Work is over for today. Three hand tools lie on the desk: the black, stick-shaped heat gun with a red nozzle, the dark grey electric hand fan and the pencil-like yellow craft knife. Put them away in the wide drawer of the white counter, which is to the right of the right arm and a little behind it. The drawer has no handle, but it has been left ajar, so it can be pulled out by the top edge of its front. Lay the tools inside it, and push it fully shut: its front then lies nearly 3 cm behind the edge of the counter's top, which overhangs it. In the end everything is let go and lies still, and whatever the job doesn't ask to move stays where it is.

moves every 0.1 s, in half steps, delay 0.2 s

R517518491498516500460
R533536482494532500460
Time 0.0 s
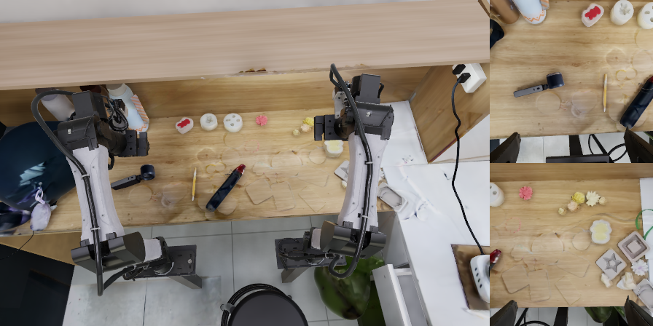C562 R561671365497587550600501504092 L418675356500590545600497504092

R545544474494546500471
R556540471496554500489
R560538471498556500495
R560538471496558500500
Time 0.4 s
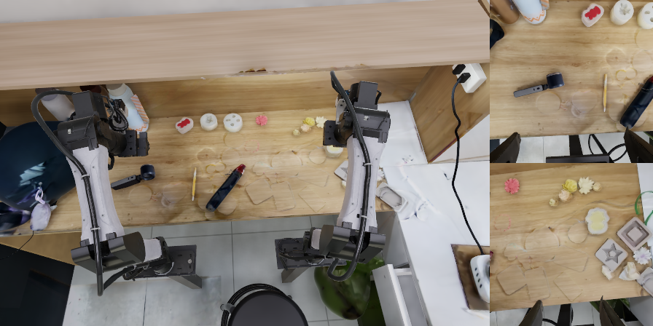C562 R565680362504589544599501489042 L418675356501590545600497504092

R560538469496558500500
R560538469496558500500
R562538467498560500500
R560536467498558500500
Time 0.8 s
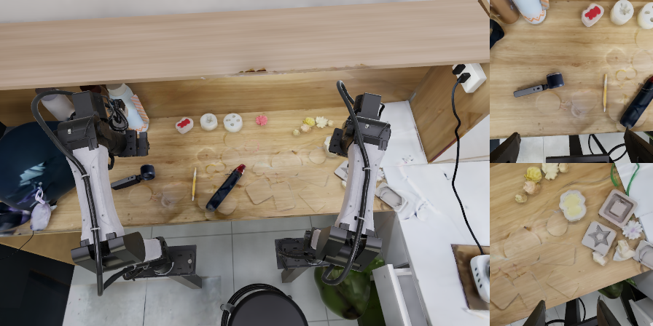C562 R574688358514592537592501462042 L418675356501590545600497504092

R560536465498558500500
R560534467498558500500
R560534465498558502500
R560534463498558502500
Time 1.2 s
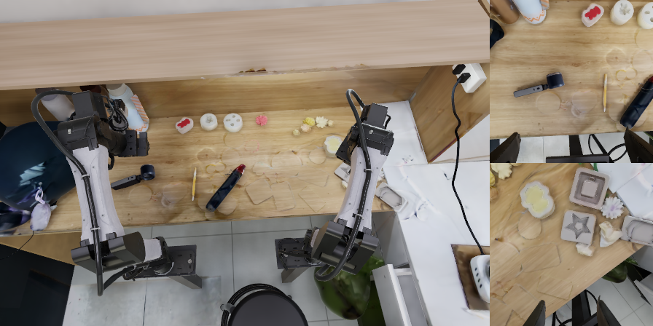C562 R583696353522594528578500438042 L418675356501590545600497504092

R558536461498558502500
R556538461498556502500
R556536459498556504500
R556536457496556504500
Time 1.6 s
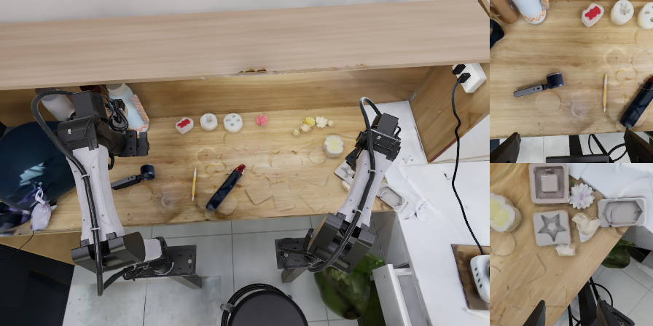C562 R591703347526595519557500418042 L418675356501590545600497504092

R555534453496556504500
R553534451498556504500
R551532449498554504500
R549530449498554504500
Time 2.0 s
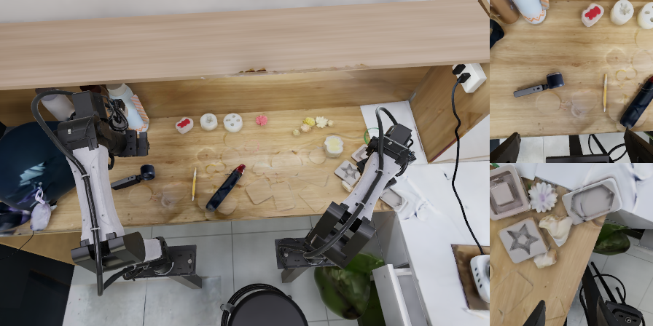C562 R599709339526596509532500405042 L418675356500590545600497504092

R545530444498554506500
R543528442500554504500
R541528440500554504500
R537528440500554506500
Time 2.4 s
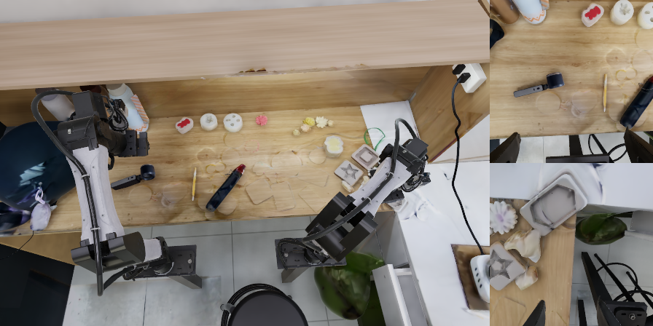C562 R606714330523597500504499400042 L418675356500590545600497504092

R533528438502554506500
R531526438502552506500
R527524437504552506500
R525526439504552506500
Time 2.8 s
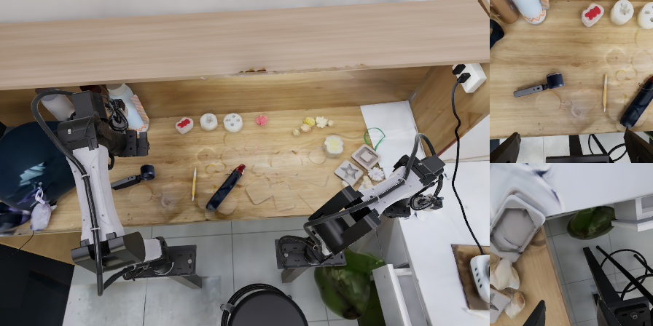C562 R612719319518598494476498403042 L418675356500590545600497504092

R521526439506552506500
R517526439506552506500
R513524437508552506500
R511524437508552504500
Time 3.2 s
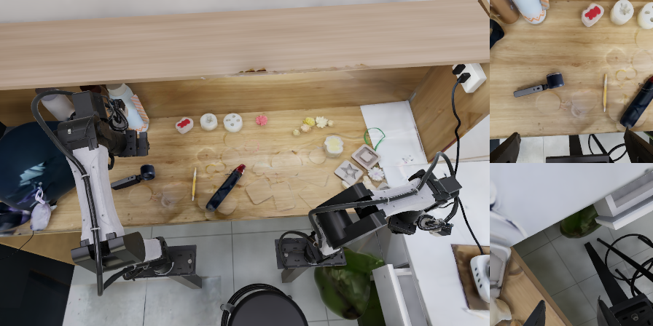C562 R616723307511599490447497415042 L418675356500590545600497504092

R509524436510552505500
R507524438510550505500
R505524438510550505500
R503524438510550505500
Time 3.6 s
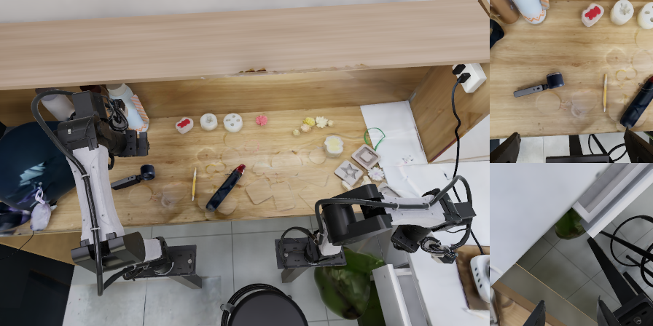C562 R617727296506599491428498431042 L418675356500590545600497504092

R501524438510552505500
R501524436510552503500
R501526436510552503500
R501526436510550503500
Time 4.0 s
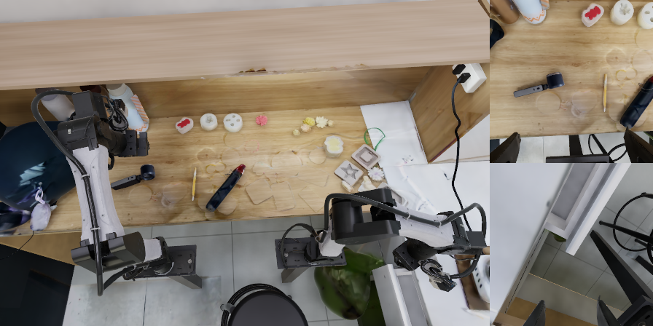C562 R617731283500600494410498456042 L418675356500590545600497504092

R501534436510550501500
R503536438510546499500
R502528458508536498500
R499534474506524500500
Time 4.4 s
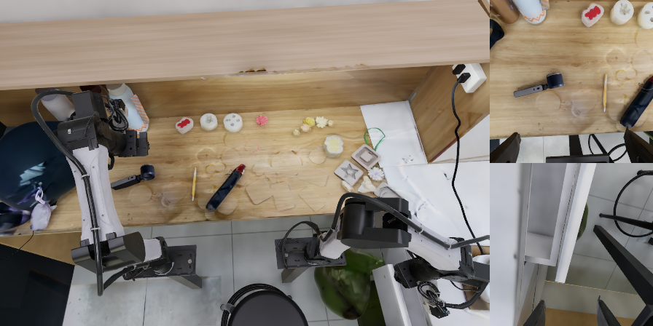C562 R617736273498600497402498478042 L418675356500590545600497504092

R501536484504516500500
R497538484504512500500
R495534486504510502500
R497528488504508500500
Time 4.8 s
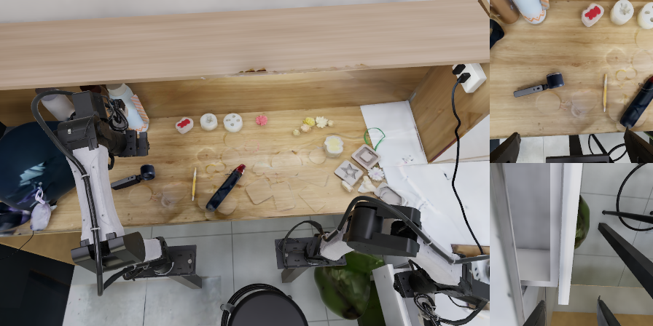C562 R617741269498600499401498487042 L418675356500590545600497504092

R498524492504508500500
R498520494502506500500
R500518494502506500500
R500518492502506500500
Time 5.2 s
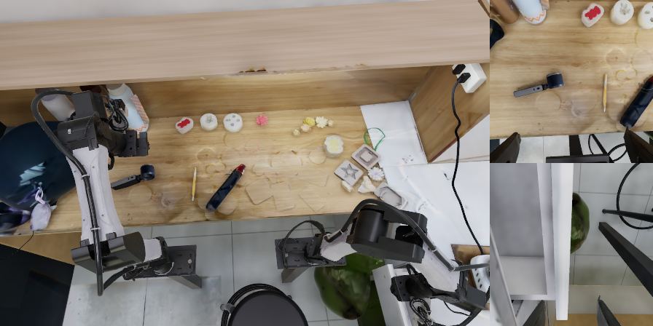C562 R617745267498600500400498490042 L418675356500590545600497504092

R498520492502506500500
R498514494502506500500
R500510498
R502506498
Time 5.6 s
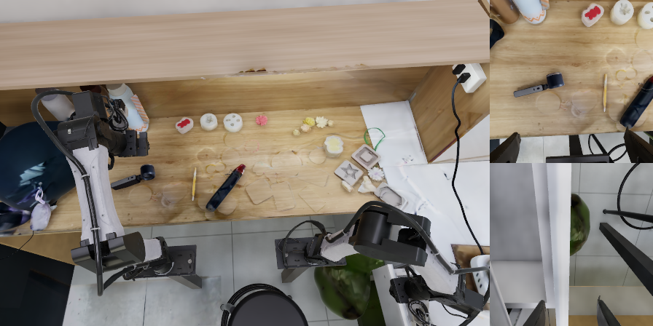C562 R616747266498600500400498492042 L418675356500590545600497504092

R502504498
R502504498
R502504498
hold
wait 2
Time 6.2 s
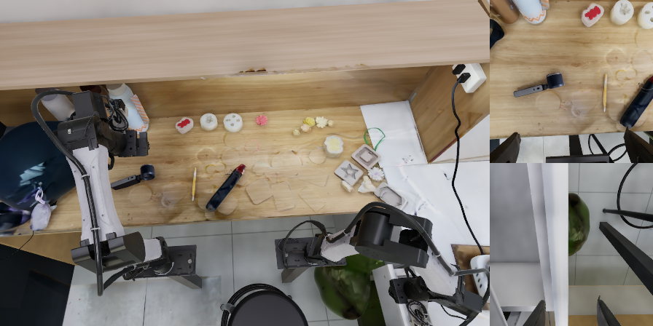C562 R617748266498600501400498493042 L418675356500590545600497504092

hold
R506508500
R510518501
R508534502
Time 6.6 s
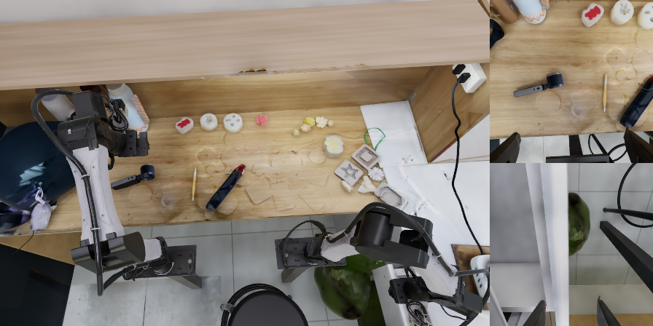C562 R617748266498600501400498494042 L418675356500590545600497504092

R502544504
R494540506
R492532506
R494518504
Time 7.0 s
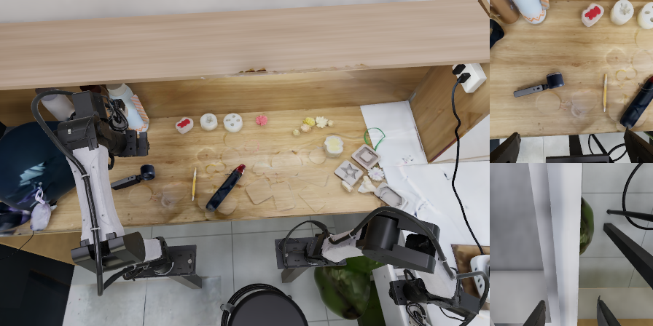C562 R618755265499600500400499495042 L418675356500590545600497504092

R494510504
R482502503
R472500503
R452496499
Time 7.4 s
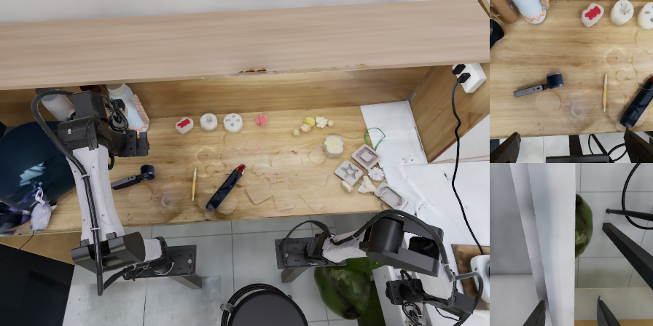C562 R617757266498600501400498495042 L418675356500590545600497504092

R432494498
R410494497500494504500
R392492494498494508500
R412492495496494508500
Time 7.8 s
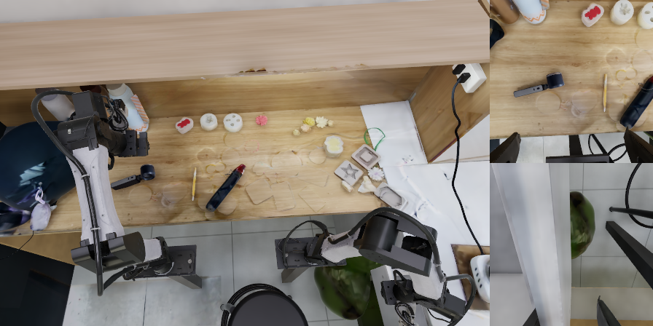C562 R611758265503600503400503496042 L418675356500590545600497504092

R418494496496492506500
R418494494496490504500
R436494495496492504500
R436494495494492508500
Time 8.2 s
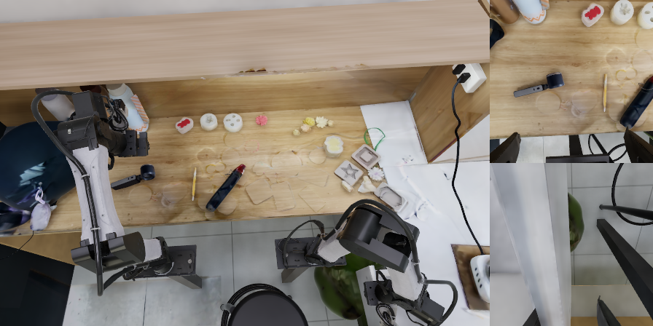C562 R598757265502600504400502497042 L418675356500590545600497504092

R440494493494490506500
R442494493494492506500
R446494493494492508500
R464486494494492508500
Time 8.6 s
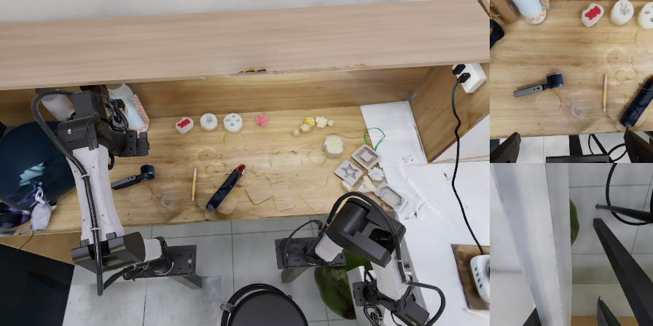C562 R590757265503600504400503497042 L418675356500590545600497504092

R476478495494492508500
R488440493494492506500
R498402492492494506500
R505418482488494501500
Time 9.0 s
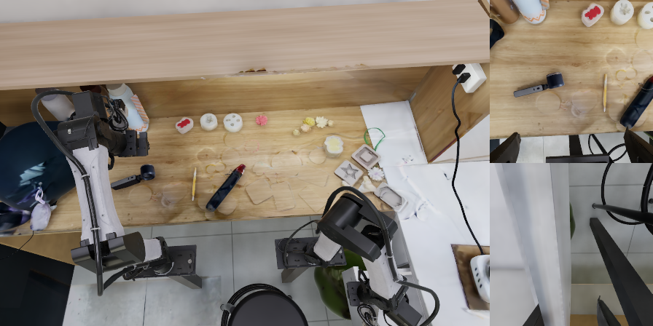C562 R587754266500600506400501496043 L418675356500590545600497504092

R516452471484496497500
R509478480488496499500
R505484486492496500500
R507484486492496500500
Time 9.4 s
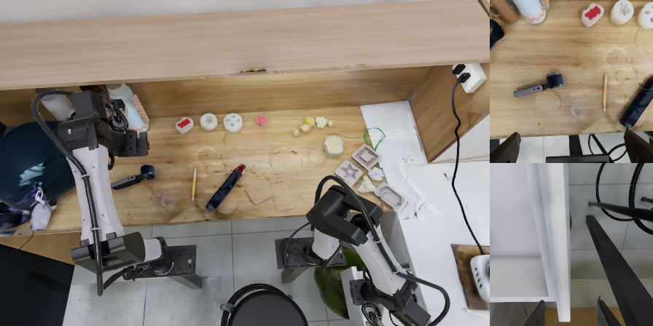C562 R586746265499600505400499496043 L418675356500590545600497504092

R507484486492496500500
R509486486492496500500
R506490492494496500500
R502494496
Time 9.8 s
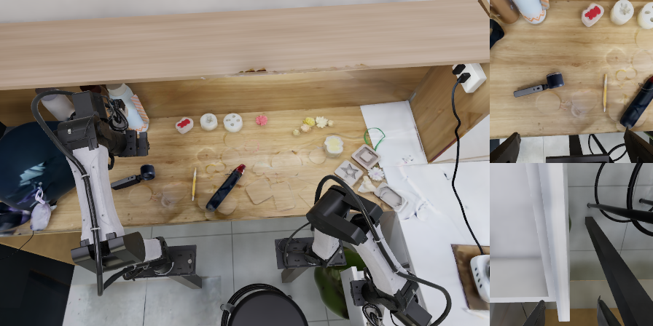C562 R587745264499600502400499495043 L418675356500590545600497504092

hold
hold
hold
R515476511500498498532 L500500500500500500463
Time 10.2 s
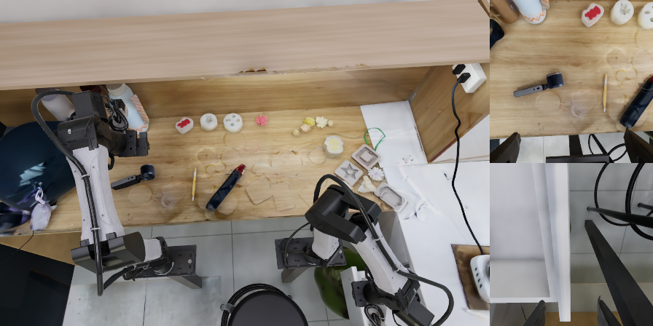C562 R587744264499600501400499495043 L418675356500590545600497504092

R531452522500496498532 L500500500500500500463
R535452516498498496516 L500500500500500500483
R539460518498498496500
R538466530500496500500
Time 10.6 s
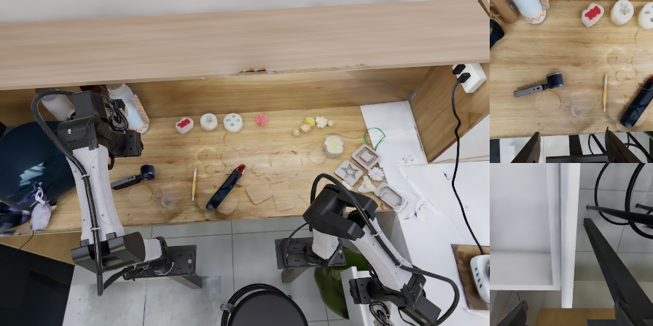C562 R591737266499600501401499489074 L418675356500590545600497504055

R546470538500492500500
R550474539500490500500
R546484540502490502500
R544490544502488502500
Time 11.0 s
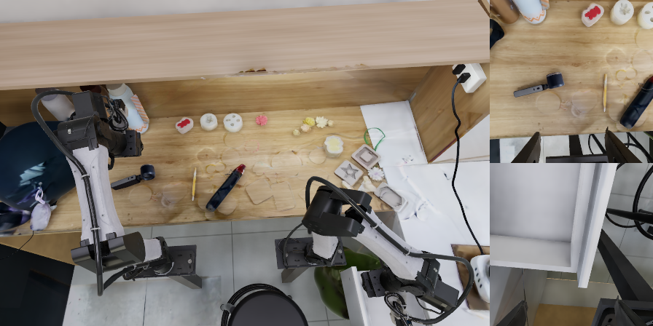C562 R598732272500600500402500480074 L418675356500590545600497504055

R541494548502486502500
R539492552502484504500
R533494556502484504500
R531494558502484504500
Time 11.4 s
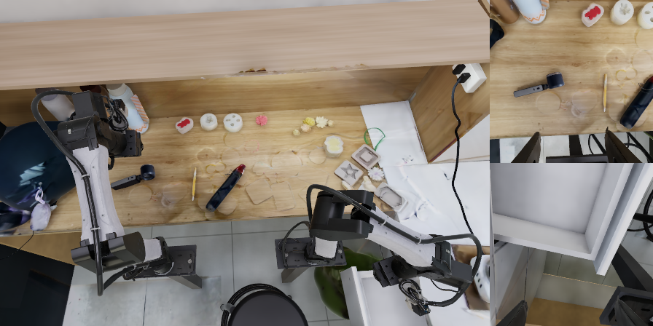C562 R606729280500600500406500467074 L418675356500590545600497504055

R525496561502484504500
R523496563502482504500
R516496567502482504500
R514496567502482504500
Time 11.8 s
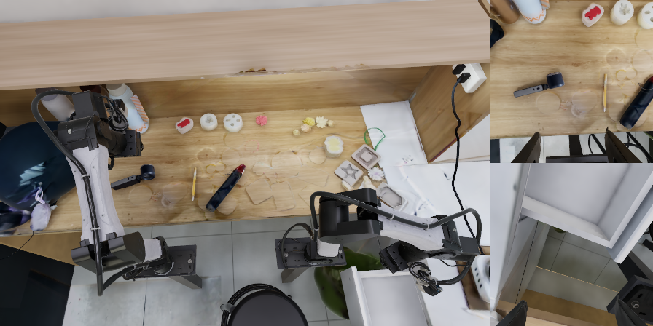C562 R611726291500600500411500453074 L418675356500590545600497504055

R508498569502482504500
R504500570500482504500
R496500572500482504500
R492500572500482504500
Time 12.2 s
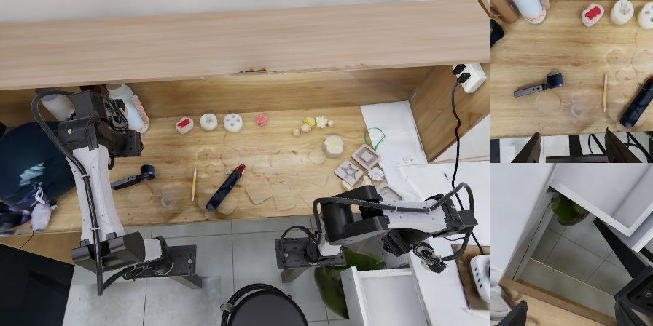C562 R612724305500600500421500439074 L418675356500590545600497504055

R488500569500484504500
R484500567500484504500
R478502567500484504500
R477502565500482504500
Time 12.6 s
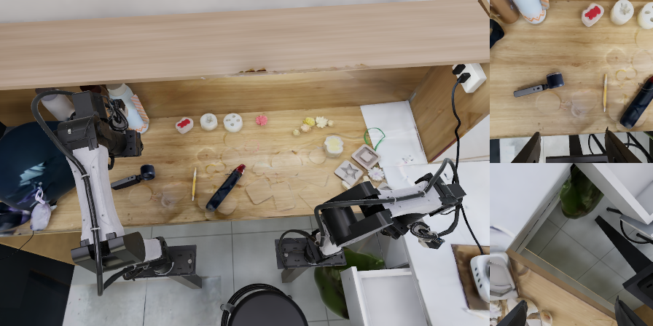C562 R610723317500600500431500427074 L418675356500590545600497504055

R471502565500482504500
R467504562498482504500
R461504560498482504500
R459504558498482504500
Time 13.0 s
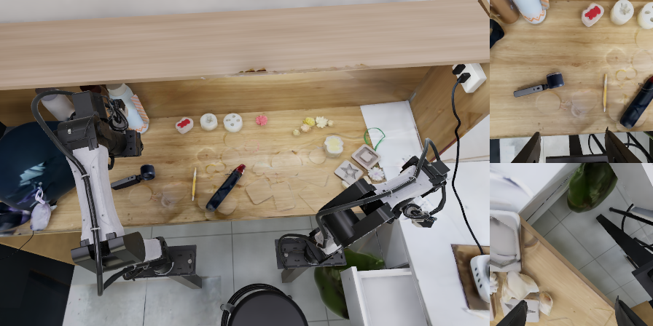C562 R606722327500600500442501419074 L418675356500590545600497504055

R457504556498482504500
R453504554498482504500
R449506549498482504500
R447506547498482504500
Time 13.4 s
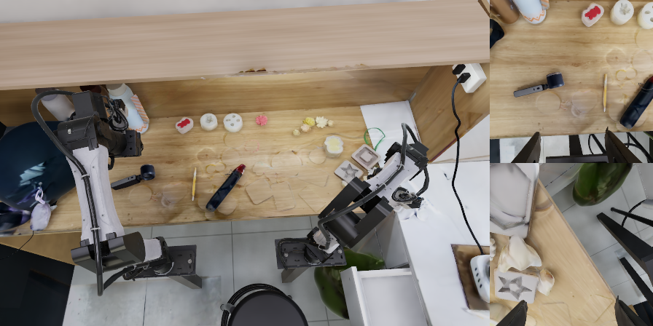C562 R598721337500600501455501411074 L418675356500590545600497504055

R444506545498482504500 L496510502498508500500
R442504543498482504500 L490522501494516500500
R440506539498482504500 L488530505492524500500
R438506537498484504500 L488534507492530500500
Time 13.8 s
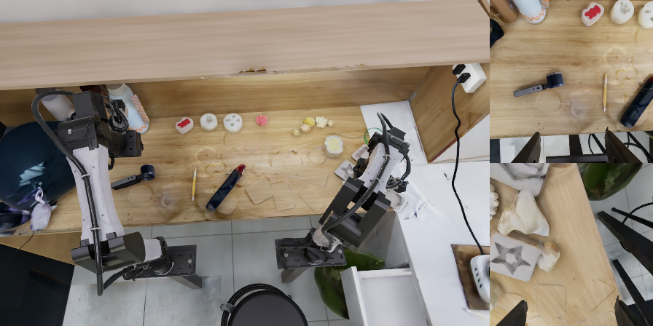C562 R587721346500600500472500404074 L417677356501590543600498502055

R434506533496482504500 L490536507492534500500
R434506529496482502500 L492534508494536500500
R433508526498482502500 L491534510494536502500
R433508522498484502500 L491534510494536502500
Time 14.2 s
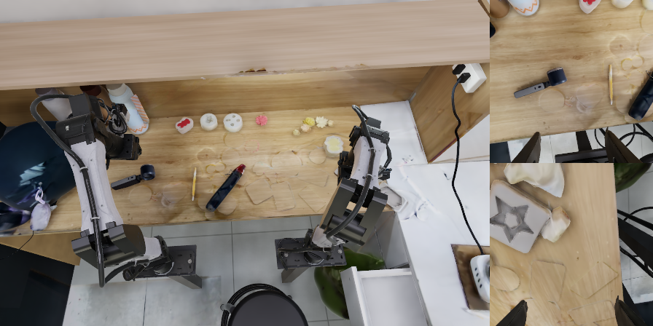C562 R577720351500600500485500401074 L415682356506593537600497492055

R431508516496484502500 L487534509494536502500
R429508514496482502500 L485536511494538502500
R429510510496482502500 L485536511494538502500
R429510508496482502500 L487538509496540502500
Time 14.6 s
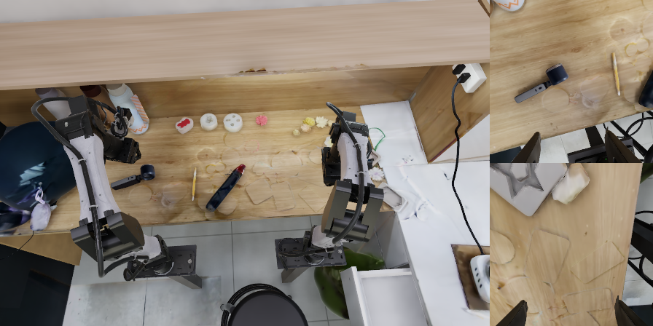C562 R564720355500600500500500400074 L412688357510595530597497477055

R430510506496482502500 L485538509496540502500
R428512504496482502500 L485538509496540502500
R426512504496482502500 L483540513496540502500
R426512504496482500500 L483542511496540504500
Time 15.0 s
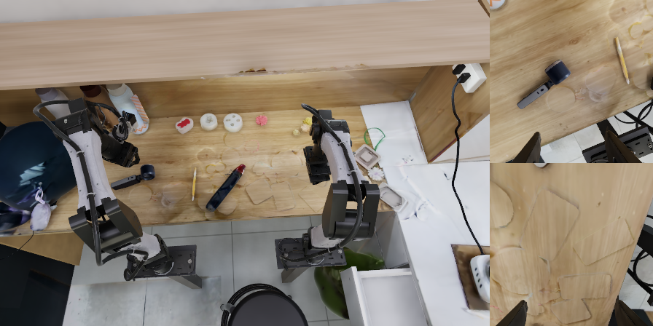C562 R552720356500600500516500401074 L409694357513596523592497461055

R424512504498482500500 L481544511496540504500
R424512502498482500500 L479544509494542506500
R424512500498482500500 L476546509494542508500
R422514502498482500500 L472548509493542510500
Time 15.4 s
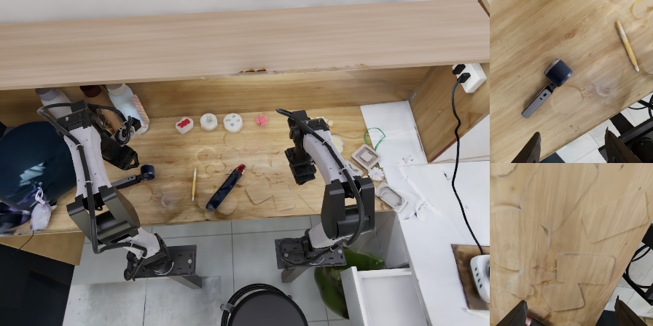C562 R539721355500600499531499405074 L407701358516597517584496446055

R418514504498480500500 L472548507493542510500
R416514504498478500500 L472548505493542510500
R442512505498488500500 L478536503494532508500
R444514503498488500500 L478534503496532508500
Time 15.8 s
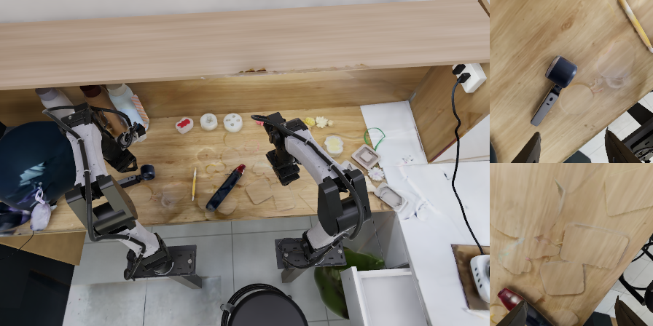C562 R525721355500600499546499411074 L404708360514598510572496431055

R434514502498484500500 L476536505495534510500
R438514503498484500500 L478534503496530508500
R434516502496484500500 L478538501494530508500
R428514502498482500500 L478538503496530508500
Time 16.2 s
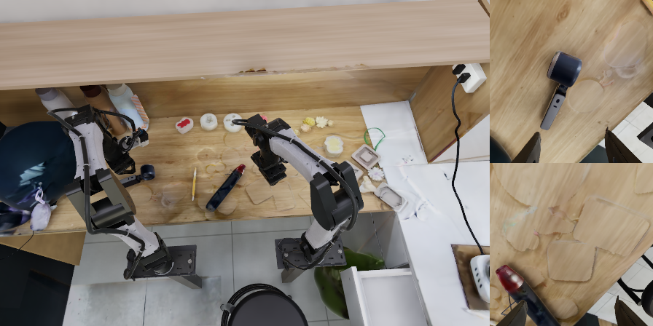C562 R514722355500600499557499418074 L401713360512599505562497421055

R426516500496480498500 L478538503496530508500
R424518500496478498500 L478538501494530508500
R422518502498476498500 L478536501494530508500
R422518498496476498500 L480536501496528508500
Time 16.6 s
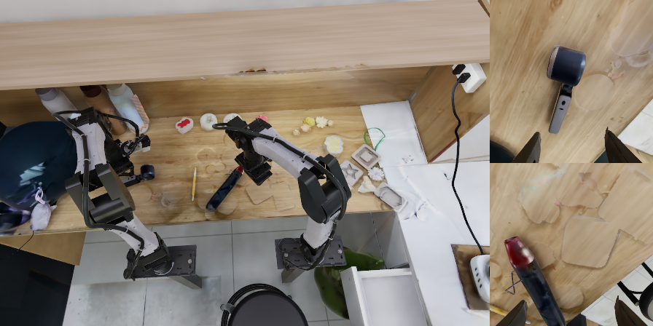C562 R502722355500600499567500425074 L399718361508600502551498414055

R444516497496482498500 L484528501496524506500
R456524498496484498500 L486524499496522504500
R466528498496486496500 L486524501498520504500
R466532498496486496500 L486524501498518504500
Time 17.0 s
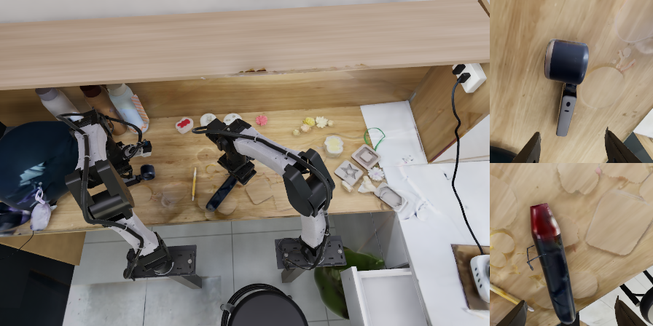C562 R490723355499600500576500434074 L396723361504600500541498409055

R470532500496488498500 L488522499496516504500
R476528501496492498500 L490518499496514502500
R478524501498492498500 L490516499498512502500
R478524501498494498500 L492516502498510502500
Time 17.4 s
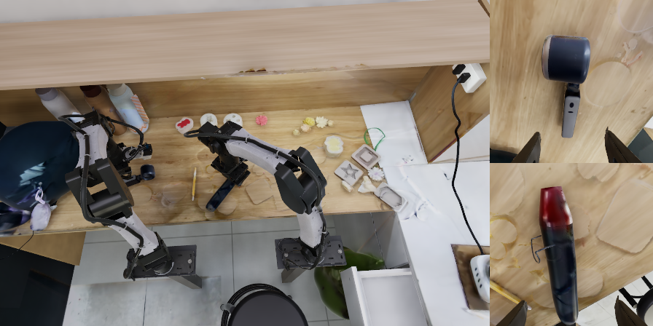C562 R486726354501600499579499439074 L395725362503600499535498406055

R480524501498494498500 L492516500498510502500
R482526503498494498500 L492516500498510500500
R484524503498494498500 L494516500498510500500
R488522503 L494514500498508500500
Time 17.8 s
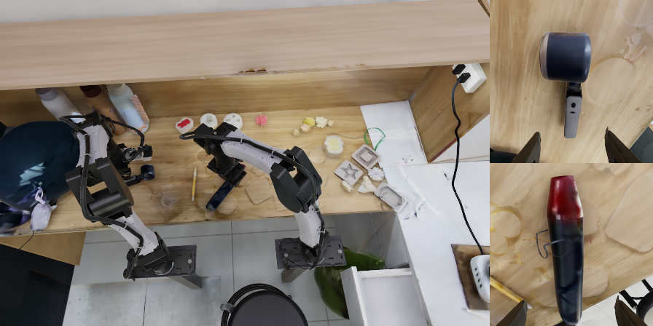C562 R483727354501600499581499441074 L395726362501600499532498405055

R492520504 L494510500
R496518504 L494510500
R496518504 L496508500
R496518504 L496508500
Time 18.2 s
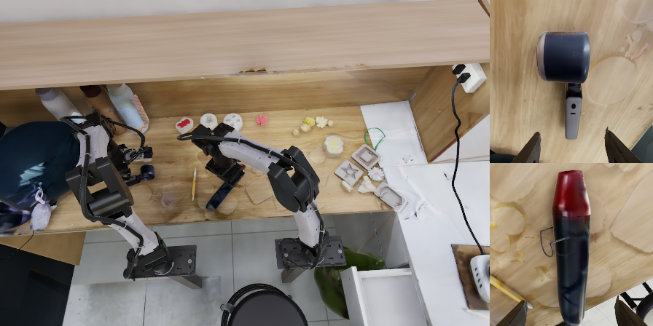C562 R482727354501600499582499443074 L394727362501600499530498405055

R498516500 L496506500
R500508500 L496504500
hold
hold
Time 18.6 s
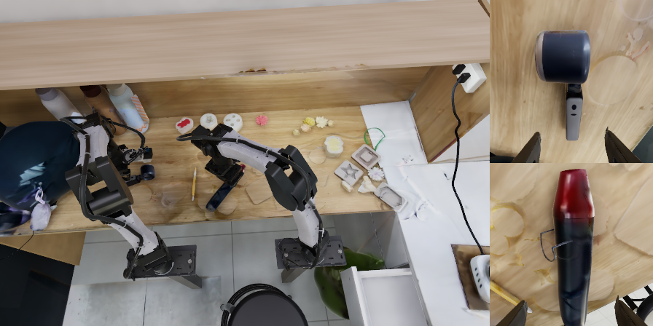C562 R481729354501600498582498443074 L394727362502600498529498404055

hold
hold
R500526494 L500524498500502500500
R499550488500496500500 L498546496500506500500
R507566480496496496500 L500558492498506498500
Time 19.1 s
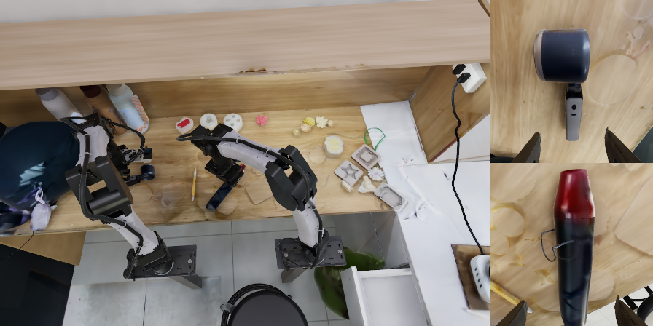C562 R480729355499600500582500443074 L393728362501600499528499404055

R515566479492498492500 L502554492
R515556485494500494500 L504542494
R515538487494500494500 L504524496
R515532487494500494500 L504518498
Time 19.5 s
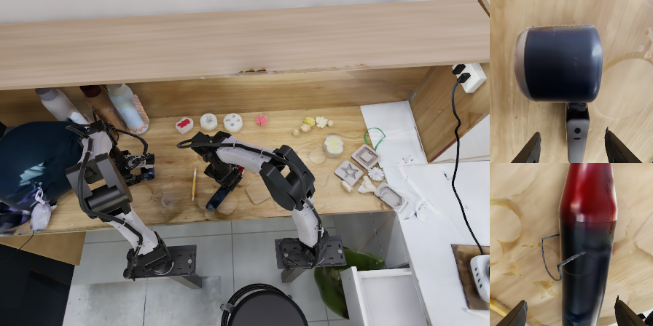C562 R479738354499600500583501444074 L393738361501600499526498404055

R515532489 L502518500
R515534489 L502520498
R515532487496500496500 L504520496
R515530489 L504518498
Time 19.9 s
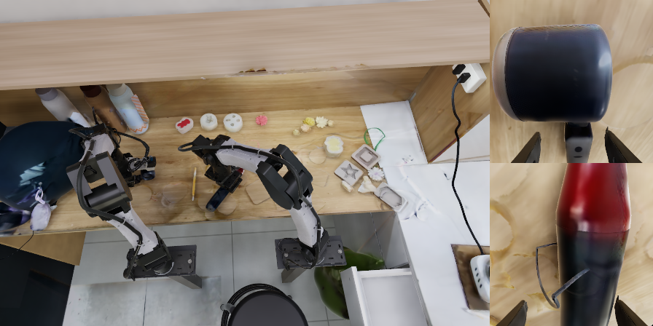C562 R479742354500600500583500444074 L393741361501600498526498403055

R515528489496500496500 L504518498
R515528487496500496500 L502518498
R515524487494500494500 L504512498
R515518487494500494500 L504506498
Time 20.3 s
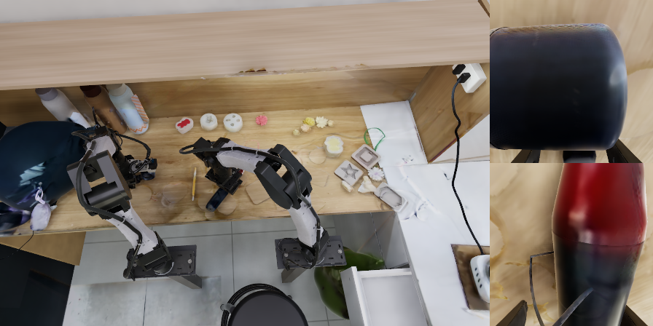C562 R479745354499600500583501444074 L393744361501600499526498403055

R515514489496500496500
R513510491
R515510489
R515510489
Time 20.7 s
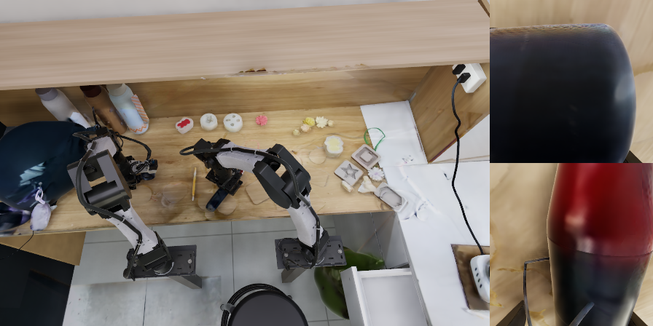C562 R480746354500600500583500444074 L394745361502600498526498403055

R513510489
R513510489
R515510489
R515506491496500496460 L502500502500500500460
R515502491496500496460 L504500502500500500460
R512502493496500496460 L504500502500500500465
R512502495496500498461 L506500502500500500480
R512502497496500498461 L506500502500500500481
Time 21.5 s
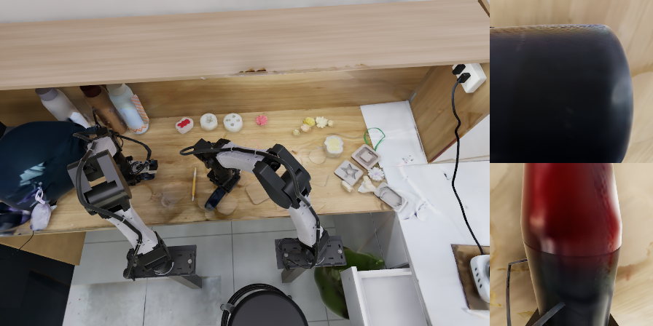C562 R480746354500600500583500445039 L394745361502600498526498403020

R512502497496500498461 L506500502500500500481
R512472497 L504500500
R512442497
R506414502 L504500500
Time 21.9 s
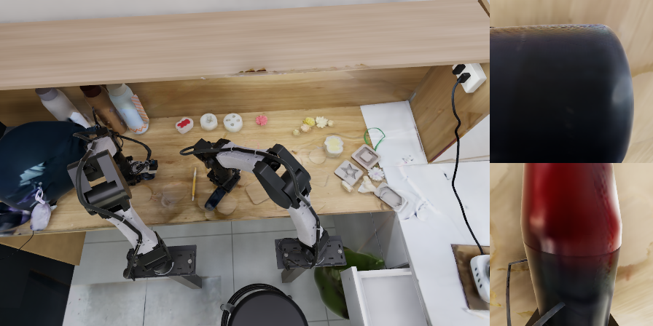C562 R481746353501600499584498445040 L394745361502600498526498403020

R487416517507502510490 L504500500
R491402522509504513490
R505390518509508513490
R509372521511508515490
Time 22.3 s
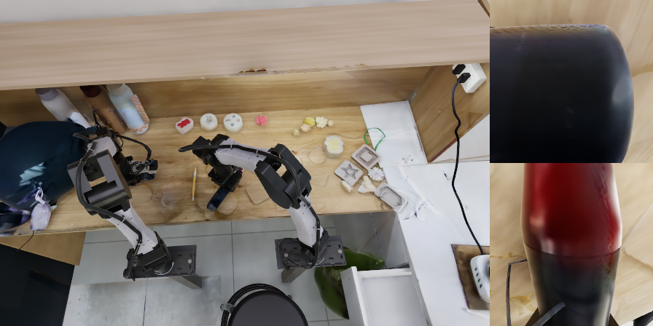C562 R483740351507600494583491446040 L394745361502600498526498403020

R501392522513508517490
R527416523511514515490
R557436521507522510490
R583440518506526508490
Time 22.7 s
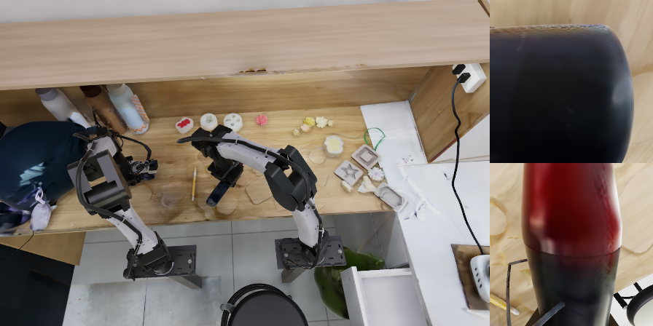C562 R484728352505600496583494444040 L394745361501600498526498403020

R568452510506522506490
R566462505506522506490
R576474504504524504490
R584476506504526504490
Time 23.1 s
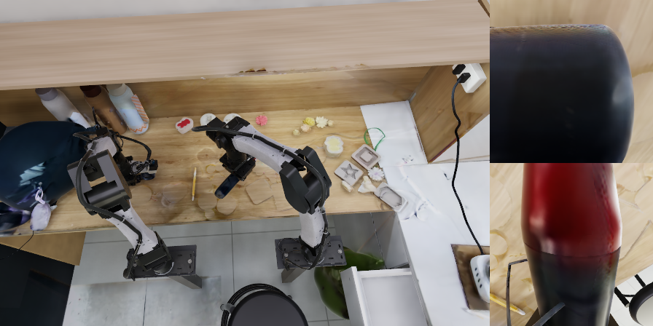C562 R496723355504600496576495435040 L394745361501600498526498403020

R590472511506528506490
R590472509506528506490
R574474508506522506490
R574476508508522506490
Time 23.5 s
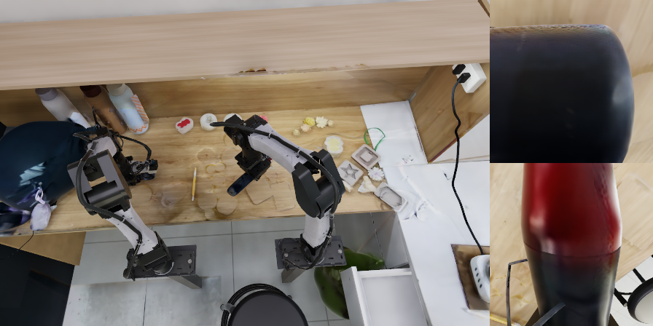C562 R509723356504600495567494426040 L394745361501600498526498403020

R580480506506522506490
R566480504506518504490
R568480504506518504490
R574480502506518504490
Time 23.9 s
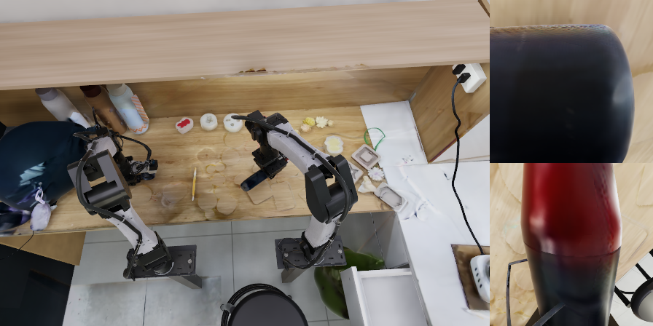C562 R521722358503600495557494418040 L394745361501600498526498404020

R560482501506516504490
R560480503508516504490
R568482502506518504490
R584484502506522504490
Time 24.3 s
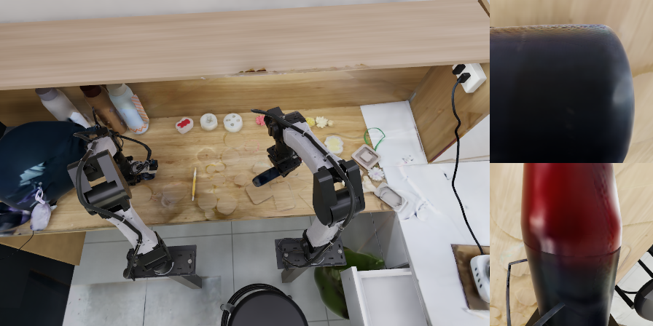C562 R530722359502600495550495414040 L394745361501600498526498404020

R586484503506522504490
R582484498506520504490
R580484496506520502490
R583484492506520502490
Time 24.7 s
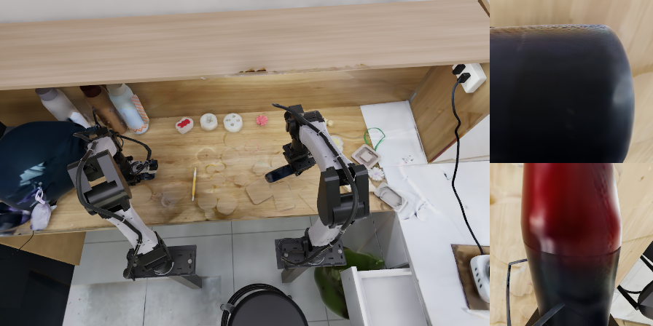C562 R544721360501600495538495408040 L394745361501600498526498404020

R585484488508522502490
R581484488508520502490
R579484484508520502490
R579486482506520502490
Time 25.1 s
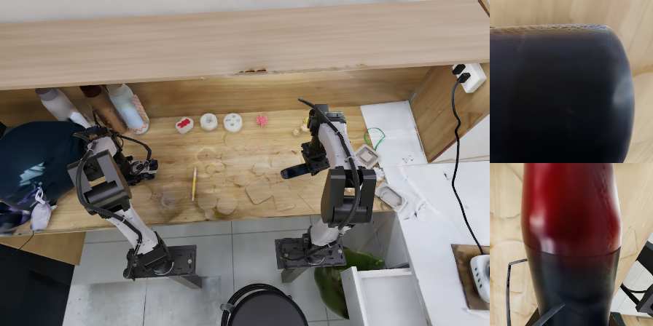C562 R558721360500600495525495403040 L394745361501600498526498404020

R575486480506520500490
R573486476506520500490
R576486470506520500490
R574488470506520500490
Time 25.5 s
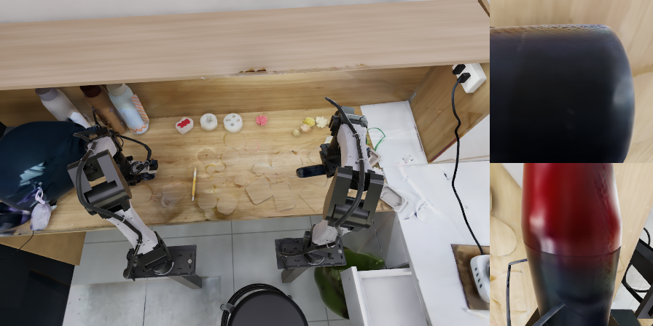C562 R571721357499600495513495401040 L394745361501600498526498404020

R570488466506518500490 L504470500
R568490462506518500490 L506440500
R566490459506520498490 L506414504
R567492453506520498490 L509400524512496505490
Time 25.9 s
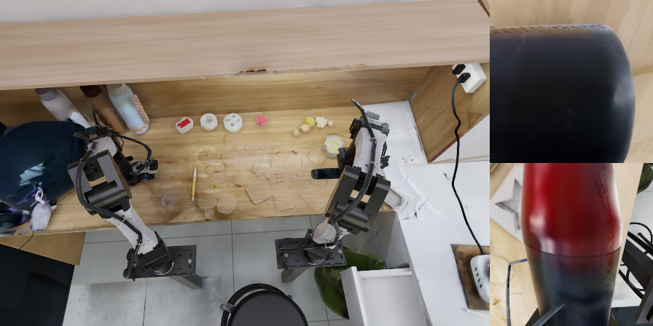C562 R584721352498600495501495400040 L396744358504600493526492404020

R565492447506522498490 L516396533520492509490
R561492447506520498490 L524406529518492509490
R557492445506520498490 L531426524516490507490
R555492441504520498490 L531440524516488507490
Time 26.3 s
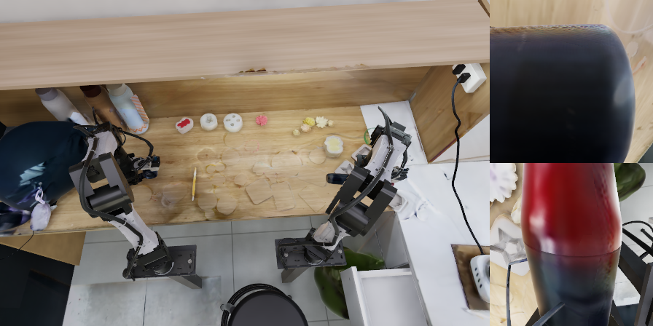C562 R595722345497600496488496401040 L401735358504600492527491404020

R549494441504520498490 L531450520514488505490
R547494436504520498490 L535456514512486505490
R546496430504520498490 L538462510510486505490
R542498432504520498490 L536466506510488503490
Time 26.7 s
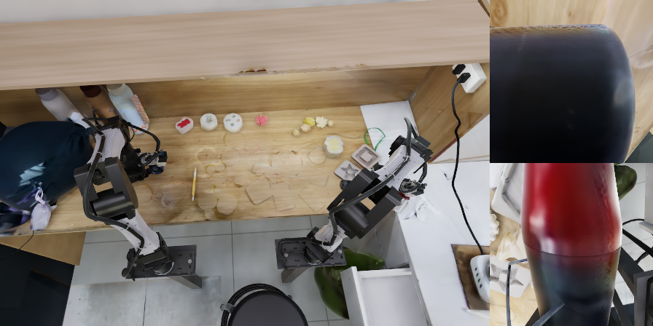C562 R604722336497600497476496403040 L407731360502600494531494405020

R536498430504520498490 L536470500508486502490
R534500426504520498490 L538472500508486502490
R530500427504520498490 L538472502508488502490
R524500425504520498490 L536472502508488502490
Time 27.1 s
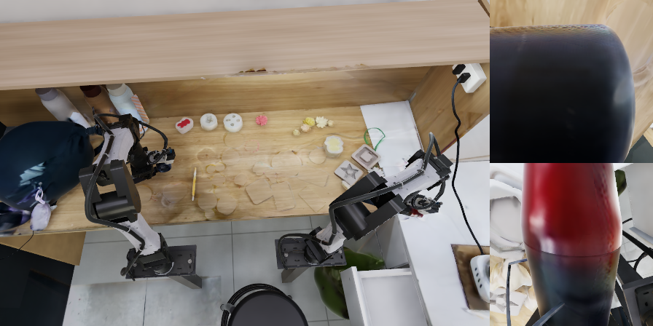C562 R612723324497600498463497407040 L414730360501600494536494407020

R520500421502520498490 L536472502510486503490
R518500425502520498490 L534472504510488503490
R514500423502520498490 L536472504510488501490
R510504418502520498490 L536472506510488501490
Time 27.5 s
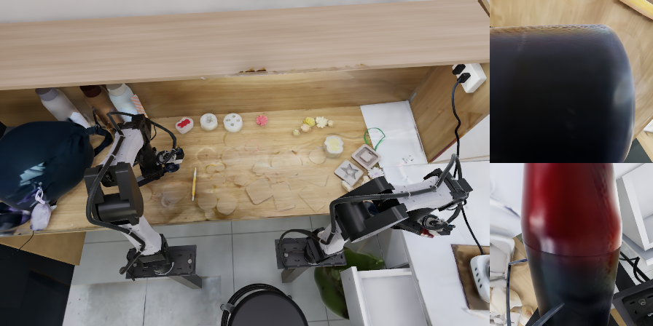C562 R617724312497600499452497412040 L422730360501600494539494408020

R506504420502520498490 L536474506510488501490
R504506418502520498490 L536472506510488501490
R502506416502520498490 L538472506508486500490
R500508420502520498490 L536472506510486501490
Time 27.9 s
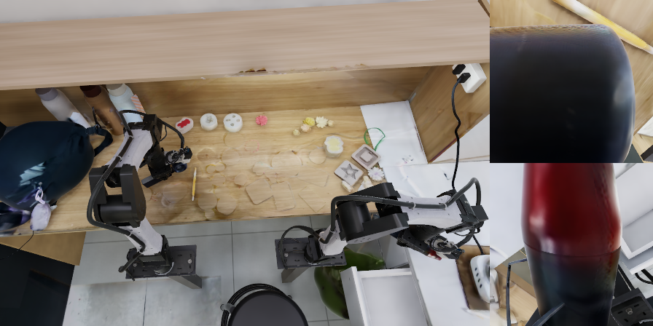C562 R619725297497600499440498420040 L429730359500600494543495410020

R496510420502520500490 L536474508510486501490
R494510420502520500490 L536474506510488501490
R492508419502520500490 L536472506510488501490
R492508417502520498490 L544472506510486499490
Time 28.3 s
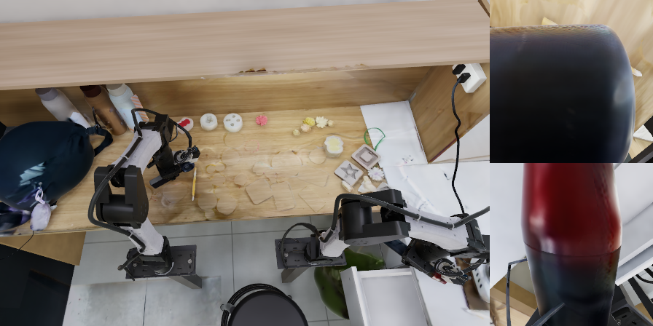C562 R620727283497600500430498428040 L436730359500600494547495412020

R494508416502522498490 L550474507510484499490
R499502442502514496490 L534474508510488499490
R501498442500514496490 L536472510508486498490
R508494430500518492490 L542472510508486498490
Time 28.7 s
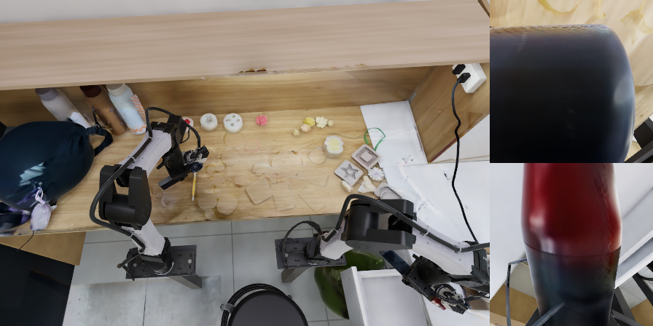C562 R618730272495600501423497436040 L443730358499600494551496414020

R509492436498516492490 L537472514510488499490
R512490429498518492490 L539472518510488499490
R510490422498520492490 L543472520510486499490
R510490426498518492490 L541472522510488499490
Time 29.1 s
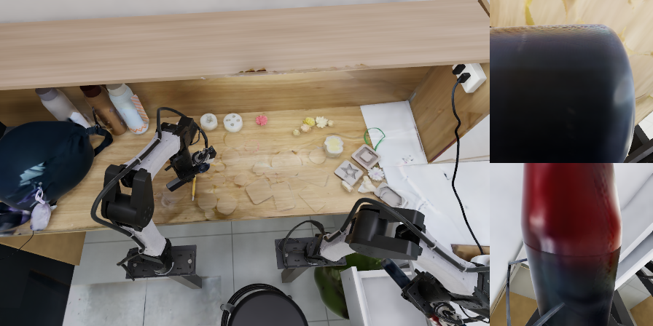C562 R617732264494600502418497442040 L449730357498600495555496416020

R508492422498520492490 L541476522508488498490
R510490416496520492490 L543478520506488498490
R511490414496522492490 L543478520506488498490
R507490412496522492490 L545478520508488496490
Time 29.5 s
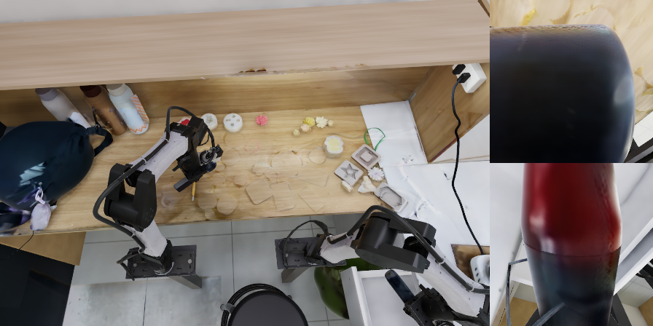C562 R618734252495600503413497452040 L456730357498600496558497419020

R507490408496524492490 L545476520508488496490
R505492402496524492490 L547476521508488496490
R504488428496518494490 L535476522506490496490
R504488430496518494490 L535478520506488496490
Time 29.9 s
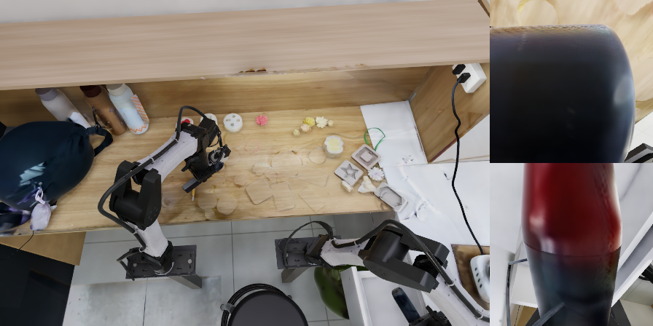C562 R618736238496600503407497463040 L463730357498600496561498421020

R504486420496520494490 L541478520506488496490
R505488406496524494490 L549478519506490496490
R498488424496522494490 L539476518506492496490
R498490426496522494490 L539478518506490496490
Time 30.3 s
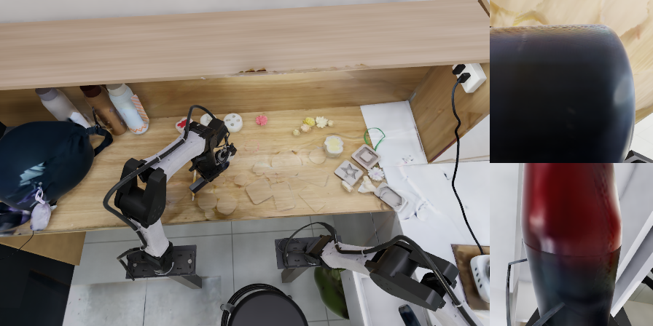C562 R619737227497600503404498471040 L469730357498600496564498424020

R498490420496526496490 L545476520508488496490
R501492406496528494490 L555478519508488496490
R497514414496528496490 L557478519506488496490
R496532426496526496490 L555478519506486496490
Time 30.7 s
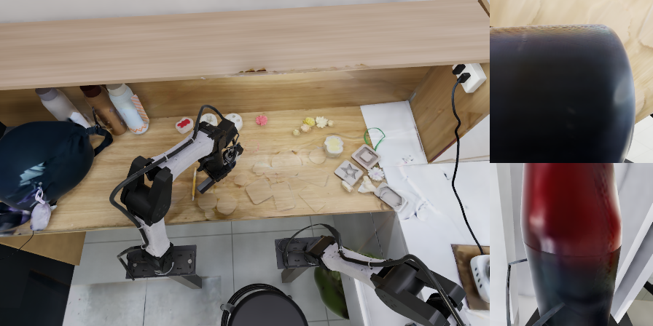C562 R619739215497600503402498480040 L475730357498600496567499426020

R499546436498522496490 L557478519506486496490
R500526454496518496490 L541476518506488496490
R502530466494514494490 L541478518506490496490
R503536474494510494490 L545480518506488496490
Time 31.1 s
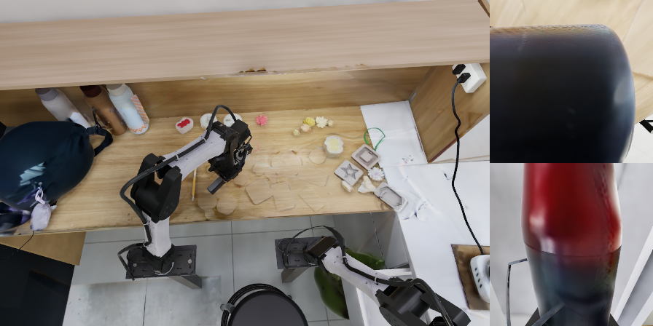C562 R618750207496600505401496489040 L483730357497600496571499429020

R499560482496508496490 L557482519506488496490
R488558499504508500490 L545482516506490496490
R484564503506508502490 L543496516506490496490
R490562497502508500490 L547508519506490496490
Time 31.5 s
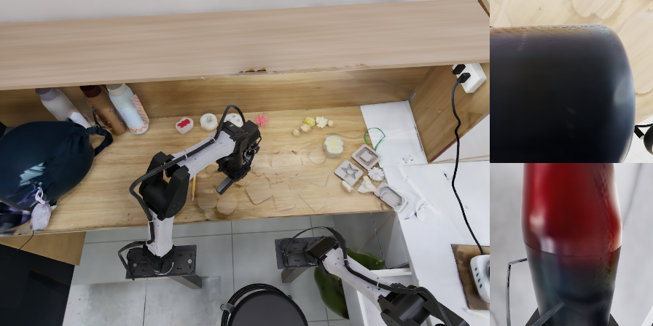C562 R620758204498600501401499490040 L490731356497600496574500432020

R492568494500508498490 L553518517506490496490
R488556501504508500490 L547510521508490494490
R486548503504508500490 L531510522508492494490
R490538497502508498490 L523510525508494492490
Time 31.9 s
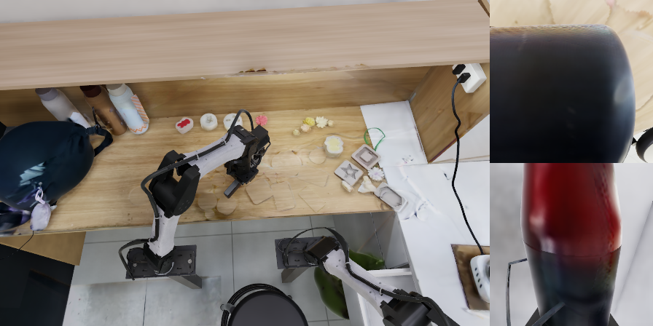C562 R620770204498600502401498490040 L495736355495600495576500435020

R490532495500508498490 L515516523506496494490
R488530497502508498490 L507522512
R488524499502508500490 L502522506
R490520497502508500490 L502518508
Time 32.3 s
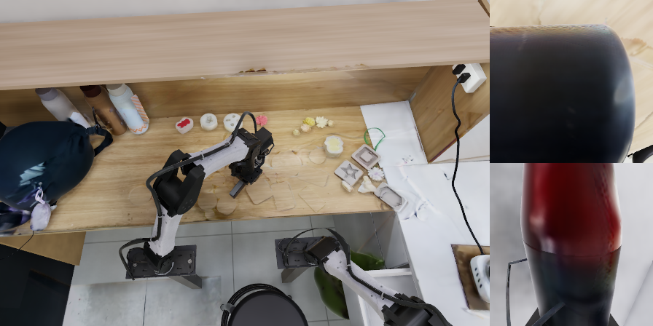C562 R620777204498600501400499490040 L498740357498600498578500437020

R490514497502508498490 L504512508
R490512495500508498490 L505510510
R492512494500508498490 L504510508
R490514495502508498490 L504512508
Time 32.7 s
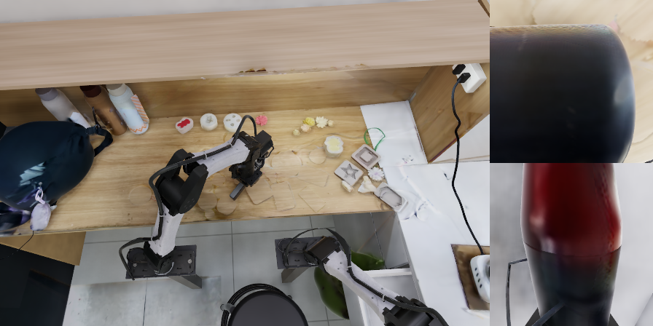C562 R620780204498600502400498490040 L498743357498600498578500438020

R490510497502508498490 L504508508
R492502494500508498490 L504504508
R490500495502508498490 L502504506
R490500497502508498490 L502504506
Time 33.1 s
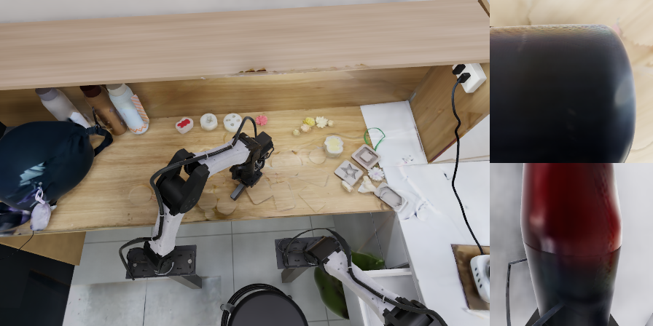C562 R620782204498600501400498490040 L498744357498600498578500438020

R490500497502506498490 L502504506
R490500497502506498490 L502504506
R490500497502506498490 L502504506
R496498500 L500502506
L502502506
R502496500 L502502506
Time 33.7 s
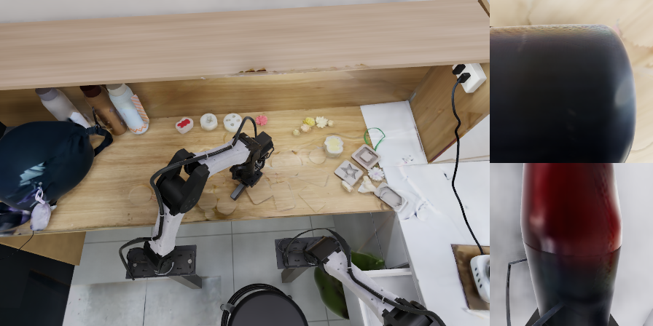C562 R618783203498600502400498493040 L499744357498600498578500438020

R504496500 L502502506
R504496500 L500502504
R504496500
R502496498
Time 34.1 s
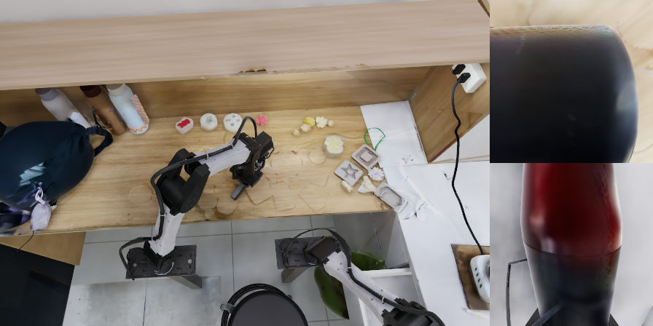C562 R618783204498600502400498494040 L499744358499600498578500438020

R502496498
R502496498
R502496498
R502496498
R502496498
R502496498
R502496498
R502496498
R502496498
R502496498
R502496498
R502496498
R502494498498500500517 L500498502500500500523
R500492498498500500517 L500496502500500500523
R500444498500500500515 L502450502502500500518
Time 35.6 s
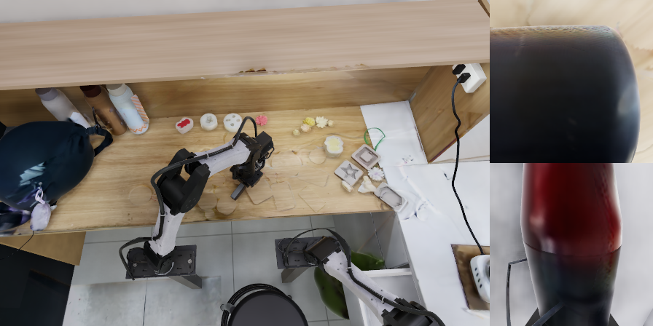C562 R619783204498600503400499494040 L499745358498600498578500438024

R498396498 L502402502
R502358492 L498366506506498496500
R511344483490500495500 L496348508509496490500
R511364483490500495500 L474368503513490489500
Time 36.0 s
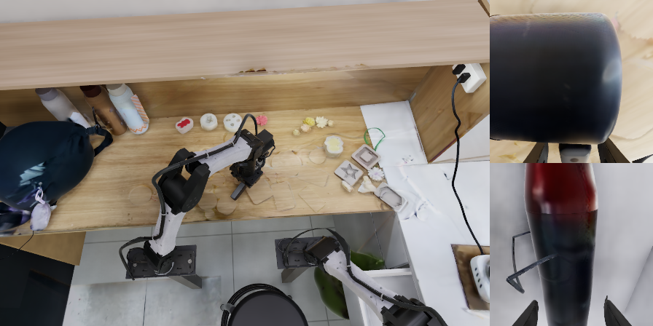C562 R617771206496600506400497493055 L498738357494600494578501438042

R507390488492500496500 L458386502517486485500
R502408492 L436406497515480487500
R502436494 L439432489508482492500
R505438510496494498500 L431450482506480494500
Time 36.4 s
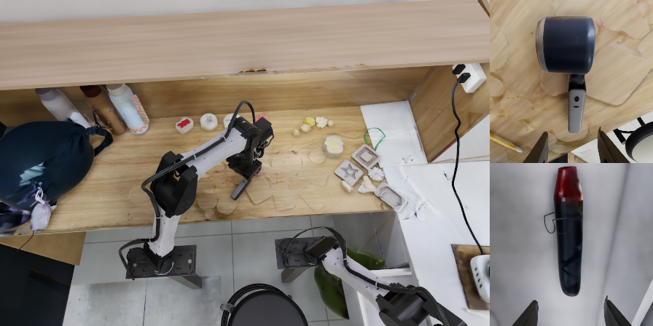C562 R618751205498600503400498493055 L494724358499600499580500441042

R504434530496488498500 L421458478508478496500
R502426546496484500500 L407456477508474494500
R504450542498486500500 L437454487512478493500
R507478558500480502500 L435456487512478493500
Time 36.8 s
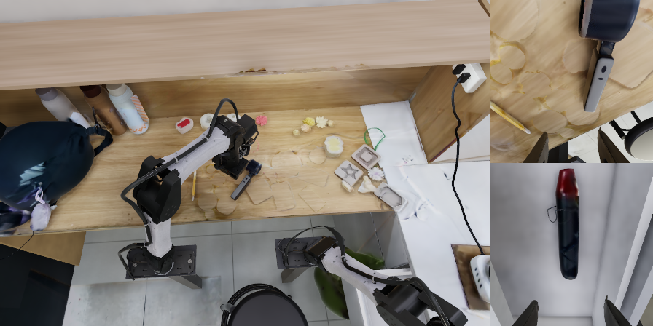C562 R617739207500600501400500492055 L483721355499600498585500448042

R502500578504476504500 L427464482510476495500
R501502592504470506500 L411462481510474495500
R507492593500468502500 L415460483512474495500
R507490591498468500500 L421462482514476495500
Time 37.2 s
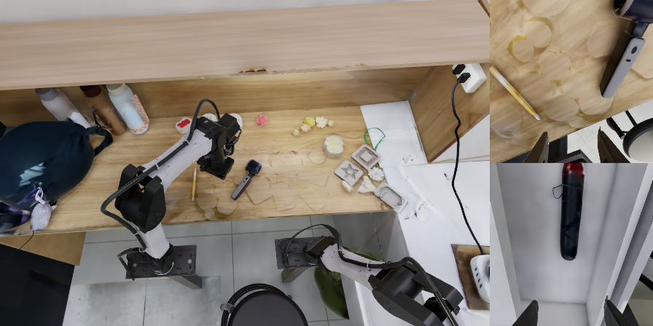C562 R617736218499600502402499482055 L472718354500600501590500457042

R503494590498468502500 L423466480512478497500
R502500568500474502500 L441472483510482499500
R502500568500474504500 L443472483510484499500
R500500574500474504500 L439474481510484499500
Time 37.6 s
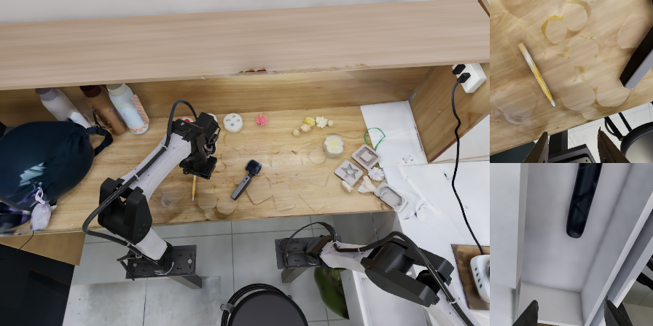C562 R618733232500600500405500468055 L461715353502600505595500468042

R501498590498470504500 L429472478510482499500
R503498562498478502500 L449474481510488499500
R501498562498478502500 L449476479508490500500
R498502570500476502500 L441478475508488500500
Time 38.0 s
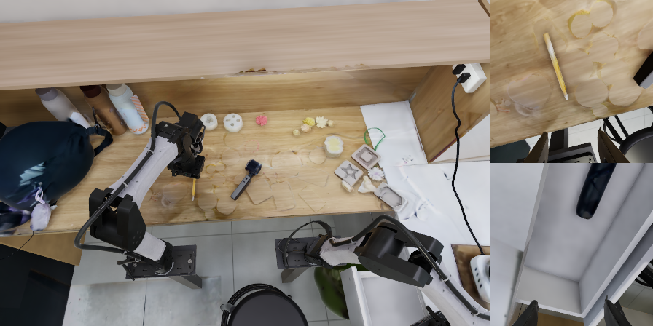C562 R619731244501600499410500456055 L453713352502600508597499477042

R498500578500474504500 L437476475508486500500
R502498580498472502500 L435474473510486501500
R500498582498472504500 L433476472508486500500
R498500568500476504500 L443480471506490500500
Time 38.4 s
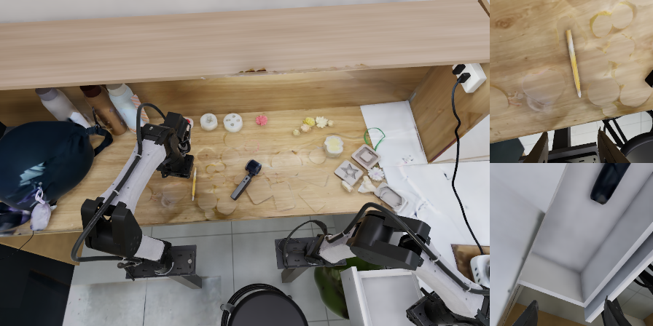C562 R619730255502600499416501446055 L445711352502599511599499484042

R496500568500478504500 L443480471508490500500
R494500576500476506500 L442478469508488500500
R493502562500482506500 L453480471506490500500
R493502564498482506500 L453480471506490500500
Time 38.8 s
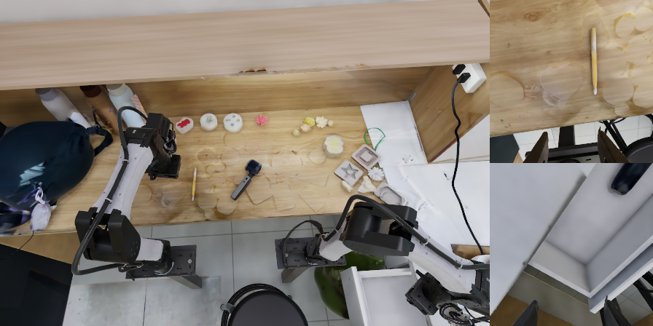C562 R620728267504600498425502434055 L435709350501599513600500493042

R490502570498482506500 L445482471506488500500
R489500586498476506500 L442480469508488500500
R489498586498476506500 L450480469508490498500
R488500579498480506500 L462482470506492498500
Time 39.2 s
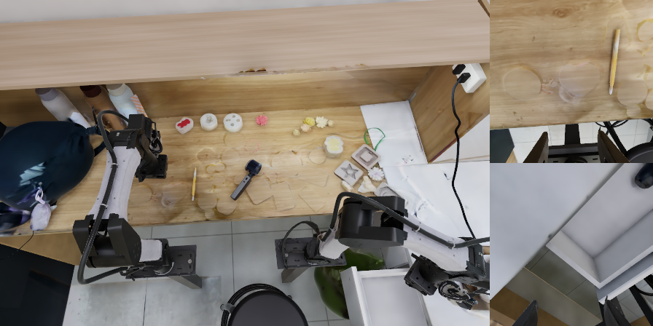C562 R621726279505600499434502425055 L426708349499599515600501501042

R488502577496480506500 L464482470506492498500
R484502579496480506500 L463480472508492498500
R484502573496480506500 L467478474508492498500
R480502571494480506500 L467478476510492499500
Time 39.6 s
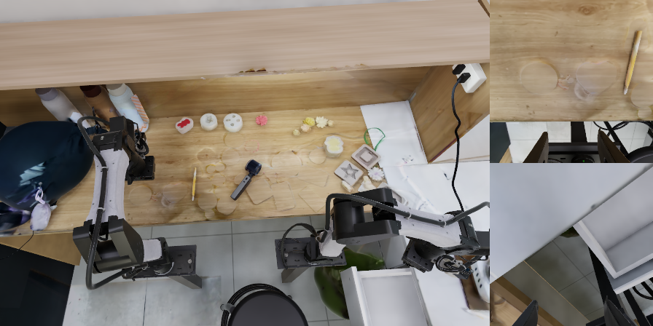C562 R621724294506600500446503416055 L417707347498599515600501508042

R480502573494480506500 L465476478510492499500
R480502569494480504500 L467474478510492499500
R478500567492480502500 L465470482512492501500
R474498569492480502500 L463468484512490501500
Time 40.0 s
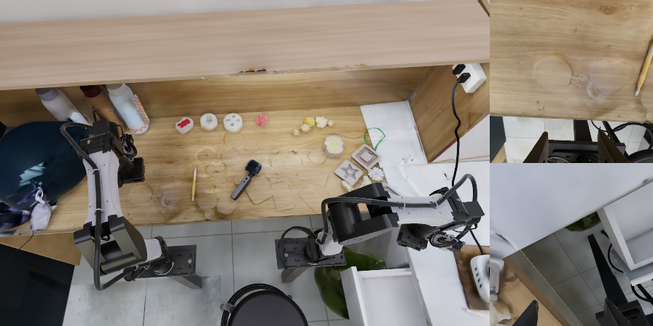C562 R619724307505600501459503409055 L410707345497599515599501514042

R475498565492482502500 L463466486514492501500
R473498563492482500500 L463468486512490501500
R471496565492480500500 L461470488512490501500
R471494561494482498500 L462472490512490501500
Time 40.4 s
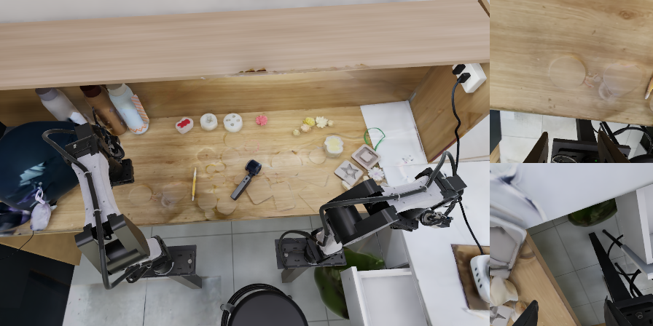C562 R614723320505600501471502404055 L403705343496598518598500521042

R469492560494480498500 L459472488510490501500
R465490562494480496500 L454472490510490503500
R465490558494480496500 L456470490510490503500
R463490558494482494500 L476476493510494503500
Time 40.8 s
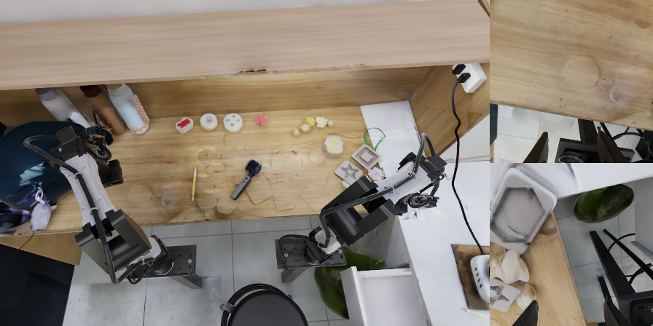C562 R607723331504600501485501401055 L394704341494598519596500529042

R459490558494480494500 L492476498510498501500
R461490554496482494500 L502478500510502501500
R457490550496482494500 L504478500510500501500
R451490549496480492500 L504480498508500502500
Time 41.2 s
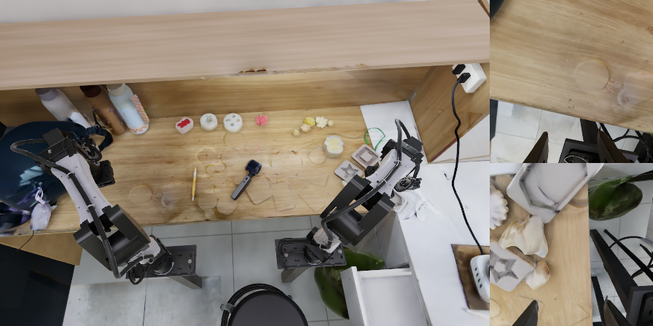C562 R598722341504600501499501400055 L391703341494598520595500531042

R451490547496480492500 L504480498508500502500
R448490543496480492500 L504480498508500502500
R444490541496480492500 L504482498506500502500
R446490539496482494500 L504486498
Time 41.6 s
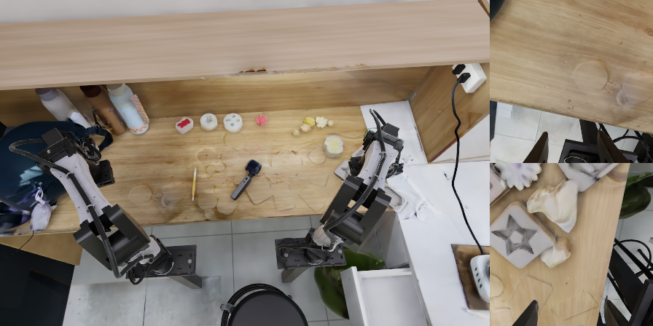C562 R588722349505600501513501401055 L391703341494598521595499531042

R444492535498482492500 L502492496
R438492533498480492500 L502498496
R440494529498482492500
R439496525498482492500
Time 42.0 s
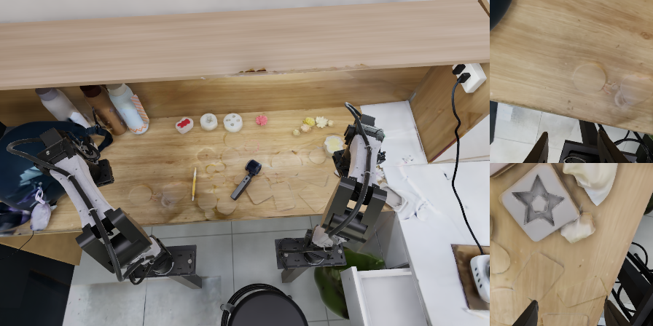C562 R576721355506600502527501404055 L391701341493597523595499531042

R435496523498482492500
R437496519498482492500
R435496515498482492500
R431496512500480492500
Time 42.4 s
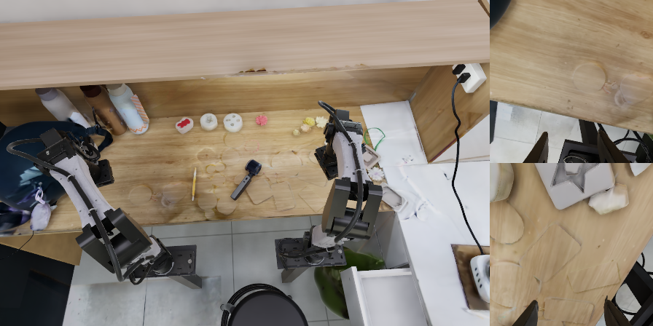C562 R562721358506600503541501409055 L391701341493597523595499531042

R433498512500480492500
R435498511500482492500
R435498509500482492500
R431498508500482492500
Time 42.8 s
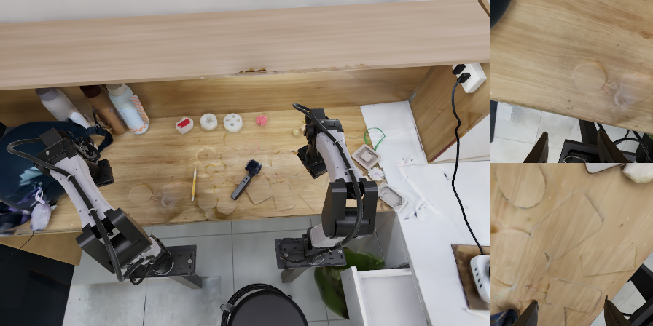C562 R551721359506600504552501414055 L391701341493597523595499531042

R429500508501480490500
R428504506501480490500
R426508506499480490500
R424508506501480490500
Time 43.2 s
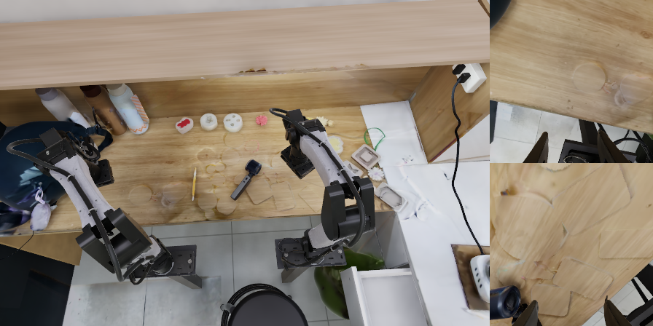C562 R538720359506600507563501422055 L391701341493597523595499531042

R419508508501478490500
R448506507501486490500
R446508507500486492500
R437508509502484492500
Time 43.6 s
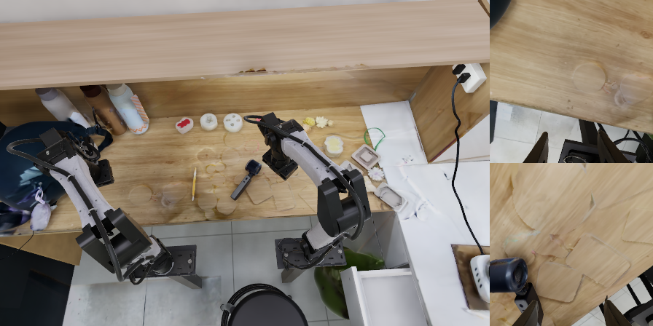C562 R525721358506600507573501432055 L391701341493597523595499531042

R442508507501484490500
R437510509503482490500
R429508510503480490500
R430510506503480490500
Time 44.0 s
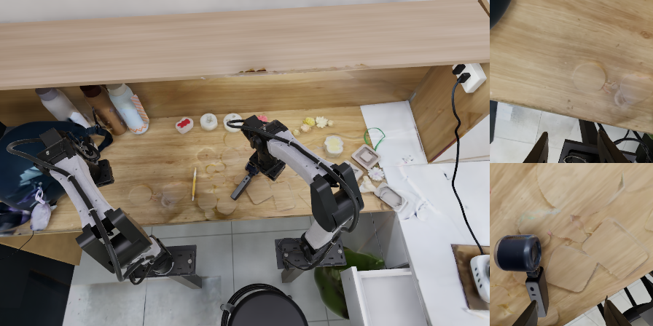C562 R515721357506600508579500439055 L391701341493597523595499531042

R428510506502480492500
R424512506504478492500
R415512508504476492500
R444512507503482490500
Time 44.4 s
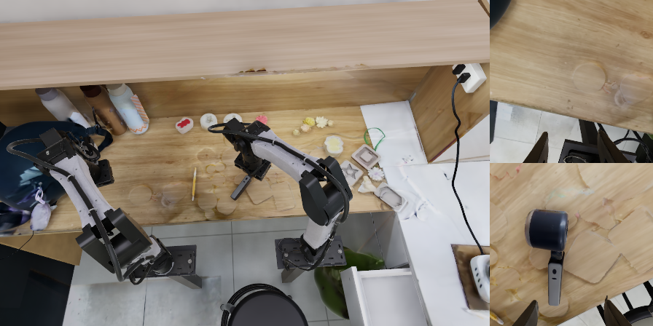C562 R502721357504599509587501450055 L391701341493597523595499531042

R444514507503482490500
R434512506505478490500
R416514504505472490500
R438516503503478490500
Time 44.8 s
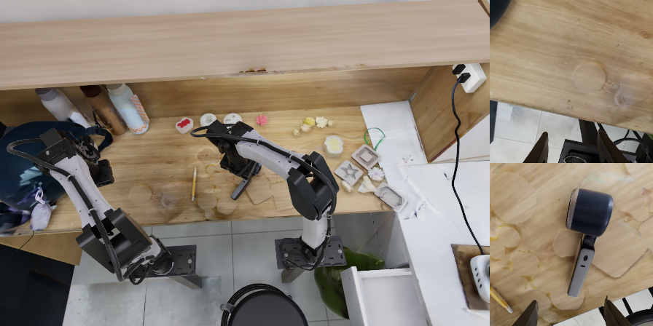C562 R490721357503599511591502459055 L391701341493597523595499531042

R440516503503478490500
R434516502505476488500
R416518502505470490500
R438520501505476488500
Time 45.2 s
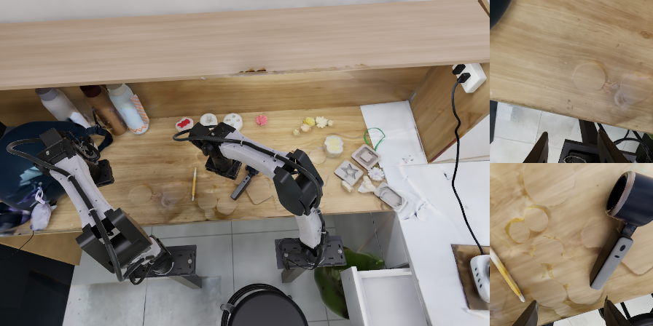C562 R479721357501599512595503469055 L391701341493597523595499531042

R440520503505476490500
R432518504505474490500
R430520502505474490500
R426530498505472488500
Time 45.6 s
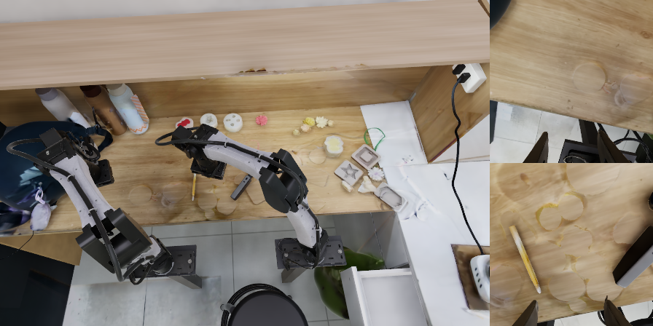C562 R467721357500599514598503480055 L391701341493597523595499531042

R428534500505472488500
R440532503505476490500
R460546502505480490500
R474554501505486490500
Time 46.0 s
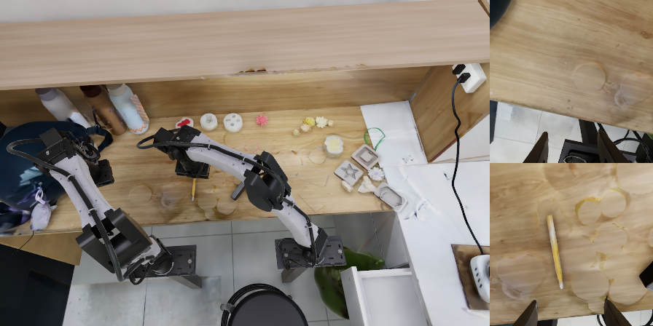C562 R454723356499599514600502494055 L391701341493597523595499531042

R480558501505488490500
R484560499503490490500
R490558497503490488500
R496560496501492486500
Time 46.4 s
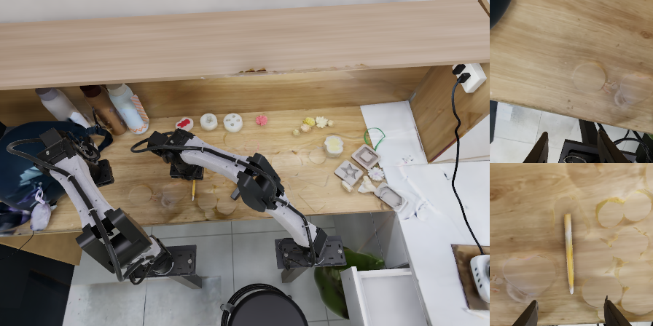C562 R451726356496599515600504497055 L391701341493597523595499531042

R498562494501492484500
R498562494501492484500
R498560494501492486500
R500558494501492486500
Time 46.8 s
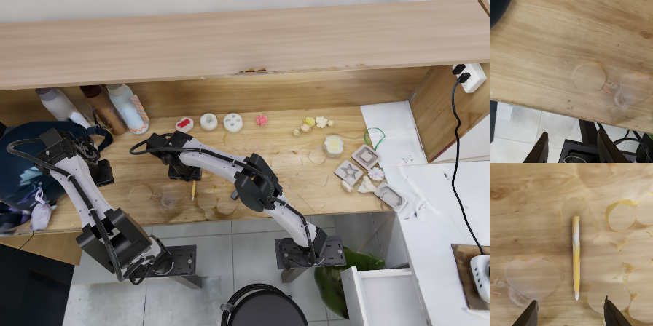C562 R449729357496599515600504499055 L391701341493597523595499531042

R504554494501494486500
R506550492501494484500
R506548492501494484500
R506546494501494486500
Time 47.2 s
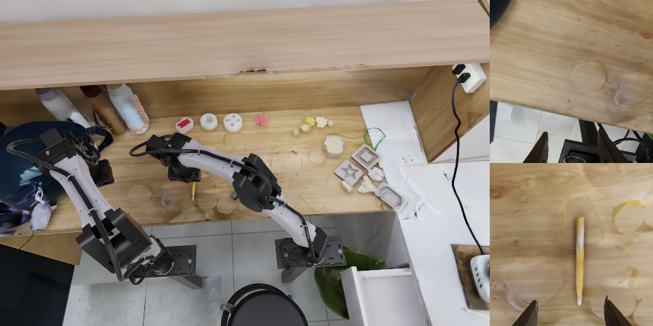C562 R448730357496599515600504500055 L391701341493597523595499531042

R506544494501496486500
R506542494501496486500
R506536494501496488500
R506522496500498492500
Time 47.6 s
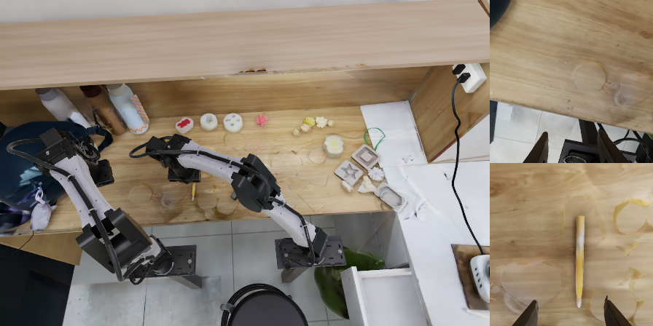C562 R448733356498599515600502501055 L391701341493597523595499531042

R504506500
hold
hold
hold
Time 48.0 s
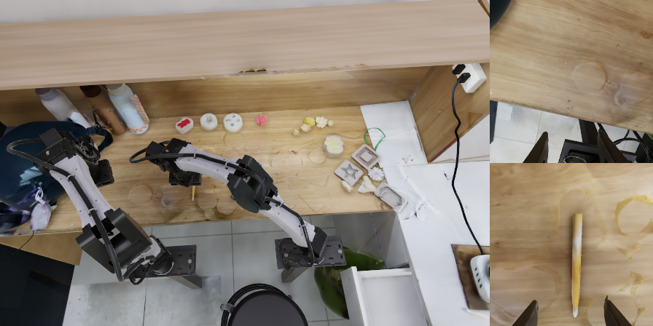C562 R449736356502599516600498502055 L391701341493597523595499531042

hold
R502516496500502500480
R506530492500502500480
R511536487500502500490
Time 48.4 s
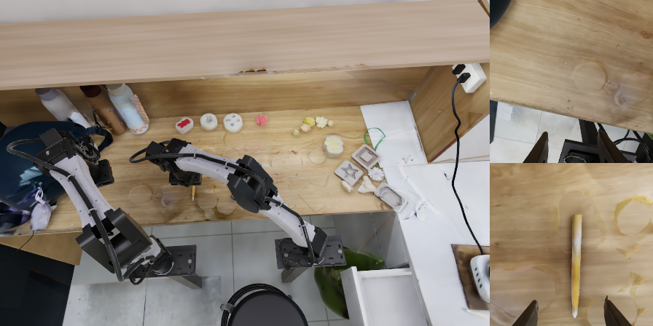C562 R449737356502599516600498502045 L391701341493597523595499531042

R507516488
R500500494
R496494500502504506500
R498496500502504506500
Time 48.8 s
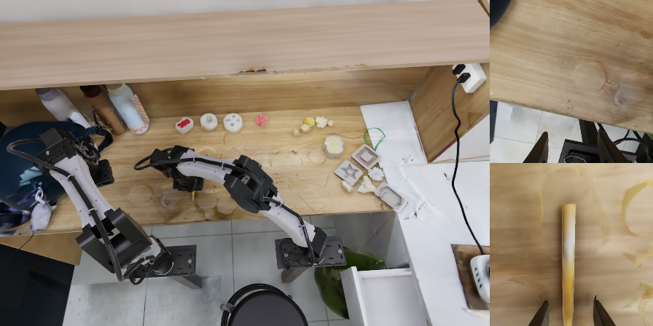C562 R451745354504599515600495503036 L391701341493597523595499531042

R496496500502504506500
R498500500502504506500
R498506498502504504500
R500510498
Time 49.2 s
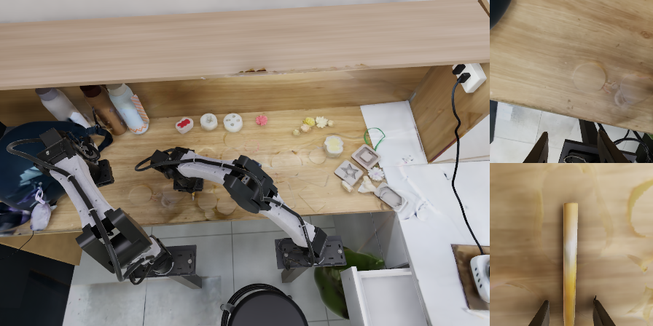C562 R451746354503599515600496503036 L391701341493597523595499531042

R502510498
R502510496
R502510496
R502510496
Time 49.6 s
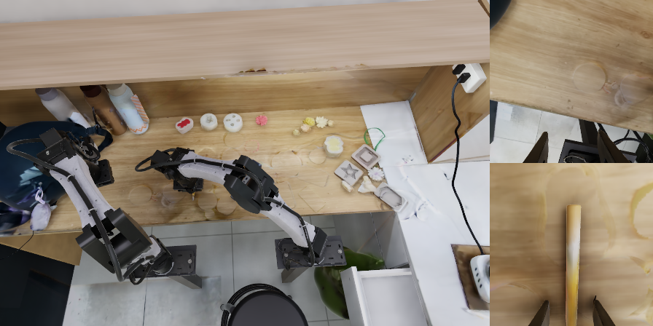C562 R451746354502599516600497503035 L391701341493597523595499531042

R502510496
R502510496
R502510496
R502510496
R502506498498504502464
R502502498498504502464
R508502498498506498488
R508502500498506500491
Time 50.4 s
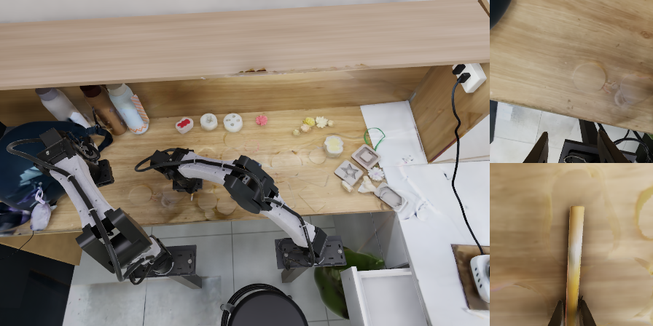C562 R450746354501599517600499503009 L391701341493597523595499531042

R504502502498504500491
R506502502498504500491
R506454504
R506406504
R505368510502510506491
R503352518505514514491
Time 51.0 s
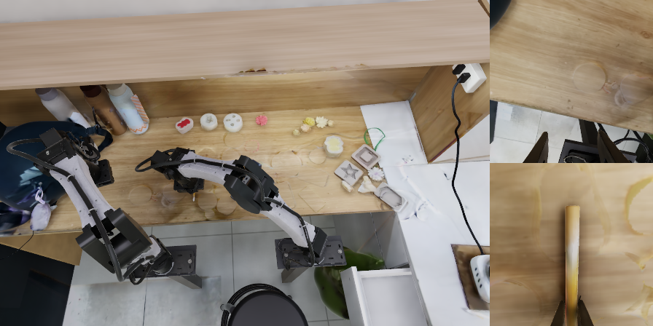C562 R453742353507599514600492503009 L391701341493597523595499531042

R535382520505524514491
R553404521509532517491
R559424521507532514491
R571446520505536510491
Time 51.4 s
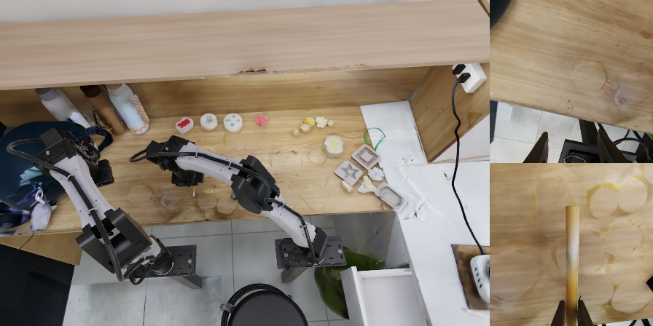C562 R457728353508599513600492497009 L391701341493597523595499531042

R577462516505538510491
R573468514506536508491
R575464516507538510491
R579464516507538510491
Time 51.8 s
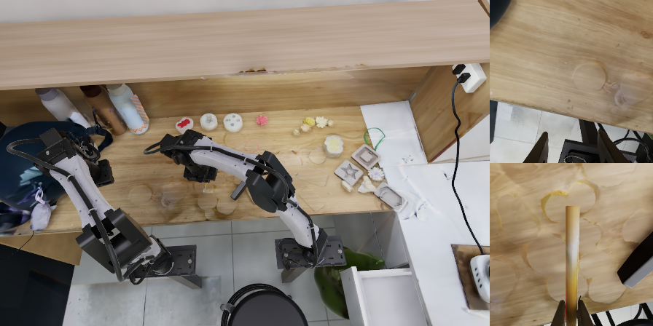C562 R469725354510599512598492482009 L391701341493597523595499531042

R589466515506540508491
R591466517508542508491
R589468515508542508491
R591470515508542508491
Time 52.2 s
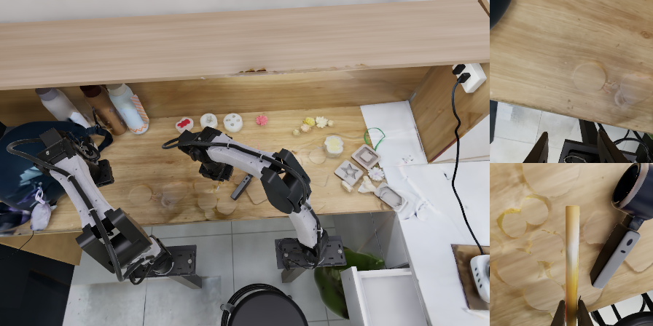C562 R482724355512599511594493466009 L391701341493597523595499531042

R591472515508542508491
R591474513508542508491
R589474513508542508491
R590476511510542507491
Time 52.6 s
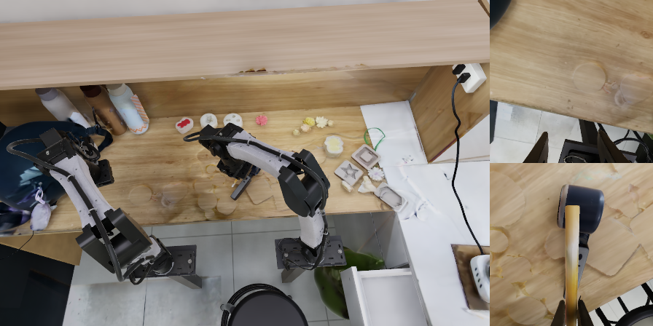C562 R497723356514599509585493448009 L391701341493597523595499531042

R590478511510542507491
R582480510508538506491
R584480510508536506491
R586482509508536504491
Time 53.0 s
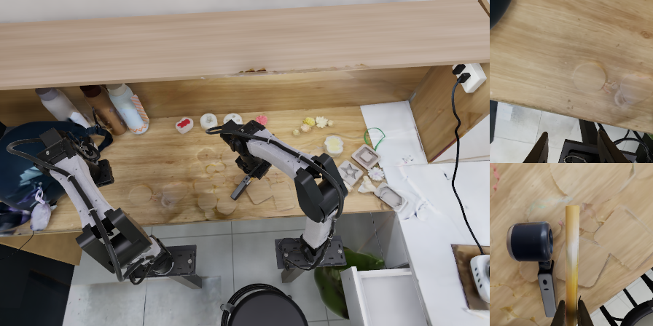C562 R512722357515599507574493433009 L391701341493597523595499531042

R570482508508532504491
R572482508508532504491
R580484506508534504491
R566484505508528504491
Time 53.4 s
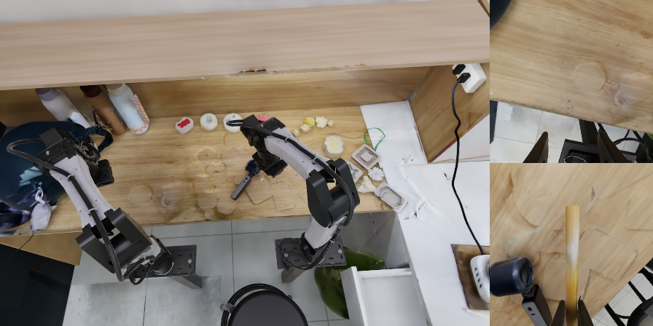C562 R524722358516599505562494422009 L391701341493597523595499531042

R566484504508528504491
R572486504508530504491
R588486505508536502491
R590486505508536502491
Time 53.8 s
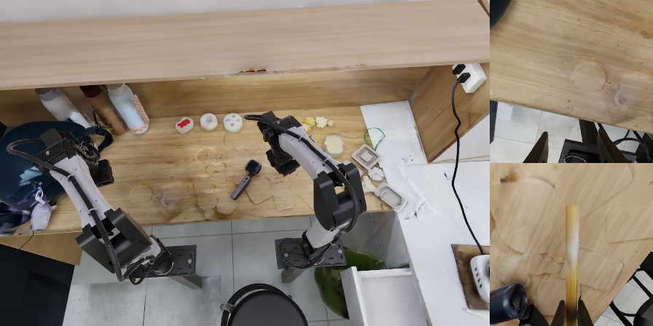C562 R535721359517599503549494413009 L391701341493597523595499531042

R584486502508532502491
R586488499508532502491
R586488497508532502491
R580488496508530502491
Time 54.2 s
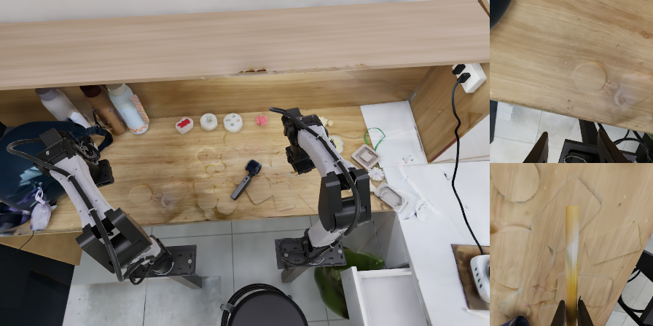C562 R551721359517599499529494404009 L391701341493597523595499531042

R581490492508528500491
R583490486508530500491
R579490484508528500491
R577488480508528500491
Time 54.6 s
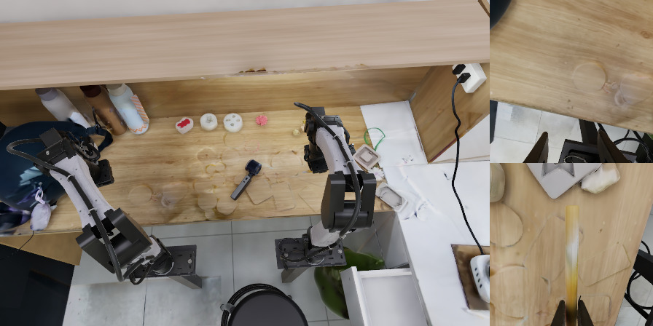C562 R563722358517599497514494401009 L391701341493597523595499531042

R579490476508530500491
R575490474508528500491
R574492470506528498491
R572492464506530498491
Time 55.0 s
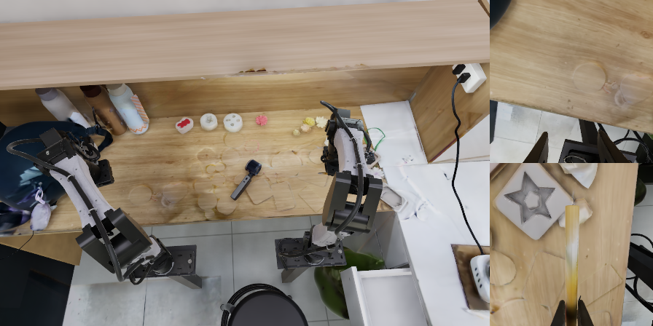C562 R577722355516599494496495400009 L391701341493597523595499531042

R568492464506528498491
R568494458508530498491
R569494454508530498491
R565494451506528498491
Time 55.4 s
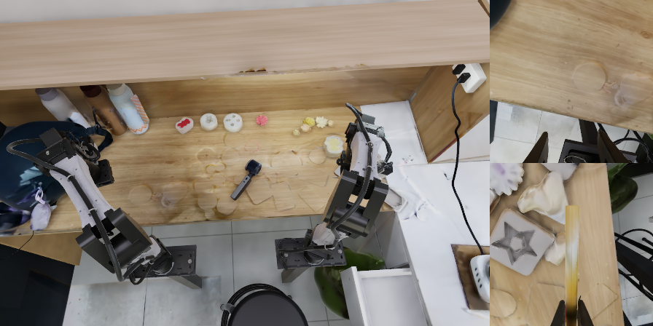C562 R588723350515599492480495402009 L391701341493597523595499531042

R561492449506528496491
R559494445506530496491
R555496445506530496491
R551496439506530496491
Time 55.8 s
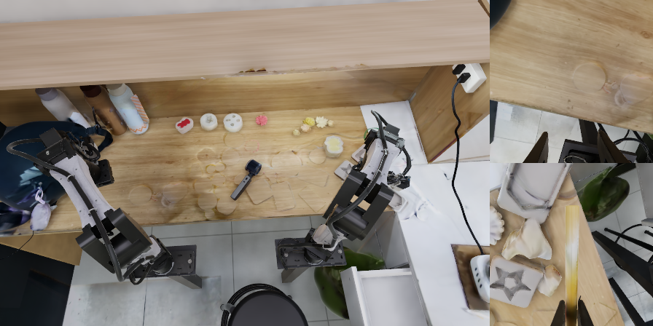C562 R599724341513599489463495407009 L391701341493597523595499531042

R550496435506530496491
R546496434506528496491
R542496434506528496491
R538498428506530496491
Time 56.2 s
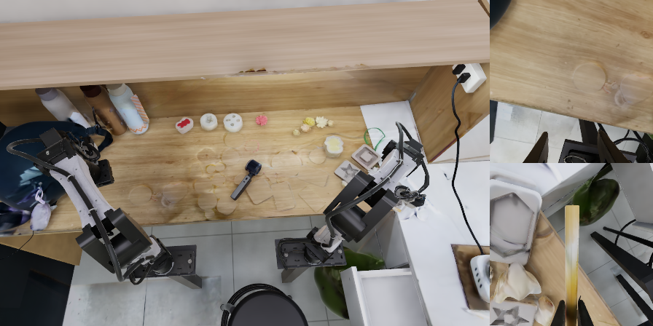C562 R608725331511599487447495415009 L391701341493597523595499531042

R536498432506528494491
R530498429506530494491
R526498425506530494491
R524498427504530494491
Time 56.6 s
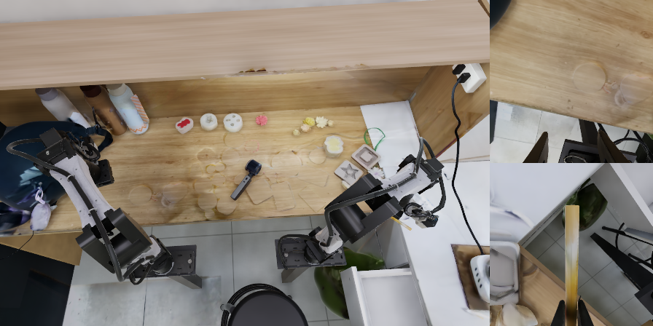C562 R614727319509599486434495425009 L391701341493597523595499531042

R520498427504528494491
R516500427504528494491
R512502423504530494491
R508504422504530494491
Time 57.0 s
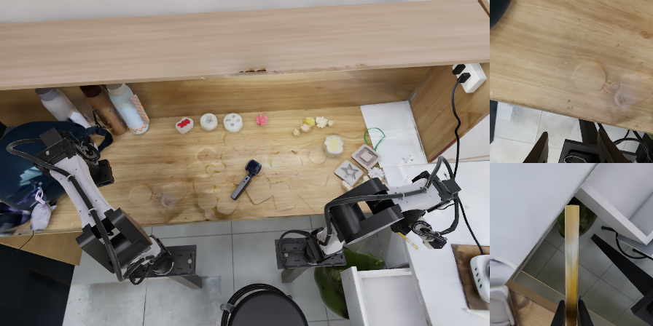C562 R618729307506599484422495438009 L391701341493597523595499531042

R504504422504530494491
R500506422504528496491
R496506422504528496491
R494508424504528496491
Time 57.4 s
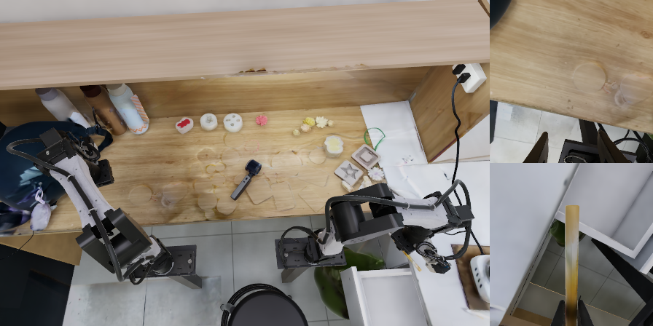C562 R619731293504599483412496453009 L391701341493597523595499531042

R492510423504530496491
R492512425504530496491
R490516425504530496491
R486520425504530498491
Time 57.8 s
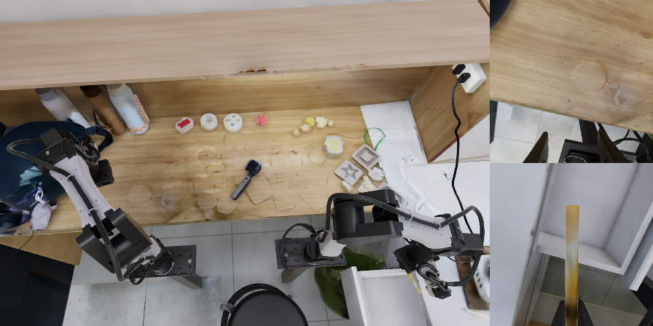C562 R618733279502598483405497469009 L391701341493597523595499531042

R486530427504528496491
R488540429504526494491
R489532451504518496491
R492544470506512492491
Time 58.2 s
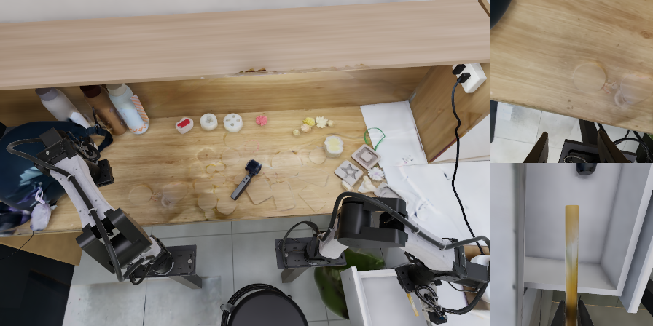C562 R617738266501598482401499486009 L391701341493597523595499531042

R499560480507508488491
R495560486507508490491
R492566498509504490491
R500570502507500486491
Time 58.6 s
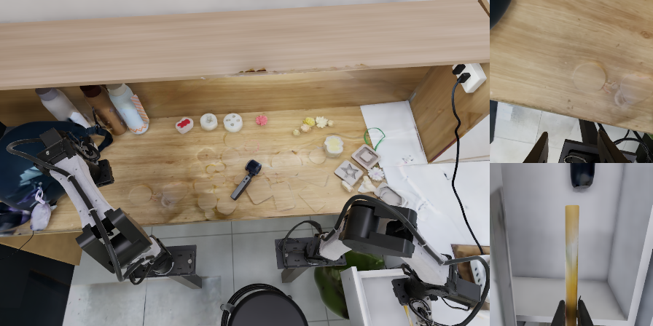C562 R617747261504598482400502491009 L391701341493597523595499531042

R498554506509500490491
R496558508508500492491
R508562504507500486491
R502550506509500490491
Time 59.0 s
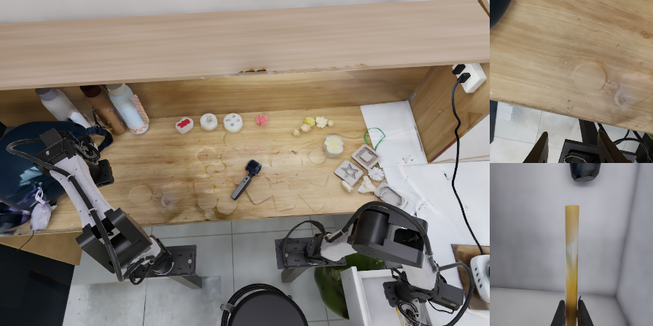C562 R617757260510598482401509491009 L391701341493597523595499531042

R502556508510500493491
R518554503507500488491
R516554505507500490491
R509546511508500494491
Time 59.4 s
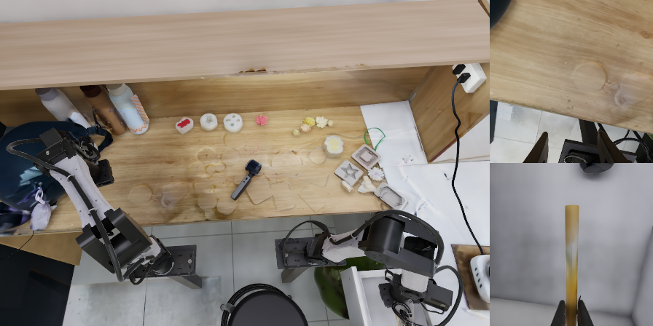C562 R620768260516597482402515490009 L391701341493597523595499531042

R516536507506500492491
R518530505506500492491
R518524507506500492491
R520516507506500492491
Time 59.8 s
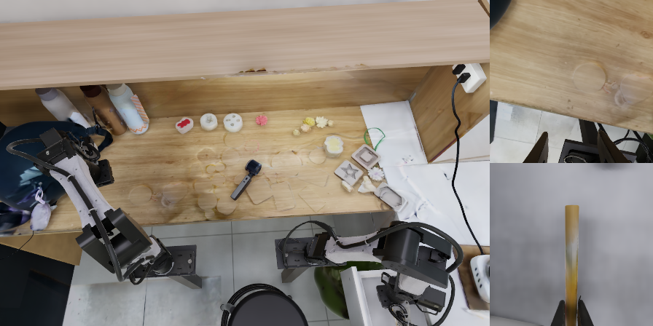C562 R621777260517597483402516490009 L391701341493597523595499531042

R522510505506500492491
R524508505504500492491
R530506504505500490491
R534506502505500488491
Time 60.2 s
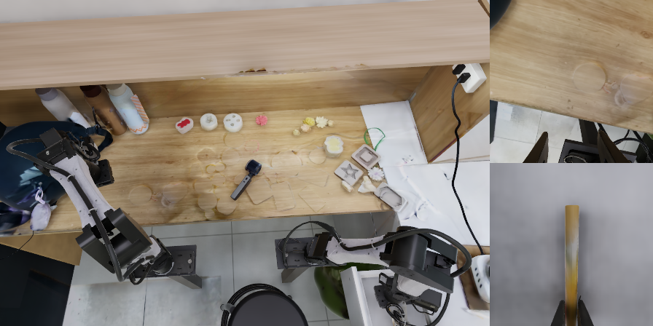C562 R621780261516597484402515490009 L391701341493597523595499531042

R534502500505500488491
R532496500503502488491
R530492500503502490491
R528490499503502490491
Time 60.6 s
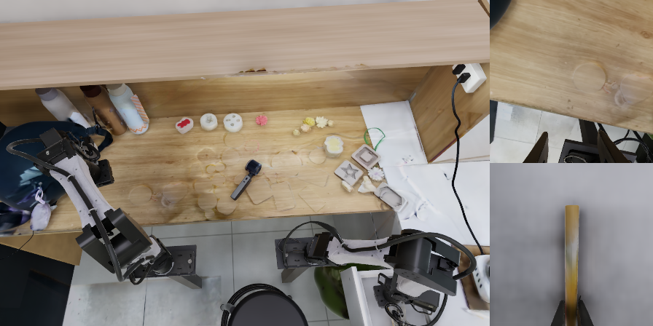C562 R621782261517597485402516490009 L391701341493597523595499531042

R526490499503502490491
R524490499503502490491
R524490499503502490491
R522490501504502492491
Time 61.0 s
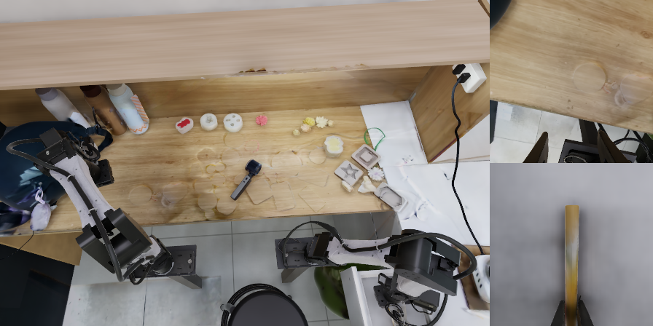C562 R623782261519597485402517490009 L391701341493597523595499531042

R516492501502500494491
R510494501
R504496500
R502496500
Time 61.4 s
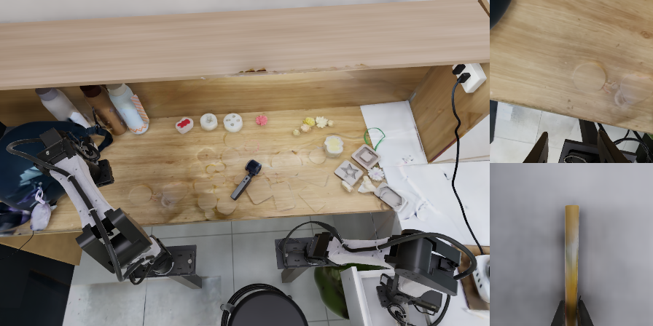C562 R625782261521597486402520491009 L391701341493597523595499531042

R502496498
R502496498
R502496498
R502496498
R502496498
R502496498
R502496498
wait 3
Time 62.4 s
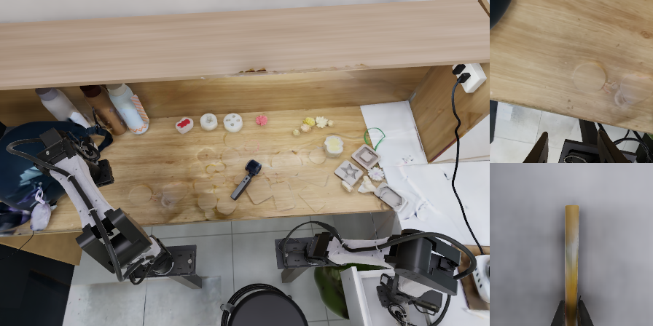C562 R625781261521597486403520491009 L391701341493597523595499531042

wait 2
R500498500500500500515
R500496500500500500515
R478462499500500504512
R456428498499502510500
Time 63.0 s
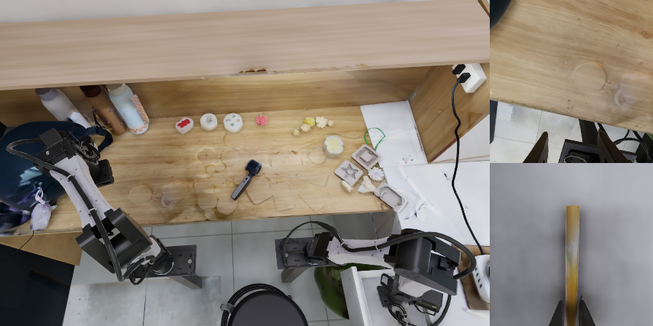C562 R625781261522596486403521491023 L391701341493597523595499531042

R454406496497502510500
R456410492497502512500
R458422490497504516500
R471424482495506516500
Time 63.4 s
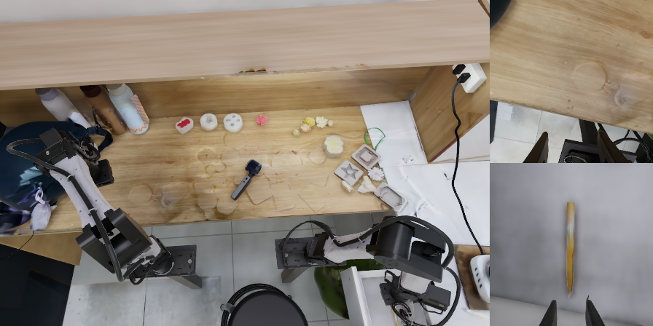C562 R620766263517598487402516490023 L391701341493597523595499531042

R491414478491506512500
R497410476491506510500
R499408486491502512500
R500408498491500514500
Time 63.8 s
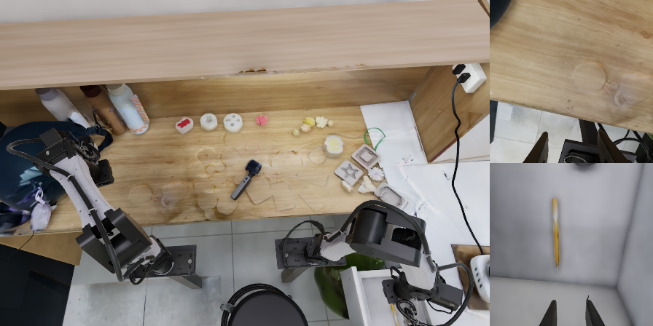C562 R616749263506599488401505491023 L391701341493597523595499531042

R509420524491490510500
R515432549492482506500
R515454563494478502500
R514470567496476502500
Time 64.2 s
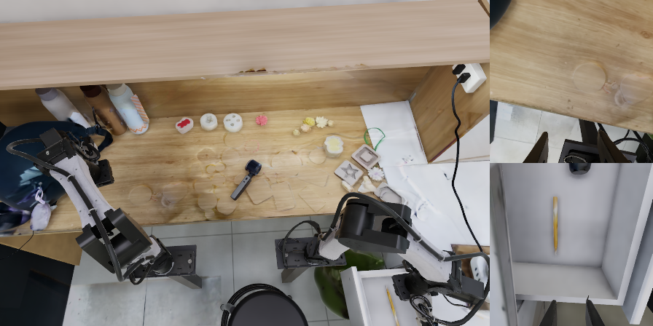C562 R616736270502599487402500481023 L391701341493597523595499531042

R512478569498476502500
R512480569498476502500
R510480569498476500500
R510480571498476500500
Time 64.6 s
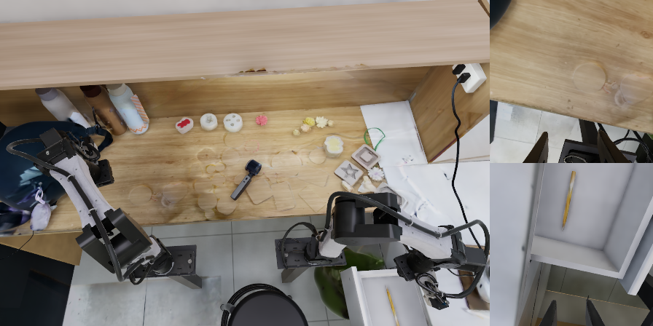C562 R618732282503599488406499466023 L391701341493597523595499531042

R506482572500476500500
R506482572500478500500
R500484572500478502500
R498484576502476502500
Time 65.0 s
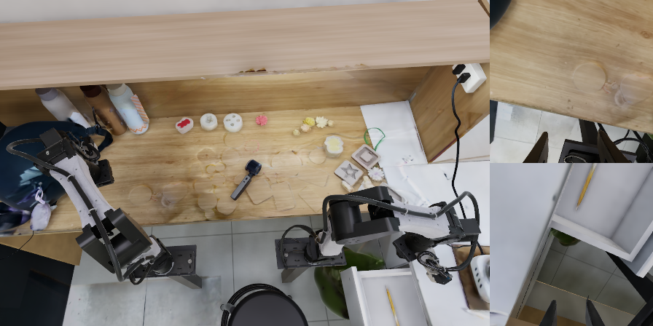C562 R619729295505599488413499450023 L391701341493597523595499531042

R494486576502476500500
R492486576502476502500
R484486577502476502500
R482488577502476502500
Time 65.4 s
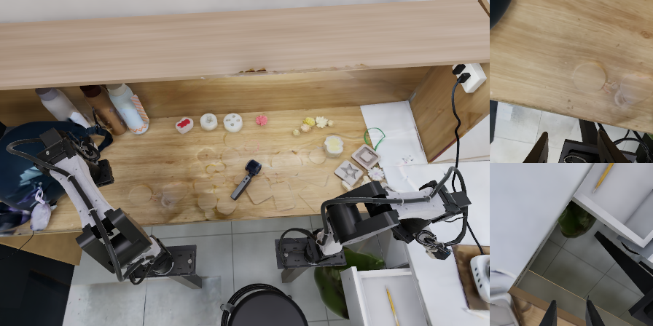C562 R617726310507599490425499434023 L391701341493597523595499531042

R476490575502476502500
R474490573502478502500
R468492572504478504500
R464492572504478504500
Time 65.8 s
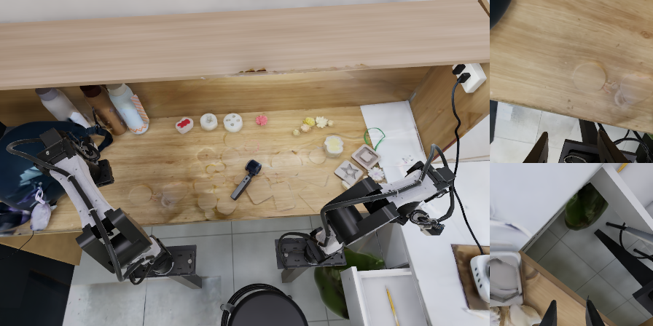C562 R613724321508599491436499423023 L391701341493597523595499531042

R460494570502476504500
R458494568502476504500
R453496564502476504500
R451496561500476504500
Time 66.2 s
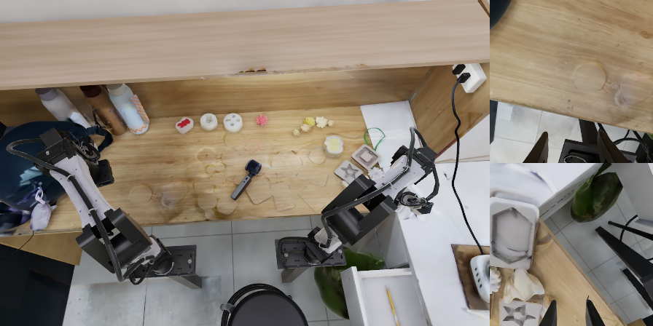C562 R606722333509599494450499413023 L391701341493597523595499531042

R445496557500476504500
R445496557500478504500
R441500551500478506500
R439500551500478506500
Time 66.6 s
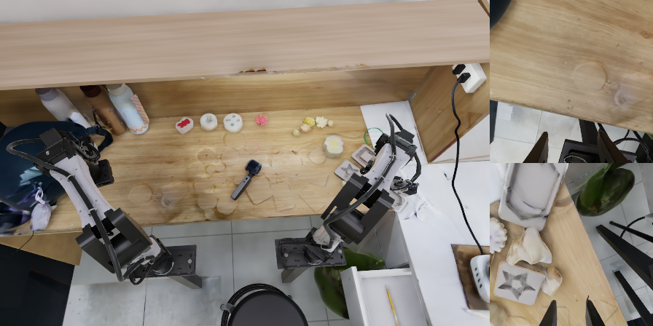C562 R597721343509600496466499406023 L391701341493597523595499531042

R436502545500476506500
R432502542498476506500
R430504538498476506500
R428504536498476504500
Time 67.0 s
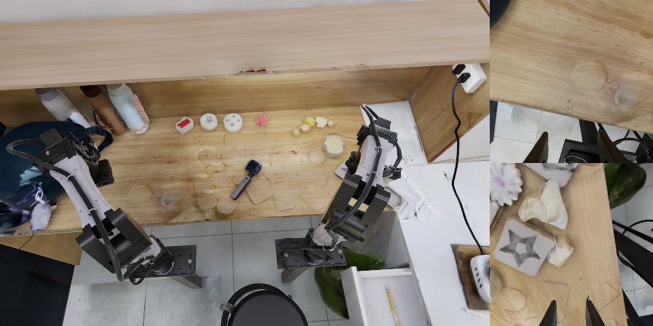C562 R586720351508600498483500402023 L391701341493597523595499531042

R426506530498478504500
R426506528498478506500
R425506522496478506500
R423506520496476506500
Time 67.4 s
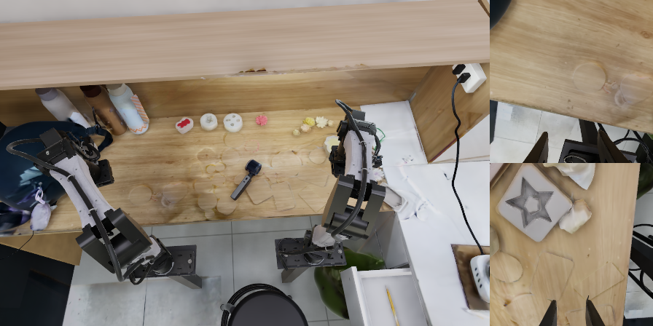C562 R573720357507600500500500400023 L391701341493597523595499531042

R421508516496476504500
R421510512496476504500
R419510508494476504500
R420512504494478504500
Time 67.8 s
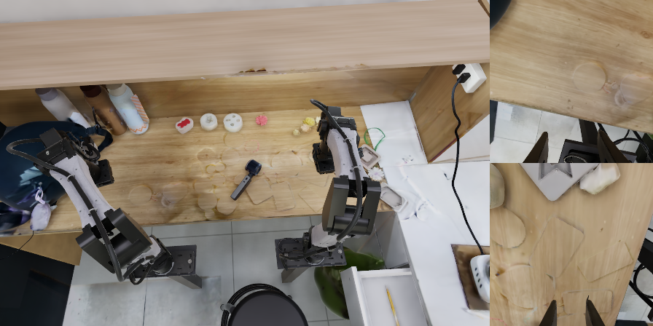C562 R559720359506600502517501402023 L391701341493597523595499531042

R420512502494478504500
R420514502494478504500
R418516502492476504500
R416516502492474504500
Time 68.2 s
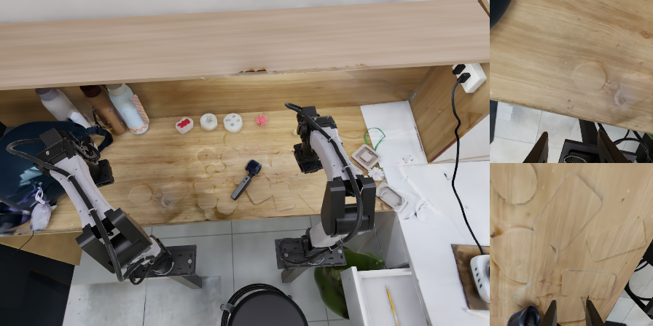C562 R545720359504600502534501406023 L391701341493597523595499531042

R414516501494474502500
R412516499494474502500
R440514501494484502500
R442516501494486502500
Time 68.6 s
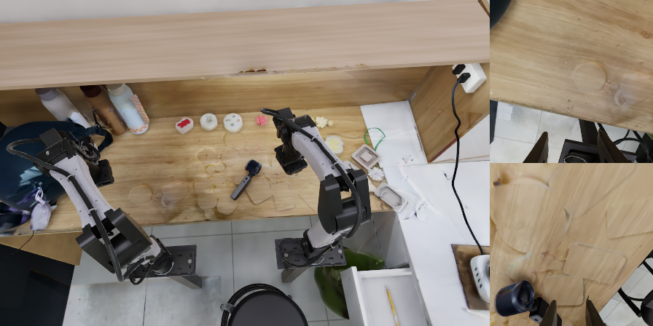C562 R531721359503600502551500414023 L391701341493597523595499531042

R432516500494482500500
R436516501494482500500
R434518500494482500500
R432518502494480500500
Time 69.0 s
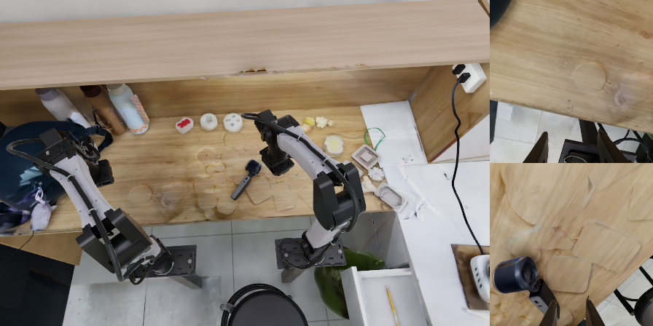C562 R520721358502600501561499421023 L391701341493597523595499531042

R428518502494480500500
R438524501494482500500
R452526501494486500500
R460526502494488500500
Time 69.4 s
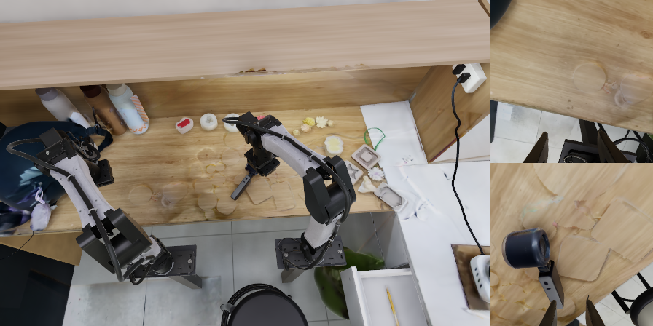C562 R510722358501600500570499429023 L391701341493597523595499531042

R466524502494490500500
R470522502494490500500
R474520503496490500500
R476520503496492498500
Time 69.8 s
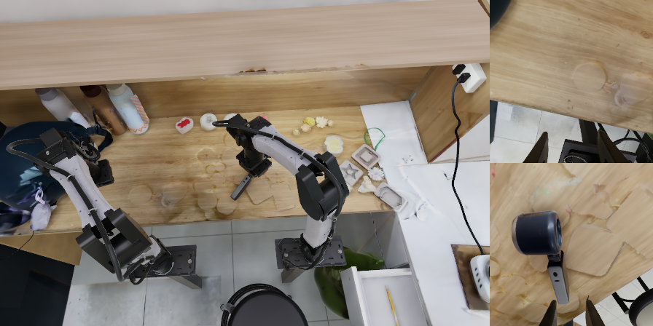C562 R504723357501600500574499433023 L391701341493597523595499531042

R478522501494492498500
R478522503494492498500
R482522503494492498500
R486520501496494498500
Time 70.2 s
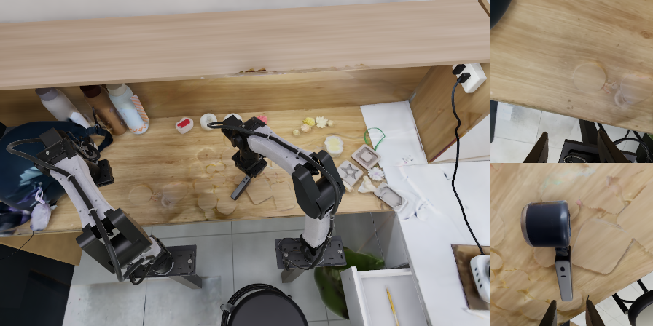C562 R501724357500600500576499436023 L391701341493597523595499531042

R492518502
R494518502
R496518502
R496518502
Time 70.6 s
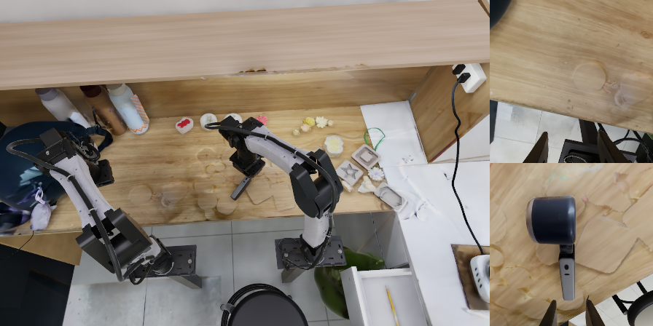C562 R500724357500600500578500437023 L391701341493597523595499531042

R496516502
R496508502
R498502502
hold
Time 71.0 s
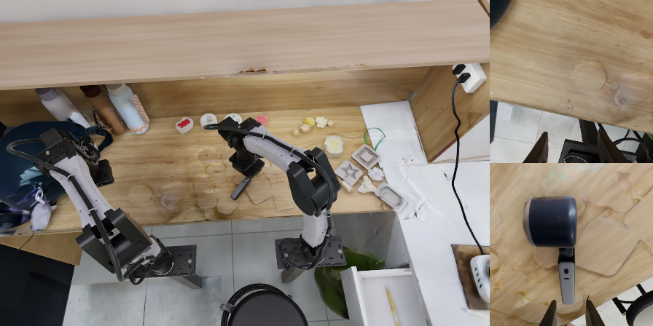C562 R500726357502600498578497438023 L391701341493597523595499531042

hold
hold
R496524504500498500532
R492546506500494500532
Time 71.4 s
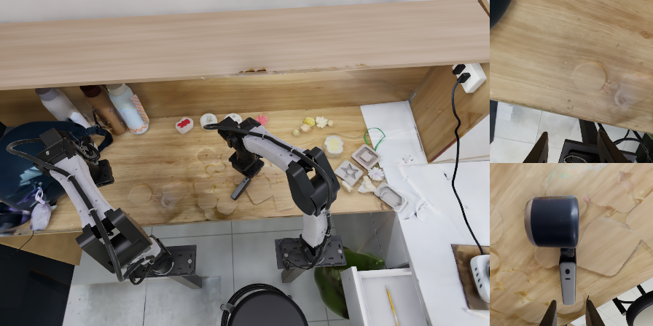C562 R500726358501600498578498438023 L391701341493597523595499531042

R498562500496494498515
R511568485492496494500
R517560481492498494500
R517542481492498494500
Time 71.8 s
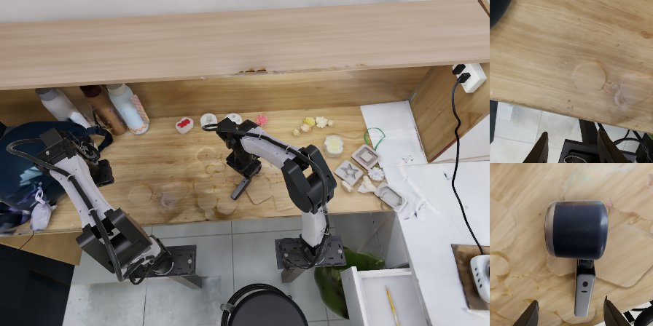C562 R497733361499600501580502440054 L391701341493597523595499531042

R515534483492498494500
R515534485494500496500
R515536483494500496500
R517536481492500494500
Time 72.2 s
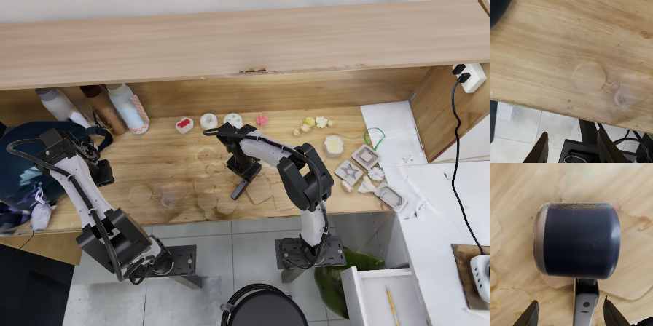C562 R497737361499600501580501440054 L391701341493597523595499531042

R517534483494500494500
R517534483494500496500
R517534481494500496500
R517528481492500494500
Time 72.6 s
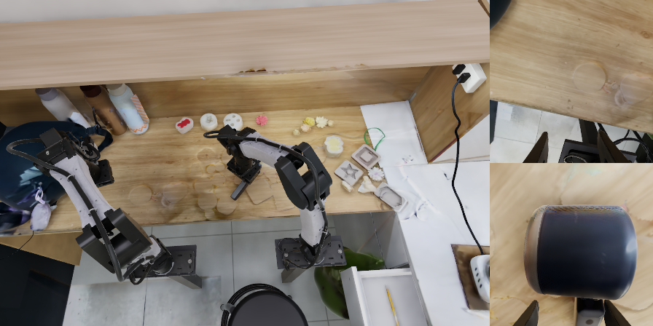C562 R497741361499600501580502440054 L391701341493597523595499531042

R517522483492500494500
R517516483494500494500
R515514485494500496500
R515512485494502496500
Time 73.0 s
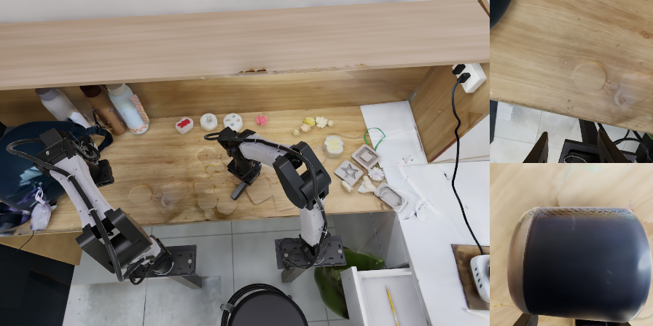C562 R497742360499600500580501440054 L391701341493597523595499531042

R515512485494502496500
R513512487
R510508493
R506504496
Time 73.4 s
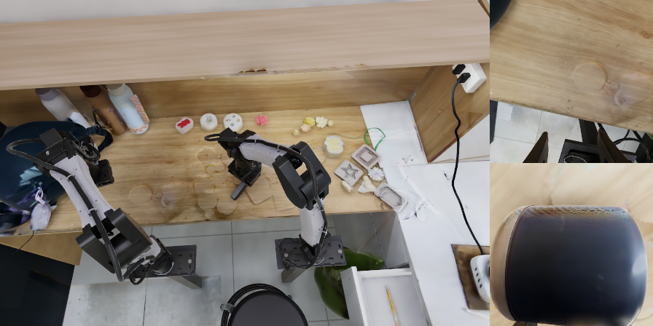C562 R498743359501600499580499441054 L391701341493597523595499531042

hold
hold
hold
R502500502500500500460
R504500502500500500460
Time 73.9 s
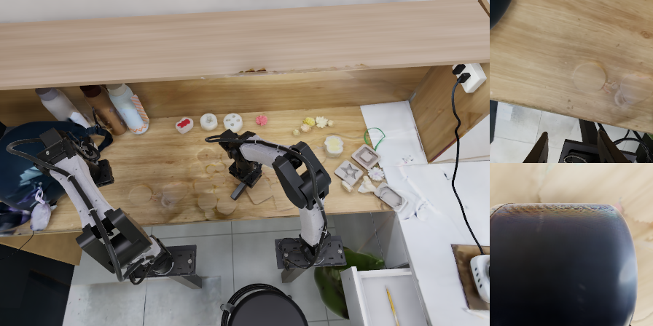C562 R499744358501600498580498441044 L391701341493597523595499531042

R504500504500500500466
R502498504500500500480
R502498504500500500480
R502498506502500500480
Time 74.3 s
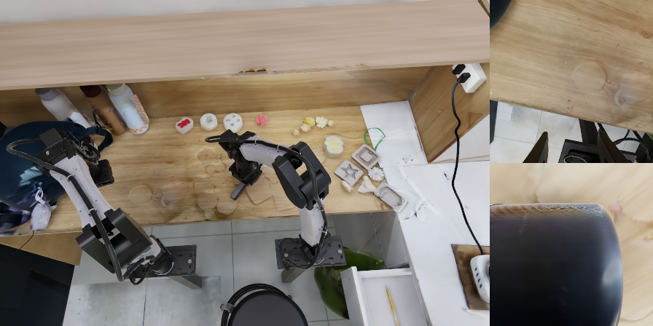C562 R499744358501600498580497441020 L391701341493597523595499531042

R502452506
R504404504
R525374515506510504490
R538360536517522513490
R564392535519530513490
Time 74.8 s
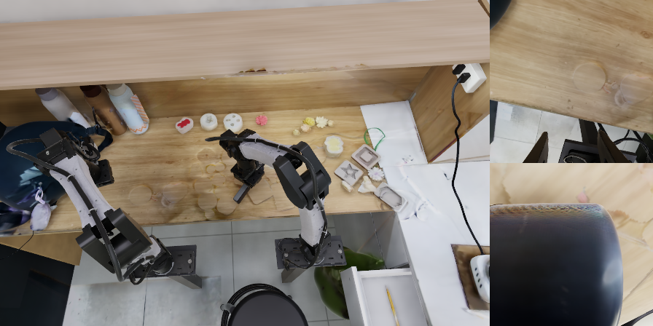C562 R502737355507599491579489440020 L391701341493597523595499531042

R573428530518532509490
R565458517512528505490
R574474504506528502490
R580476502506530502490
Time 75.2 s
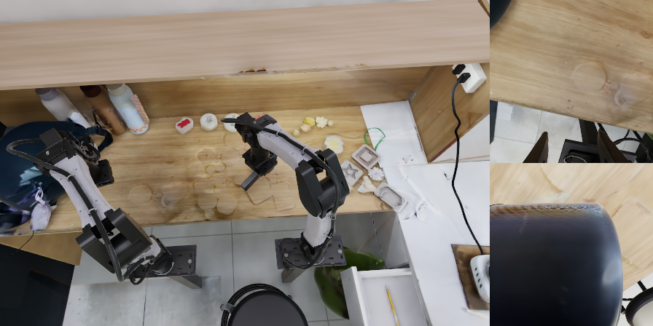C562 R513726359501600496569496428020 L391701341493597523595499531042

R566474504508526502490
R566472504508526502490
R572476504506526500490
R558478503506522500490
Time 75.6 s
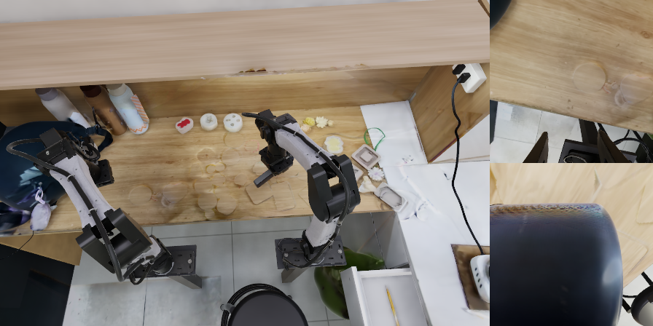C562 R525725360500600496558496419020 L391701341493597523595499531042

R560478503508522500490
R570478502508524500490
R584476500508528500490
R586476501508526498490
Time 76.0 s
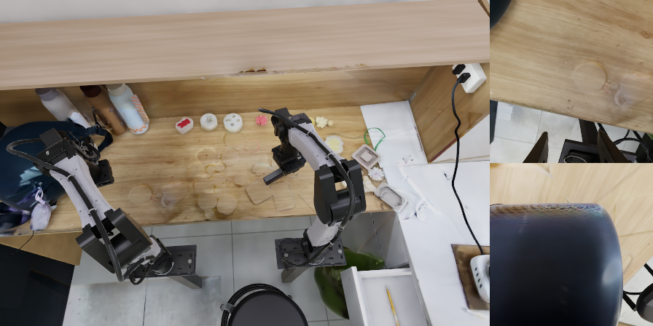C562 R536724360500600495545496411020 L391701341493597523595499531042

R582478498506524498490
R580478498506524498490
R582480496506524498490
R582480494506524498490
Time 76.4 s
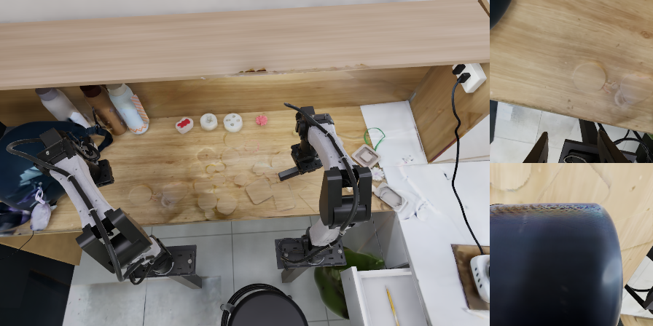C562 R550723360499600496528496404020 L391701341493597523595499531042

R581480490506524498490
R579480488506524496490
R577480484506522496490
R577480480506522496490
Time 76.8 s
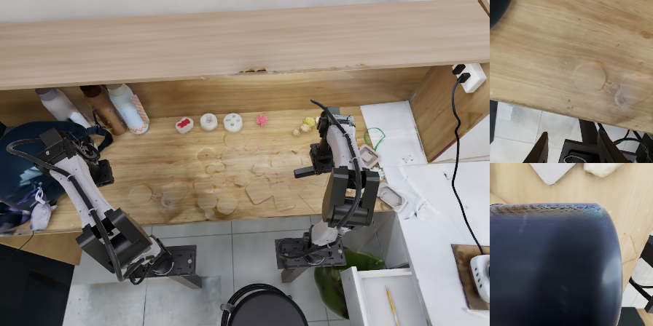C562 R563723359498600496511496401020 L391701341493597523595499531042

R577480476506524496490
R577480474506524496490
R576482470506524496490
R574482468506522494490
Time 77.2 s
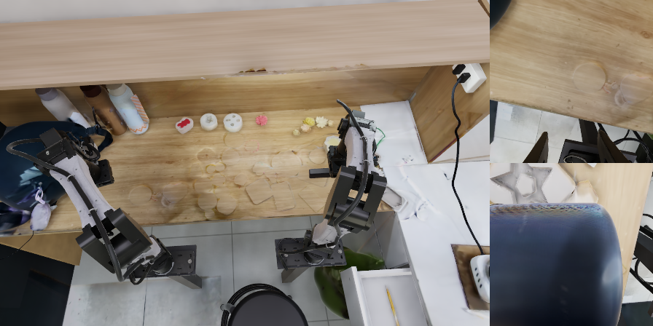C562 R576723355497600496495496400020 L391701341493597523595499531042

R570482464506522494490
R568484462504522494490
R568486456504524494490
R567486453504524494490
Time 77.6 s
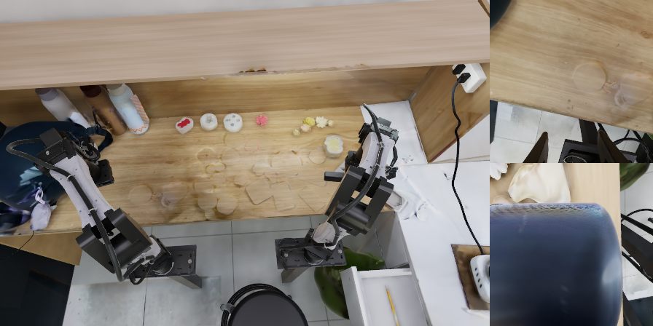C562 R588723350496600497479496402020 L391701341493597523595499531042

R563488449504524494490
R561488447504524494490
R557490445502524494490
R555490443502524494490
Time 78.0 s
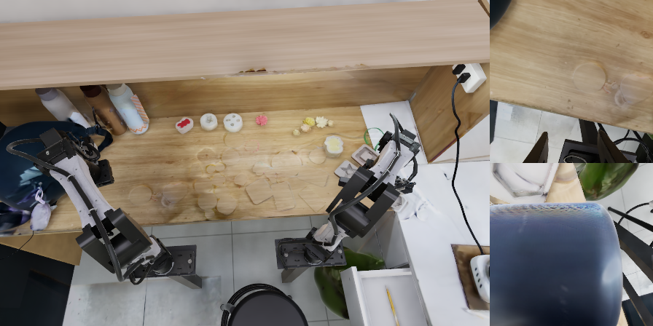C562 R599723341495600497462496407020 L391701341493597523595499531042

R551492439502524494490
R549494437502524492490
R548496434502522492490
R544496432502522492490
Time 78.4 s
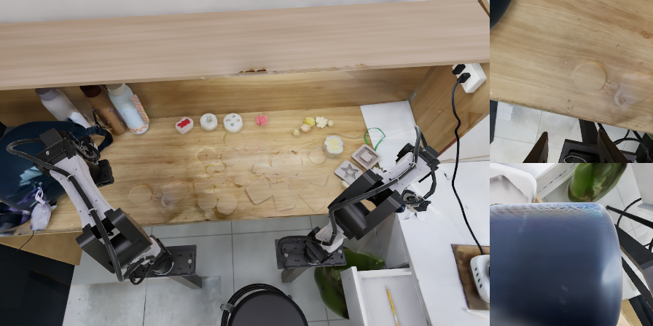C562 R608724329495600498446496416020 L391701341493597523595499531042

R540496430500524494490
R536496428500524494490
R534496428500524494490
R530500425500524494490
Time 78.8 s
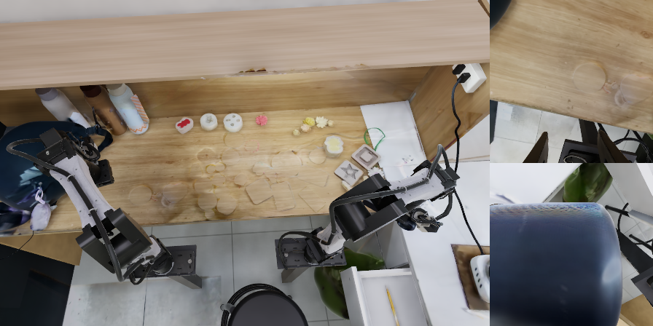C562 R613725319495600500434496425020 L391701341493597523595499531042

R524502423500524494490
R520504423498524494490
R516504423498524496490
R514504421498524494490
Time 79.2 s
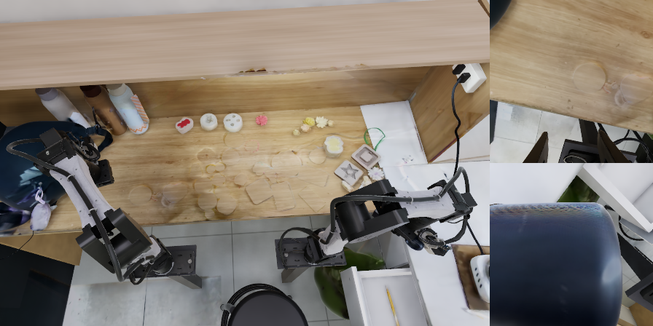C562 R617727306495600501422497437020 L391701341493597523595499531042

R508506418498524496490
R504508418498524496490
R500508420498524496490
R498510420498524498490
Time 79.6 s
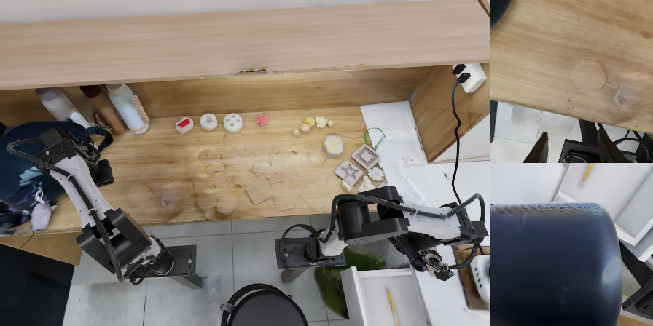C562 R618729293496600502413498451020 L391701341493597523595499531042

R494512420498524498490
R494514420498524498490
R490514419498524498490
R490514417498524498490
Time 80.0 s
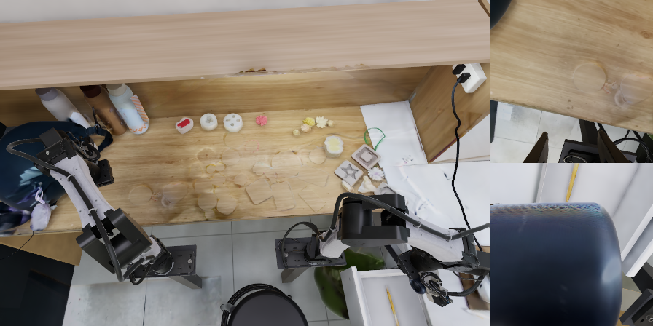C562 R617732280497600502406498467020 L391701341493597523595499531042

R488516417496524498490
R488520417496524500490
R491514443498516500490
R493530452498512500490
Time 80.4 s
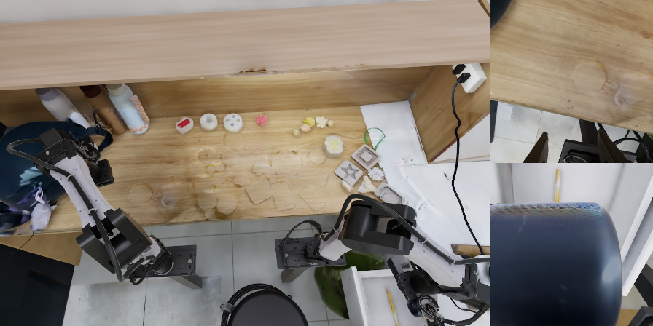C562 R615735266498600503401498483020 L391701341493597523595499531042

R497544452496512498490
R491558451496514500490
R488568467498508502490
R493572482
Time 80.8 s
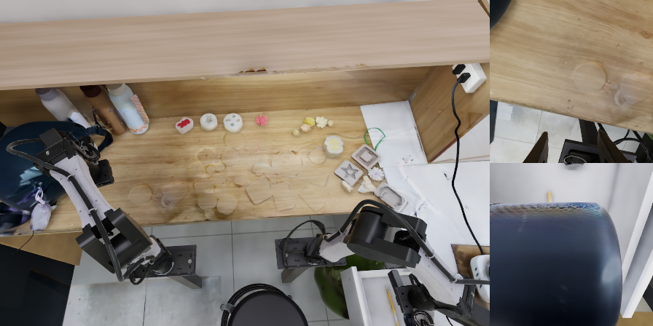C562 R614743259499600503400499492020 L391701341493597523595499531042

R494576492
R492554494
R494554494
R499562490
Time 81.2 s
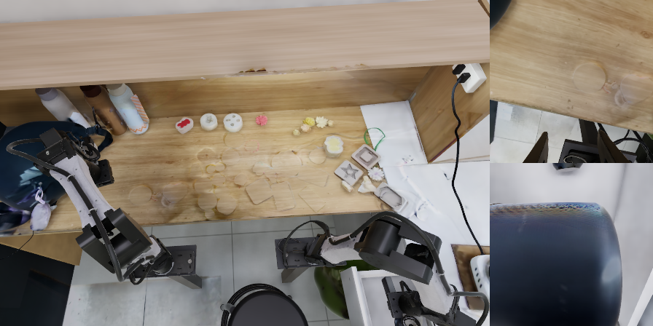C562 R613756258498600503400498494020 L391701341493597523595499531042

R496572492
R490554495
R494544494
R501538488
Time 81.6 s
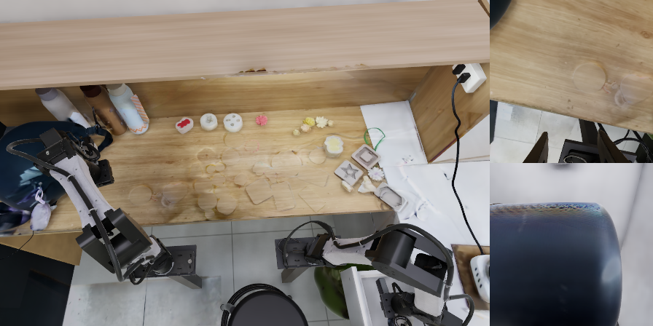C562 R613768258498600503400498494020 L391701341493597523595499531042

R499538490
R494532494
R498524492
R501518490
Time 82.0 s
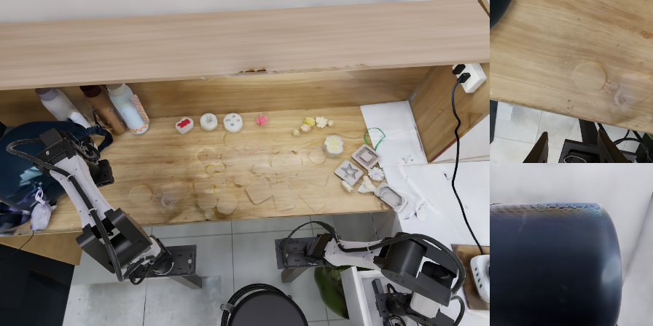C562 R613775258498600503400498494020 L391701341493597523595499531042

R501516490
R499516490
R499516490
R499516490
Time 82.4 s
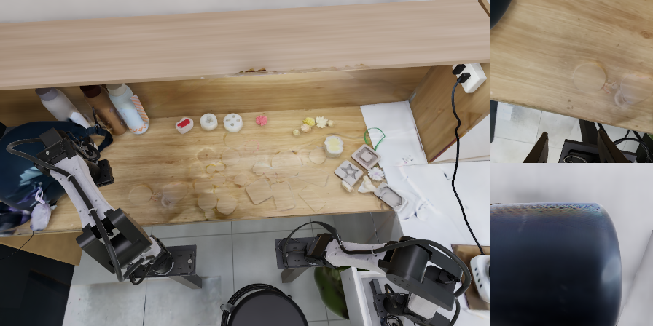C562 R613778258498600503400499494020 L391701341493597523595499531042

R501510490
R501504490
R501500490
R503498490
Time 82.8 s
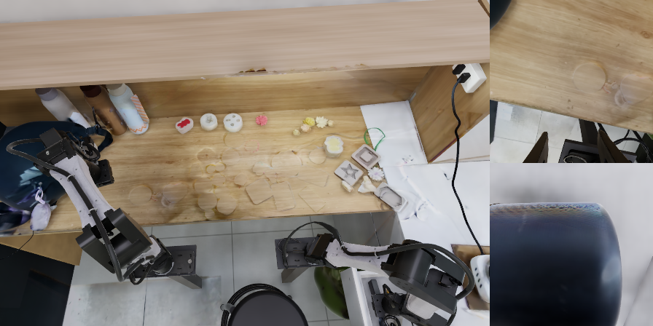C562 R612780258498600503400498494020 L391701341493597523595499531042

R501498490
R501498490
R500498492
R500498492
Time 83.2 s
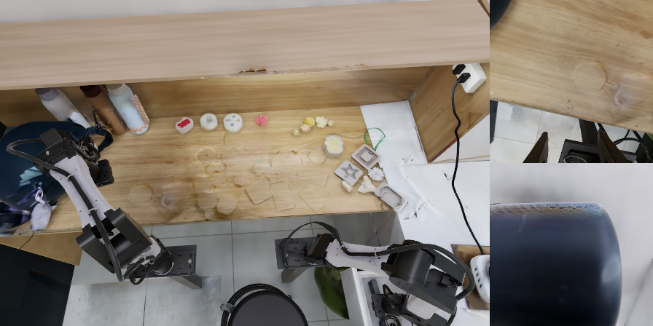C562 R612780258498600503400499493020 L391701341493597523595499531042

R500498494
R502498496
R502498496
R502498498
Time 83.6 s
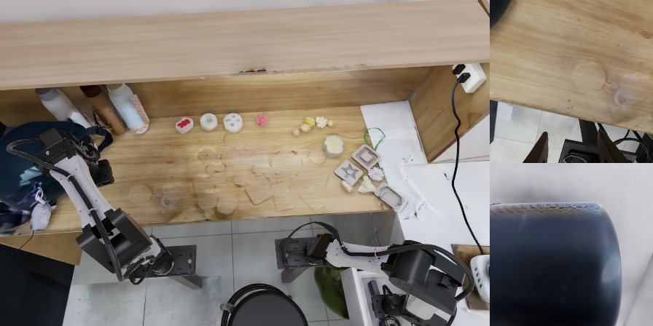C562 R612780257498600502400498493020 L391701341493597523595499531042

R504498498
R504498498
hold
R504498498
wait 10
R502498500500502500518
R502496500500502500518
R502458500500500500515
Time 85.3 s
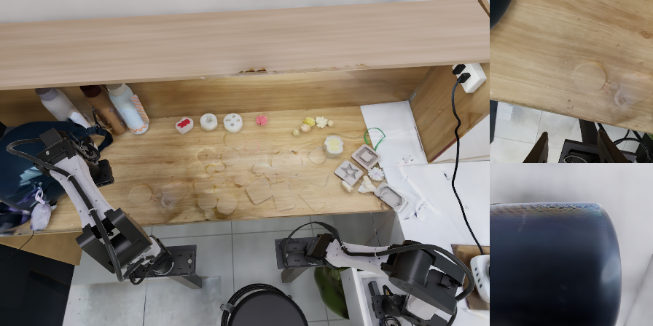C562 R612780257498600502400498493022 L391701341493597523595499531042

R500420502
R508390496
R519384489496502492500
R508390496496502494500
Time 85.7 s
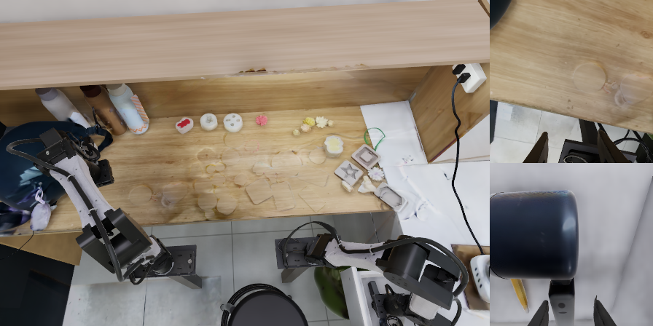C562 R612770257496600503400496493037 L391701341493597523595499531042

R498394506
R477402519
R462410528
R471446522
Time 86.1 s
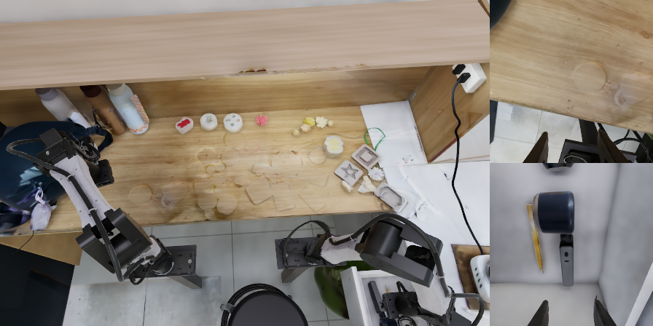C562 R611751258498600502400498493037 L391701341493597523595499531042

R479482517
R479512517506502506500
R477516519506502508500
R479516519506502508500
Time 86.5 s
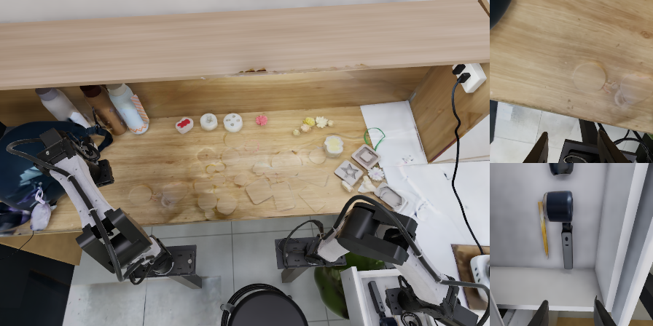C562 R610742258502600499400502493037 L391701341493597523595499531042

R479516517506502508500
R485510513504502506500
R491506510
R496504506
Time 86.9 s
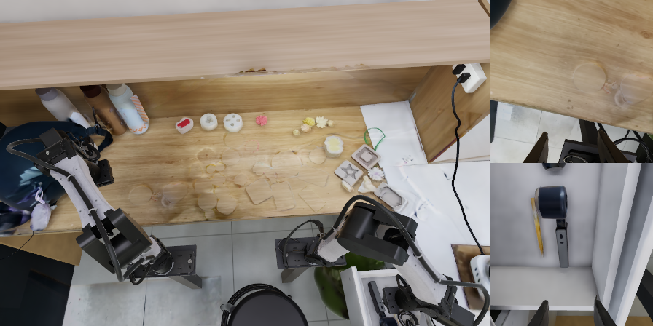C562 R607744260500600500400500494037 L391701341493597523595499531042

R500502504
hold
hold
hold
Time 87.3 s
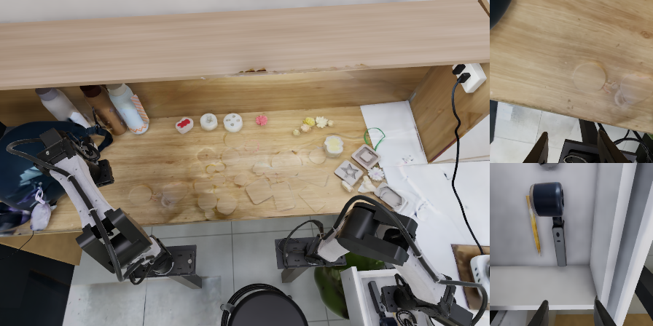C562 R607744260499600501400499495037 L391701341493597523595499531042

hold
R470504502502498500463
R440506507502498500463
R422500506500498498487
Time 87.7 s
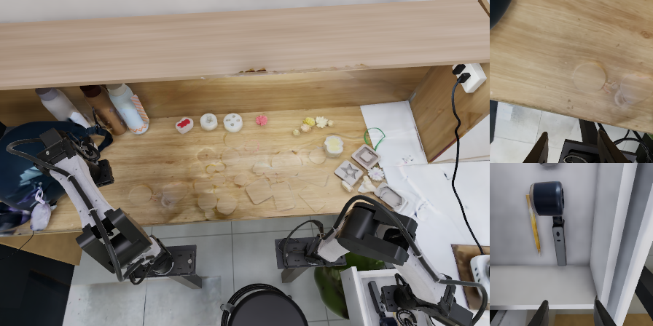C562 R606745261498600502400498495013 L391701341493597523595499531042

R450490495496498494500
R450492495496496494500
R436498499498496496500
R438498499498496496500
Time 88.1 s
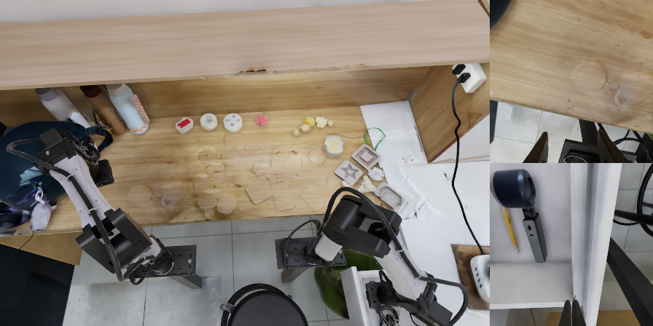C562 R595746263497600502400497495000 L391701341493597523595499531042

R446518497496494496500
R450540497498494496500
R462538498498494496500
R490546495498494492500
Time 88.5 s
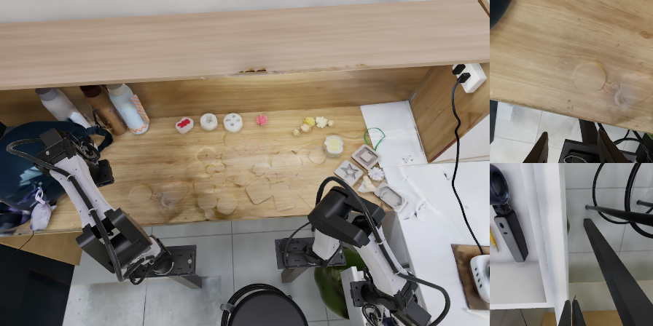C562 R584749264497600503400497497000 L391701341493597523595499531042

R515558489497494486500
R512546497503496490500
R530534504507498482500
R562524493504498464500
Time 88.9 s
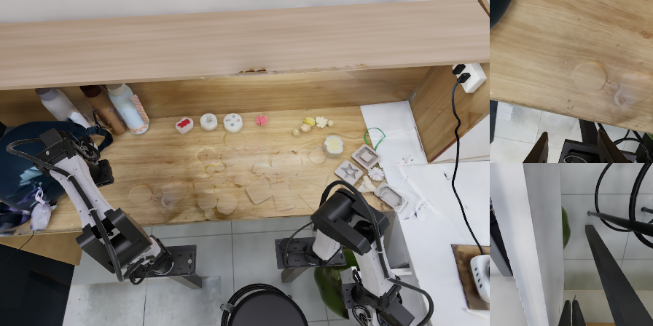C562 R583759263501600500400501494000 L391701341493597523595499531042

R582520494506498454500
R594514499511498447500
R608506500513498439500
R612502502513498437500
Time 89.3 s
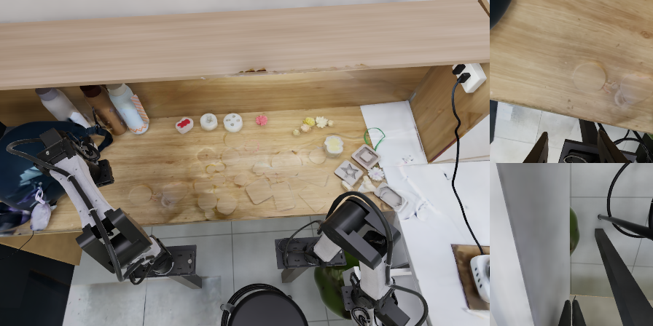C562 R592764261518598498402518493000 L391701341493597523595499531042

R604500506515498441500
R598498507517498445500
R596496509517496447500
R592492511515496447500
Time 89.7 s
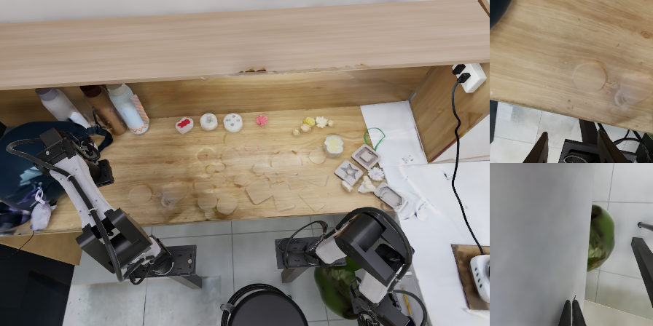C562 R603767259539592498408539495000 L391701341493597523595499531042

R587490513515494451500
R583490512515492453500
R581490512514492457500
R579490512512492457500
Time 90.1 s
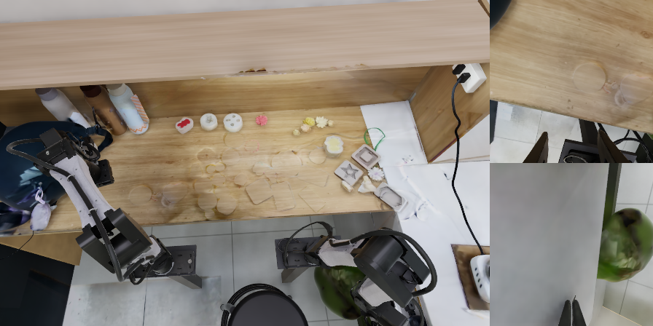C562 R614769258558581499419558496000 L391701341493597523595499531042

R585490513512492461500
R585490513512492465500
R576488510511492473500
R572484506509492476500
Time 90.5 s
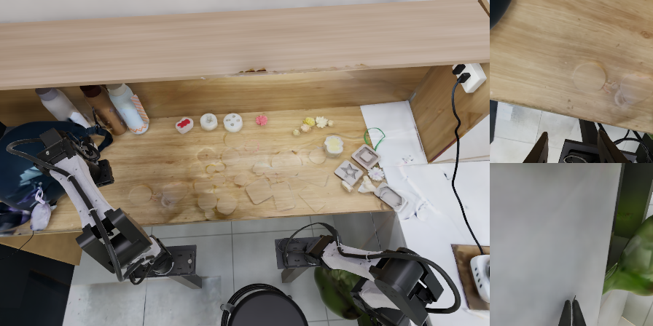C562 R624771258571571501429571497000 L391701341493597523595499531042

R568482504505494478500
R564482503503494480500
R558482501503492482500
R552482501501492484500
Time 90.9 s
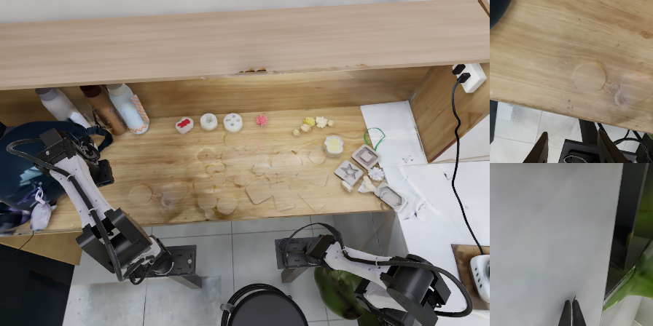C562 R631771259575566503434575499000 L391701341493597523595499531042

R548482499501494484500
R546482498501494484500
R546482498499494484500
R546484498499492486500
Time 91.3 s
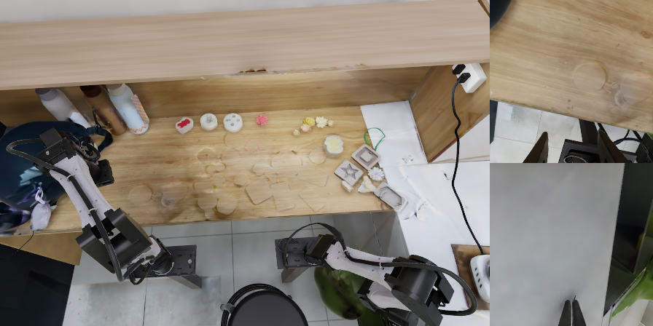C562 R635771260577564503436577500000 L391701341493597523595499531042

R540484498499492486500
R538482496497492486500
R538478496497492486500
R538476496497492486500
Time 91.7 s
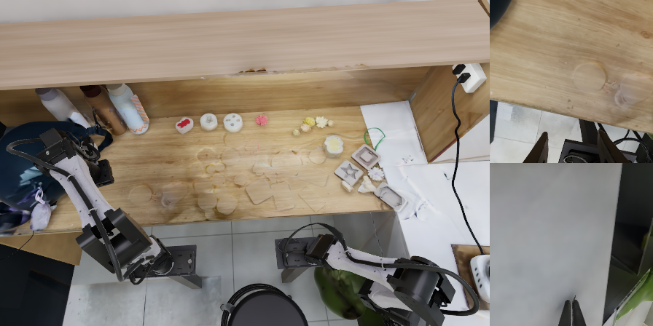C562 R635772260577564504436577501000 L391701341493597523595499531042

R538476494495492486500
R538476494495492486500
R538476496495492486500
R538476496495492486500
R508468494494492492540
R480460493494490498540
R480448491492488494534
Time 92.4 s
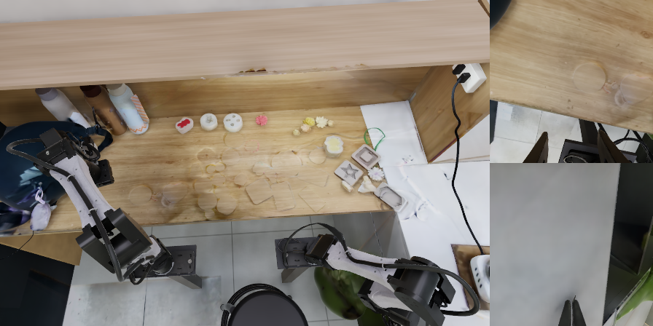C562 R634774260575566504434575503016 L391701341493597523595499531042

R481432485488488491511
R466444490492492502505
R468440492490492503500
R479436487488492501500
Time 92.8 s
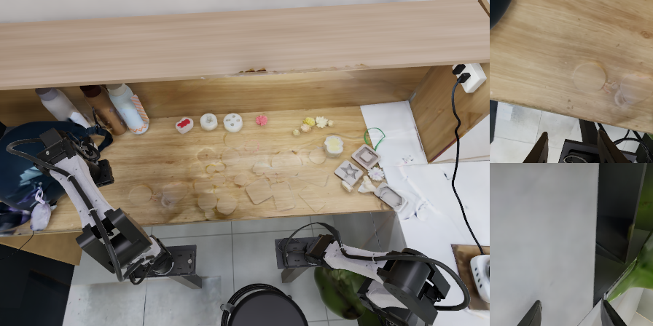C562 R627769262570571507429570503049 L391701341493597523595499531042

R483440485488492503500
R485442485486494507500
R491440481484496507500
R497434474484496507500
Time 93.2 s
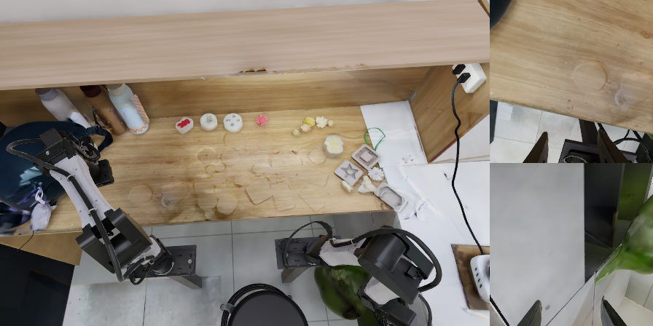C562 R620762264563577510423563502049 L391701341493597523595499531042

R504430468482498507500
R510426466482496507500
R516442467482496499500
R524458469482496493500
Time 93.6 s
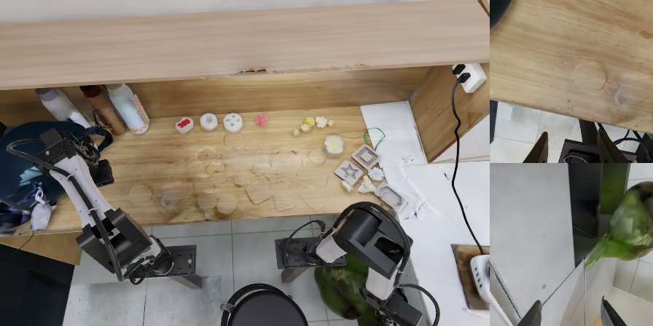C562 R615755264553584510415553502049 L391701341493597523595499531042

R521472477486496491500
R521474481488496491500
R521474483490496491500
R521474483490496491500
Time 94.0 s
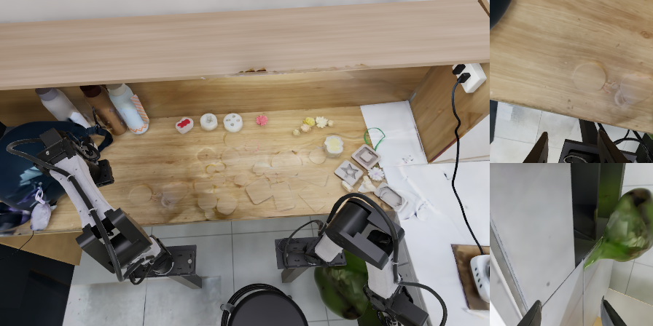C562 R616753263553585507415553500049 L391701341493597523595499531042

R519478485492496492500
R513486491494496496500
R506494496
R504496498
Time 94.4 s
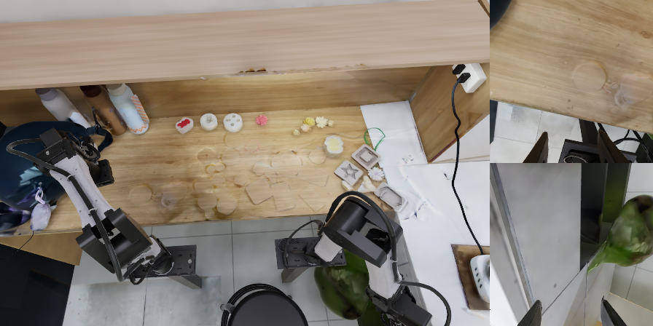C562 R618750261555583505417555497049 L391701341493597523595499531042

hold
hold
hold
hold
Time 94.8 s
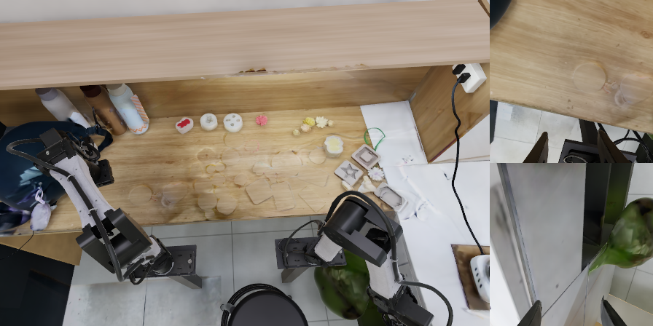C562 R619750261556583505417556496049 L391701341493597523595499531042

hold
hold
hold
hold
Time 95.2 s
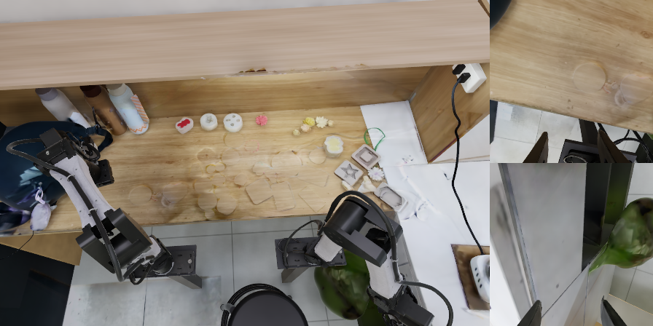C562 R619750261556583505417556496049 L391701341493597523595499531042

hold
hold
hold
hold
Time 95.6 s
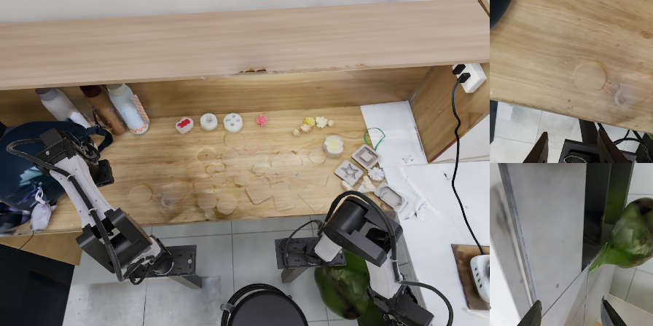C562 R619750261556583505417556496049 L391701341493597523595499531042

hold
hold
hold
hold
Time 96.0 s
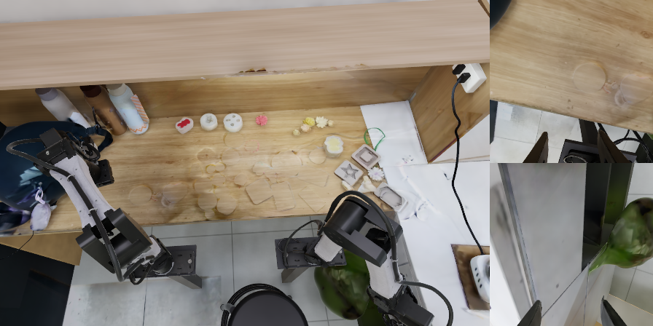C562 R619750261556583505417556496049 L391701341493597523595499531042

done
